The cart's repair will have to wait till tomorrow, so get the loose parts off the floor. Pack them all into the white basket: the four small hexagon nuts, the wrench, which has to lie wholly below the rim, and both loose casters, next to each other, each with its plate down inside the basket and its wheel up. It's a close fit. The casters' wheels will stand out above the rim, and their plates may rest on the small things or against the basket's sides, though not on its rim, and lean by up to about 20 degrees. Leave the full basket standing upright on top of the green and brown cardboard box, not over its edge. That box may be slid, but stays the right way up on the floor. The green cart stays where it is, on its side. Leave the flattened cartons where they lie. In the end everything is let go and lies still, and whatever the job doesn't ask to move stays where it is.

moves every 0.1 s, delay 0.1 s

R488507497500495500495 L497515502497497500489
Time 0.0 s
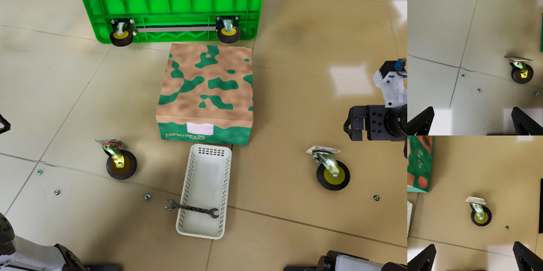C557 R589623338501588548600499499094 L381625340502589546600497500094

R476514494500489500495 L495530503495493499489
R467519491500485500500 L492540504493490499494
R463516491502483500493 L492539506494489500488
R463515493504482501493 L491534508495489502488
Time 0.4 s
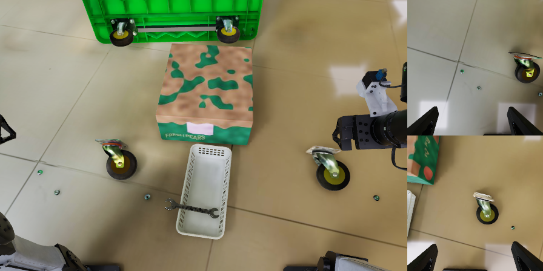C557 R582628336496589545600500509088 L379637340503592538600494506081

R463515494504482501500 L490534508495488502494
R462516495503482501494 L489536508495488502489
R461516495503482501494 L488539509494487501489
R462516495503482502500 L488542509493487500494
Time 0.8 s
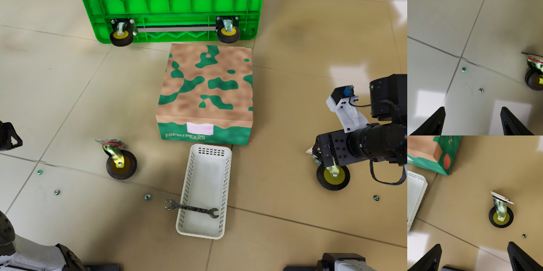C557 R571635333488589544596500527079 L377649341499595531599495517065

R462516494503483502494 L488544509493487500488
R462515494504482502494 L489544508493487500488
R461515495504482502500 L490542508493488500494
R461516494503483503494 L490543508493487500488
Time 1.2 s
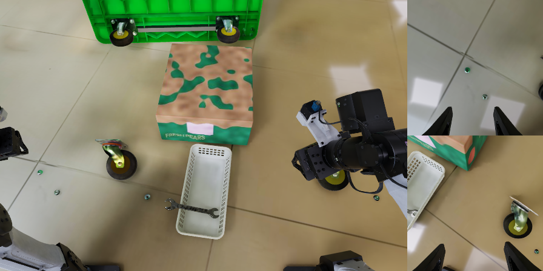C557 R559642330480589541590500545072 L374663343498597523596496528051

R460517494503482503494 L490544508492487500489
R462516494503483503500 L492542506492488500494
R462515494503484503494 L493542505492488500493
R462513495503484504494 L494543504492488500493
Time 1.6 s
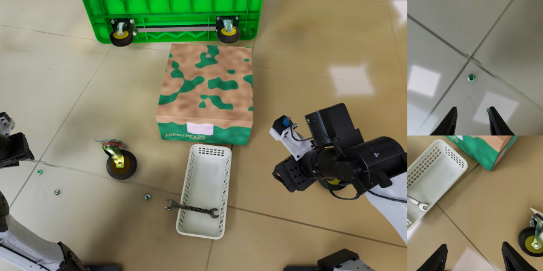C557 R548649327472589537580500560066 L372677345497599514592497539038

R461514494503483504500 L495545503492488500500
R472510497502488503500 L497533501494491500500
R470513497501487503493 L499518500496494501500
R466515496501485502493 L500505500498496501500
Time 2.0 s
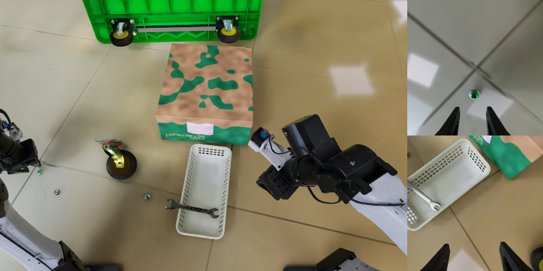C557 R538654325466588534570500571060 L370689346497600507588499547033

R462518492501483502500
R459520491501481502494 L502501498
R459519492501481503494 L502502498
R460518493501482503500 L502501498
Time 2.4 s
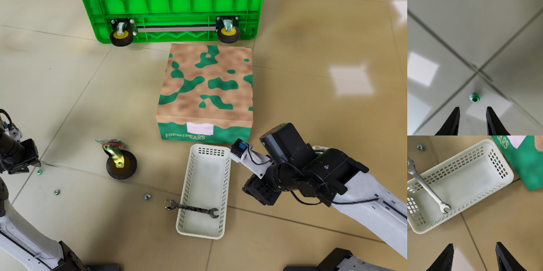C557 R528660322461588527558500582051 L370690346496600507587500550033

R459519492501481504494 L502501498
R458519491501480504494 L501501498
R459518491501481504500 L501501498
R458519490501480504494
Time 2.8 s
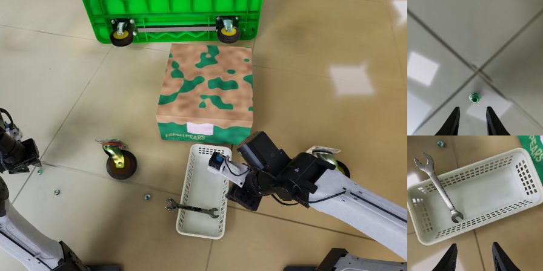C557 R517668320456588520542501591044 L370690346496600507587500550033

R460518490501480504494
R463517490501481503500
R474510493501486503500
R479509494501487504500
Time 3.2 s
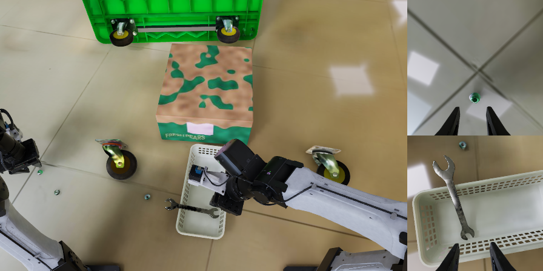C557 R506675317454588512526501596038 L370690346496600506587501550033

R482507496501488504500
R483511495500488503500
R485512493499489502500
R487510493499490502500
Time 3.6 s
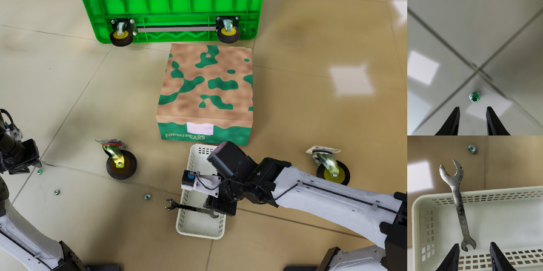C557 R502678317451587509518500598038 L370690346496600506587500550033

R488508493499491502500
R490508493499492502500
R490508493499492502500
R490508492499492502500
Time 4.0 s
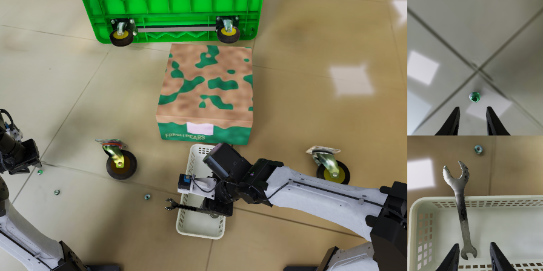C557 R500680317450587506512500599038 L370690346496600506587500550033

R492508492498493501500
R495506492498495501500
R496504493498496501500
R497503493498496501500
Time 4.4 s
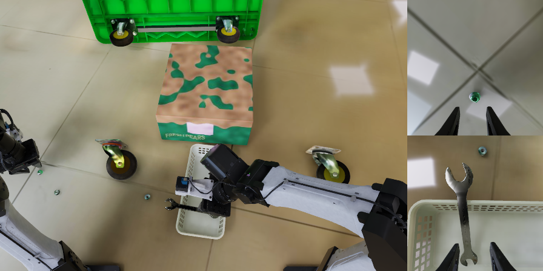C557 R498682317450586505509499600038 L370690346496600506587500550033

R498503493498496501500
R498503492498496501500
R498503493498497500500
R499503495
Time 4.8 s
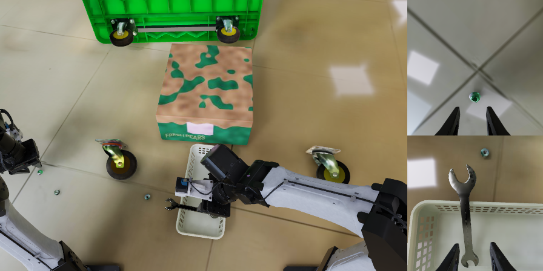C557 R498682316449586504507500600038 L370690346496600506587500550033

R499501498
hold
hold
hold
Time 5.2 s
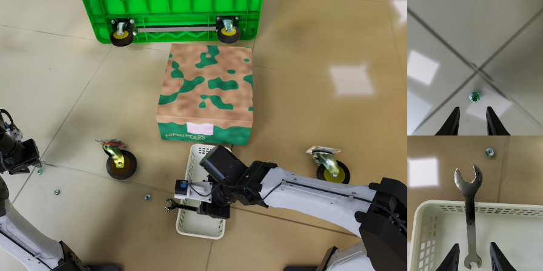C557 R497682315449586502506501600038 L370690346496600506587500550033

R494506499 L502508499
R487513497500499500500 L504517497
R484516498 L504521496
R485516500 L504521497
R490507504501502502500 L501516500
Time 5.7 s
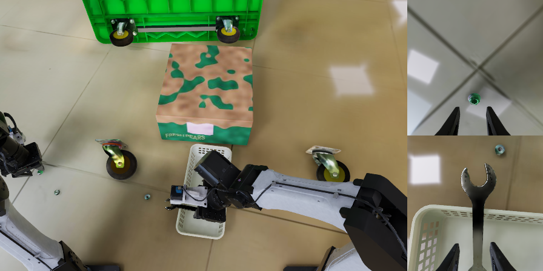C557 R494687313450587499502502600038 L371694345497600505587500550033

R494502505502503502500 L501514501
R497499505502503501462 L502513499500500500500
R499500504501503500462 L504513497
R500501503501503500486 L504511496
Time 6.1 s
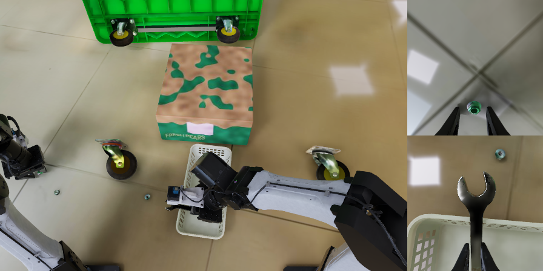C557 R492688313449586500502502600013 L371697345497600505587500550033

R500501503501503500490 L504511496498500499500
R499490503501502500490 L503511496499500499467
R498480502501502500490 L503511496499500499467
R497468503500505493490 L505511496499500498487
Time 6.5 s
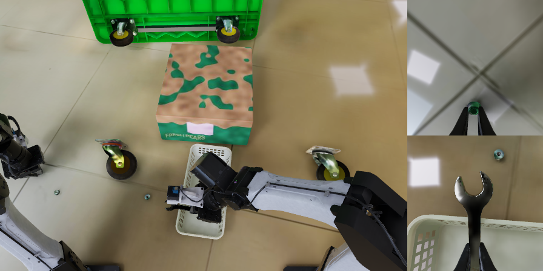C557 R492688313449586500504502600012 L371697345495600505587502550013

R495457504500508487490 L505511496499500498488
R496460507499513487490 L503496498500500499488
R505476507497518486490 L502482500501500500490
R516499503495516486490 L502481501
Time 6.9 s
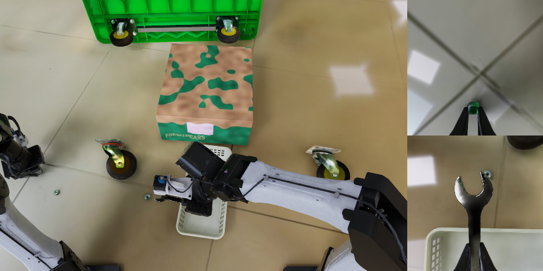C557 R487675315454589505510500599012 L371697345496600504587502550013

R518505503495518487490 L502467502
R512500505496520490490 L505456501
R505493506498517494490 L505458500
R503491509499519496490 L510457499503500501490
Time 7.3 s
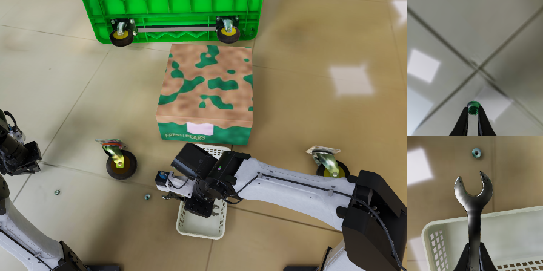C557 R492678315467594507527503596012 L371690345496600504587502549013

R505492510499522495490 L515461496
R505493510498522495490 L529470496
R504493510498521495490 L539475498502498500490
R505494509499520495490 L546481498503497500490
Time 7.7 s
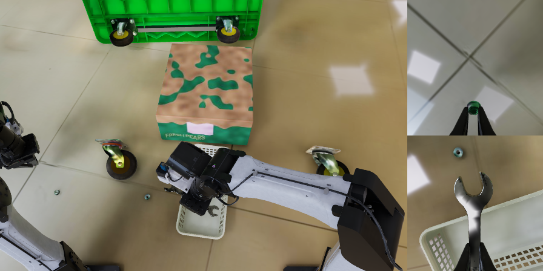C557 R492677317473596510545504589012 L376682346495600505588502548013

R505494507500515496490 L536488495502496499490
R505494507500514496490 L535491494502495499490
R504494508499515496490 L536492496502494499490
R503493509499516496490 L543491496502495500490
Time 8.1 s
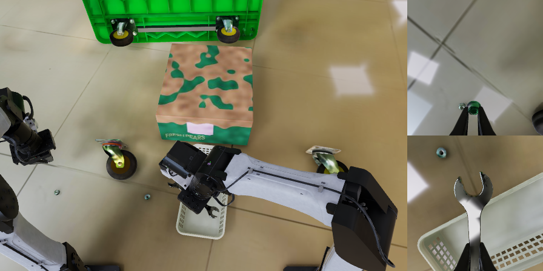C557 R493677318478597512558503581012 L388679347496600506588501548013

R503494508500513496490 L534490498503496500490
R505494508500514496490 L533490497503495500490
R506494508500515496490 L534491495503494500490
R506494509499516495490 L541492495502494500490
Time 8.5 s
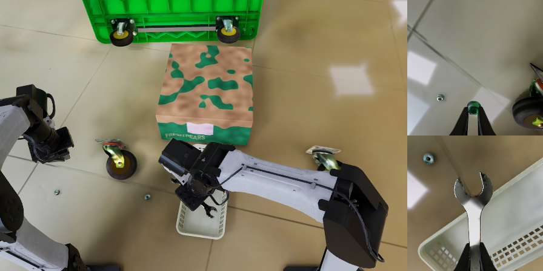C557 R493677320483598513569503573012 L401677348497600507587499549013

R505494508500513496490 L533492495502495500490
R506495508500514497490 L530492496502494501490
R507495508500514497490 L528493495502493501490
R506494508500514497490 L529493494502494501490
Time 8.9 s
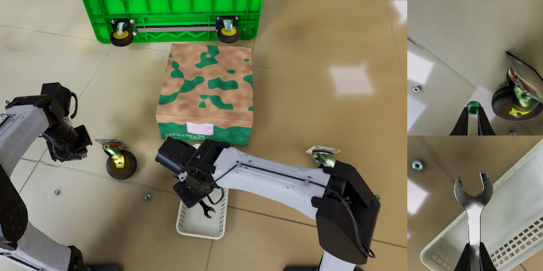C557 R494677321487598513577502563012 L413676349497600508587498549013

R505494509500513498490 L528492494502495501490
R505494507501510498490 L517493494502495501490
R506495509500515498490 L506494494502495501490
R506495511499520497490 L499494495502496502490
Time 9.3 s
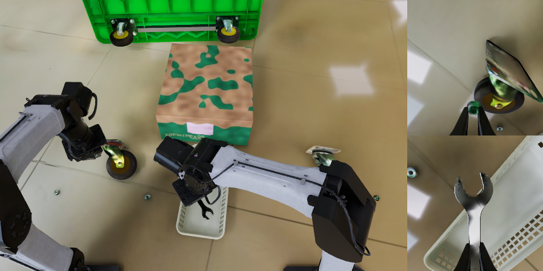C557 R494677321489599513584502554012 L423676349498600509586497551013

R506496513499525497490 L497494495502496502490
R508496514499528497490 L497494495502497502490
R510496514499529497490 L497494495502498502490
R511496514498529497490 L497494495
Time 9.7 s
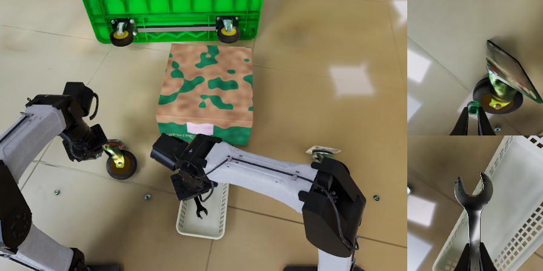C557 R493678324492599512594503535012 L423676349497600509585498553013

R511496514498529496490 L498495495
R511497513498529496490 L499498496
R511497512498529496490 L499500498
R512497511497529496490 L500501499
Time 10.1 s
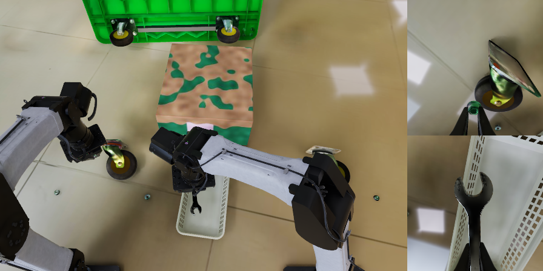C557 R493678327496599511600503509012 L422674348496599511584498554013

R511496509498522496490
R510495506499514496490
R510495503500507496490
R509495502500504496490
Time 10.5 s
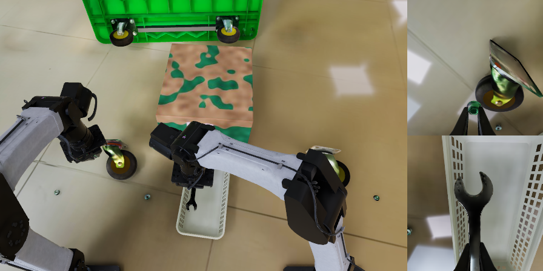C557 R494678329499600509599502489012 L422674348495599511584498554013

R508495503501502497490
R508495503501502497490
R507496504501501497490
R505496504
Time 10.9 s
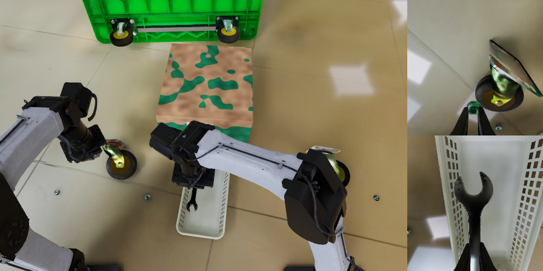C557 R495678328501600509599501487012 L422674348495599511584498554013

R504498503
R502500501
R501502499
hold
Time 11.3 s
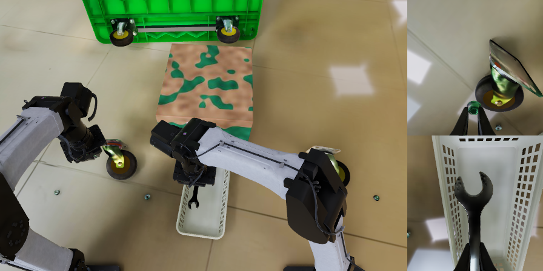C557 R496677329502600510599499486012 L422674348495599511584498554013

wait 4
R500516499
R500531499
R500544499
R497535501
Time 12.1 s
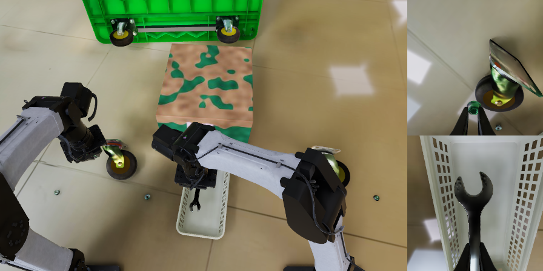C557 R497682329504600508599497486012 L422674348495599511584498554013

R493530504502499503490
R491527505503499504490
R493520504502499504514 L515502501
R495513503501499503514 L530503502501499499490
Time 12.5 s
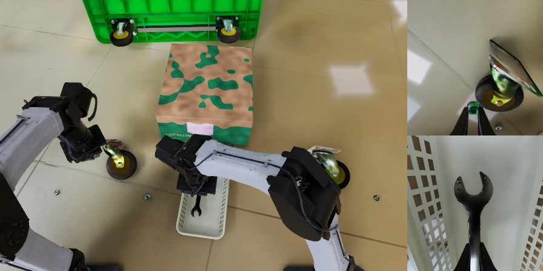C557 R497692329504600508599497486012 L423674348495599511584498554013

R496505503501499502511 L541504502
R497502501 L530504503501497499490
R499488500 L529503505501495500490
R499473500 L531502507502494500490
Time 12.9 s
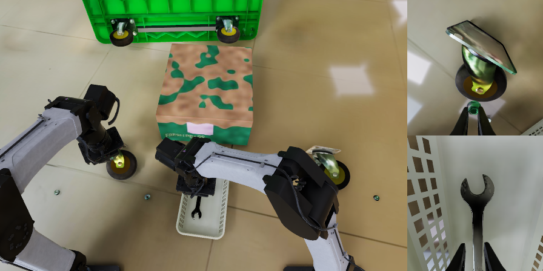C557 R496694329503600509599498486024 L435675347497599509586498551013

R500459500 L539501509503495500490
R499461500 L531500509504495500490
R512466497500500501500 L530499510504494500490
R524469495500501501500 L532499511504494500490
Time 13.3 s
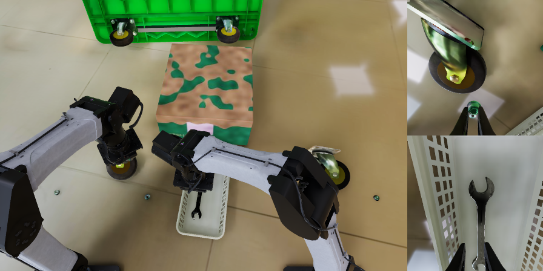C557 R495687330503600509599498487024 L446677347497600509585498552013

R532468496500502501500 L540500512505494500490
R526473497 L532500510504495500490
R531481496500502501500 L531501509504494500490
R537488494 L533500511504494500490
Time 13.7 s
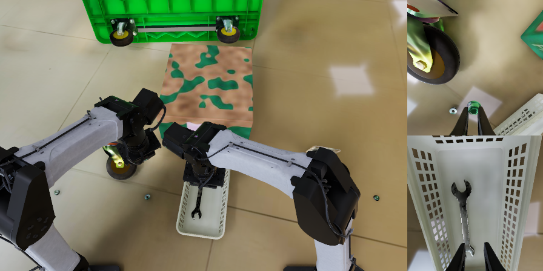C557 R503680330503599510599499484024 L458677348497599511585497553013

R546491494499502500500 L539500512504495500490
R533488499501502502500 L532501508503496500490
R530488500502502504500 L530501507503495500490
R532490499502501504500 L531501507503494500490
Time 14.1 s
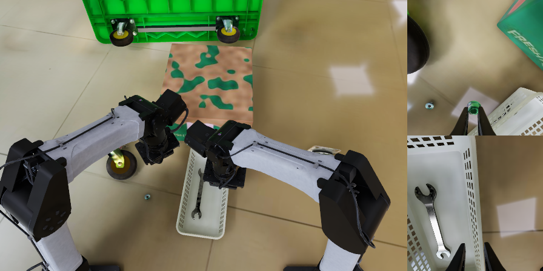C557 R516679329505600508598496480024 L470678349497599513584495554013

R540491497501501503500 L539501508503495500490
R530490500502501503500 L531502505502496501490
R529491500502501504505 L529503504501496501490
R531494498501500503505 L529502505501495502490
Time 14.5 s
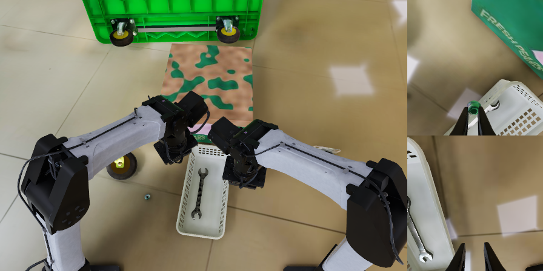C557 R528678329505600508597497476025 L483679350499599515583493556013

R539496496501501503500 L537502506502495502490
R530494498501501503500 L529503503501496502490
R528495498501500504500 L525505501501496502490
R530496497501499504500 L523505503501495502490
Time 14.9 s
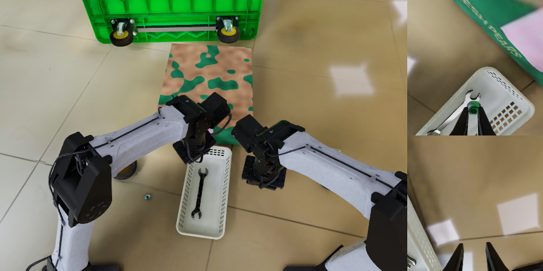C557 R540678329506600508596496472028 L495679351499599517582491557013

R538498495501500503500 L529506506502496502490
R529497497501500503500 L523506504501497502490
R527497498502499503500 L516516501500497503490
R530498497501499503500 L510525501500496503490
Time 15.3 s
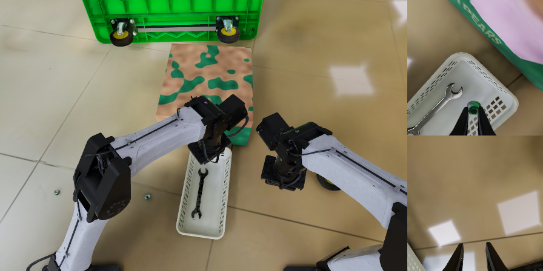C557 R552678328506600507595497468028 L505681352499598518581490558013

R537499496501500503500 L511532504501496502490
R528497497501499504500 L511527505502497501490
R526498497501498504500 L508524505503498500490
R529499497501498504500 L504523506503498500490
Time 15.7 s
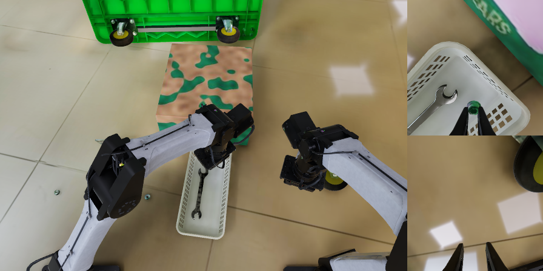C557 R564678328506600507593496464028 L508688352497599517580492560013

R536500496501499503500 L500526505
R527499498502499503500 L500522505
R525499499503497503500 L500517505502499501514
R528499499503497503500 L500511505502499501510
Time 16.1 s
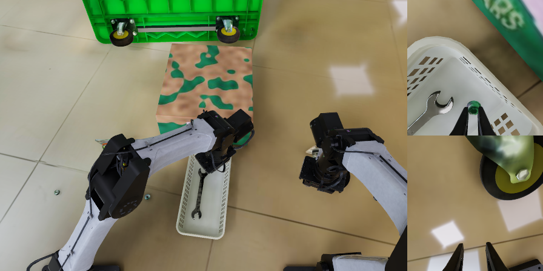C557 R576679327506600505592496461028 L508693352497598518579491560014

R536500499503499503500 L499508504501499501508
R527499500503498503500 L498509503
R525500501503497503505 L498495502
R528501501503497503505 L497480502
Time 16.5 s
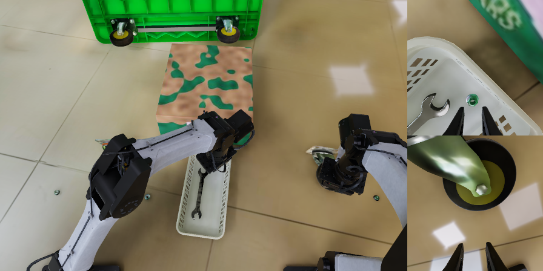C557 R588679326506600505590496457029 L509694352498598518579490561023

R535502501503498503500 L498464502
R527502502503498502500 L498465502
R526502505503497502500 L490470497500502502500
R529501507504497502500 L481476491498505504500
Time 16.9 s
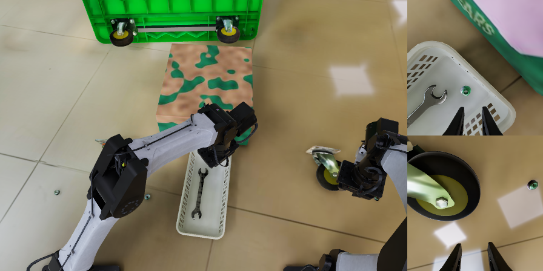C557 R600681324506600503589497454033 L510687354499598520579489561023

R537502508504499502500 L477472490498508503500
R530500509505499501500 L481469492500508501500
R530500510505498501500 L477469490501511499500
R532500509505498501500 L471474488500513499500
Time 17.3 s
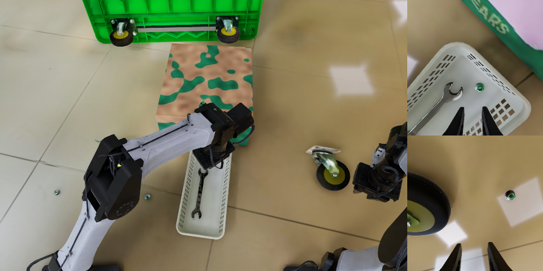C557 R611683323505600502588497452033 L506684350495598517583495556023

R539502509505499501500 L465479487500516499500
R529500509505499501500 L478480495501512497500
R525507510506499501500 L481482496501514496505
R525514510506499501500 L481485494501517496505
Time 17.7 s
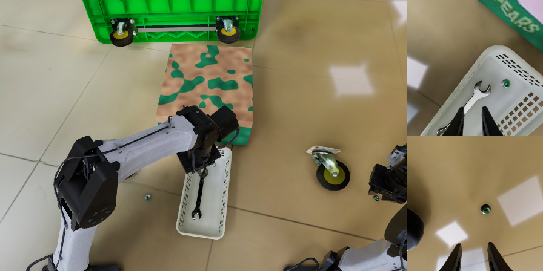C557 R622685323505600501586497450033 L495682345493599515589499546024

R526517509505500501500 L477488491500517497500
R520511509505500500500 L472487490500520496500
R510501512506499499500 L471487490500522495500
R505494513507498499500 L476488491500519496500
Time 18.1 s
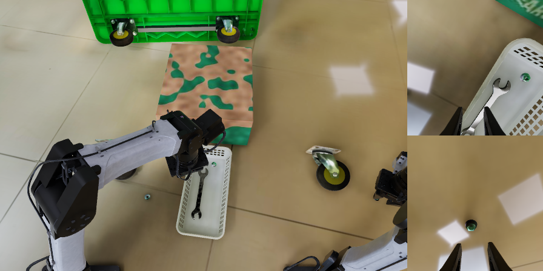C557 R628691322503600501585498448033 L486682340494599513595501531027

R503494511506499500500 L476489491500520496505
R501494511506499500500 L475492489500522496505
R500494511505498500500 L478493491500519496500
R500495509505499500500 L476492491501519496500
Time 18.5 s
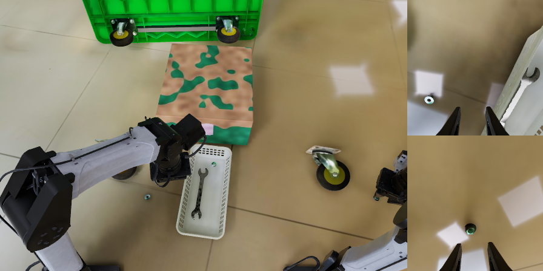C557 R629691323504600503586498448033 L476683335495599511599503513032

R501496506503499500500 L475494490501521496500
R500497503 L477496490500519496500
R500497501 L477498490500519496500
L481499492501519496500
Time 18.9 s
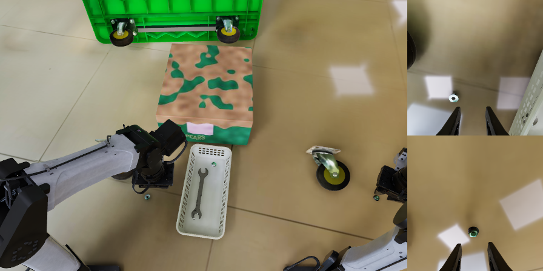C557 R629690325503600506586500449033 L467684331497600509600504497032

L481501491500518496500
L488498495501514496500
L493499499502513496500
L497502500502512496500
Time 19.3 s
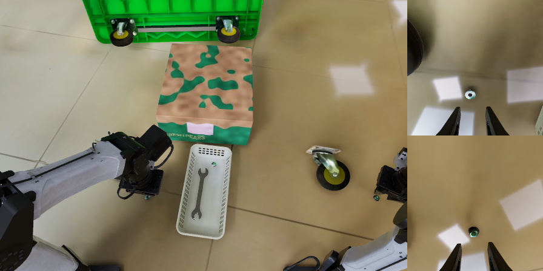C557 R629690325503600506586500449033 L460687327497600506598504482032

L497503501502511496500
L499501502502509495500
L499500502502508495500
L500499503502507495500
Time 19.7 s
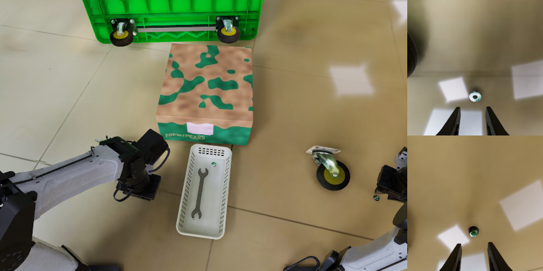C557 R629690325504600506586500449033 L458690326497600505596505473032

L500499502502507495500
L500499503502506495500
L501497503503505495500
L502494504503503495500
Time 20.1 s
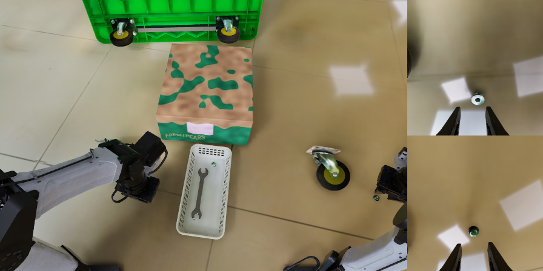C557 R629690325504600506586500449033 L457692325497600505594504467032

L504493504503502495500
L504492504503501495500
L504492504502500495500
L503492503502500496500
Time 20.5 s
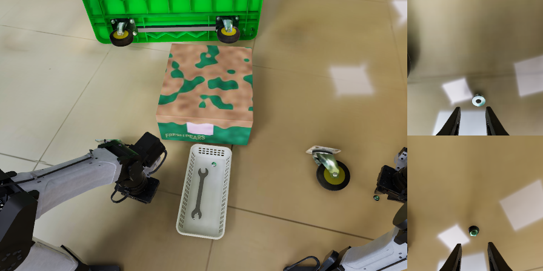C557 R629690325503600506586500449033 L457693325498600505594504465032

L503493503502500496500
L502496502
L501498501
hold
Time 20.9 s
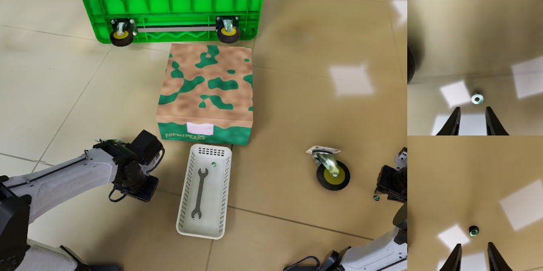C557 R629690325503600506586500449033 L457691326501600507594501465032

hold
hold
R500508500 L502507499
R499516500 L505513499
R499520500 L505516499
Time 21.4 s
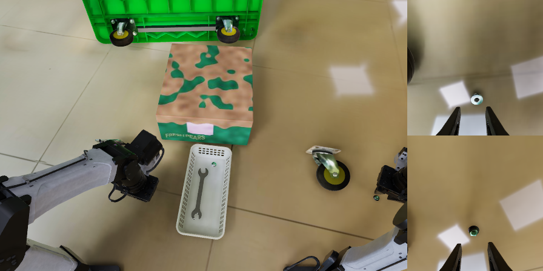C557 R629690325503600506586500449033 L457691326502600508594501465032

R498522499 L504517500
R498521499 L503517499
R498522498 L502516497498500502500
R496522496498500503500 L501515495497500502500
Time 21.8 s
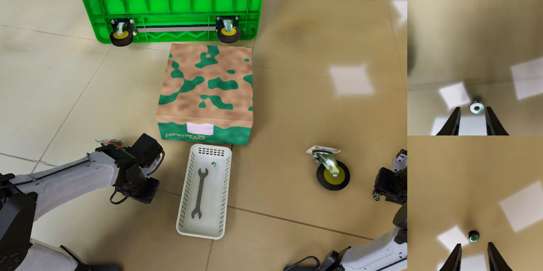C557 R629693325504600507586500449033 L457695326502600508594501465032

R494521495497500504500 L500514494496500503500
R494518495496500504500 L499513493496500503500
R494517495497500503500 L499511493497500503500
R495515495497500503467 L500508494497500502468
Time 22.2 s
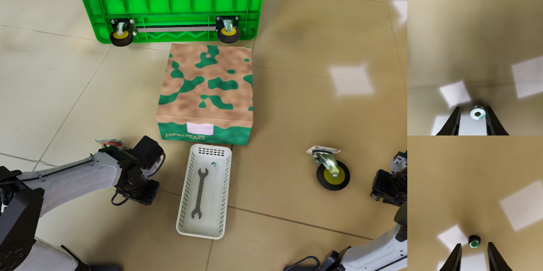C557 R628695325503600506586500449033 L457697326501600507594501465032

R495513495497501503467 L500508494497500502468
R496512496497500502487 L500509494497500502488
R496512496498500502488 L500508494497500502489
R497512496498501502488 L500508494497500502489
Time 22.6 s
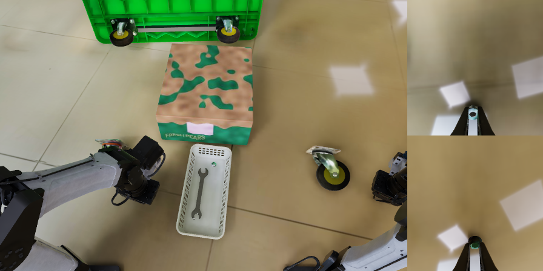C557 R628696325503600506586500449013 L457697326501600507594501465012

R496512496498501503490 L500508494497500502489
R496512496497500503490 L499508494497500502490
R496512496497500502490 L499508494497500502490
R498496499499500501490 L501493498499500501490
R501481501500500500490 L504478501500500500490
R499465501 L506462502
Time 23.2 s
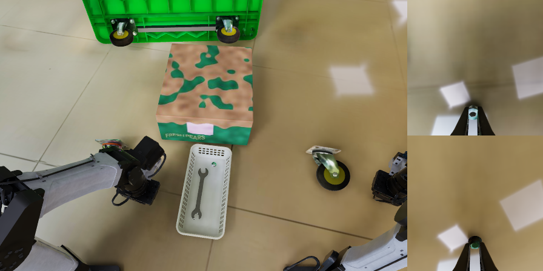C557 R628696325503600506586500449013 L457697326501600507594502465012

R498450503 L508448504
R493446503 L512446503
R485449501 L512452499
R470464496501496500490 L507469495
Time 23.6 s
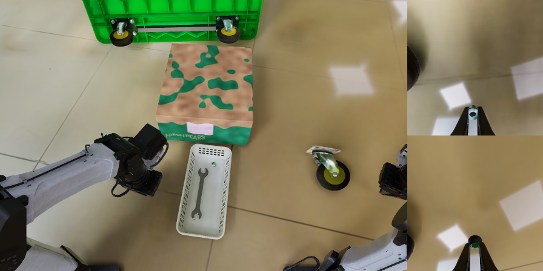C557 R628685326504600507587500450013 L461685328502600509594501465012

R460476493501492501490 L501482494
R453483491501489501490 L497491494
R463488491501491501490 L498492497
R463489493501491501490 L500491499
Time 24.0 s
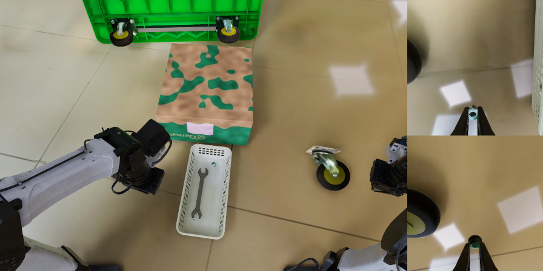C557 R617679325503600507591500459013 L462681327501600507594501465012

R462489494502490501490 L502491501
R454489494503487501490 L502492502
R464489495503491501490 L501495502
R464490494503491502490 L500497501
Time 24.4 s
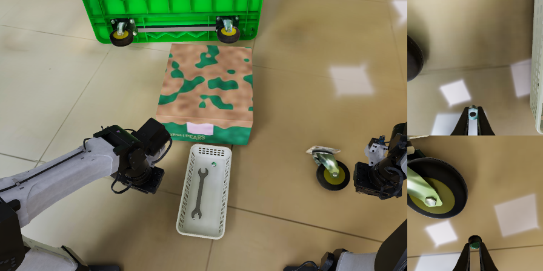C557 R605677324502600508596500472013 L462679326501600507594501465012

R462491494503491502490
R455492493503489502490
R463492494503492502490
R469492495503494502490
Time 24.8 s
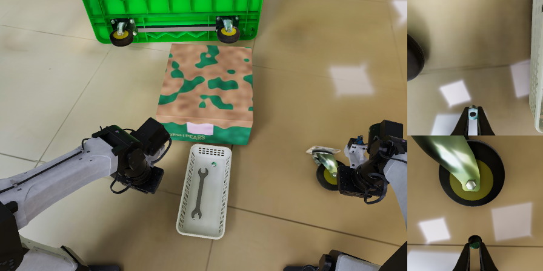C557 R593676322501599510599501485013 L462679326501600507594501465012

R474493495502495502490
R475493495502495502490
R478493495502496502490
R482494495502498502490
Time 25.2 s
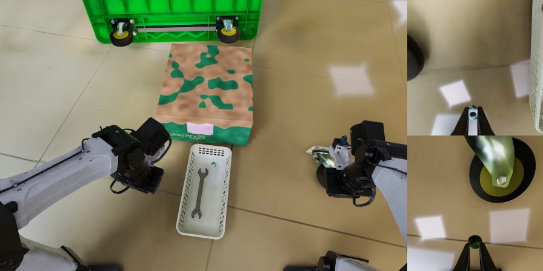C557 R585675322500599512600501493013 L462679326501600507594501465012

R485494496502498502490
R487494496
R488494496502499501490
R487494496502499501490
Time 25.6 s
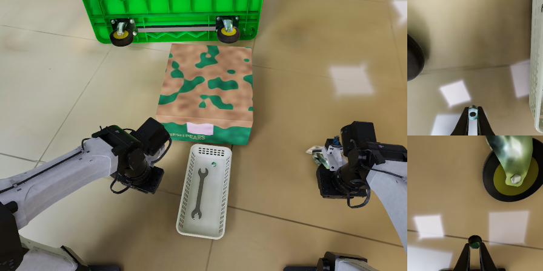C557 R581675321499599512600502497013 L462679326501600507594501465012

R488495496502498501490
R491495497
R495495497
R497495497
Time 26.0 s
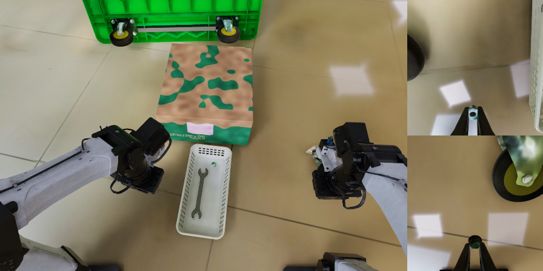C557 R578675321498599512600502500013 L462679326501600507594501465012

R498495497
R498495497
R498495498
R498496498
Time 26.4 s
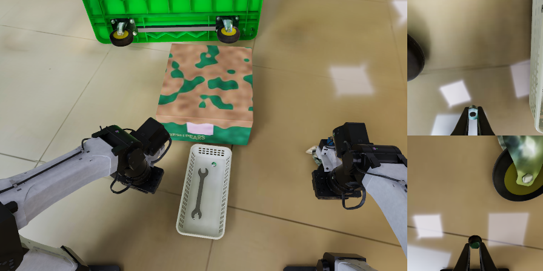C557 R578674321498599513600502499013 L462679327501600507594501465012

R499498499
hold
hold
hold
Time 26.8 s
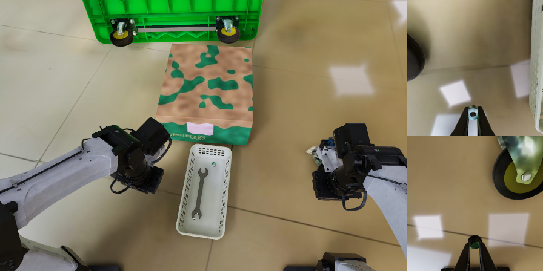C557 R578674320498599514600502499013 L462679327501600507594501465012

hold
L514501505500498499490
L529501510500497498490
L541503514499495498490
L531509509497496500490
L530511508496494500490
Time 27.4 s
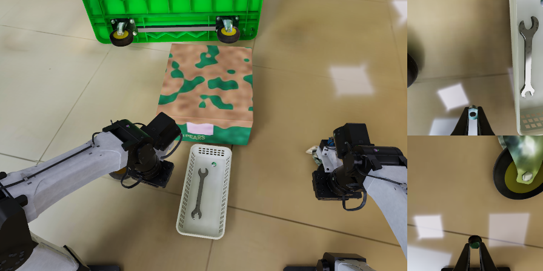C557 R578674320498599514600503499013 L471676331504599510594500466012

L532510508496493499490
L541509511496493499490
L531511505496495500490
L530512504495495500490
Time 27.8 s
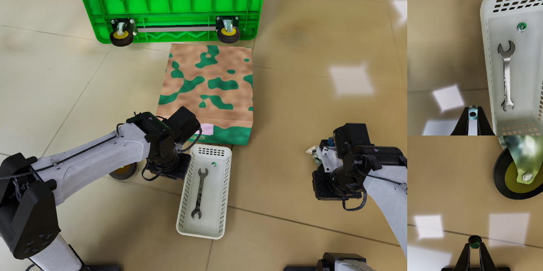C557 R578674320498599514600503499013 L482676336506599511596498471012

L531512505495494500490
L540512509495494499490
L530514503494495500490
L529516502494494500490
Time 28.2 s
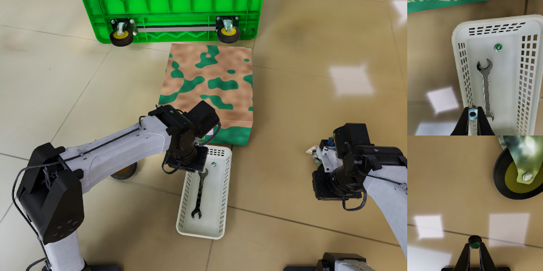C557 R578674320498599514600503499013 L493676341509599512597495475012

L529517502493493501490
L532517504494494501490
L528532501493494500490
L521544498493493501490
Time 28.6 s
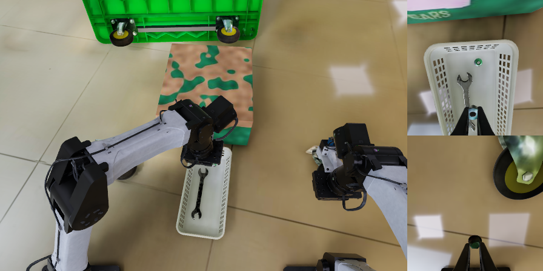C557 R578674320498599514600503499013 L504677345511599512598492480012

L515548497493493501490
L512549498495495500490
L509548497496497500490
R485500498500496500490 L505538495497499500514
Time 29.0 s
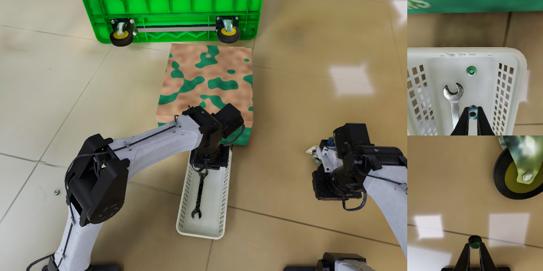C557 R578674320498599514600503499013 L507686346510599509599491486012

R470502497501491501490 L503532494496500501512
R459503495501487500490 L502524493496500501509
R469504495501492500490 L501522492496500502500
R470506495501493500490 L499508491495500502500
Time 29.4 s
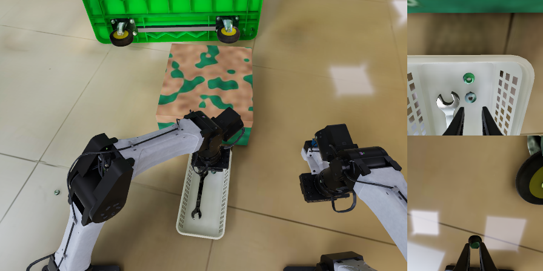C557 R568673319495599514599504512013 L508690346512599510599490487023

R468506496502493500490 L498494491495500503500
R461506496502490500490 L497479491495500503500
R470506498502493499490 L498478493496500502500
R472507500502494499490 L487482491496499503500
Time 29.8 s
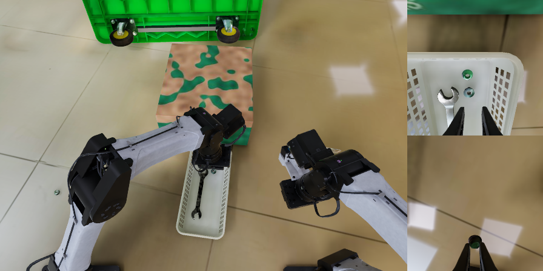C557 R556674316491599514597505526013 L509686347512599510599489487022

R469507501502494498490 L476487488496498503500
R462507500503491498490 L468483488496497503500
R469505502503493499490 L473481490498498502500
R468502506505494500490 L466483495499496501500
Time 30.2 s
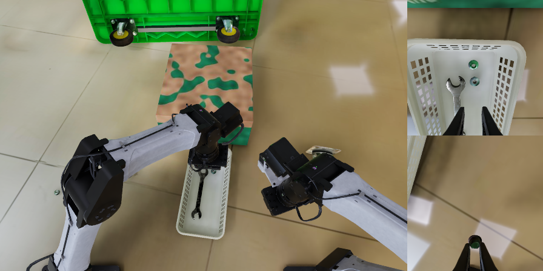C557 R545676313490599512593505537013 L505682344510599508599491488022

R464500507505493500490 L458491494499495501500
R456501506506490500490 L450496493498495502500
R464501506505492500490 L463494497499496501500
R465501507505492500490 L466493499501497500504
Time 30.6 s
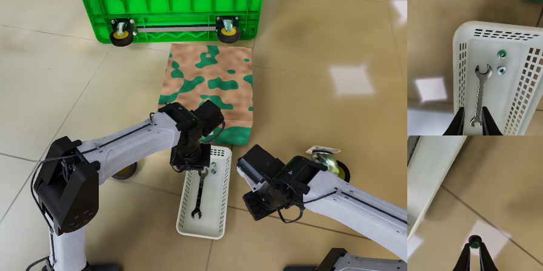C557 R534678312489599512588504548013 L492679341507600506600494494022

R463501506505491500490 L464495497501498500500
R455501505506489501490 L455497494500497501500
R464501504505491501490 L464496498
R466502505505491501490 L464496498501497500500
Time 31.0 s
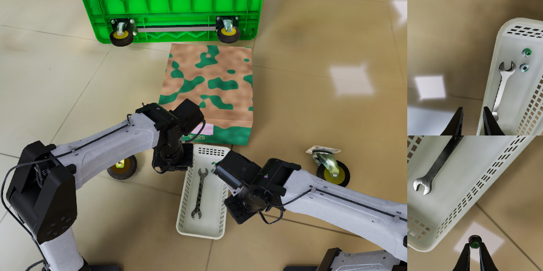C557 R522678311487598512581504558013 L481678340506600506600494499026

R465503505505490501490 L462499496501498500500
R459505504505487500490 L454501494500497501500
R467504504505490500490 L465499497
R474513505505489501490 L466499497501498500500
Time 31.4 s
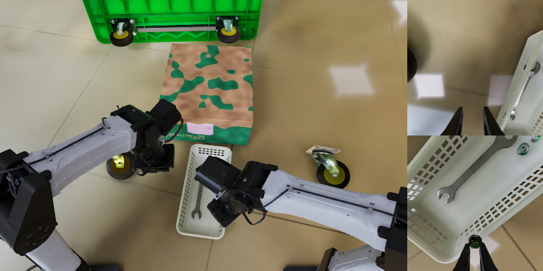C557 R512680310485598512575503566013 L469678339505600506600495504026

R479522506506488501490 L464501495500498501500
R479531505506485500490 L455503492500497501500
R484529503504487499490 L465501495
R490527503504491499490 L465501494500499501505
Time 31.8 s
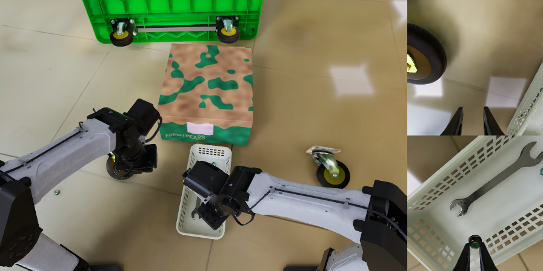C557 R506685311482598513567503574013 L457678338504600507600495509026

R493524504503495500490 L463502494500499501505
R496527503503496500490 L455504492499497502500
R498524502502497499490 L465502493
R498517502502497499514 L467502494500500501500
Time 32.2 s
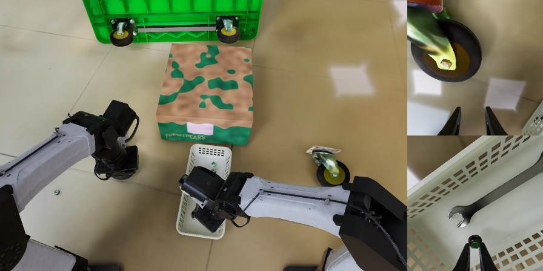C557 R504691311481597513563502577013 L445679337503600507599496514030

R497509502502498500510 L463503492499500501500
R498507502502498500508 L455504491499498501500
R500507501 L466503492
R501499500 L468503491499500501500
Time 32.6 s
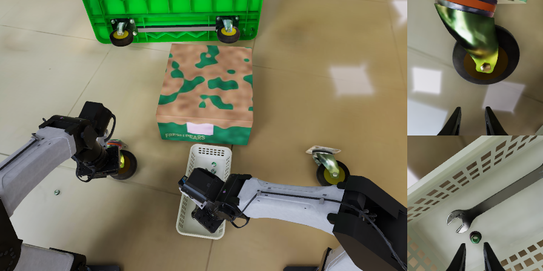C557 R503692312480597514563502578023 L433679336502600508598497519030

R501489500 L466505491499500501500
R501480500 L458505491499499501500
R500478501 L467504492
R499472502 L469505493500501501500
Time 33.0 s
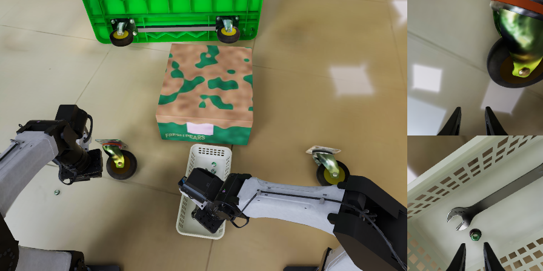C557 R504691311481597513562501579023 L421680334500600507597498523030

R500468501 L467506493500500501500
R500464501 L459508492500499501500
R501470501 L468506493
R502479500 L469508494500500500500
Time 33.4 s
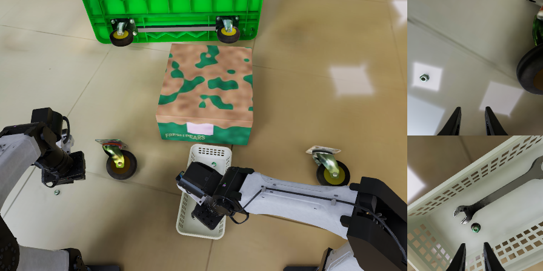C557 R503684312481597513562501579023 L409681333499600507596499528030

R504488499 L469510494499500500500
R503491500 L465512493499499500500
R500490501 L472513494
R499490502 L480515495498501500500
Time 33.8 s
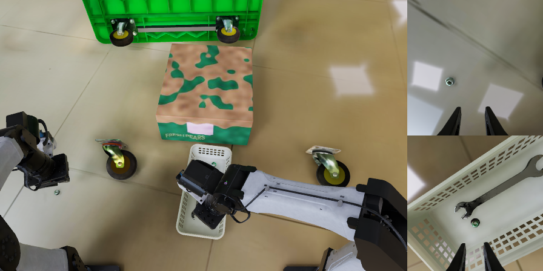C557 R504683311482598513562501579023 L398682331497600508595500532030

R499490502 L485516496
R498490502 L487518496498500499500
R499492502 L488517495
R499496501 L491516495
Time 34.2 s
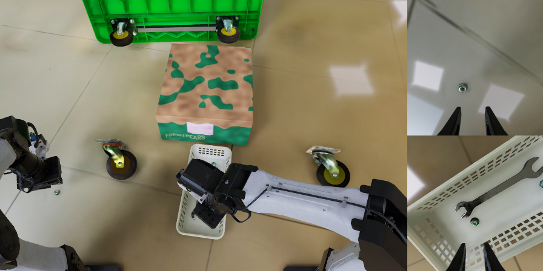C557 R504681311481597514562501579023 L393685331497600508595500532030

L493514496499500499500
L494513496
L494513496498499499500
L493513495
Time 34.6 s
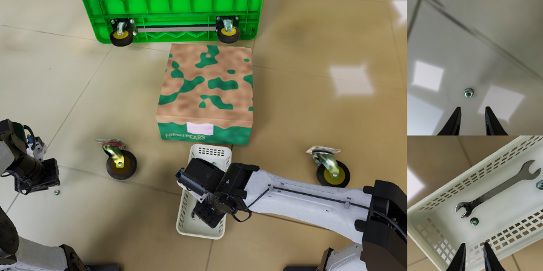C557 R504680312481597514561500579023 L390687331496600508594501533030

L495512495
L497511494
L500509495
L501508494
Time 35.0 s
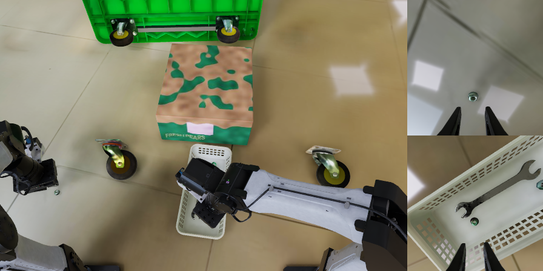C557 R504680312481597514561500579023 L389688331496600508594501534030

L501508494
L501508494
L501507495
L500504497
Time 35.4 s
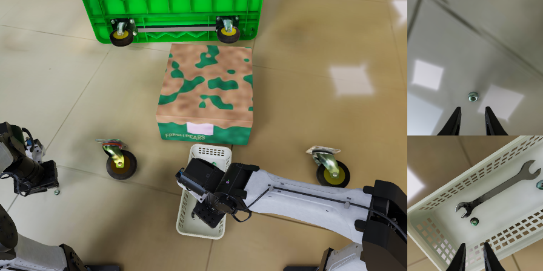C557 R504680312481597514561500579023 L389690330497600507594501534030

hold
hold
hold
hold
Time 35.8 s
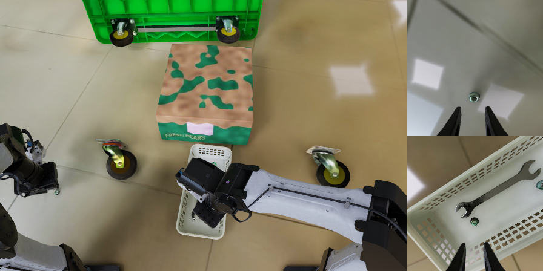C557 R504680312481597514561500579023 L389690330497600506594501533030

R512492505502505495500 L502508499
R524484509505509490500 L503515498
R524483509505510490500 L502515498
R532479512506512487508 L501511501
R539476513507515485508 L499508504
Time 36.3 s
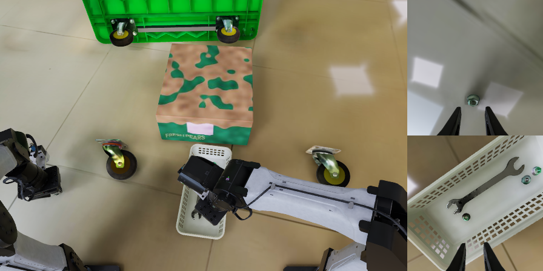C557 R507677313488598519565493576025 L390695328498600505594500533030

R534479511506513487505 L499505504
R539480512507514486505 L500507502
R545480513507516484505 L500507501
R539484511506514486500 L501506501
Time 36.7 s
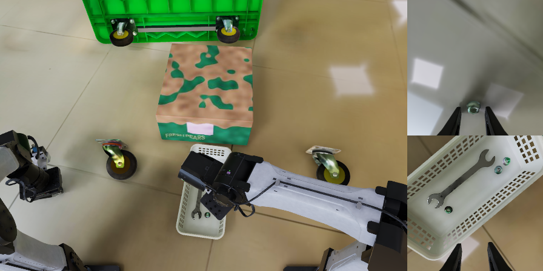C557 R514671317502597526570481568034 L389697328497600506594501533030

R542484513507514485505 L502507498499500500500
R546487514507515484505 L503510496498500499500
R540489512506513486500 L503510496
R543491513507514485500 L503510496
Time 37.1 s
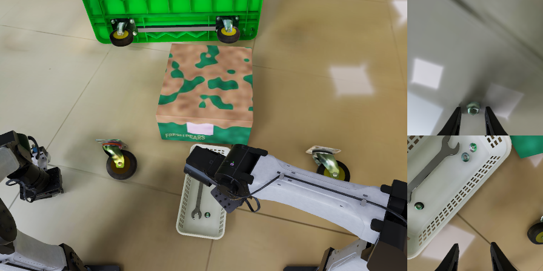C557 R524667320517594530575468558040 L389697328497600506594501533030

R546493514508515484500 L504511495
R540495512507513486500 L504511495
R544497513507514484508 L504511495498500499470
R548500512507514481508 L504511495498500499470
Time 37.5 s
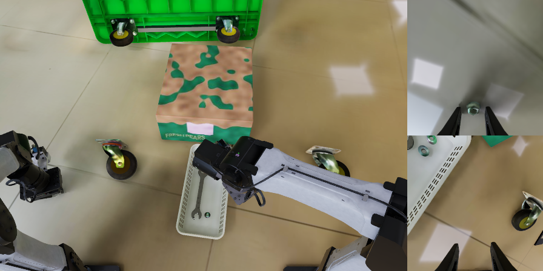C557 R533665325530589534577456546041 L389697328497600506594501533021

R544502510505512483500 L505510495497500498488
R548503510505513481500 L506510494497500497489
R549502511505514480500 L506510494497500497489
R543502509504512482500 L506510494497500497489
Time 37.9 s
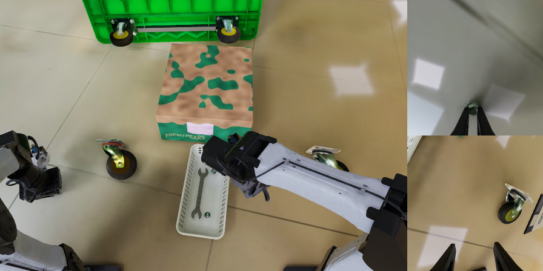C557 R543665329544583535577445534047 L389697328496600506594502534012

R546504509505513481508 L504495498499500498490
R548505509506513480508 L502481501500500499490
R541504507504511482500 L502480502
R542507508505512481500 L503466504
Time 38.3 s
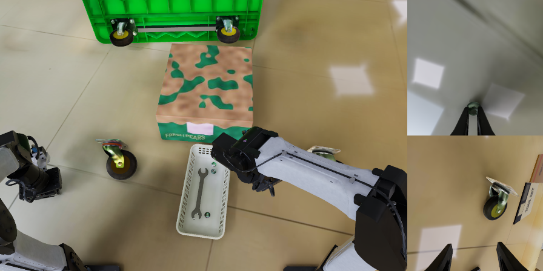C557 R554666333559574533572434521055 L389696328497600505594502534012

R542509509506512480500 L504455504
R537509506504511482500 L505458503
R539513508506512482500 L510460501
R539515510508512481500 L517466497
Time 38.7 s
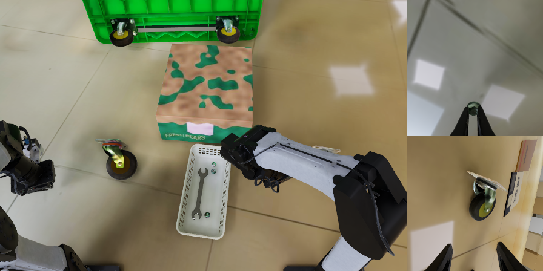C557 R564670336572564528564424510055 L388687330496600507594502534012

R533513507506510484500 L517472497
R530512506506509484500 L526476500501501499490
R525510505507508485500 L536482501502502499490
R526511505506509484500 L543484502502503499490
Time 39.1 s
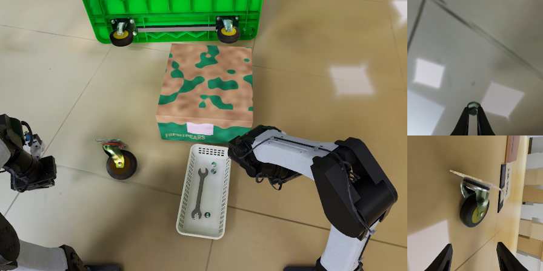C557 R572675339582553523554416498055 L394681330497600506595501531012

R522509503504508487500 L534488500
R520508502504507488500 L529491497501499499490
R515505502504505489500 L525493496
R514506501503504489500 L525493497501499499490
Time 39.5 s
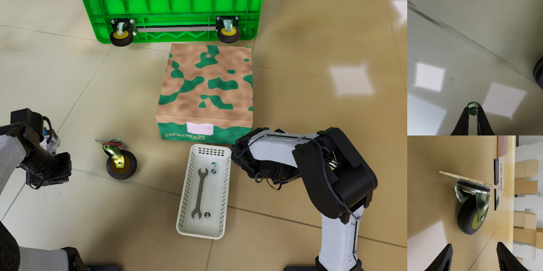C557 R576680341588544518546412490055 L404679331497600507596501527012

R514505500502504490500 L522492497
R514502499501504491500 L518493497501499499490
R512500499500503491500 L515493496
R511500499499503491500 L514493496
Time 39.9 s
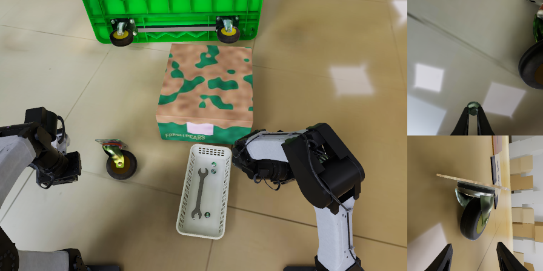C557 R578683342590540516542411484055 L410678332498600508597500526012

R511500498498502491500 L513493496
R512500497498502492500 L513493497501500499490
R512499497497502492500 L513494497
R511497497497502492500 L510494497
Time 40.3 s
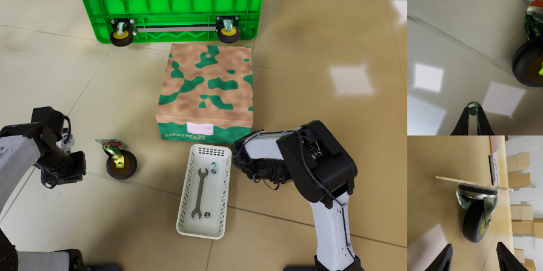C557 R579685342592537515539410481055 L413678332498600508597500525012

R509496496496501493500 L507494496
R509495496496500493500 L505494496
R508494495495500494500 L504494496
R508494495495500494500 L504494496
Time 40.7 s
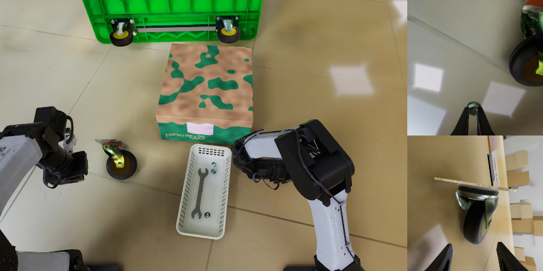C557 R580686342592536514538410479055 L414678332499600508597499525012

R507495496495500494500 L504494496
R505497496496500496500 L504495497
R503498497498500497500 L503497498
R501499499 L501499499
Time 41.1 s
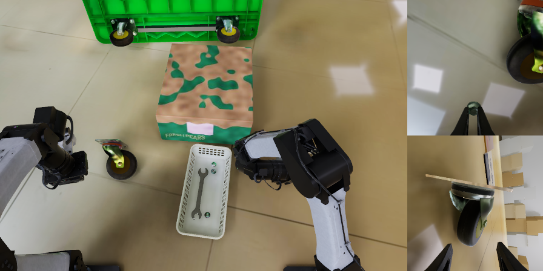C557 R581685342594532513533407482055 L415676331498600509597499526012

R501500499 L501500500
hold
hold
hold
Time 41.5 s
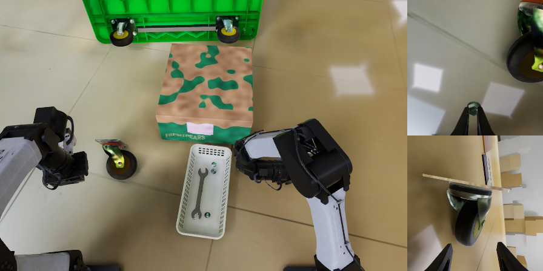C557 R582684342594531513532407483055 L415676331499600508597499526012

R501505500499501501500 L515500502501502499490
R501509500499503501500 L530501502502503499490
R502512500500504501500 L542501503503504498490
R500510500501504501500 L528501502503501498490
R500508501502503502500 L527501504503499498490
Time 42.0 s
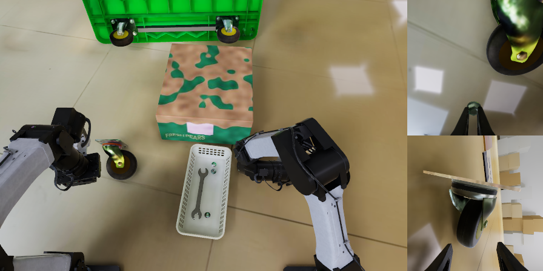C557 R583686341595530511531406484055 L425677330501600508598498519012

R501510501502503502500 L531501505504500498490
R503512500501502502500 L541502506504502498490
R502512500501502502500 L528502506503500498490
R503513500501502502500 L527503507503499498490
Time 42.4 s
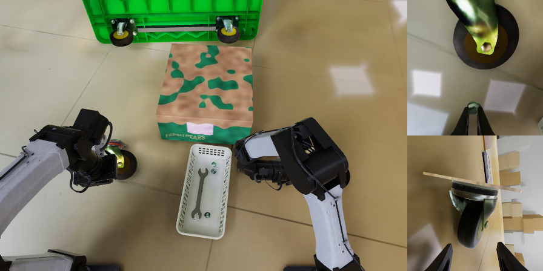C557 R583686342595529510531406483055 L437677330503599510599495514012

R505514500501502502500 L531503508503499498490
R506516500501502502500 L541504509503502498490
R506516500501502502500 L530503510503500498490
R509515501501502502500 L530501513504499498490
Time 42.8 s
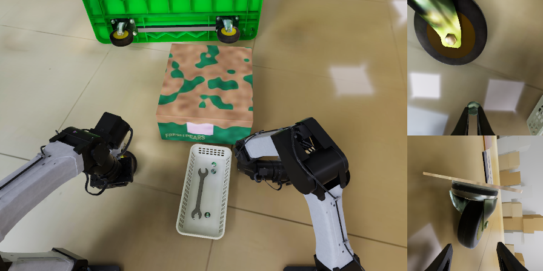C557 R583686342595530510531406483055 L447678329506599510599493511012

R512515500 L535498515505500497490
R514514500 L545499515506502497490
R512514500 L533499514505500498490
R500500500500500500500 L500500500500500500490
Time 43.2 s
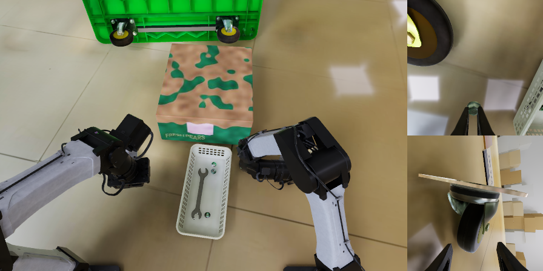C557 R584687342595530510531407482055 L458678330508599512599491507012

R500500500 L500500500500500500490
hold
L502500500
hold
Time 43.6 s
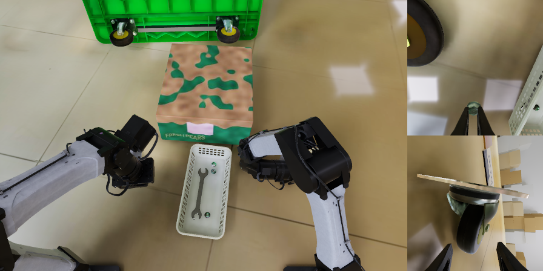C557 R585687342595530510531407482055 L459678330509599512599490507012

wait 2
R498502500500502503500 L515501503501502499490
R498504500500504506500 L530501505502503499490
R496505501500505509500 L543502507503504498490
R496505501501505509500 L535501511504502498490
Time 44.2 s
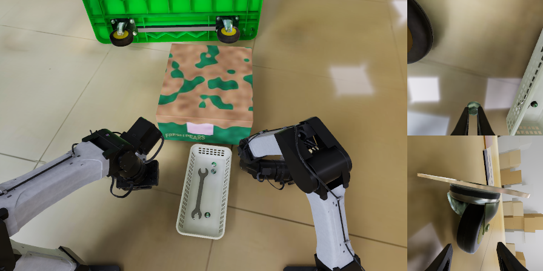C557 R585687342595531509532407483055 L464679328510599511599490503012

R496505503502504508500 L534500514505500497490
R497505503503503507500 L537499515506500497490
R497505504503502506500 L546499517506501497490
R497504504503502505500 L536500515505500497490
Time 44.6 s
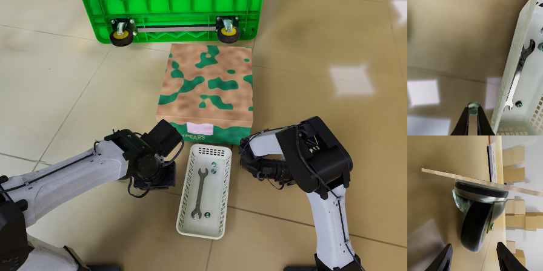C557 R585689341594533506534407484055 L475679329512598512599488499012

R498503503503502505500 L535500516505500497490
R498503502503502505500 L537500516506500497490
R499504502503502505500 L547501516506502497490
R499503502502502504500 L537501514506501497490
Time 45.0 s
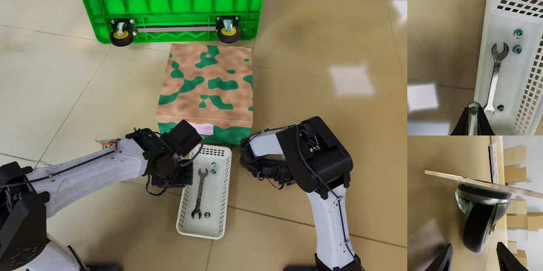C557 R585689342594534507535408483055 L487680331515598514599485496012

R503503501502502504500 L536503515506501497490
R506502501502502504500 L537504515506501497490
R507502501503502504500 L540504516506501497490
R509502502503502504500 L536517514507502497490
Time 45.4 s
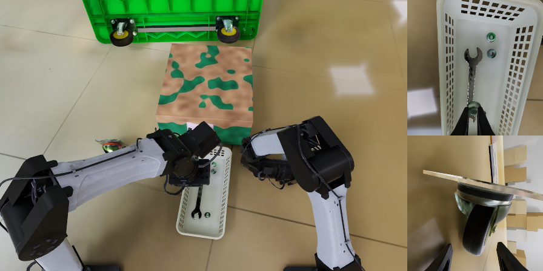C557 R586689342594534506535408484055 L498681332519597516598483491012

R510502504504502504500 L529528514507502497490
R509502504504501505500 L523532513507502497490
R510502505505501505500 L515537511505501498490
R510502505505501505500 L509538510504500498490
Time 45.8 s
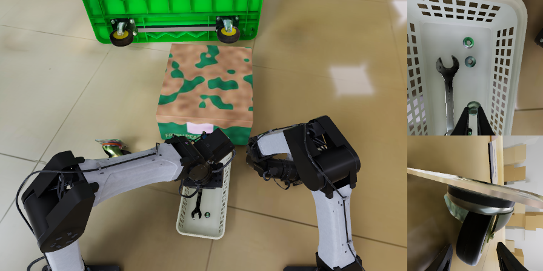C557 R590689341594534505534407485055 L506687333522596519597480488012

R506502506505501505500 L507527510504500498514
R502502506505501504500 L506517510504500499511
R498502506506501504500 L506508510504500499509
R498502506506501504500 L504506509503500499500
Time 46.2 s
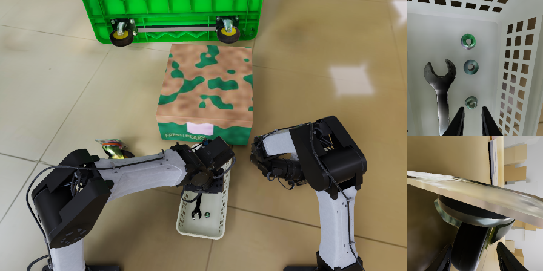C557 R592689341594534504535407486055 L507694334523595520597479487022

R498502506506501504500 L502507508
R498502506506501504500 L501507507
R498502506506501504460 L500492506
R498502504505501504460 L499475504
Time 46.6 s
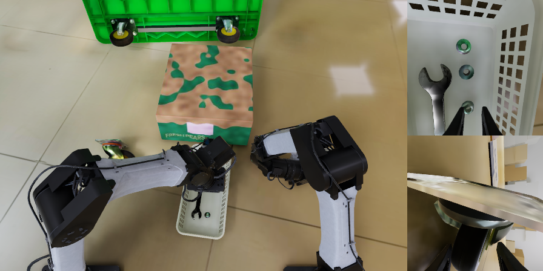C557 R592689342594535505535408484047 L508694335524595521597478487022

R498501502502500503462 L499460503
R498503499500501502476 L499461503
R498503498500501502476 L492455502501499498500
R498503498500501502476 L484450500501499496500
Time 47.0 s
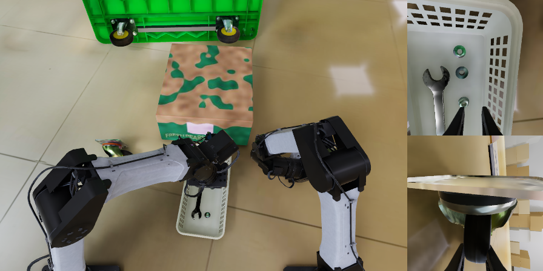C557 R592689343593536506537409482025 L509688336523595521597479486022

R498503498 L481443501501499493500
R499502499 L486451503502499493500
R499502499 L483453503501499492508
R499502499 L481456500500500491508
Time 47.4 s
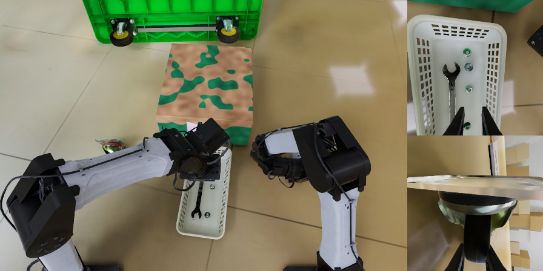C557 R592689343593536506537409481025 L505677337527593523596476488024

R499502499 L475452501500500489505
R500502499 L479458500500500490500
R500502499 L478460497499501490506
R499502499 L477464494498502490506
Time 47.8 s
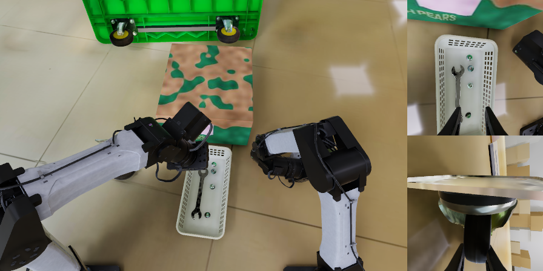C557 R592689343593536506537409481025 L499665339535590526594467489031

R499502499 L473461495498502489500
R500502499 L478466494499502491500
R500502499 L475468494499502489505
R500502499 L471472494499502488505
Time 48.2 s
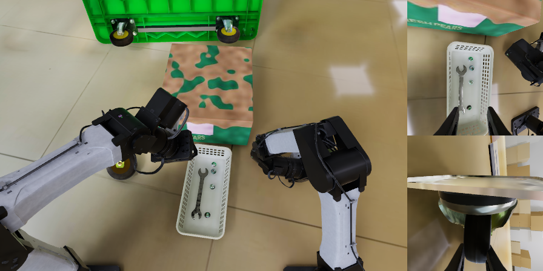C557 R592689343593537506537409481025 L491655340542587527591459490037

R499502499 L465473496499501488500
R500502499 L462476497500502487505
L463482495501504486505
L461489494500504486500
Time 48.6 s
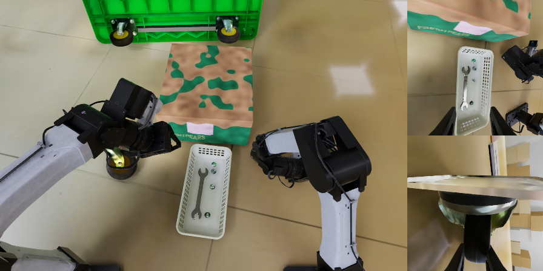C557 R592689343593537506537409481025 L479650342549582528587450493043

L475491493500505489500
L478489494502506488505
L475491494502506487505
L465493495502505486500
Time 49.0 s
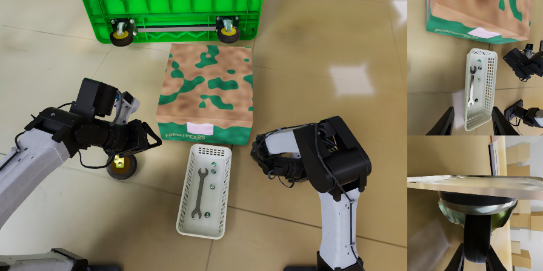C557 R592689343593537506537409481025 L468650343556578528582443495048

L473490495503504488500
L476491493504506487505
L475492493504507486505
L467494494504505484500
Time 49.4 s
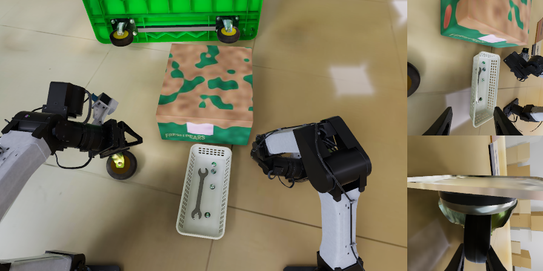C557 R592689343593537506537409481025 L455651345562573529577436496052

L478493494503505487500
L483503493502506486500
L483510493502507485500
L476515495502505484500
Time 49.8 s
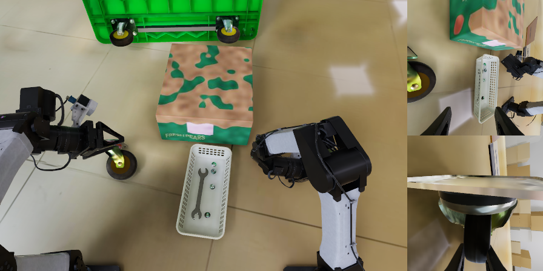C557 R592689343593537506537409481025 L444652346569566531570429494053

L477520496502504484500
L483521496504504483500
L486523497505504483500
L492513498505503486500
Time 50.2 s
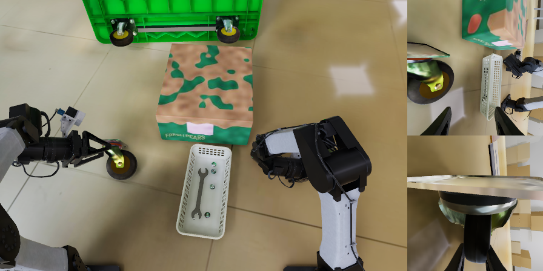C557 R592689343593537506537409481025 L434663346575558530562422496053

L491513500506502486500
L489514500507501486500
L485521500505500484500
L488517499504499486500
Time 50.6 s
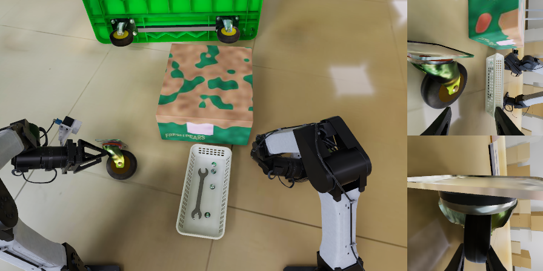C557 R592689343593537506537409481025 L429673347581551530555417493053

L492511499505500487500
L493504501505499488500
L493503501504499488500
L493500503503498489500
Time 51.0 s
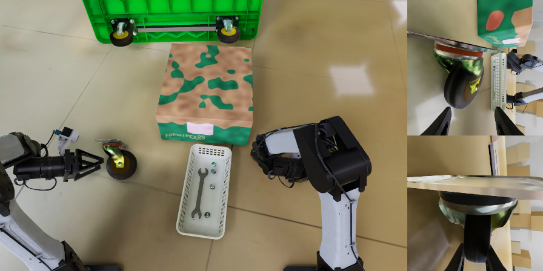C557 R592689343593537506537409481025 L425682346585544530548413492053

L494496504504497490500
L495493504503497491500
L495493504502497491500
L496493504501497491500
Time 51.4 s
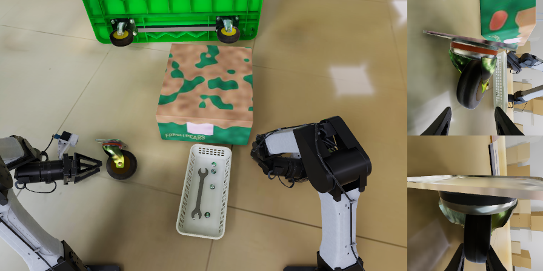C557 R592689343593537506537409481025 L423686346587540530545411490053

L496493503501497491500
L496493502500496490500
L497491502500496491500
L498489503500496492500
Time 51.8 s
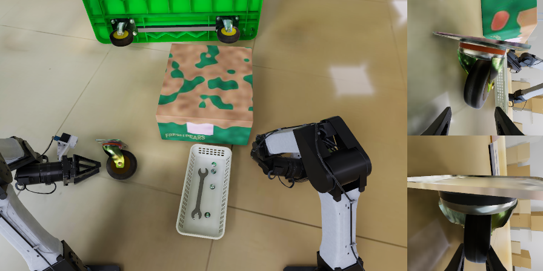C557 R592689343593537506537409481025 L421688346588538530543410488053

L500486503500496493500
L500486503499496493500
L500486503499496493500
L500486503499496493500
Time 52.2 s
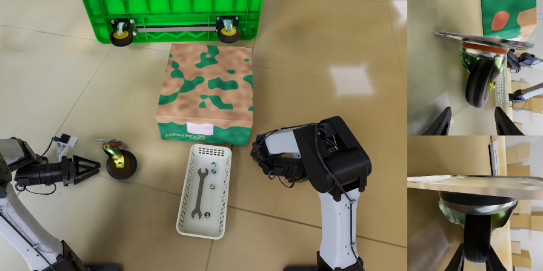C557 R592689343593537506537409481025 L421688346588537530542410488053

L500488502499497494500
L500492501499497495500
L500495500499499497500
hold
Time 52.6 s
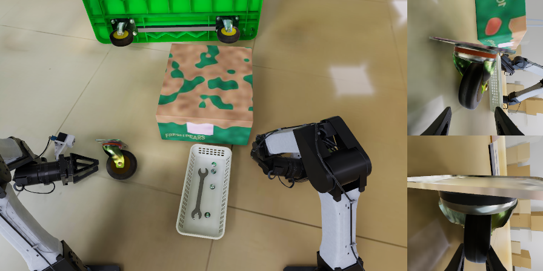C557 R592689343593537506537409481025 L421685347589532533538408489053

hold
hold
L500502500
L500502500
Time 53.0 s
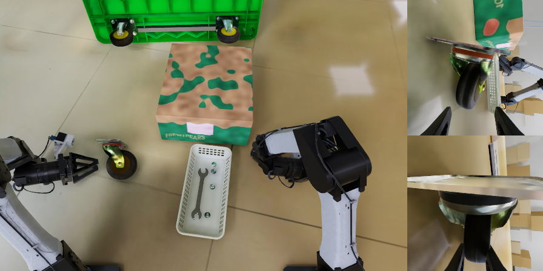C557 R592689343593537506537409481025 L421685347589531533536407490053

hold
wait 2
R498495500498494503490 L504507499
R497488500496486507490 L508512499
R496482501493481509490 L510515499
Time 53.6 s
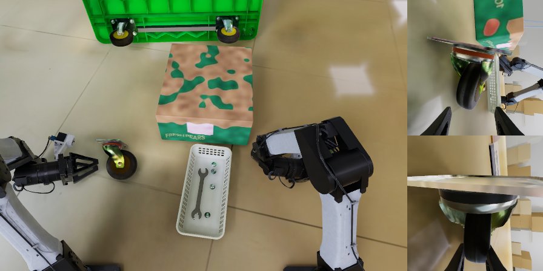C557 R592689342592539508539410482025 L421685347589531533537408490053

R495477505491476509490 L510515500
R497476511491478510490 L510513502
R499476515492482512490 L509510503
R502476518492486513490 L508507502
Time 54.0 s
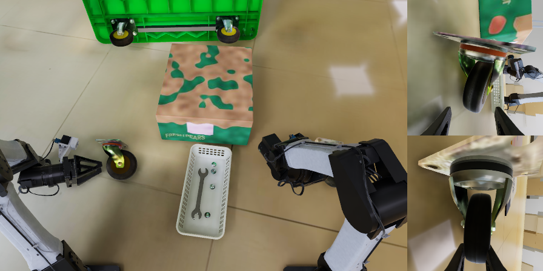C557 R590686341580557520559420494025 L422689347589532533537408490053

R505477516492488514490 L508506502
R505477515494491515490 L513507502
R503477516496493518490 L517507503
R500478517499495520490 L520507503501502502500
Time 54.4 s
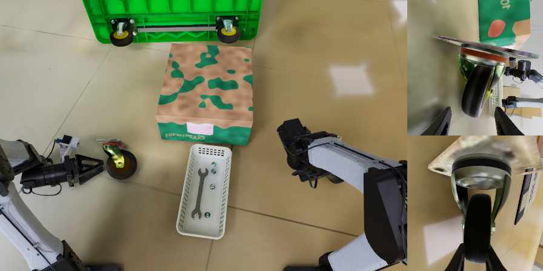C557 R592683342564574519575434506025 L424689348589530535534406493053

R499479517502497521490 L521508504502503504500
R497480517504500522490 L519508505503503505500
R496482516505502522490 L517508506503502505500
R496483515506504522490 L511508504504502505500
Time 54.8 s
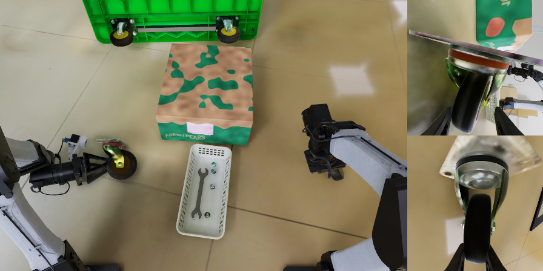C557 R593680345545588516589454504025 L429688349590528534532406494053

R495484513506506522490 L507508503504502506500
R494484513507508522490 L505508501504502506460
R492485513507510522490 L505508500504503506460
R494485510507513520490 L504505500503502504464
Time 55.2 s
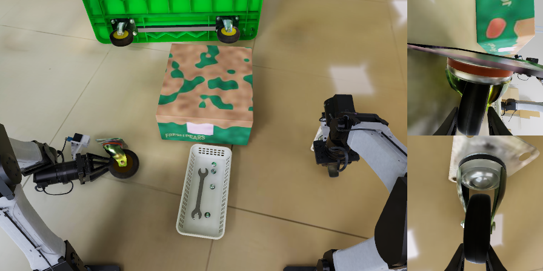C557 R592678347523596518597478495025 L431689350589529534533406492033

R497486507505515518490 L502505498500502504472
R501473504503512512490 L502505498500502504472
R504460502501510506490 L502505498500502504472
R506464500499506500490 L502504498500501504490
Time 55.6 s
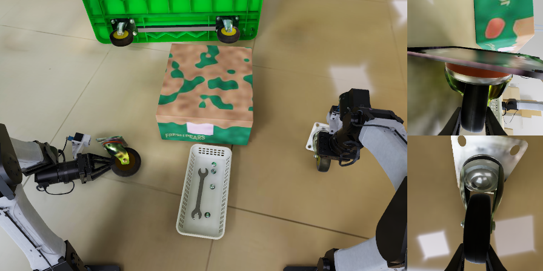C557 R588675351502597523598502483025 L431689351589528535533406490029

R508462494497505496490 L501504498500501504490
R510463488495504494490 L500504498500501503490
R513456492497503492490 L500504498
R514463495498503492490 L500504498
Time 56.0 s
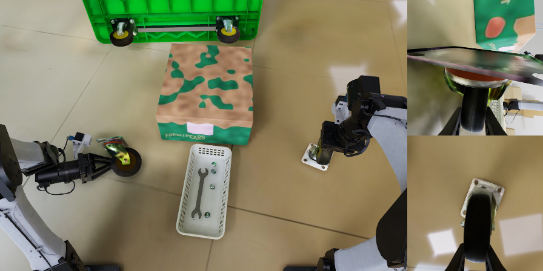C557 R587665352498597523598507480025 L432689351589529534535407490029

R514468494498503492490 L500504498
R514472493497503492490 L500504498
R515472495498502491490 L500504498
R515472497500502491490 L500504498
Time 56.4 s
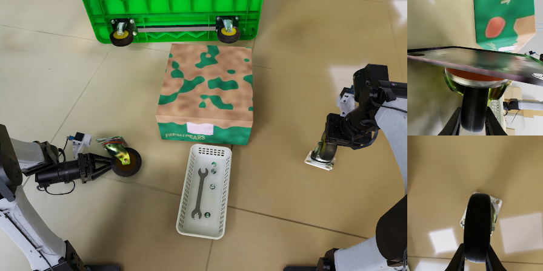C557 R587658351497598522598508480025 L432689351589529534535407490029

R515474497500502491490 L500504498
R515477496499503491490 L499504498
R515478497499503491490 L500504498
R515478497500502491490 L500504498
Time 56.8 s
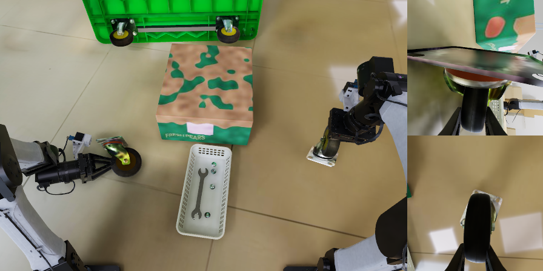C557 R587654351497598522598508480025 L432689351589529534535407489029

R515478497500502491490 L499504499
R515480497500502491490 L499503499
R515483497500502491490 L499503499
R515486497500502491490 L500503499
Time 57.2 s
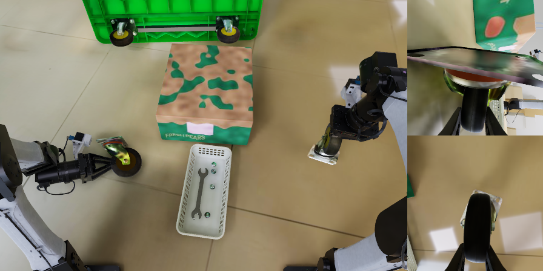C557 R587651351497598521598508480025 L432689351589529534535407488029

R515487497500502491490 L500503499
R515487498501503491490 L500503499
R515487499501503491490 L499503499
R515488499501502491490 L499503499
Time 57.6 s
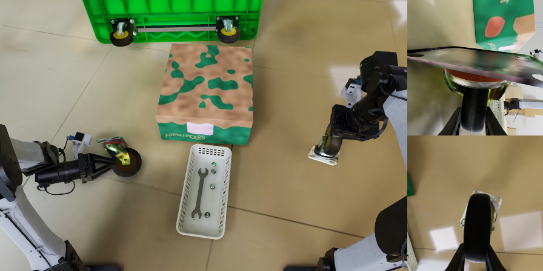C557 R587650351497598521598507480025 L432689351589529534535407488029

R514492498501502492490 L500503499
R511497497500502493490 L500503499
R508499497499502495490 L499503499
R505499498500501497490 L499503499
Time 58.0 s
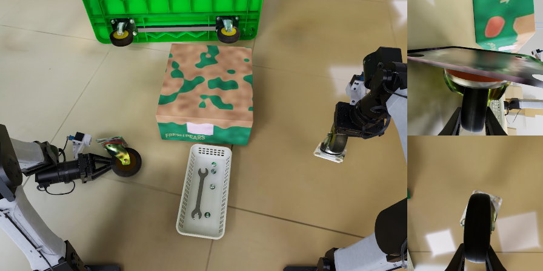C557 R589648351502598522598502479025 L432689351589529534535407488029

R502499499 L500503499
L499503499
L499503499
L499503499
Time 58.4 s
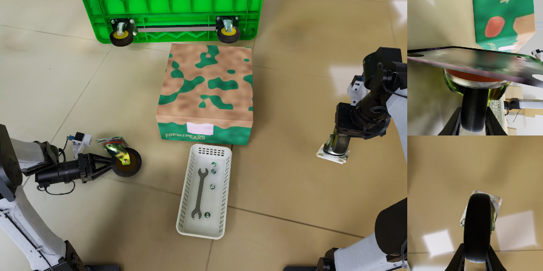C557 R590648351504598521598500478025 L432689351589529534535407488029

L500503499
R486497495501498500490 L499498499495497504490
R471496490501497501490 L498494499492493507490
R462495485501496501490 L497490499491490510490
R455496483500496503490 L495486502490488511490
R456498482499497503490 L493483506490486509490
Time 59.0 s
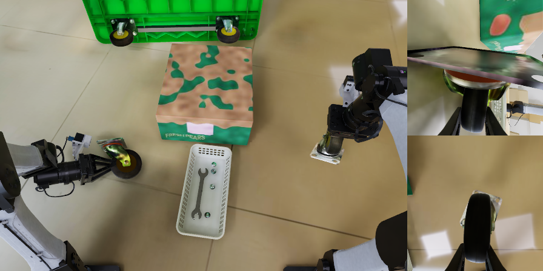C557 R583646348504597524598500482025 L432688349585539536543410496029

R459500481498498503490 L492480508491485508490
R459501480497498502490 L492480510493488509490
R459501480497498502490 L494480512495490510490
R461500481498499501490 L494480513496492511490
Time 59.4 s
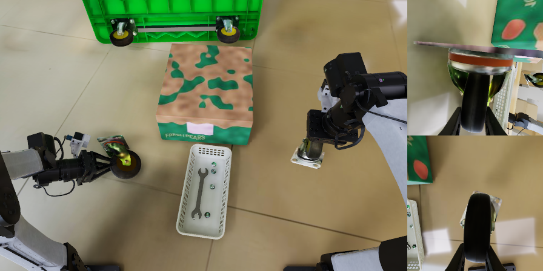C557 R568644344500597525599503488025 L433686348575554537554417511029

R461501480498499501490 L493479515496493513490
R462501480498500501490 L492479516496493515490
R464501481498500501490 L491480516497493515490
R464501481498500501490 L489480516498494516490
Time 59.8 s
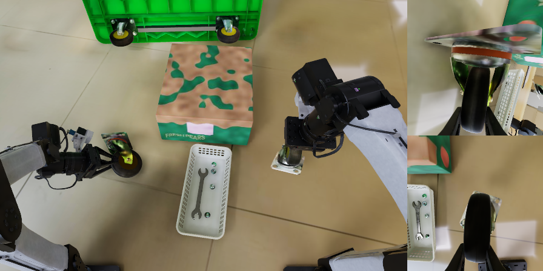C557 R554643338496597525600506494025 L434684349567567533564426520029

R463500482498500500490 L487481516499494517490
R463499483499500500490 L486481516500495518490
R462498485499500500490 L486481516501496519490
R462498487499500500490 L485482516502496519490
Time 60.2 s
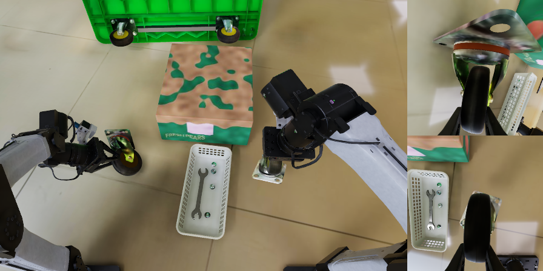C557 R541642331493597524600508499025 L435682350556578528575438524029

R462500489499500500490 L484483516502497520490
R461502489499500499490 L483483515503498520490
R460502488499499499490 L482484516504499521490
R461502489500499499490 L482485515504499519490
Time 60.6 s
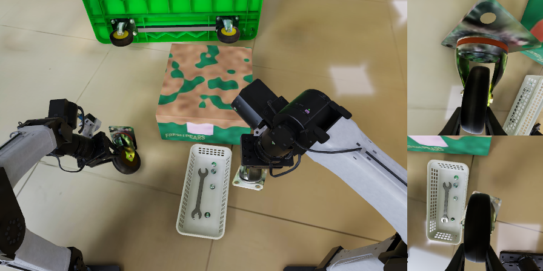C557 R528641326490597524599510503025 L435681352542587523585453522029

R460502489500499499490 L483486514504501519490
R460502489500499499490 L484487513504502518490
R460502490 L486488513504503517490
R460504489500499499490 L490489512503504515490
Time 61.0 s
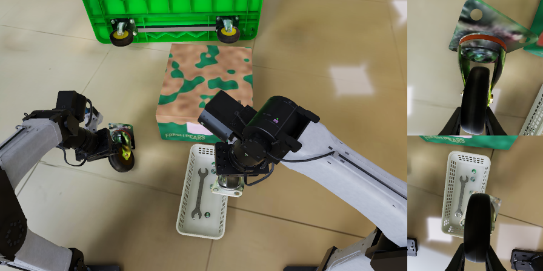C557 R514640322487596523599512508025 L433679354525594523594471517029

R460506488500499498490 L490489511503506515490
R466507489501499498490 L489490511503506514490
R476520494 L488489511504508516490
R486532498 L487489511504510517490
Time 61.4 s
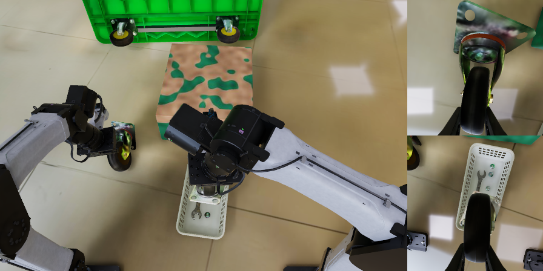C557 R502641317484596522598514511025 L432678355513597521599486507029

R493544502501502497490 L488475510503508514490
R496548503502501497490 L489461510503504509490
R495531504 L495461508503501502490
R494519504504500502490 L505453507504500495490
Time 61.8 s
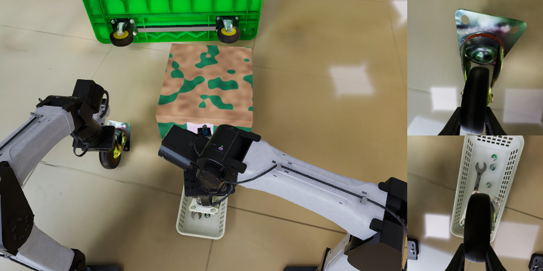C557 R501655315490598520599509510025 L427674357493598521600507498029

R493512504505500504490 L511451501502500491490
R496513502504500502490 L514450498501500488490
R499513495503500501490 L516444504504500487490
R499510489 L516442504504500486490
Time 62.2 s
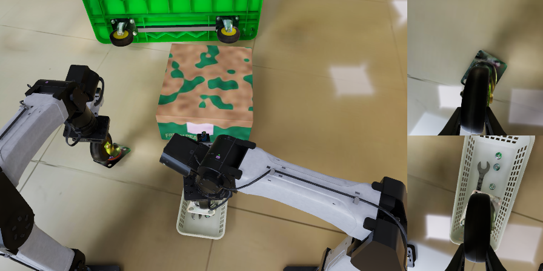C557 R500660316487597521599511510025 L425663357488597520599513498029

R499508487 L517445503504500486490
R500509484 L517458502505500486490
R501511484 L517472501504500486490
R502516483 L517481500504500486490
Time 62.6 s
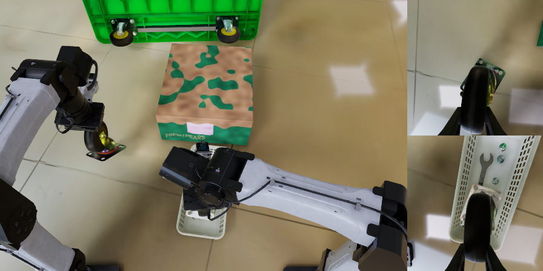C557 R499663311486597522599512511025 L425653357488597520599513497029

R503518482 L517481503505500486490
R501517486502505499490 L517480505507499486490
R500514490502508499490 L518479507508499486490
R497508497503514499490 L517481508508499486490
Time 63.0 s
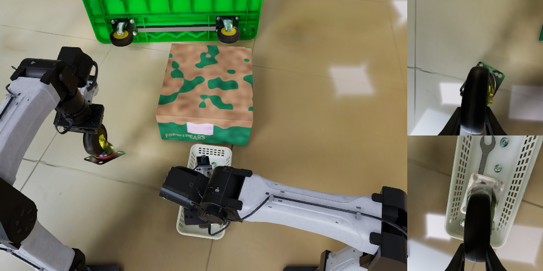C557 R499668305486597522599512510025 L425652356488598517599512497029

R496507500502519498490 L516484506506500487490
R498507501502515497532 L514489503505500489490
R499507502501510496532 L513492501504500491490
R501507502501505496526 L510494500503501493490
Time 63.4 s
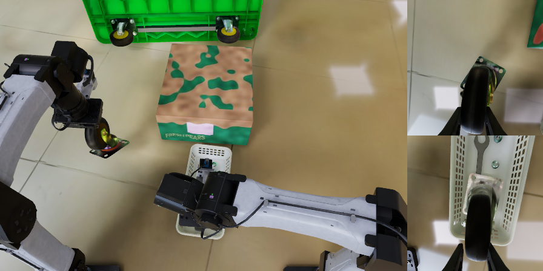C557 R497667305486596525599515497042 L426649358494598521600506498029

R505511499500503494500 L508497500502501495490
R507514498499501493500 L505500501
R507514498499501492500 L502502502
R507513497499500493500 L500503501
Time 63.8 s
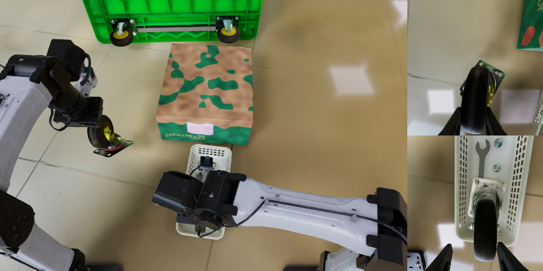C557 R496667306486595527598517493055 L429647358499597524600501498029

R506511497499500494500 L500503500
R505492496499500497500 L499503500
R505479495 L499503499
R504471495 L499503499
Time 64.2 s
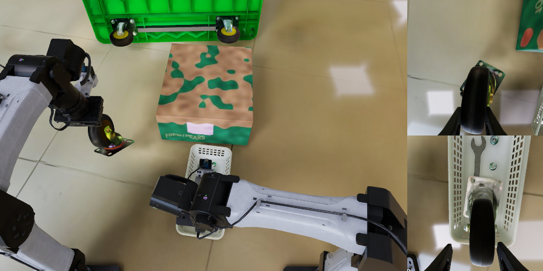C557 R497668305490596526599512493055 L429647358500597525600501498029

R504478496 L499503499
R507483496 L499503499
R508485496 L499502499
R505481497
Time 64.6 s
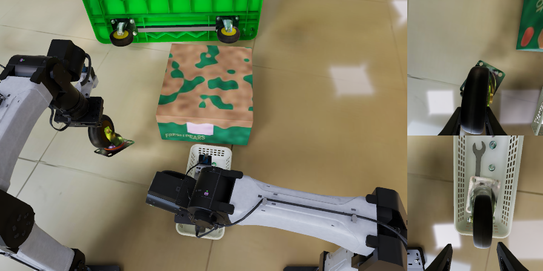C557 R497661304490596526599512493055 L429648358500597524600501498029

R503482497
R504485497
R504488497
R504488497
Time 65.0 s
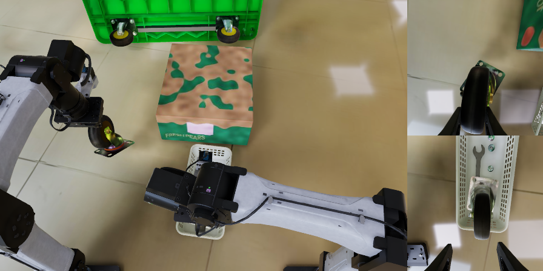C557 R497657304490596526599512493055 L429648358500597524600501498029

R503488498
R503489498
R503493499
R503496499
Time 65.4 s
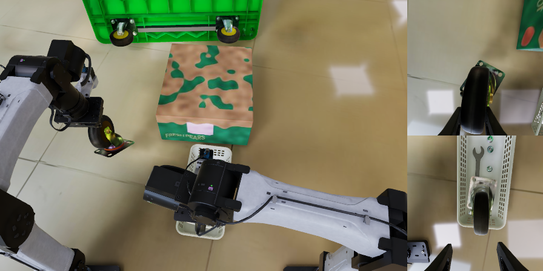C557 R498654303490596526599512493055 L429648358500597524600501498029

R502498499
R501497499
R501497499
R500497500
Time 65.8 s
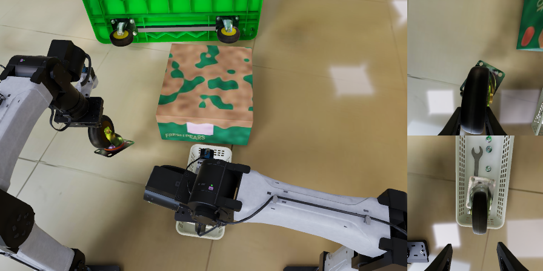C557 R498654303491596526599511493055 L429648358500597524600501498029

R500498500
R500498500
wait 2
R512507505504501504496
R523515509508503507500
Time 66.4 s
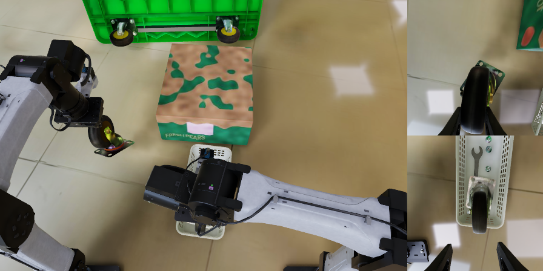C557 R498654303491596526599512493055 L429648358500597524600501498029

R530519512510504510500
R527518517513505514495
R522518522515506516495
R520519522515506515500
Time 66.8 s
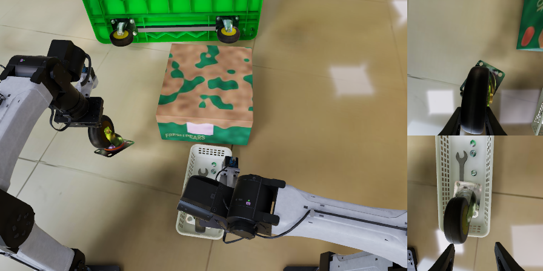C557 R511661304486593534598518490048 L429648358500597524600501498029

R519518523515505515495
R519517523515505516495
R518516522514505515500
R509509518512503512500
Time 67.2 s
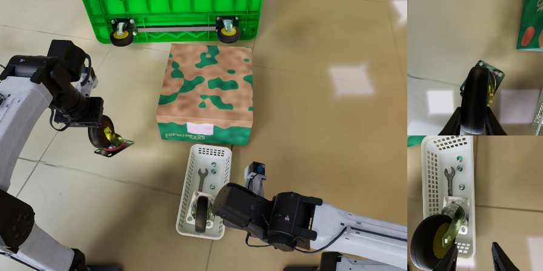C557 R521669308478586545594531487043 L429648358500597524600501498029

R504505517511502510500
R504506515510501509500
R508508513508502508500
R508507511507501507500
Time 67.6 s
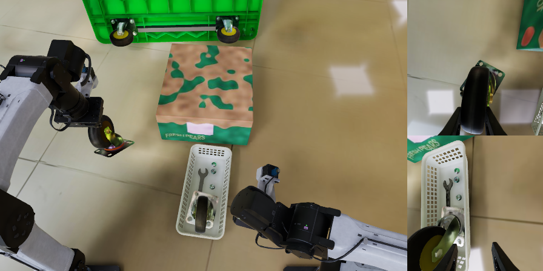C557 R526672312473580553591540486043 L429648358500597524600501498029

R504504510507501506500
R503504509506500505500
R503504508506500504500
R504504508505501504500
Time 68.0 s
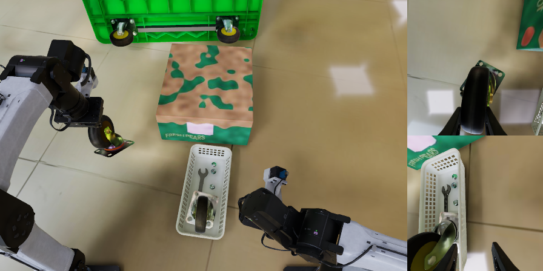C557 R529674313470576557588545487043 L429648358500597524600501498029

R504505507505501504500
R503504507505500503500
R502503506504500502500
R499501505503500502500
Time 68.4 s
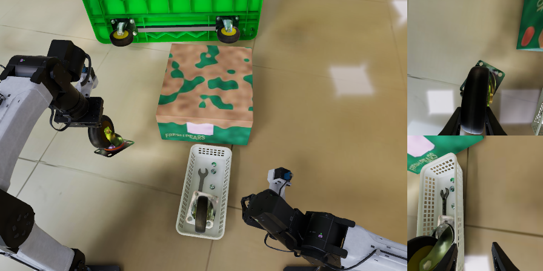C557 R531675314469574559587547487043 L429648358500597524600501498029

R498501505503500502500
R499502504
R499502504
R500501503
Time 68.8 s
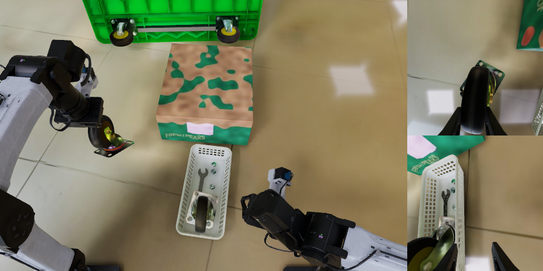C557 R530676315468573560587548487043 L429648358500597524600501498029

R499499503
hold
hold
hold
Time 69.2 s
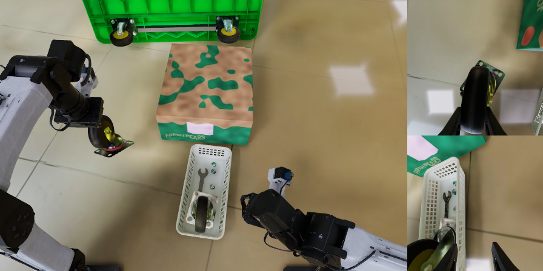C557 R530675316467572562586550488043 L429648358500597524600501498029

hold
hold
L515499497501498500490
L529497494502496499490
L540496491503494499490
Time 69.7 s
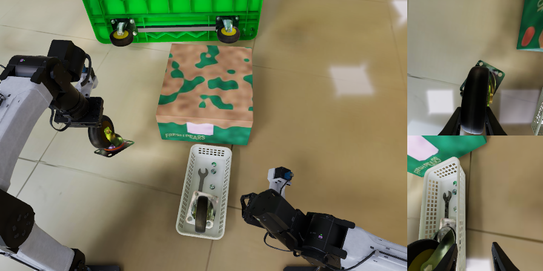C557 R530676316467571562586550488043 L430648358499597524600501499029

L547494488504493498490
L545493488505491498490
L540490489506489498490
L538489489507488499490
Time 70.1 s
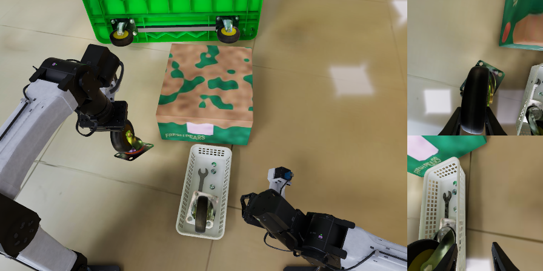C557 R530676316467571562586550488043 L445648355500597524600500500029

L538487490507488499490
L538486492508488499490
L539485493508488498490
L539488495508488498490
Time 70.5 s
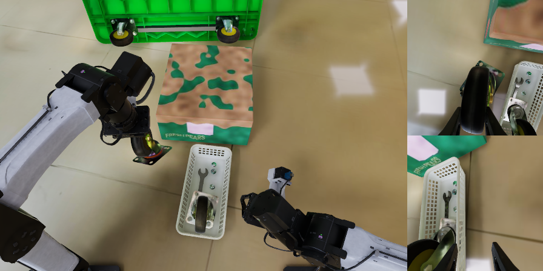C557 R530676316467571562586550488043 L459646350499596528600499507029

L539492495506488499490
L539494495506488500490
L540493495506488500490
L538493495507488500490
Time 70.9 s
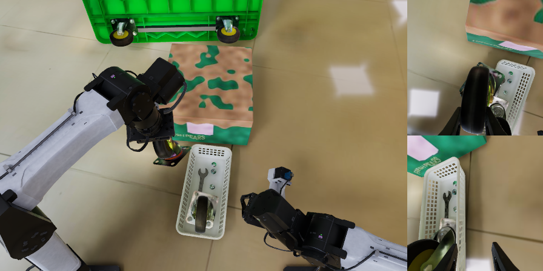C557 R530676316467572562586550488043 L474645347499595531599496513029

L538493495507488500490
L537493495507488500490
L535494495507488501490
L529505497506490504490
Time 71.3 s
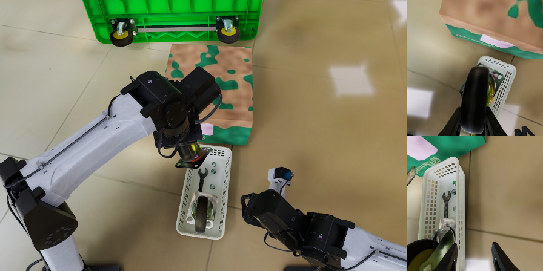C557 R530676316467572562586549488043 L488644345499594534598494520029

L523515499505491508490
L515528502504493512490
L510535505503495514490
L503524505504496511490
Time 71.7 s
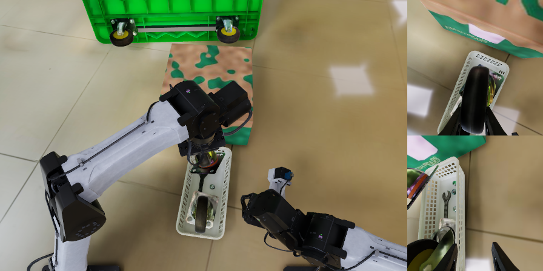C557 R530676316467572562586549488043 L498651343492594533597499525029

L502517506505497510490
L502512507506498509490
L505512501506499509490
L505513494505499508490
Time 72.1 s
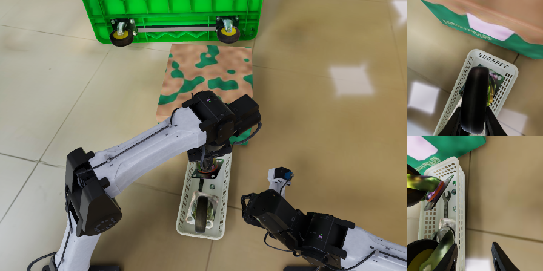C557 R530676316467572562586549488043 L500659344485594532596507527029

L506511487505500508490
L505510484505499507490
L503515483504499509490
L502520483503499509490
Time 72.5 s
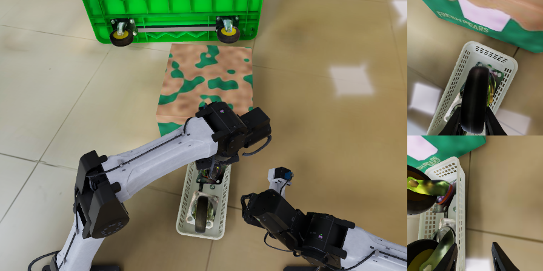C557 R530676316467572562586549488043 L504663340483593533596508526029

L501522485503500510490
L501522487503500510490
L496515492504507509490
L491511496504513508490
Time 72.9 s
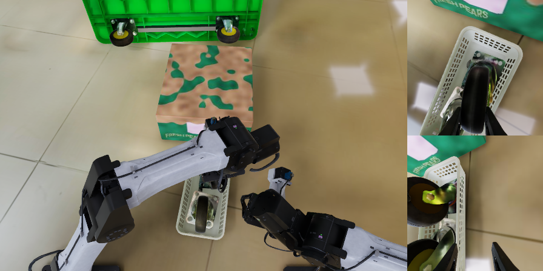C557 R530676316467572562586549488043 L507668335480592532596512525029

L487506499504518507490
L488501499502521504490
L489502499501523504490
L490502498501524504490
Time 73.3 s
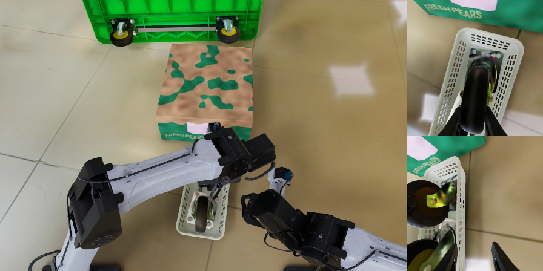C557 R530676316467572562586549488043 L505669334483590539598515510029

L492501499500517503527
L494501499500511503527
L495501499500506503523
L493502498499503503500
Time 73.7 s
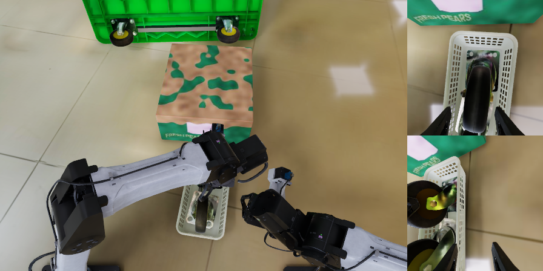C557 R530676316467572562586549488043 L504670334488590542599515494054

L492501497499502503500
L491501497499501503500
L492500497500500503500
L494500498
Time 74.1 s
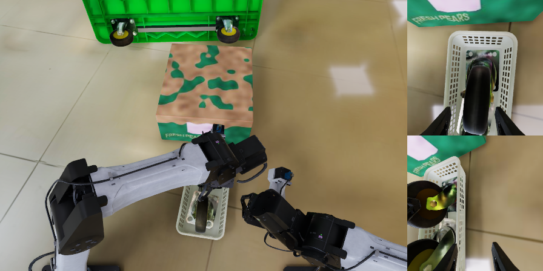C557 R530676316467572562586549488043 L504670334489590541598516492054

L497483496
L498468493
L501453490
L502446489
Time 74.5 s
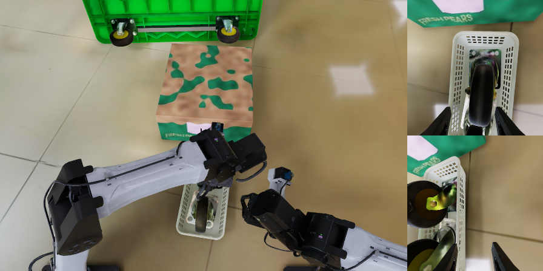C557 R530676316467572562586549488043 L503665334488590541598516492054

L498465488
L494486489499500505500
L492503493498499507500
L496504495499499505500
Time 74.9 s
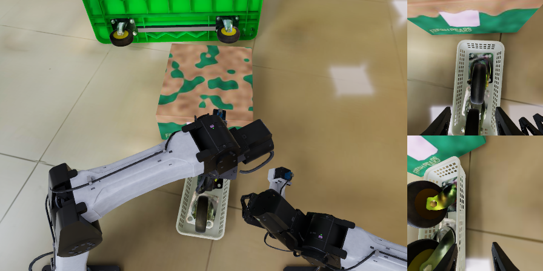C557 R530676316467572562586549488043 L504653332491590542599514492054

L499504497500499503500
L501503498
L502503499
L502503500
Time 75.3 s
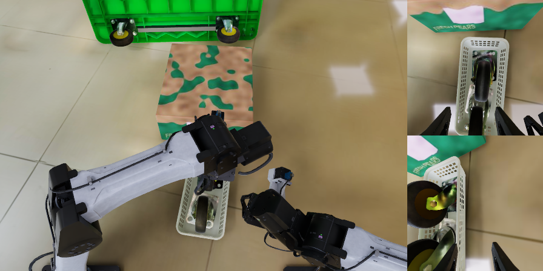C557 R530676316467572562586549488043 L503653331489590542598516492054

L502504501
L502504501
L501503501
hold
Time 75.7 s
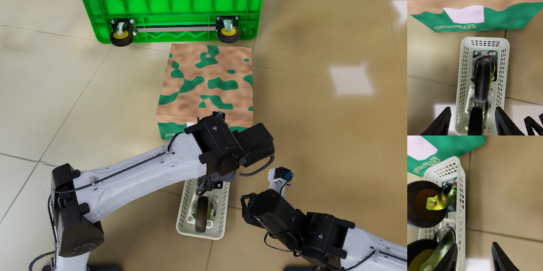C557 R530676316467572562586549488043 L503654331487590542598517493054

hold
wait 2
L493509498501501493500
L486518495503501485500
L480523493505502478495
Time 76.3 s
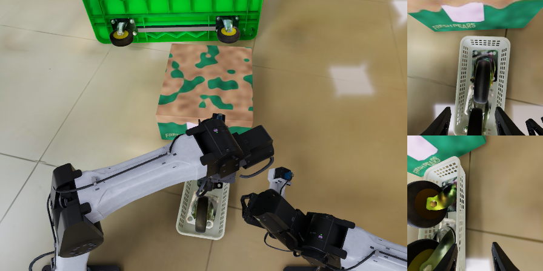C557 R530676316467572562586549488043 L501657330487590542598518493054

L488513496508502469495
L496509502509502464493
L500512504509502464500
L501515502509503465495
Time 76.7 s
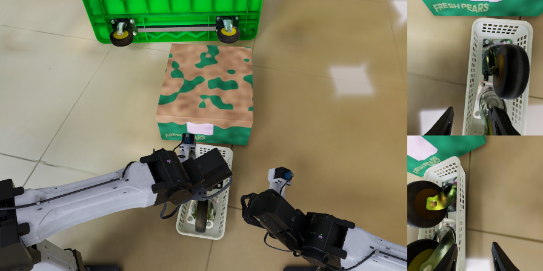C557 R530676316467572562586549488043 L489667325502589545600501493047

L502515501509504465500
R486504502500501500500 L504510502509504466495
R471508505500502500500 L506505504509504467500
R466507507500503500500 L510498506509504471500
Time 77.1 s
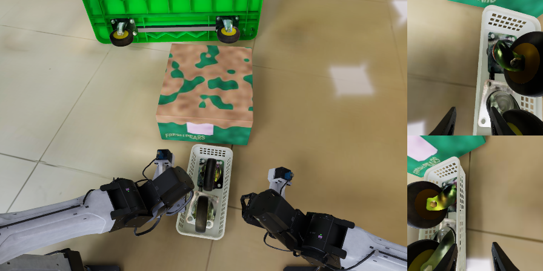C557 R529677316468572561586549487043 L482677323523583550597478493041

R469501509502503503500 L511497506508505474500
R475491512504504507500 L512497506508505476500
R480489514505503507500 L513497507507505481500
R483495513504502505500 L514496507506504486500
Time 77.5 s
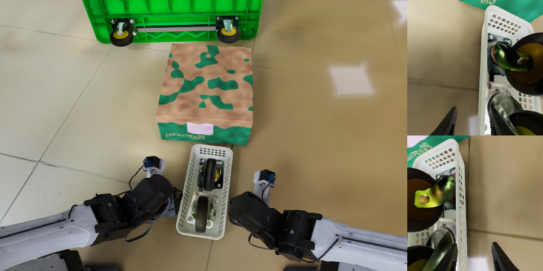C557 R523682317472575560588545484043 L480683323537576553592461491040

R485501514504501504500 L519495511506504489500
R486505516504501503500 L519503513504503491500
R487509517503500503491 L516510513503503493494
R490510515503499502491 L514508513503503494494
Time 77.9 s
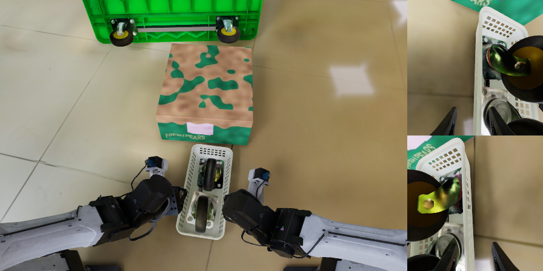C557 R520684320471574561586547484041 L484685325542573555590457489039

R491509512502498502500 L514503511504503493500
R491504507502498501500 L512497509504503493500
R491504505501497501492 L511496508504503493491
R492504505501497501492 L510497507503503494491
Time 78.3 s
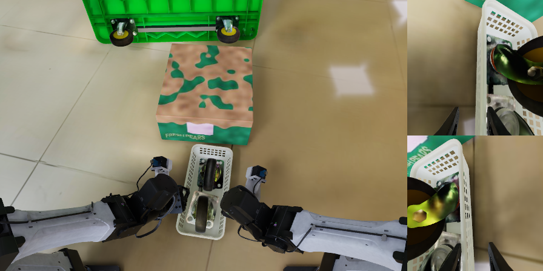C557 R519687323471573562586548483032 L486689328542572555589456489033

R492506505 L509499507503503494495
R493507505 L509500507502503495500
R494508505 L510499508503503494500
R494507504 L509498507503503494500
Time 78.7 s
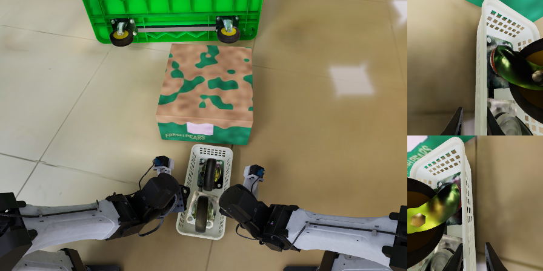C557 R518689324471572563586549484027 L487691329543572555589456489026

R495505502 L508496506503502495500
R495503501 L506493505503502495500
R496502500 L505492504503502495500
R497502500 L505492504503502495500
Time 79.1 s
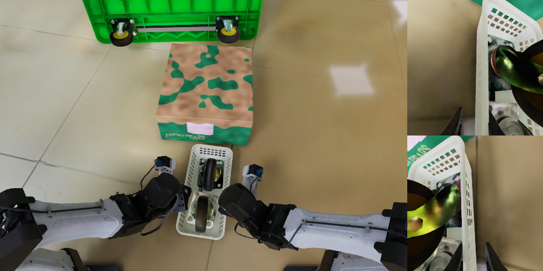C557 R517690325470572563586549484027 L488692330543572555589456488026

R497503500 L505492504503502495500
R497503500 L505493502502502496500
R498503500 L503496500501502497500
L501498499
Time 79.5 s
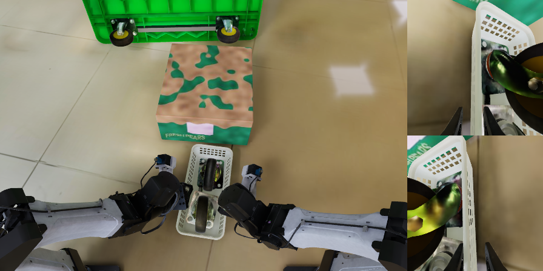C557 R516690325470572562586549485027 L489691331546569556587453487026

hold
hold
hold
hold
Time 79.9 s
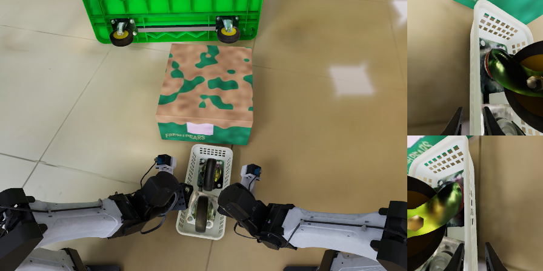C557 R516690325469572562586549486027 L489691331547569555587452486026

hold
hold
hold
hold
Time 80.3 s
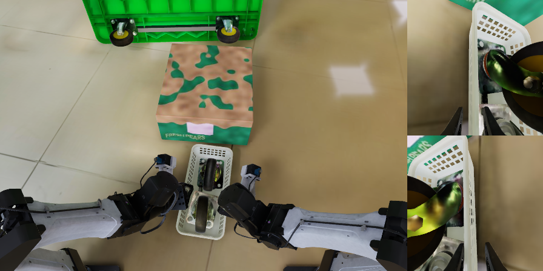C557 R516690325469572562586549486027 L489690331547568555586452485026

hold
R501500500500501500474 L499501500500500500474
R500500500500501500474 L499501500500500500474
R503502499499501499491 L499501500500500501491
R505502499499503499494 L498501500500499501493
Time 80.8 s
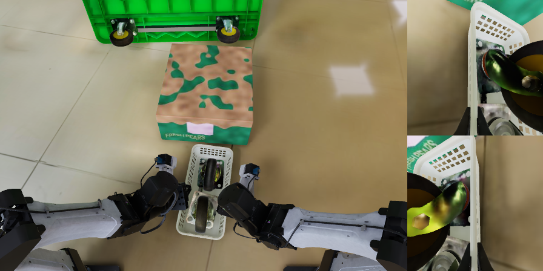C557 R515690325467571562586549489008 L490690331548568555586452484008

R504502499499503499494 L498502500499499501493
R504502499499503500494 L498502500499499501493
R504502499499503500494 L498501500
R504502499499503500494 L498501500
R497488507502503504494 L504484507503497496493
R491473514505502508494 L509468514507496491493
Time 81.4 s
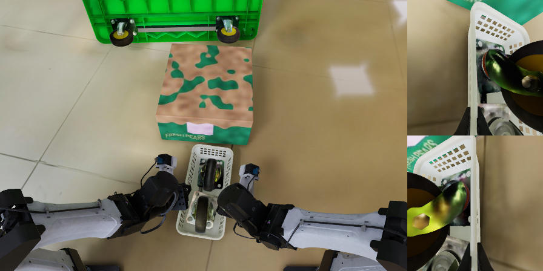C557 R515690325468571562586549488007 L490690331548568555586452484008

R486458519509503512494 L515450519511496487493
R481443524512503516494 L521433524514496482493
R482445524513504516494 L522434525515496482493
R484426523513504516494 L521416524515496481493
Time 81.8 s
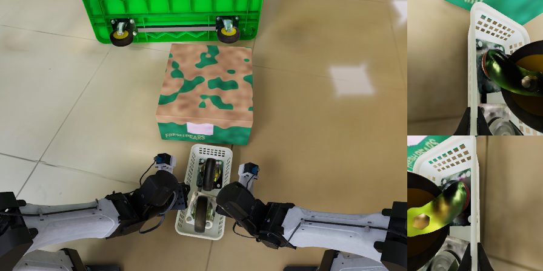C557 R514688325467572561586549489007 L489688330547569555587453485008

R484430523513504516494 L522420523515496481493
R485435522512504516494 L522425523514496481493
R485425521512504516494 L521415522514496481493
R485432520511504517494 L521422520513497481493
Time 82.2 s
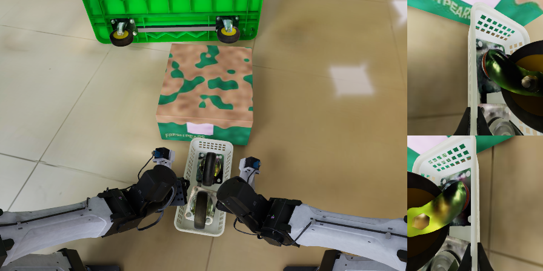C557 R515681326468571563587548489007 L489681331547568556587453484008

R485436520511504517494 L521425520513497481493
R486424519512504518495 L520413519513497480494
R486430518511504517495 L520419518512497480494
R486433518511504517495 L520423519513497480494
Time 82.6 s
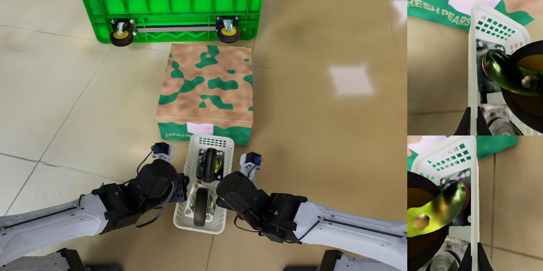C557 R515674326469572562587548489007 L489674331546569556587454484008

R487421518512504518495 L519411518513497479494
R487428517511504518495 L519418517513497480494
R486431518512504518495 L518421518513497479494
R486441518512503519495 L518431517513497479494
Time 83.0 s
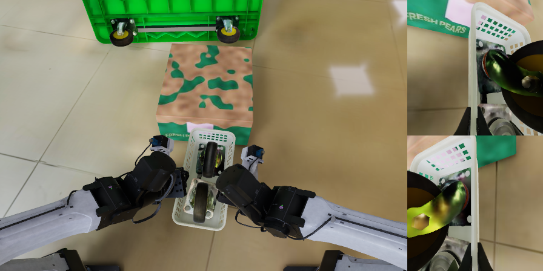C557 R515667326470572562588547489006 L489667331546569556587454484007

R487426517512503519495 L517416516513497479494
R487426517512504519495 L517416516513497479494
R487429517512504519495 L517419517513497479494
R487439517513504520495 L518429517513497479494
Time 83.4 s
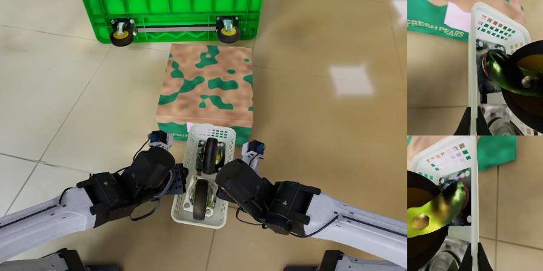C557 R515662326470572562588546489006 L489662332546569556588455484007

R488424516512504520495 L517414515513497479494
R488424516512504520495 L517414515513497479494
R489427516513504519495 L517417516513497478494
R488439516513503520495 L517429515513497478494
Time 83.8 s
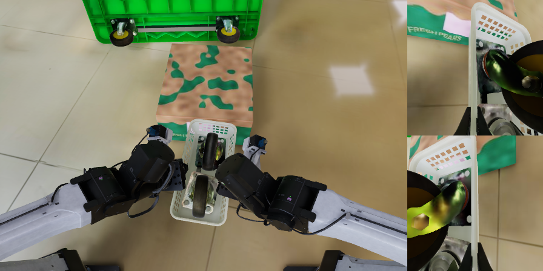C557 R515657326470573562588546488006 L489657332545569556588455484007

R489429522513503520495 L516419521513497478494
R489429522513503520495 L516419521513497478494
R489431522513503520495 L516421521514497478494
R489442519513503519495 L517432518513497478494
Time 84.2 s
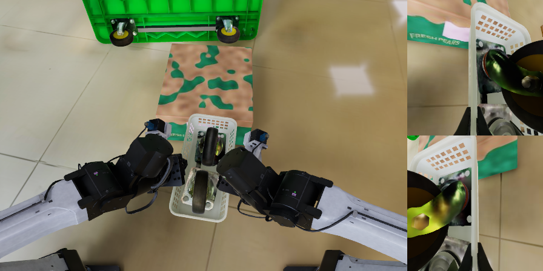C557 R515652327470572562588546489006 L489652333545569557588455484007

R490431524512503519495 L516422523512497478494
R490431524512504519495 L516422523512497478494
R490433523513504519495 L516424522513497478494
R491439533513503519495 L516430532513497479494
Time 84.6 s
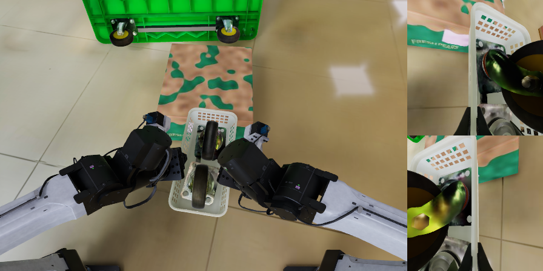C557 R514648329469572562588546490006 L489648334545568557588455484007

R491444532513503519495 L516435530513497479494
R490443530513503519495 L516435529513497479494
R490439538515503519495 L515431536515497479494
R490439535515503519495 L515431534515497479494
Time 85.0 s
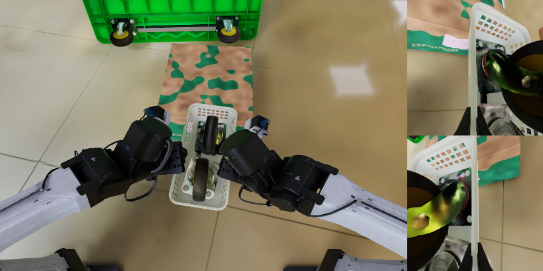C557 R515648332469573561588546489006 L489647337545569556588455485007

R490440532515503519495 L516432531515497479494
R490441525516503519495 L515433523516497479494
R491438535516503519495 L515431533516497479494
R490438535516503519495 L515431533516497479494
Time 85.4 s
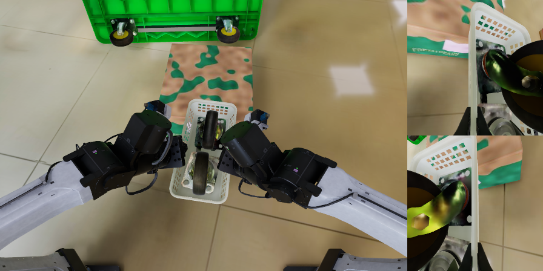C557 R515647335469573561588546490006 L489647340545569556588455485007

R490438533516503519495 L515431531516498479494
R490440526516503519495 L515432525516498479494
R491440523516503519495 L516433522516498479494
R491440523516503519495 L516433522516498479494
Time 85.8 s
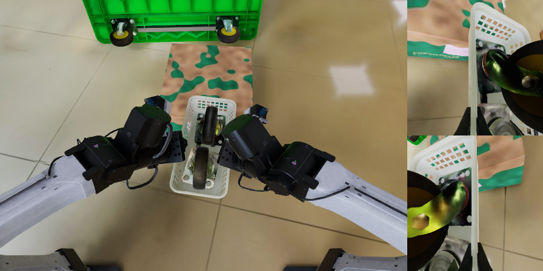C557 R514646338469573561588546490006 L489646343545569556588455485007

R491440523516503519495 L516433522516498479494
R491440523516503519495 L516433522516498479494
R491440523516503519495 L516433522516498479494
R491440523516503519495 L516433522516498479494
R491440523516503519495 L516433522516498479494
R491440523516503519495 L516433522516498479494
R491440523517504519495 L516433522516498479494
R491440523516504519495 L516433522516498479494
R500500500500500500495 L500500500500500500494
hold
R500497501 L500498501
R502487506504501502496 L503488505503499497494
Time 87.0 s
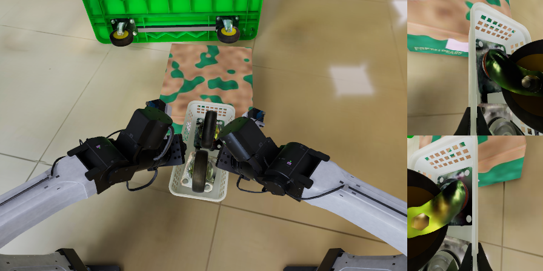C557 R514651336470577556589544488005 L488650341543573553590458487007

R503477510508501503496 L504478509506499494494
R504475512509501504496 L504476511507499494495
R504475512509501504496 L504476511508499494495
R495457516515503509497 L509454514513498487495
R487439519521505515497 L513431518518497481495
R488426524523505517497 L512419522521497478495
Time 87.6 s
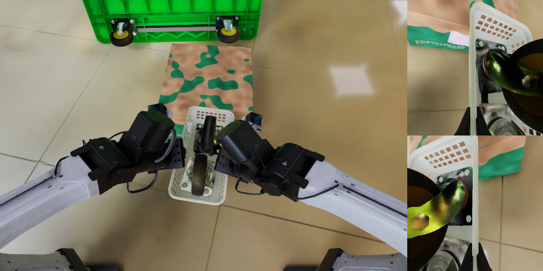C557 R514652335471578555589543486005 L488652340542575551590459487006

R489427524523504517497 L512420521520497478495
R490429524522503517497 L513422521519497477495
R490433523520503517497 L514426520518497478495
R490435522520503517497 L514428519517497478495
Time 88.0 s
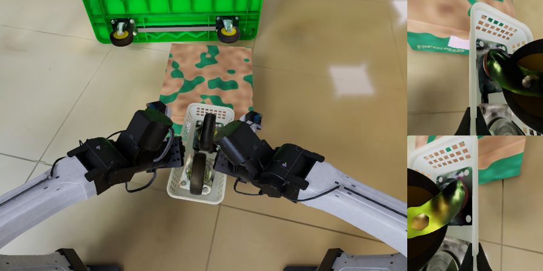C557 R513651335472577557589543487005 L487650341542574553590460485006

R490435522520503517497 L514428519517497478495
R490435522520503517497 L514428519517497478495
R491425525521504519497 L513419522519497475495
R491435522518504519497 L513429520516497476495
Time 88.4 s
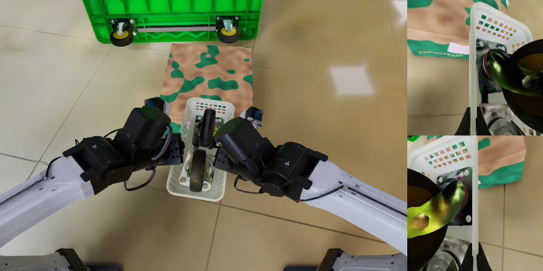C557 R513646337471574561589544490005 L487645342543570557590459484007

R492443533515503518497 L514438531514497478494
R494449545514502517496 L515445543512498480494
R494450557513501517496 L516447555512497481494
R493458549512502515496 L515455547511498484493
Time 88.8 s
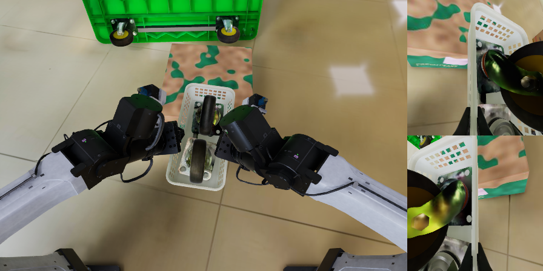C557 R513639342468569565588547493005 L488638347546565561587454482008

R492463549511501514496 L513461547510498485492
R492464552511501514496 L512461549510498486492
R493461561512500514496 L512460558510497487492
R493463565512500514496 L512461561511497487492
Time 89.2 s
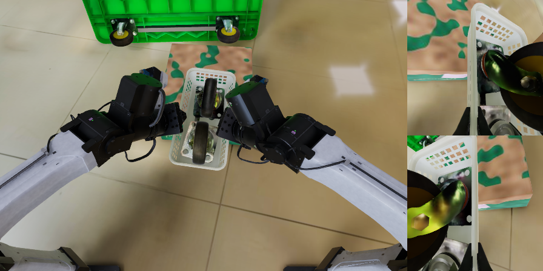C557 R514636353468568566588547494005 L488636358547563562587453482009

R492464564512499513496 L511463561511497487492
R492466563512499513496 L510465560510497488492
R492467564512499513496 L510465561511497488492
R493468565512499513496 L510467561511497488492
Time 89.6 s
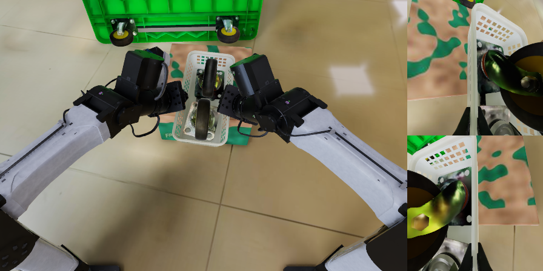C557 R515635368468568566588547495006 L489634373546563563587453483009

R492469563512498512496 L509468559510497488492
R493470563512498512496 L509469559510498489492
R494471563511498512496 L510470559509498489492
R494472561511498511496 L511471557509498489492
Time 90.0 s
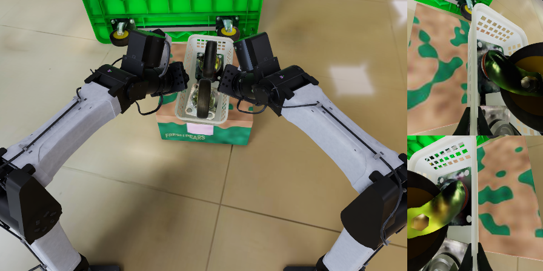C557 R515634383467566567588547497006 L489633387545561565587454484009

R494474561510497511496 L510474557508498489492
R495477560510497511496 L510477556508498489492
R495479557509497511496 L510479553507499489492
R494487553509497511496 L510487549507499489492
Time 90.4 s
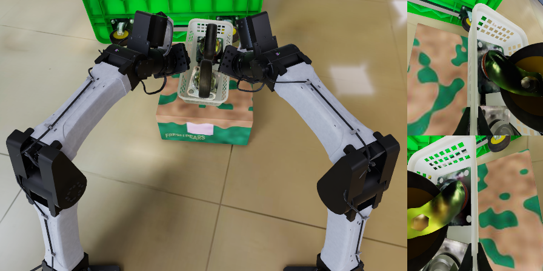C557 R515632398466565568588547499005 L490631402544560567587454484009

R494494549509497510496 L510494546507499489492
R494502542508497510496 L509502539506500490492
R494506538507498510496 L510506536506500490492
R493505530506498509496 L508505527504500491492
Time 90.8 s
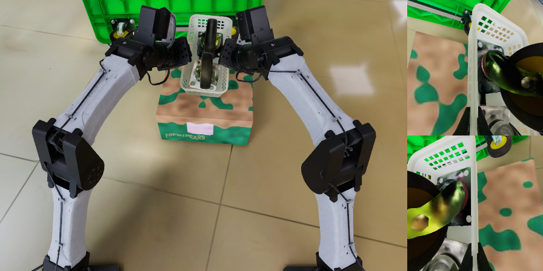C557 R516638408466566567588547499005 L490637412543561567588454485009

R493501524506498509496 L507501521504499491492
R494497520506498509496 L506498517504499492492
R494496517506498509496 L506498515504499492493
R495502516504498508496 L505505514502499493493
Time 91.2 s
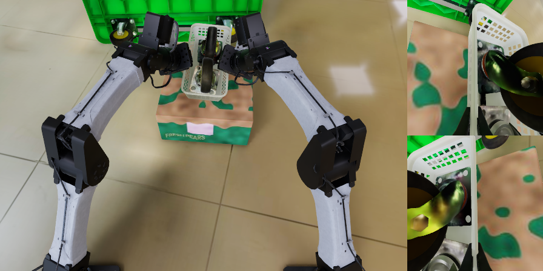C557 R516644410467569565589546497005 L490643414542564565588455487009

R496509515502498507496 L504512512500499494493
R497516513500498506496 L504519511498499495493
R497521512499498506496 L503525510497498496493
R498518512500499506497 L503521511498498495493
R498517512500499505497 L502521511497498496493
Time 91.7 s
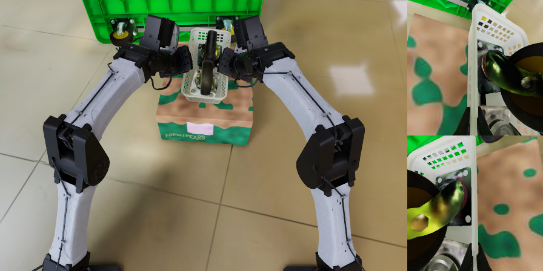C557 R516648409467571562589545495005 L490647413542566562588455489009

R499514513501499505497 L502519512498498496493
R499513513501499505497 L501517512499498496493
R499509514502499505497 L501514512500498496493
R499508514502499505497 L500513511500497496493
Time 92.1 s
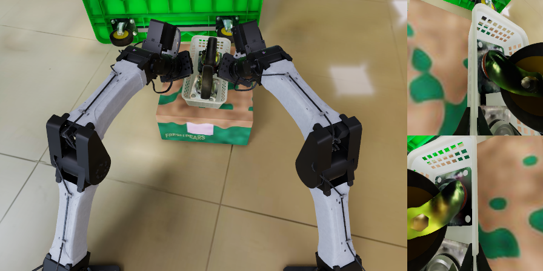C557 R516652408468574559590544493004 L490651412541569559589455490008

R499510513502499505497 L500515511499497497493
R500511513501499505497 L500516511499497497493
R501511513501500504497 L500516511499497497493
R501511513501500504497 L500517511499497497493
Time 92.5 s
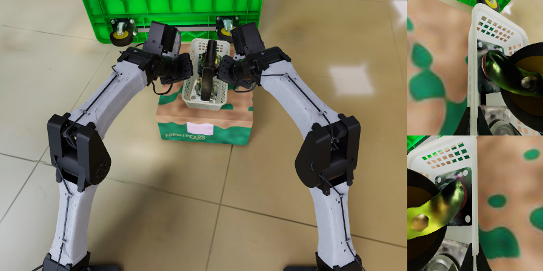C557 R516654408468575558590544493004 L490653412541570558589455491008

R501510513502500504523 L500515511499497497519
R501509513502500504523 L500514511500498497519
R501510512502499503516 L500514511500498497514
R492513504500494502500 L506519503
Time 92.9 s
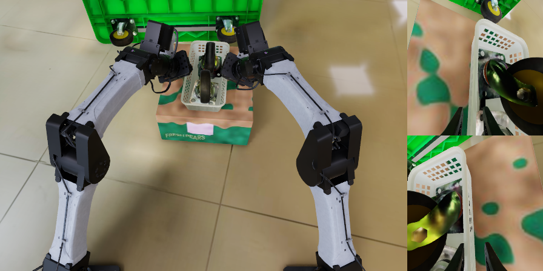C557 R519653411469573561588546488026 L487652415540568561588452496026

R488514501500493501500 L513522496497504502500
R488515500499492500500 L513524494496505503500
R488516499499492500500 L511525494496505503500
R490517497498493499500 L510525495496504503500
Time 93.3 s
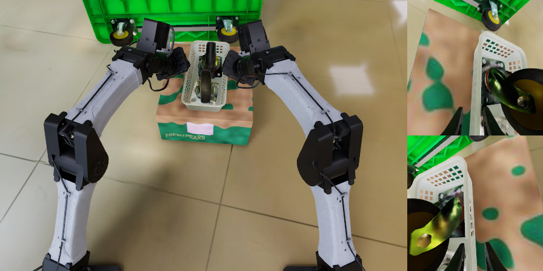C557 R519652412469572562587548489026 L486651416540566563587451496026

R492518497497495499500 L508524496496504503500
R494515497497496499500 L505523497496503503500
R496510499 L501521499496501502500
R498506499 L499515499497500502500
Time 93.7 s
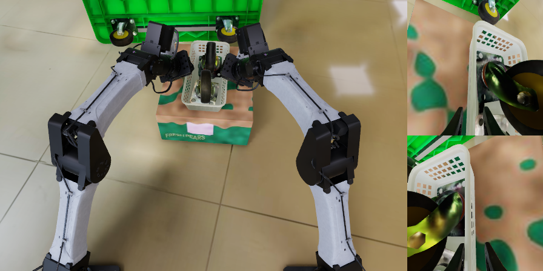C557 R517656412466573560588547493026 L489654415542568561587452494026

R499502499 L498507500
hold
L498498500
L499498500
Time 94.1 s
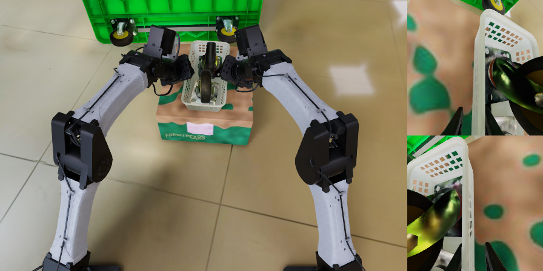C557 R517657412466573559588547493026 L489657415541569559588453494026

L499498500
hold
L499498500
L499498500
L499498500
L500498500
L500498500
L500497500
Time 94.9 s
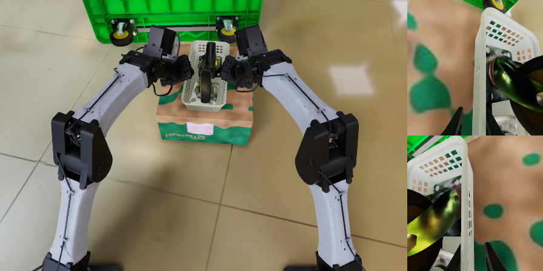C557 R517657412466573559588547493026 L489657415541570559588453494026

R502489496500501501508 L497488496500500499508
R503479492500501501508 L495479491500500499508
R505465485501501501505 L491466484501500499505
R507449480 L488450478
R515439471503500502500 L480438469504500498500
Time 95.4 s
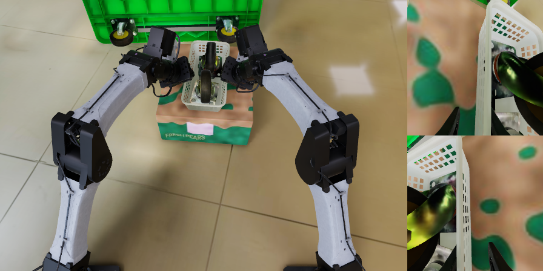C557 R518657409467576556589545491034 L488658413540572556589454496033

R522433464505500502500 L473435461504500498500
R524443464505500502500 L472449462503500499500
R523462469503500501500 L474465471
R519481478 L478482480
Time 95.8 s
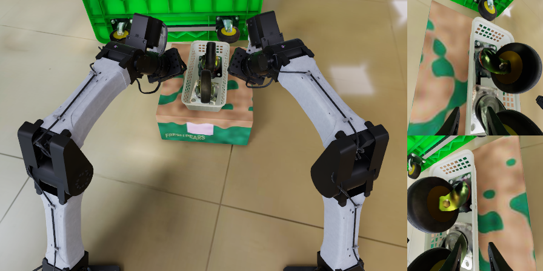C557 R523640400466573559588547492034 L483641403541570559588453494034

R514494484 L483492484
R510496485 L486493485
R508489486 L488487486
R508483487503498500500 L488481487503501498500
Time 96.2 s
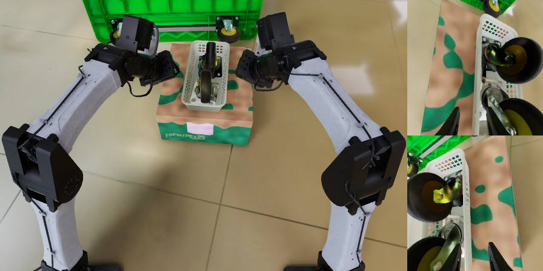C557 R527641396467575558588546490034 L478641399540572557589454496034

R509480488504498501500 L488478488503501498500
R509482488503498501500 L489480488503501498500
R509485488503498500500 L489482489503501499500
R506487491 L491486490
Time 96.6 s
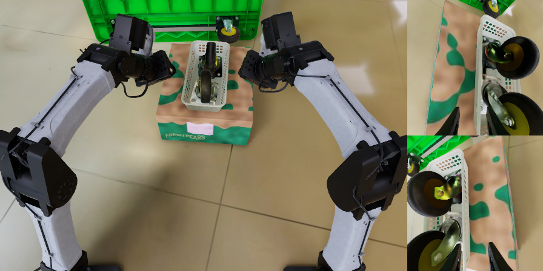C557 R529638394467574558588547491034 L476639397540571558588453495034

R504489492 L493487492
R502488494 L494487493
R502489494 L494488494
R502489494 L494487494
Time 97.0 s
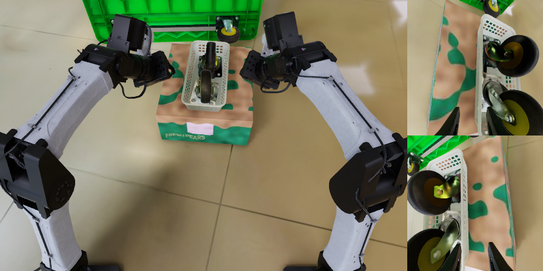C557 R530638393467574558588546491034 L476639396540571558588454495034

R502489494 L494487494
R502489495 L495488495
R502492498 L498491497
R501497500 L500497499
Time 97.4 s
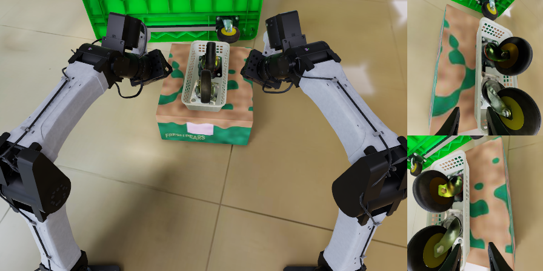C557 R530635392466573559588547493034 L474636395541570559588453494034

R500502501 L501503500
R500503501 L501504501
R499503501 L501504501
R499503501 L501502501
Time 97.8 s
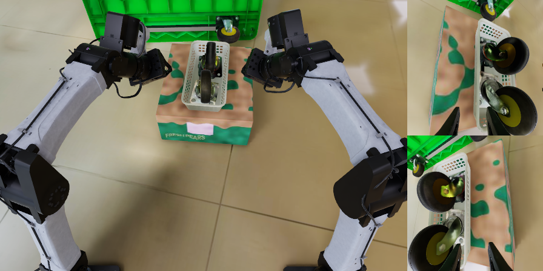C557 R530634392466573560588547494034 L474635394541569559588453494034

R500503501 L501502501
R500503501 L501502501
R500503501 L501502501
R500503501 L501502501
R499503500 L500502501
R500503501 L500502501
R500503501 L501502501
L500502501
L501502501
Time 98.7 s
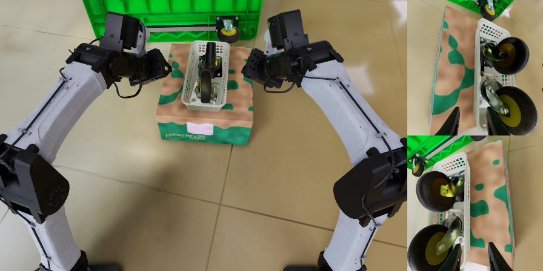C557 R530635391466573559588547493034 L474635394541569559588453494034

L500502501
L500502501
L500502501
L500502501
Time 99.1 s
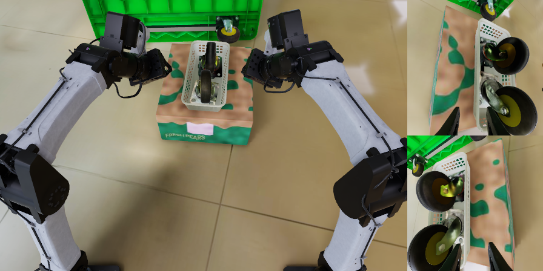C557 R530635391466573559588547493034 L474635394541569559588453494034

L501502501
L500502501
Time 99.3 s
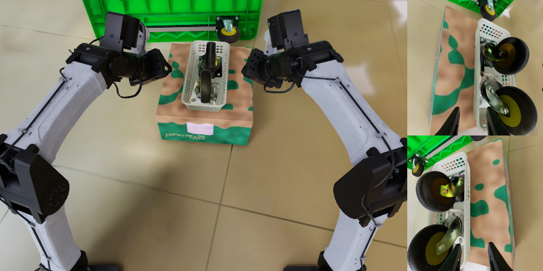C557 R530635391466573559588547493034 L474635394541569559588453494034

done
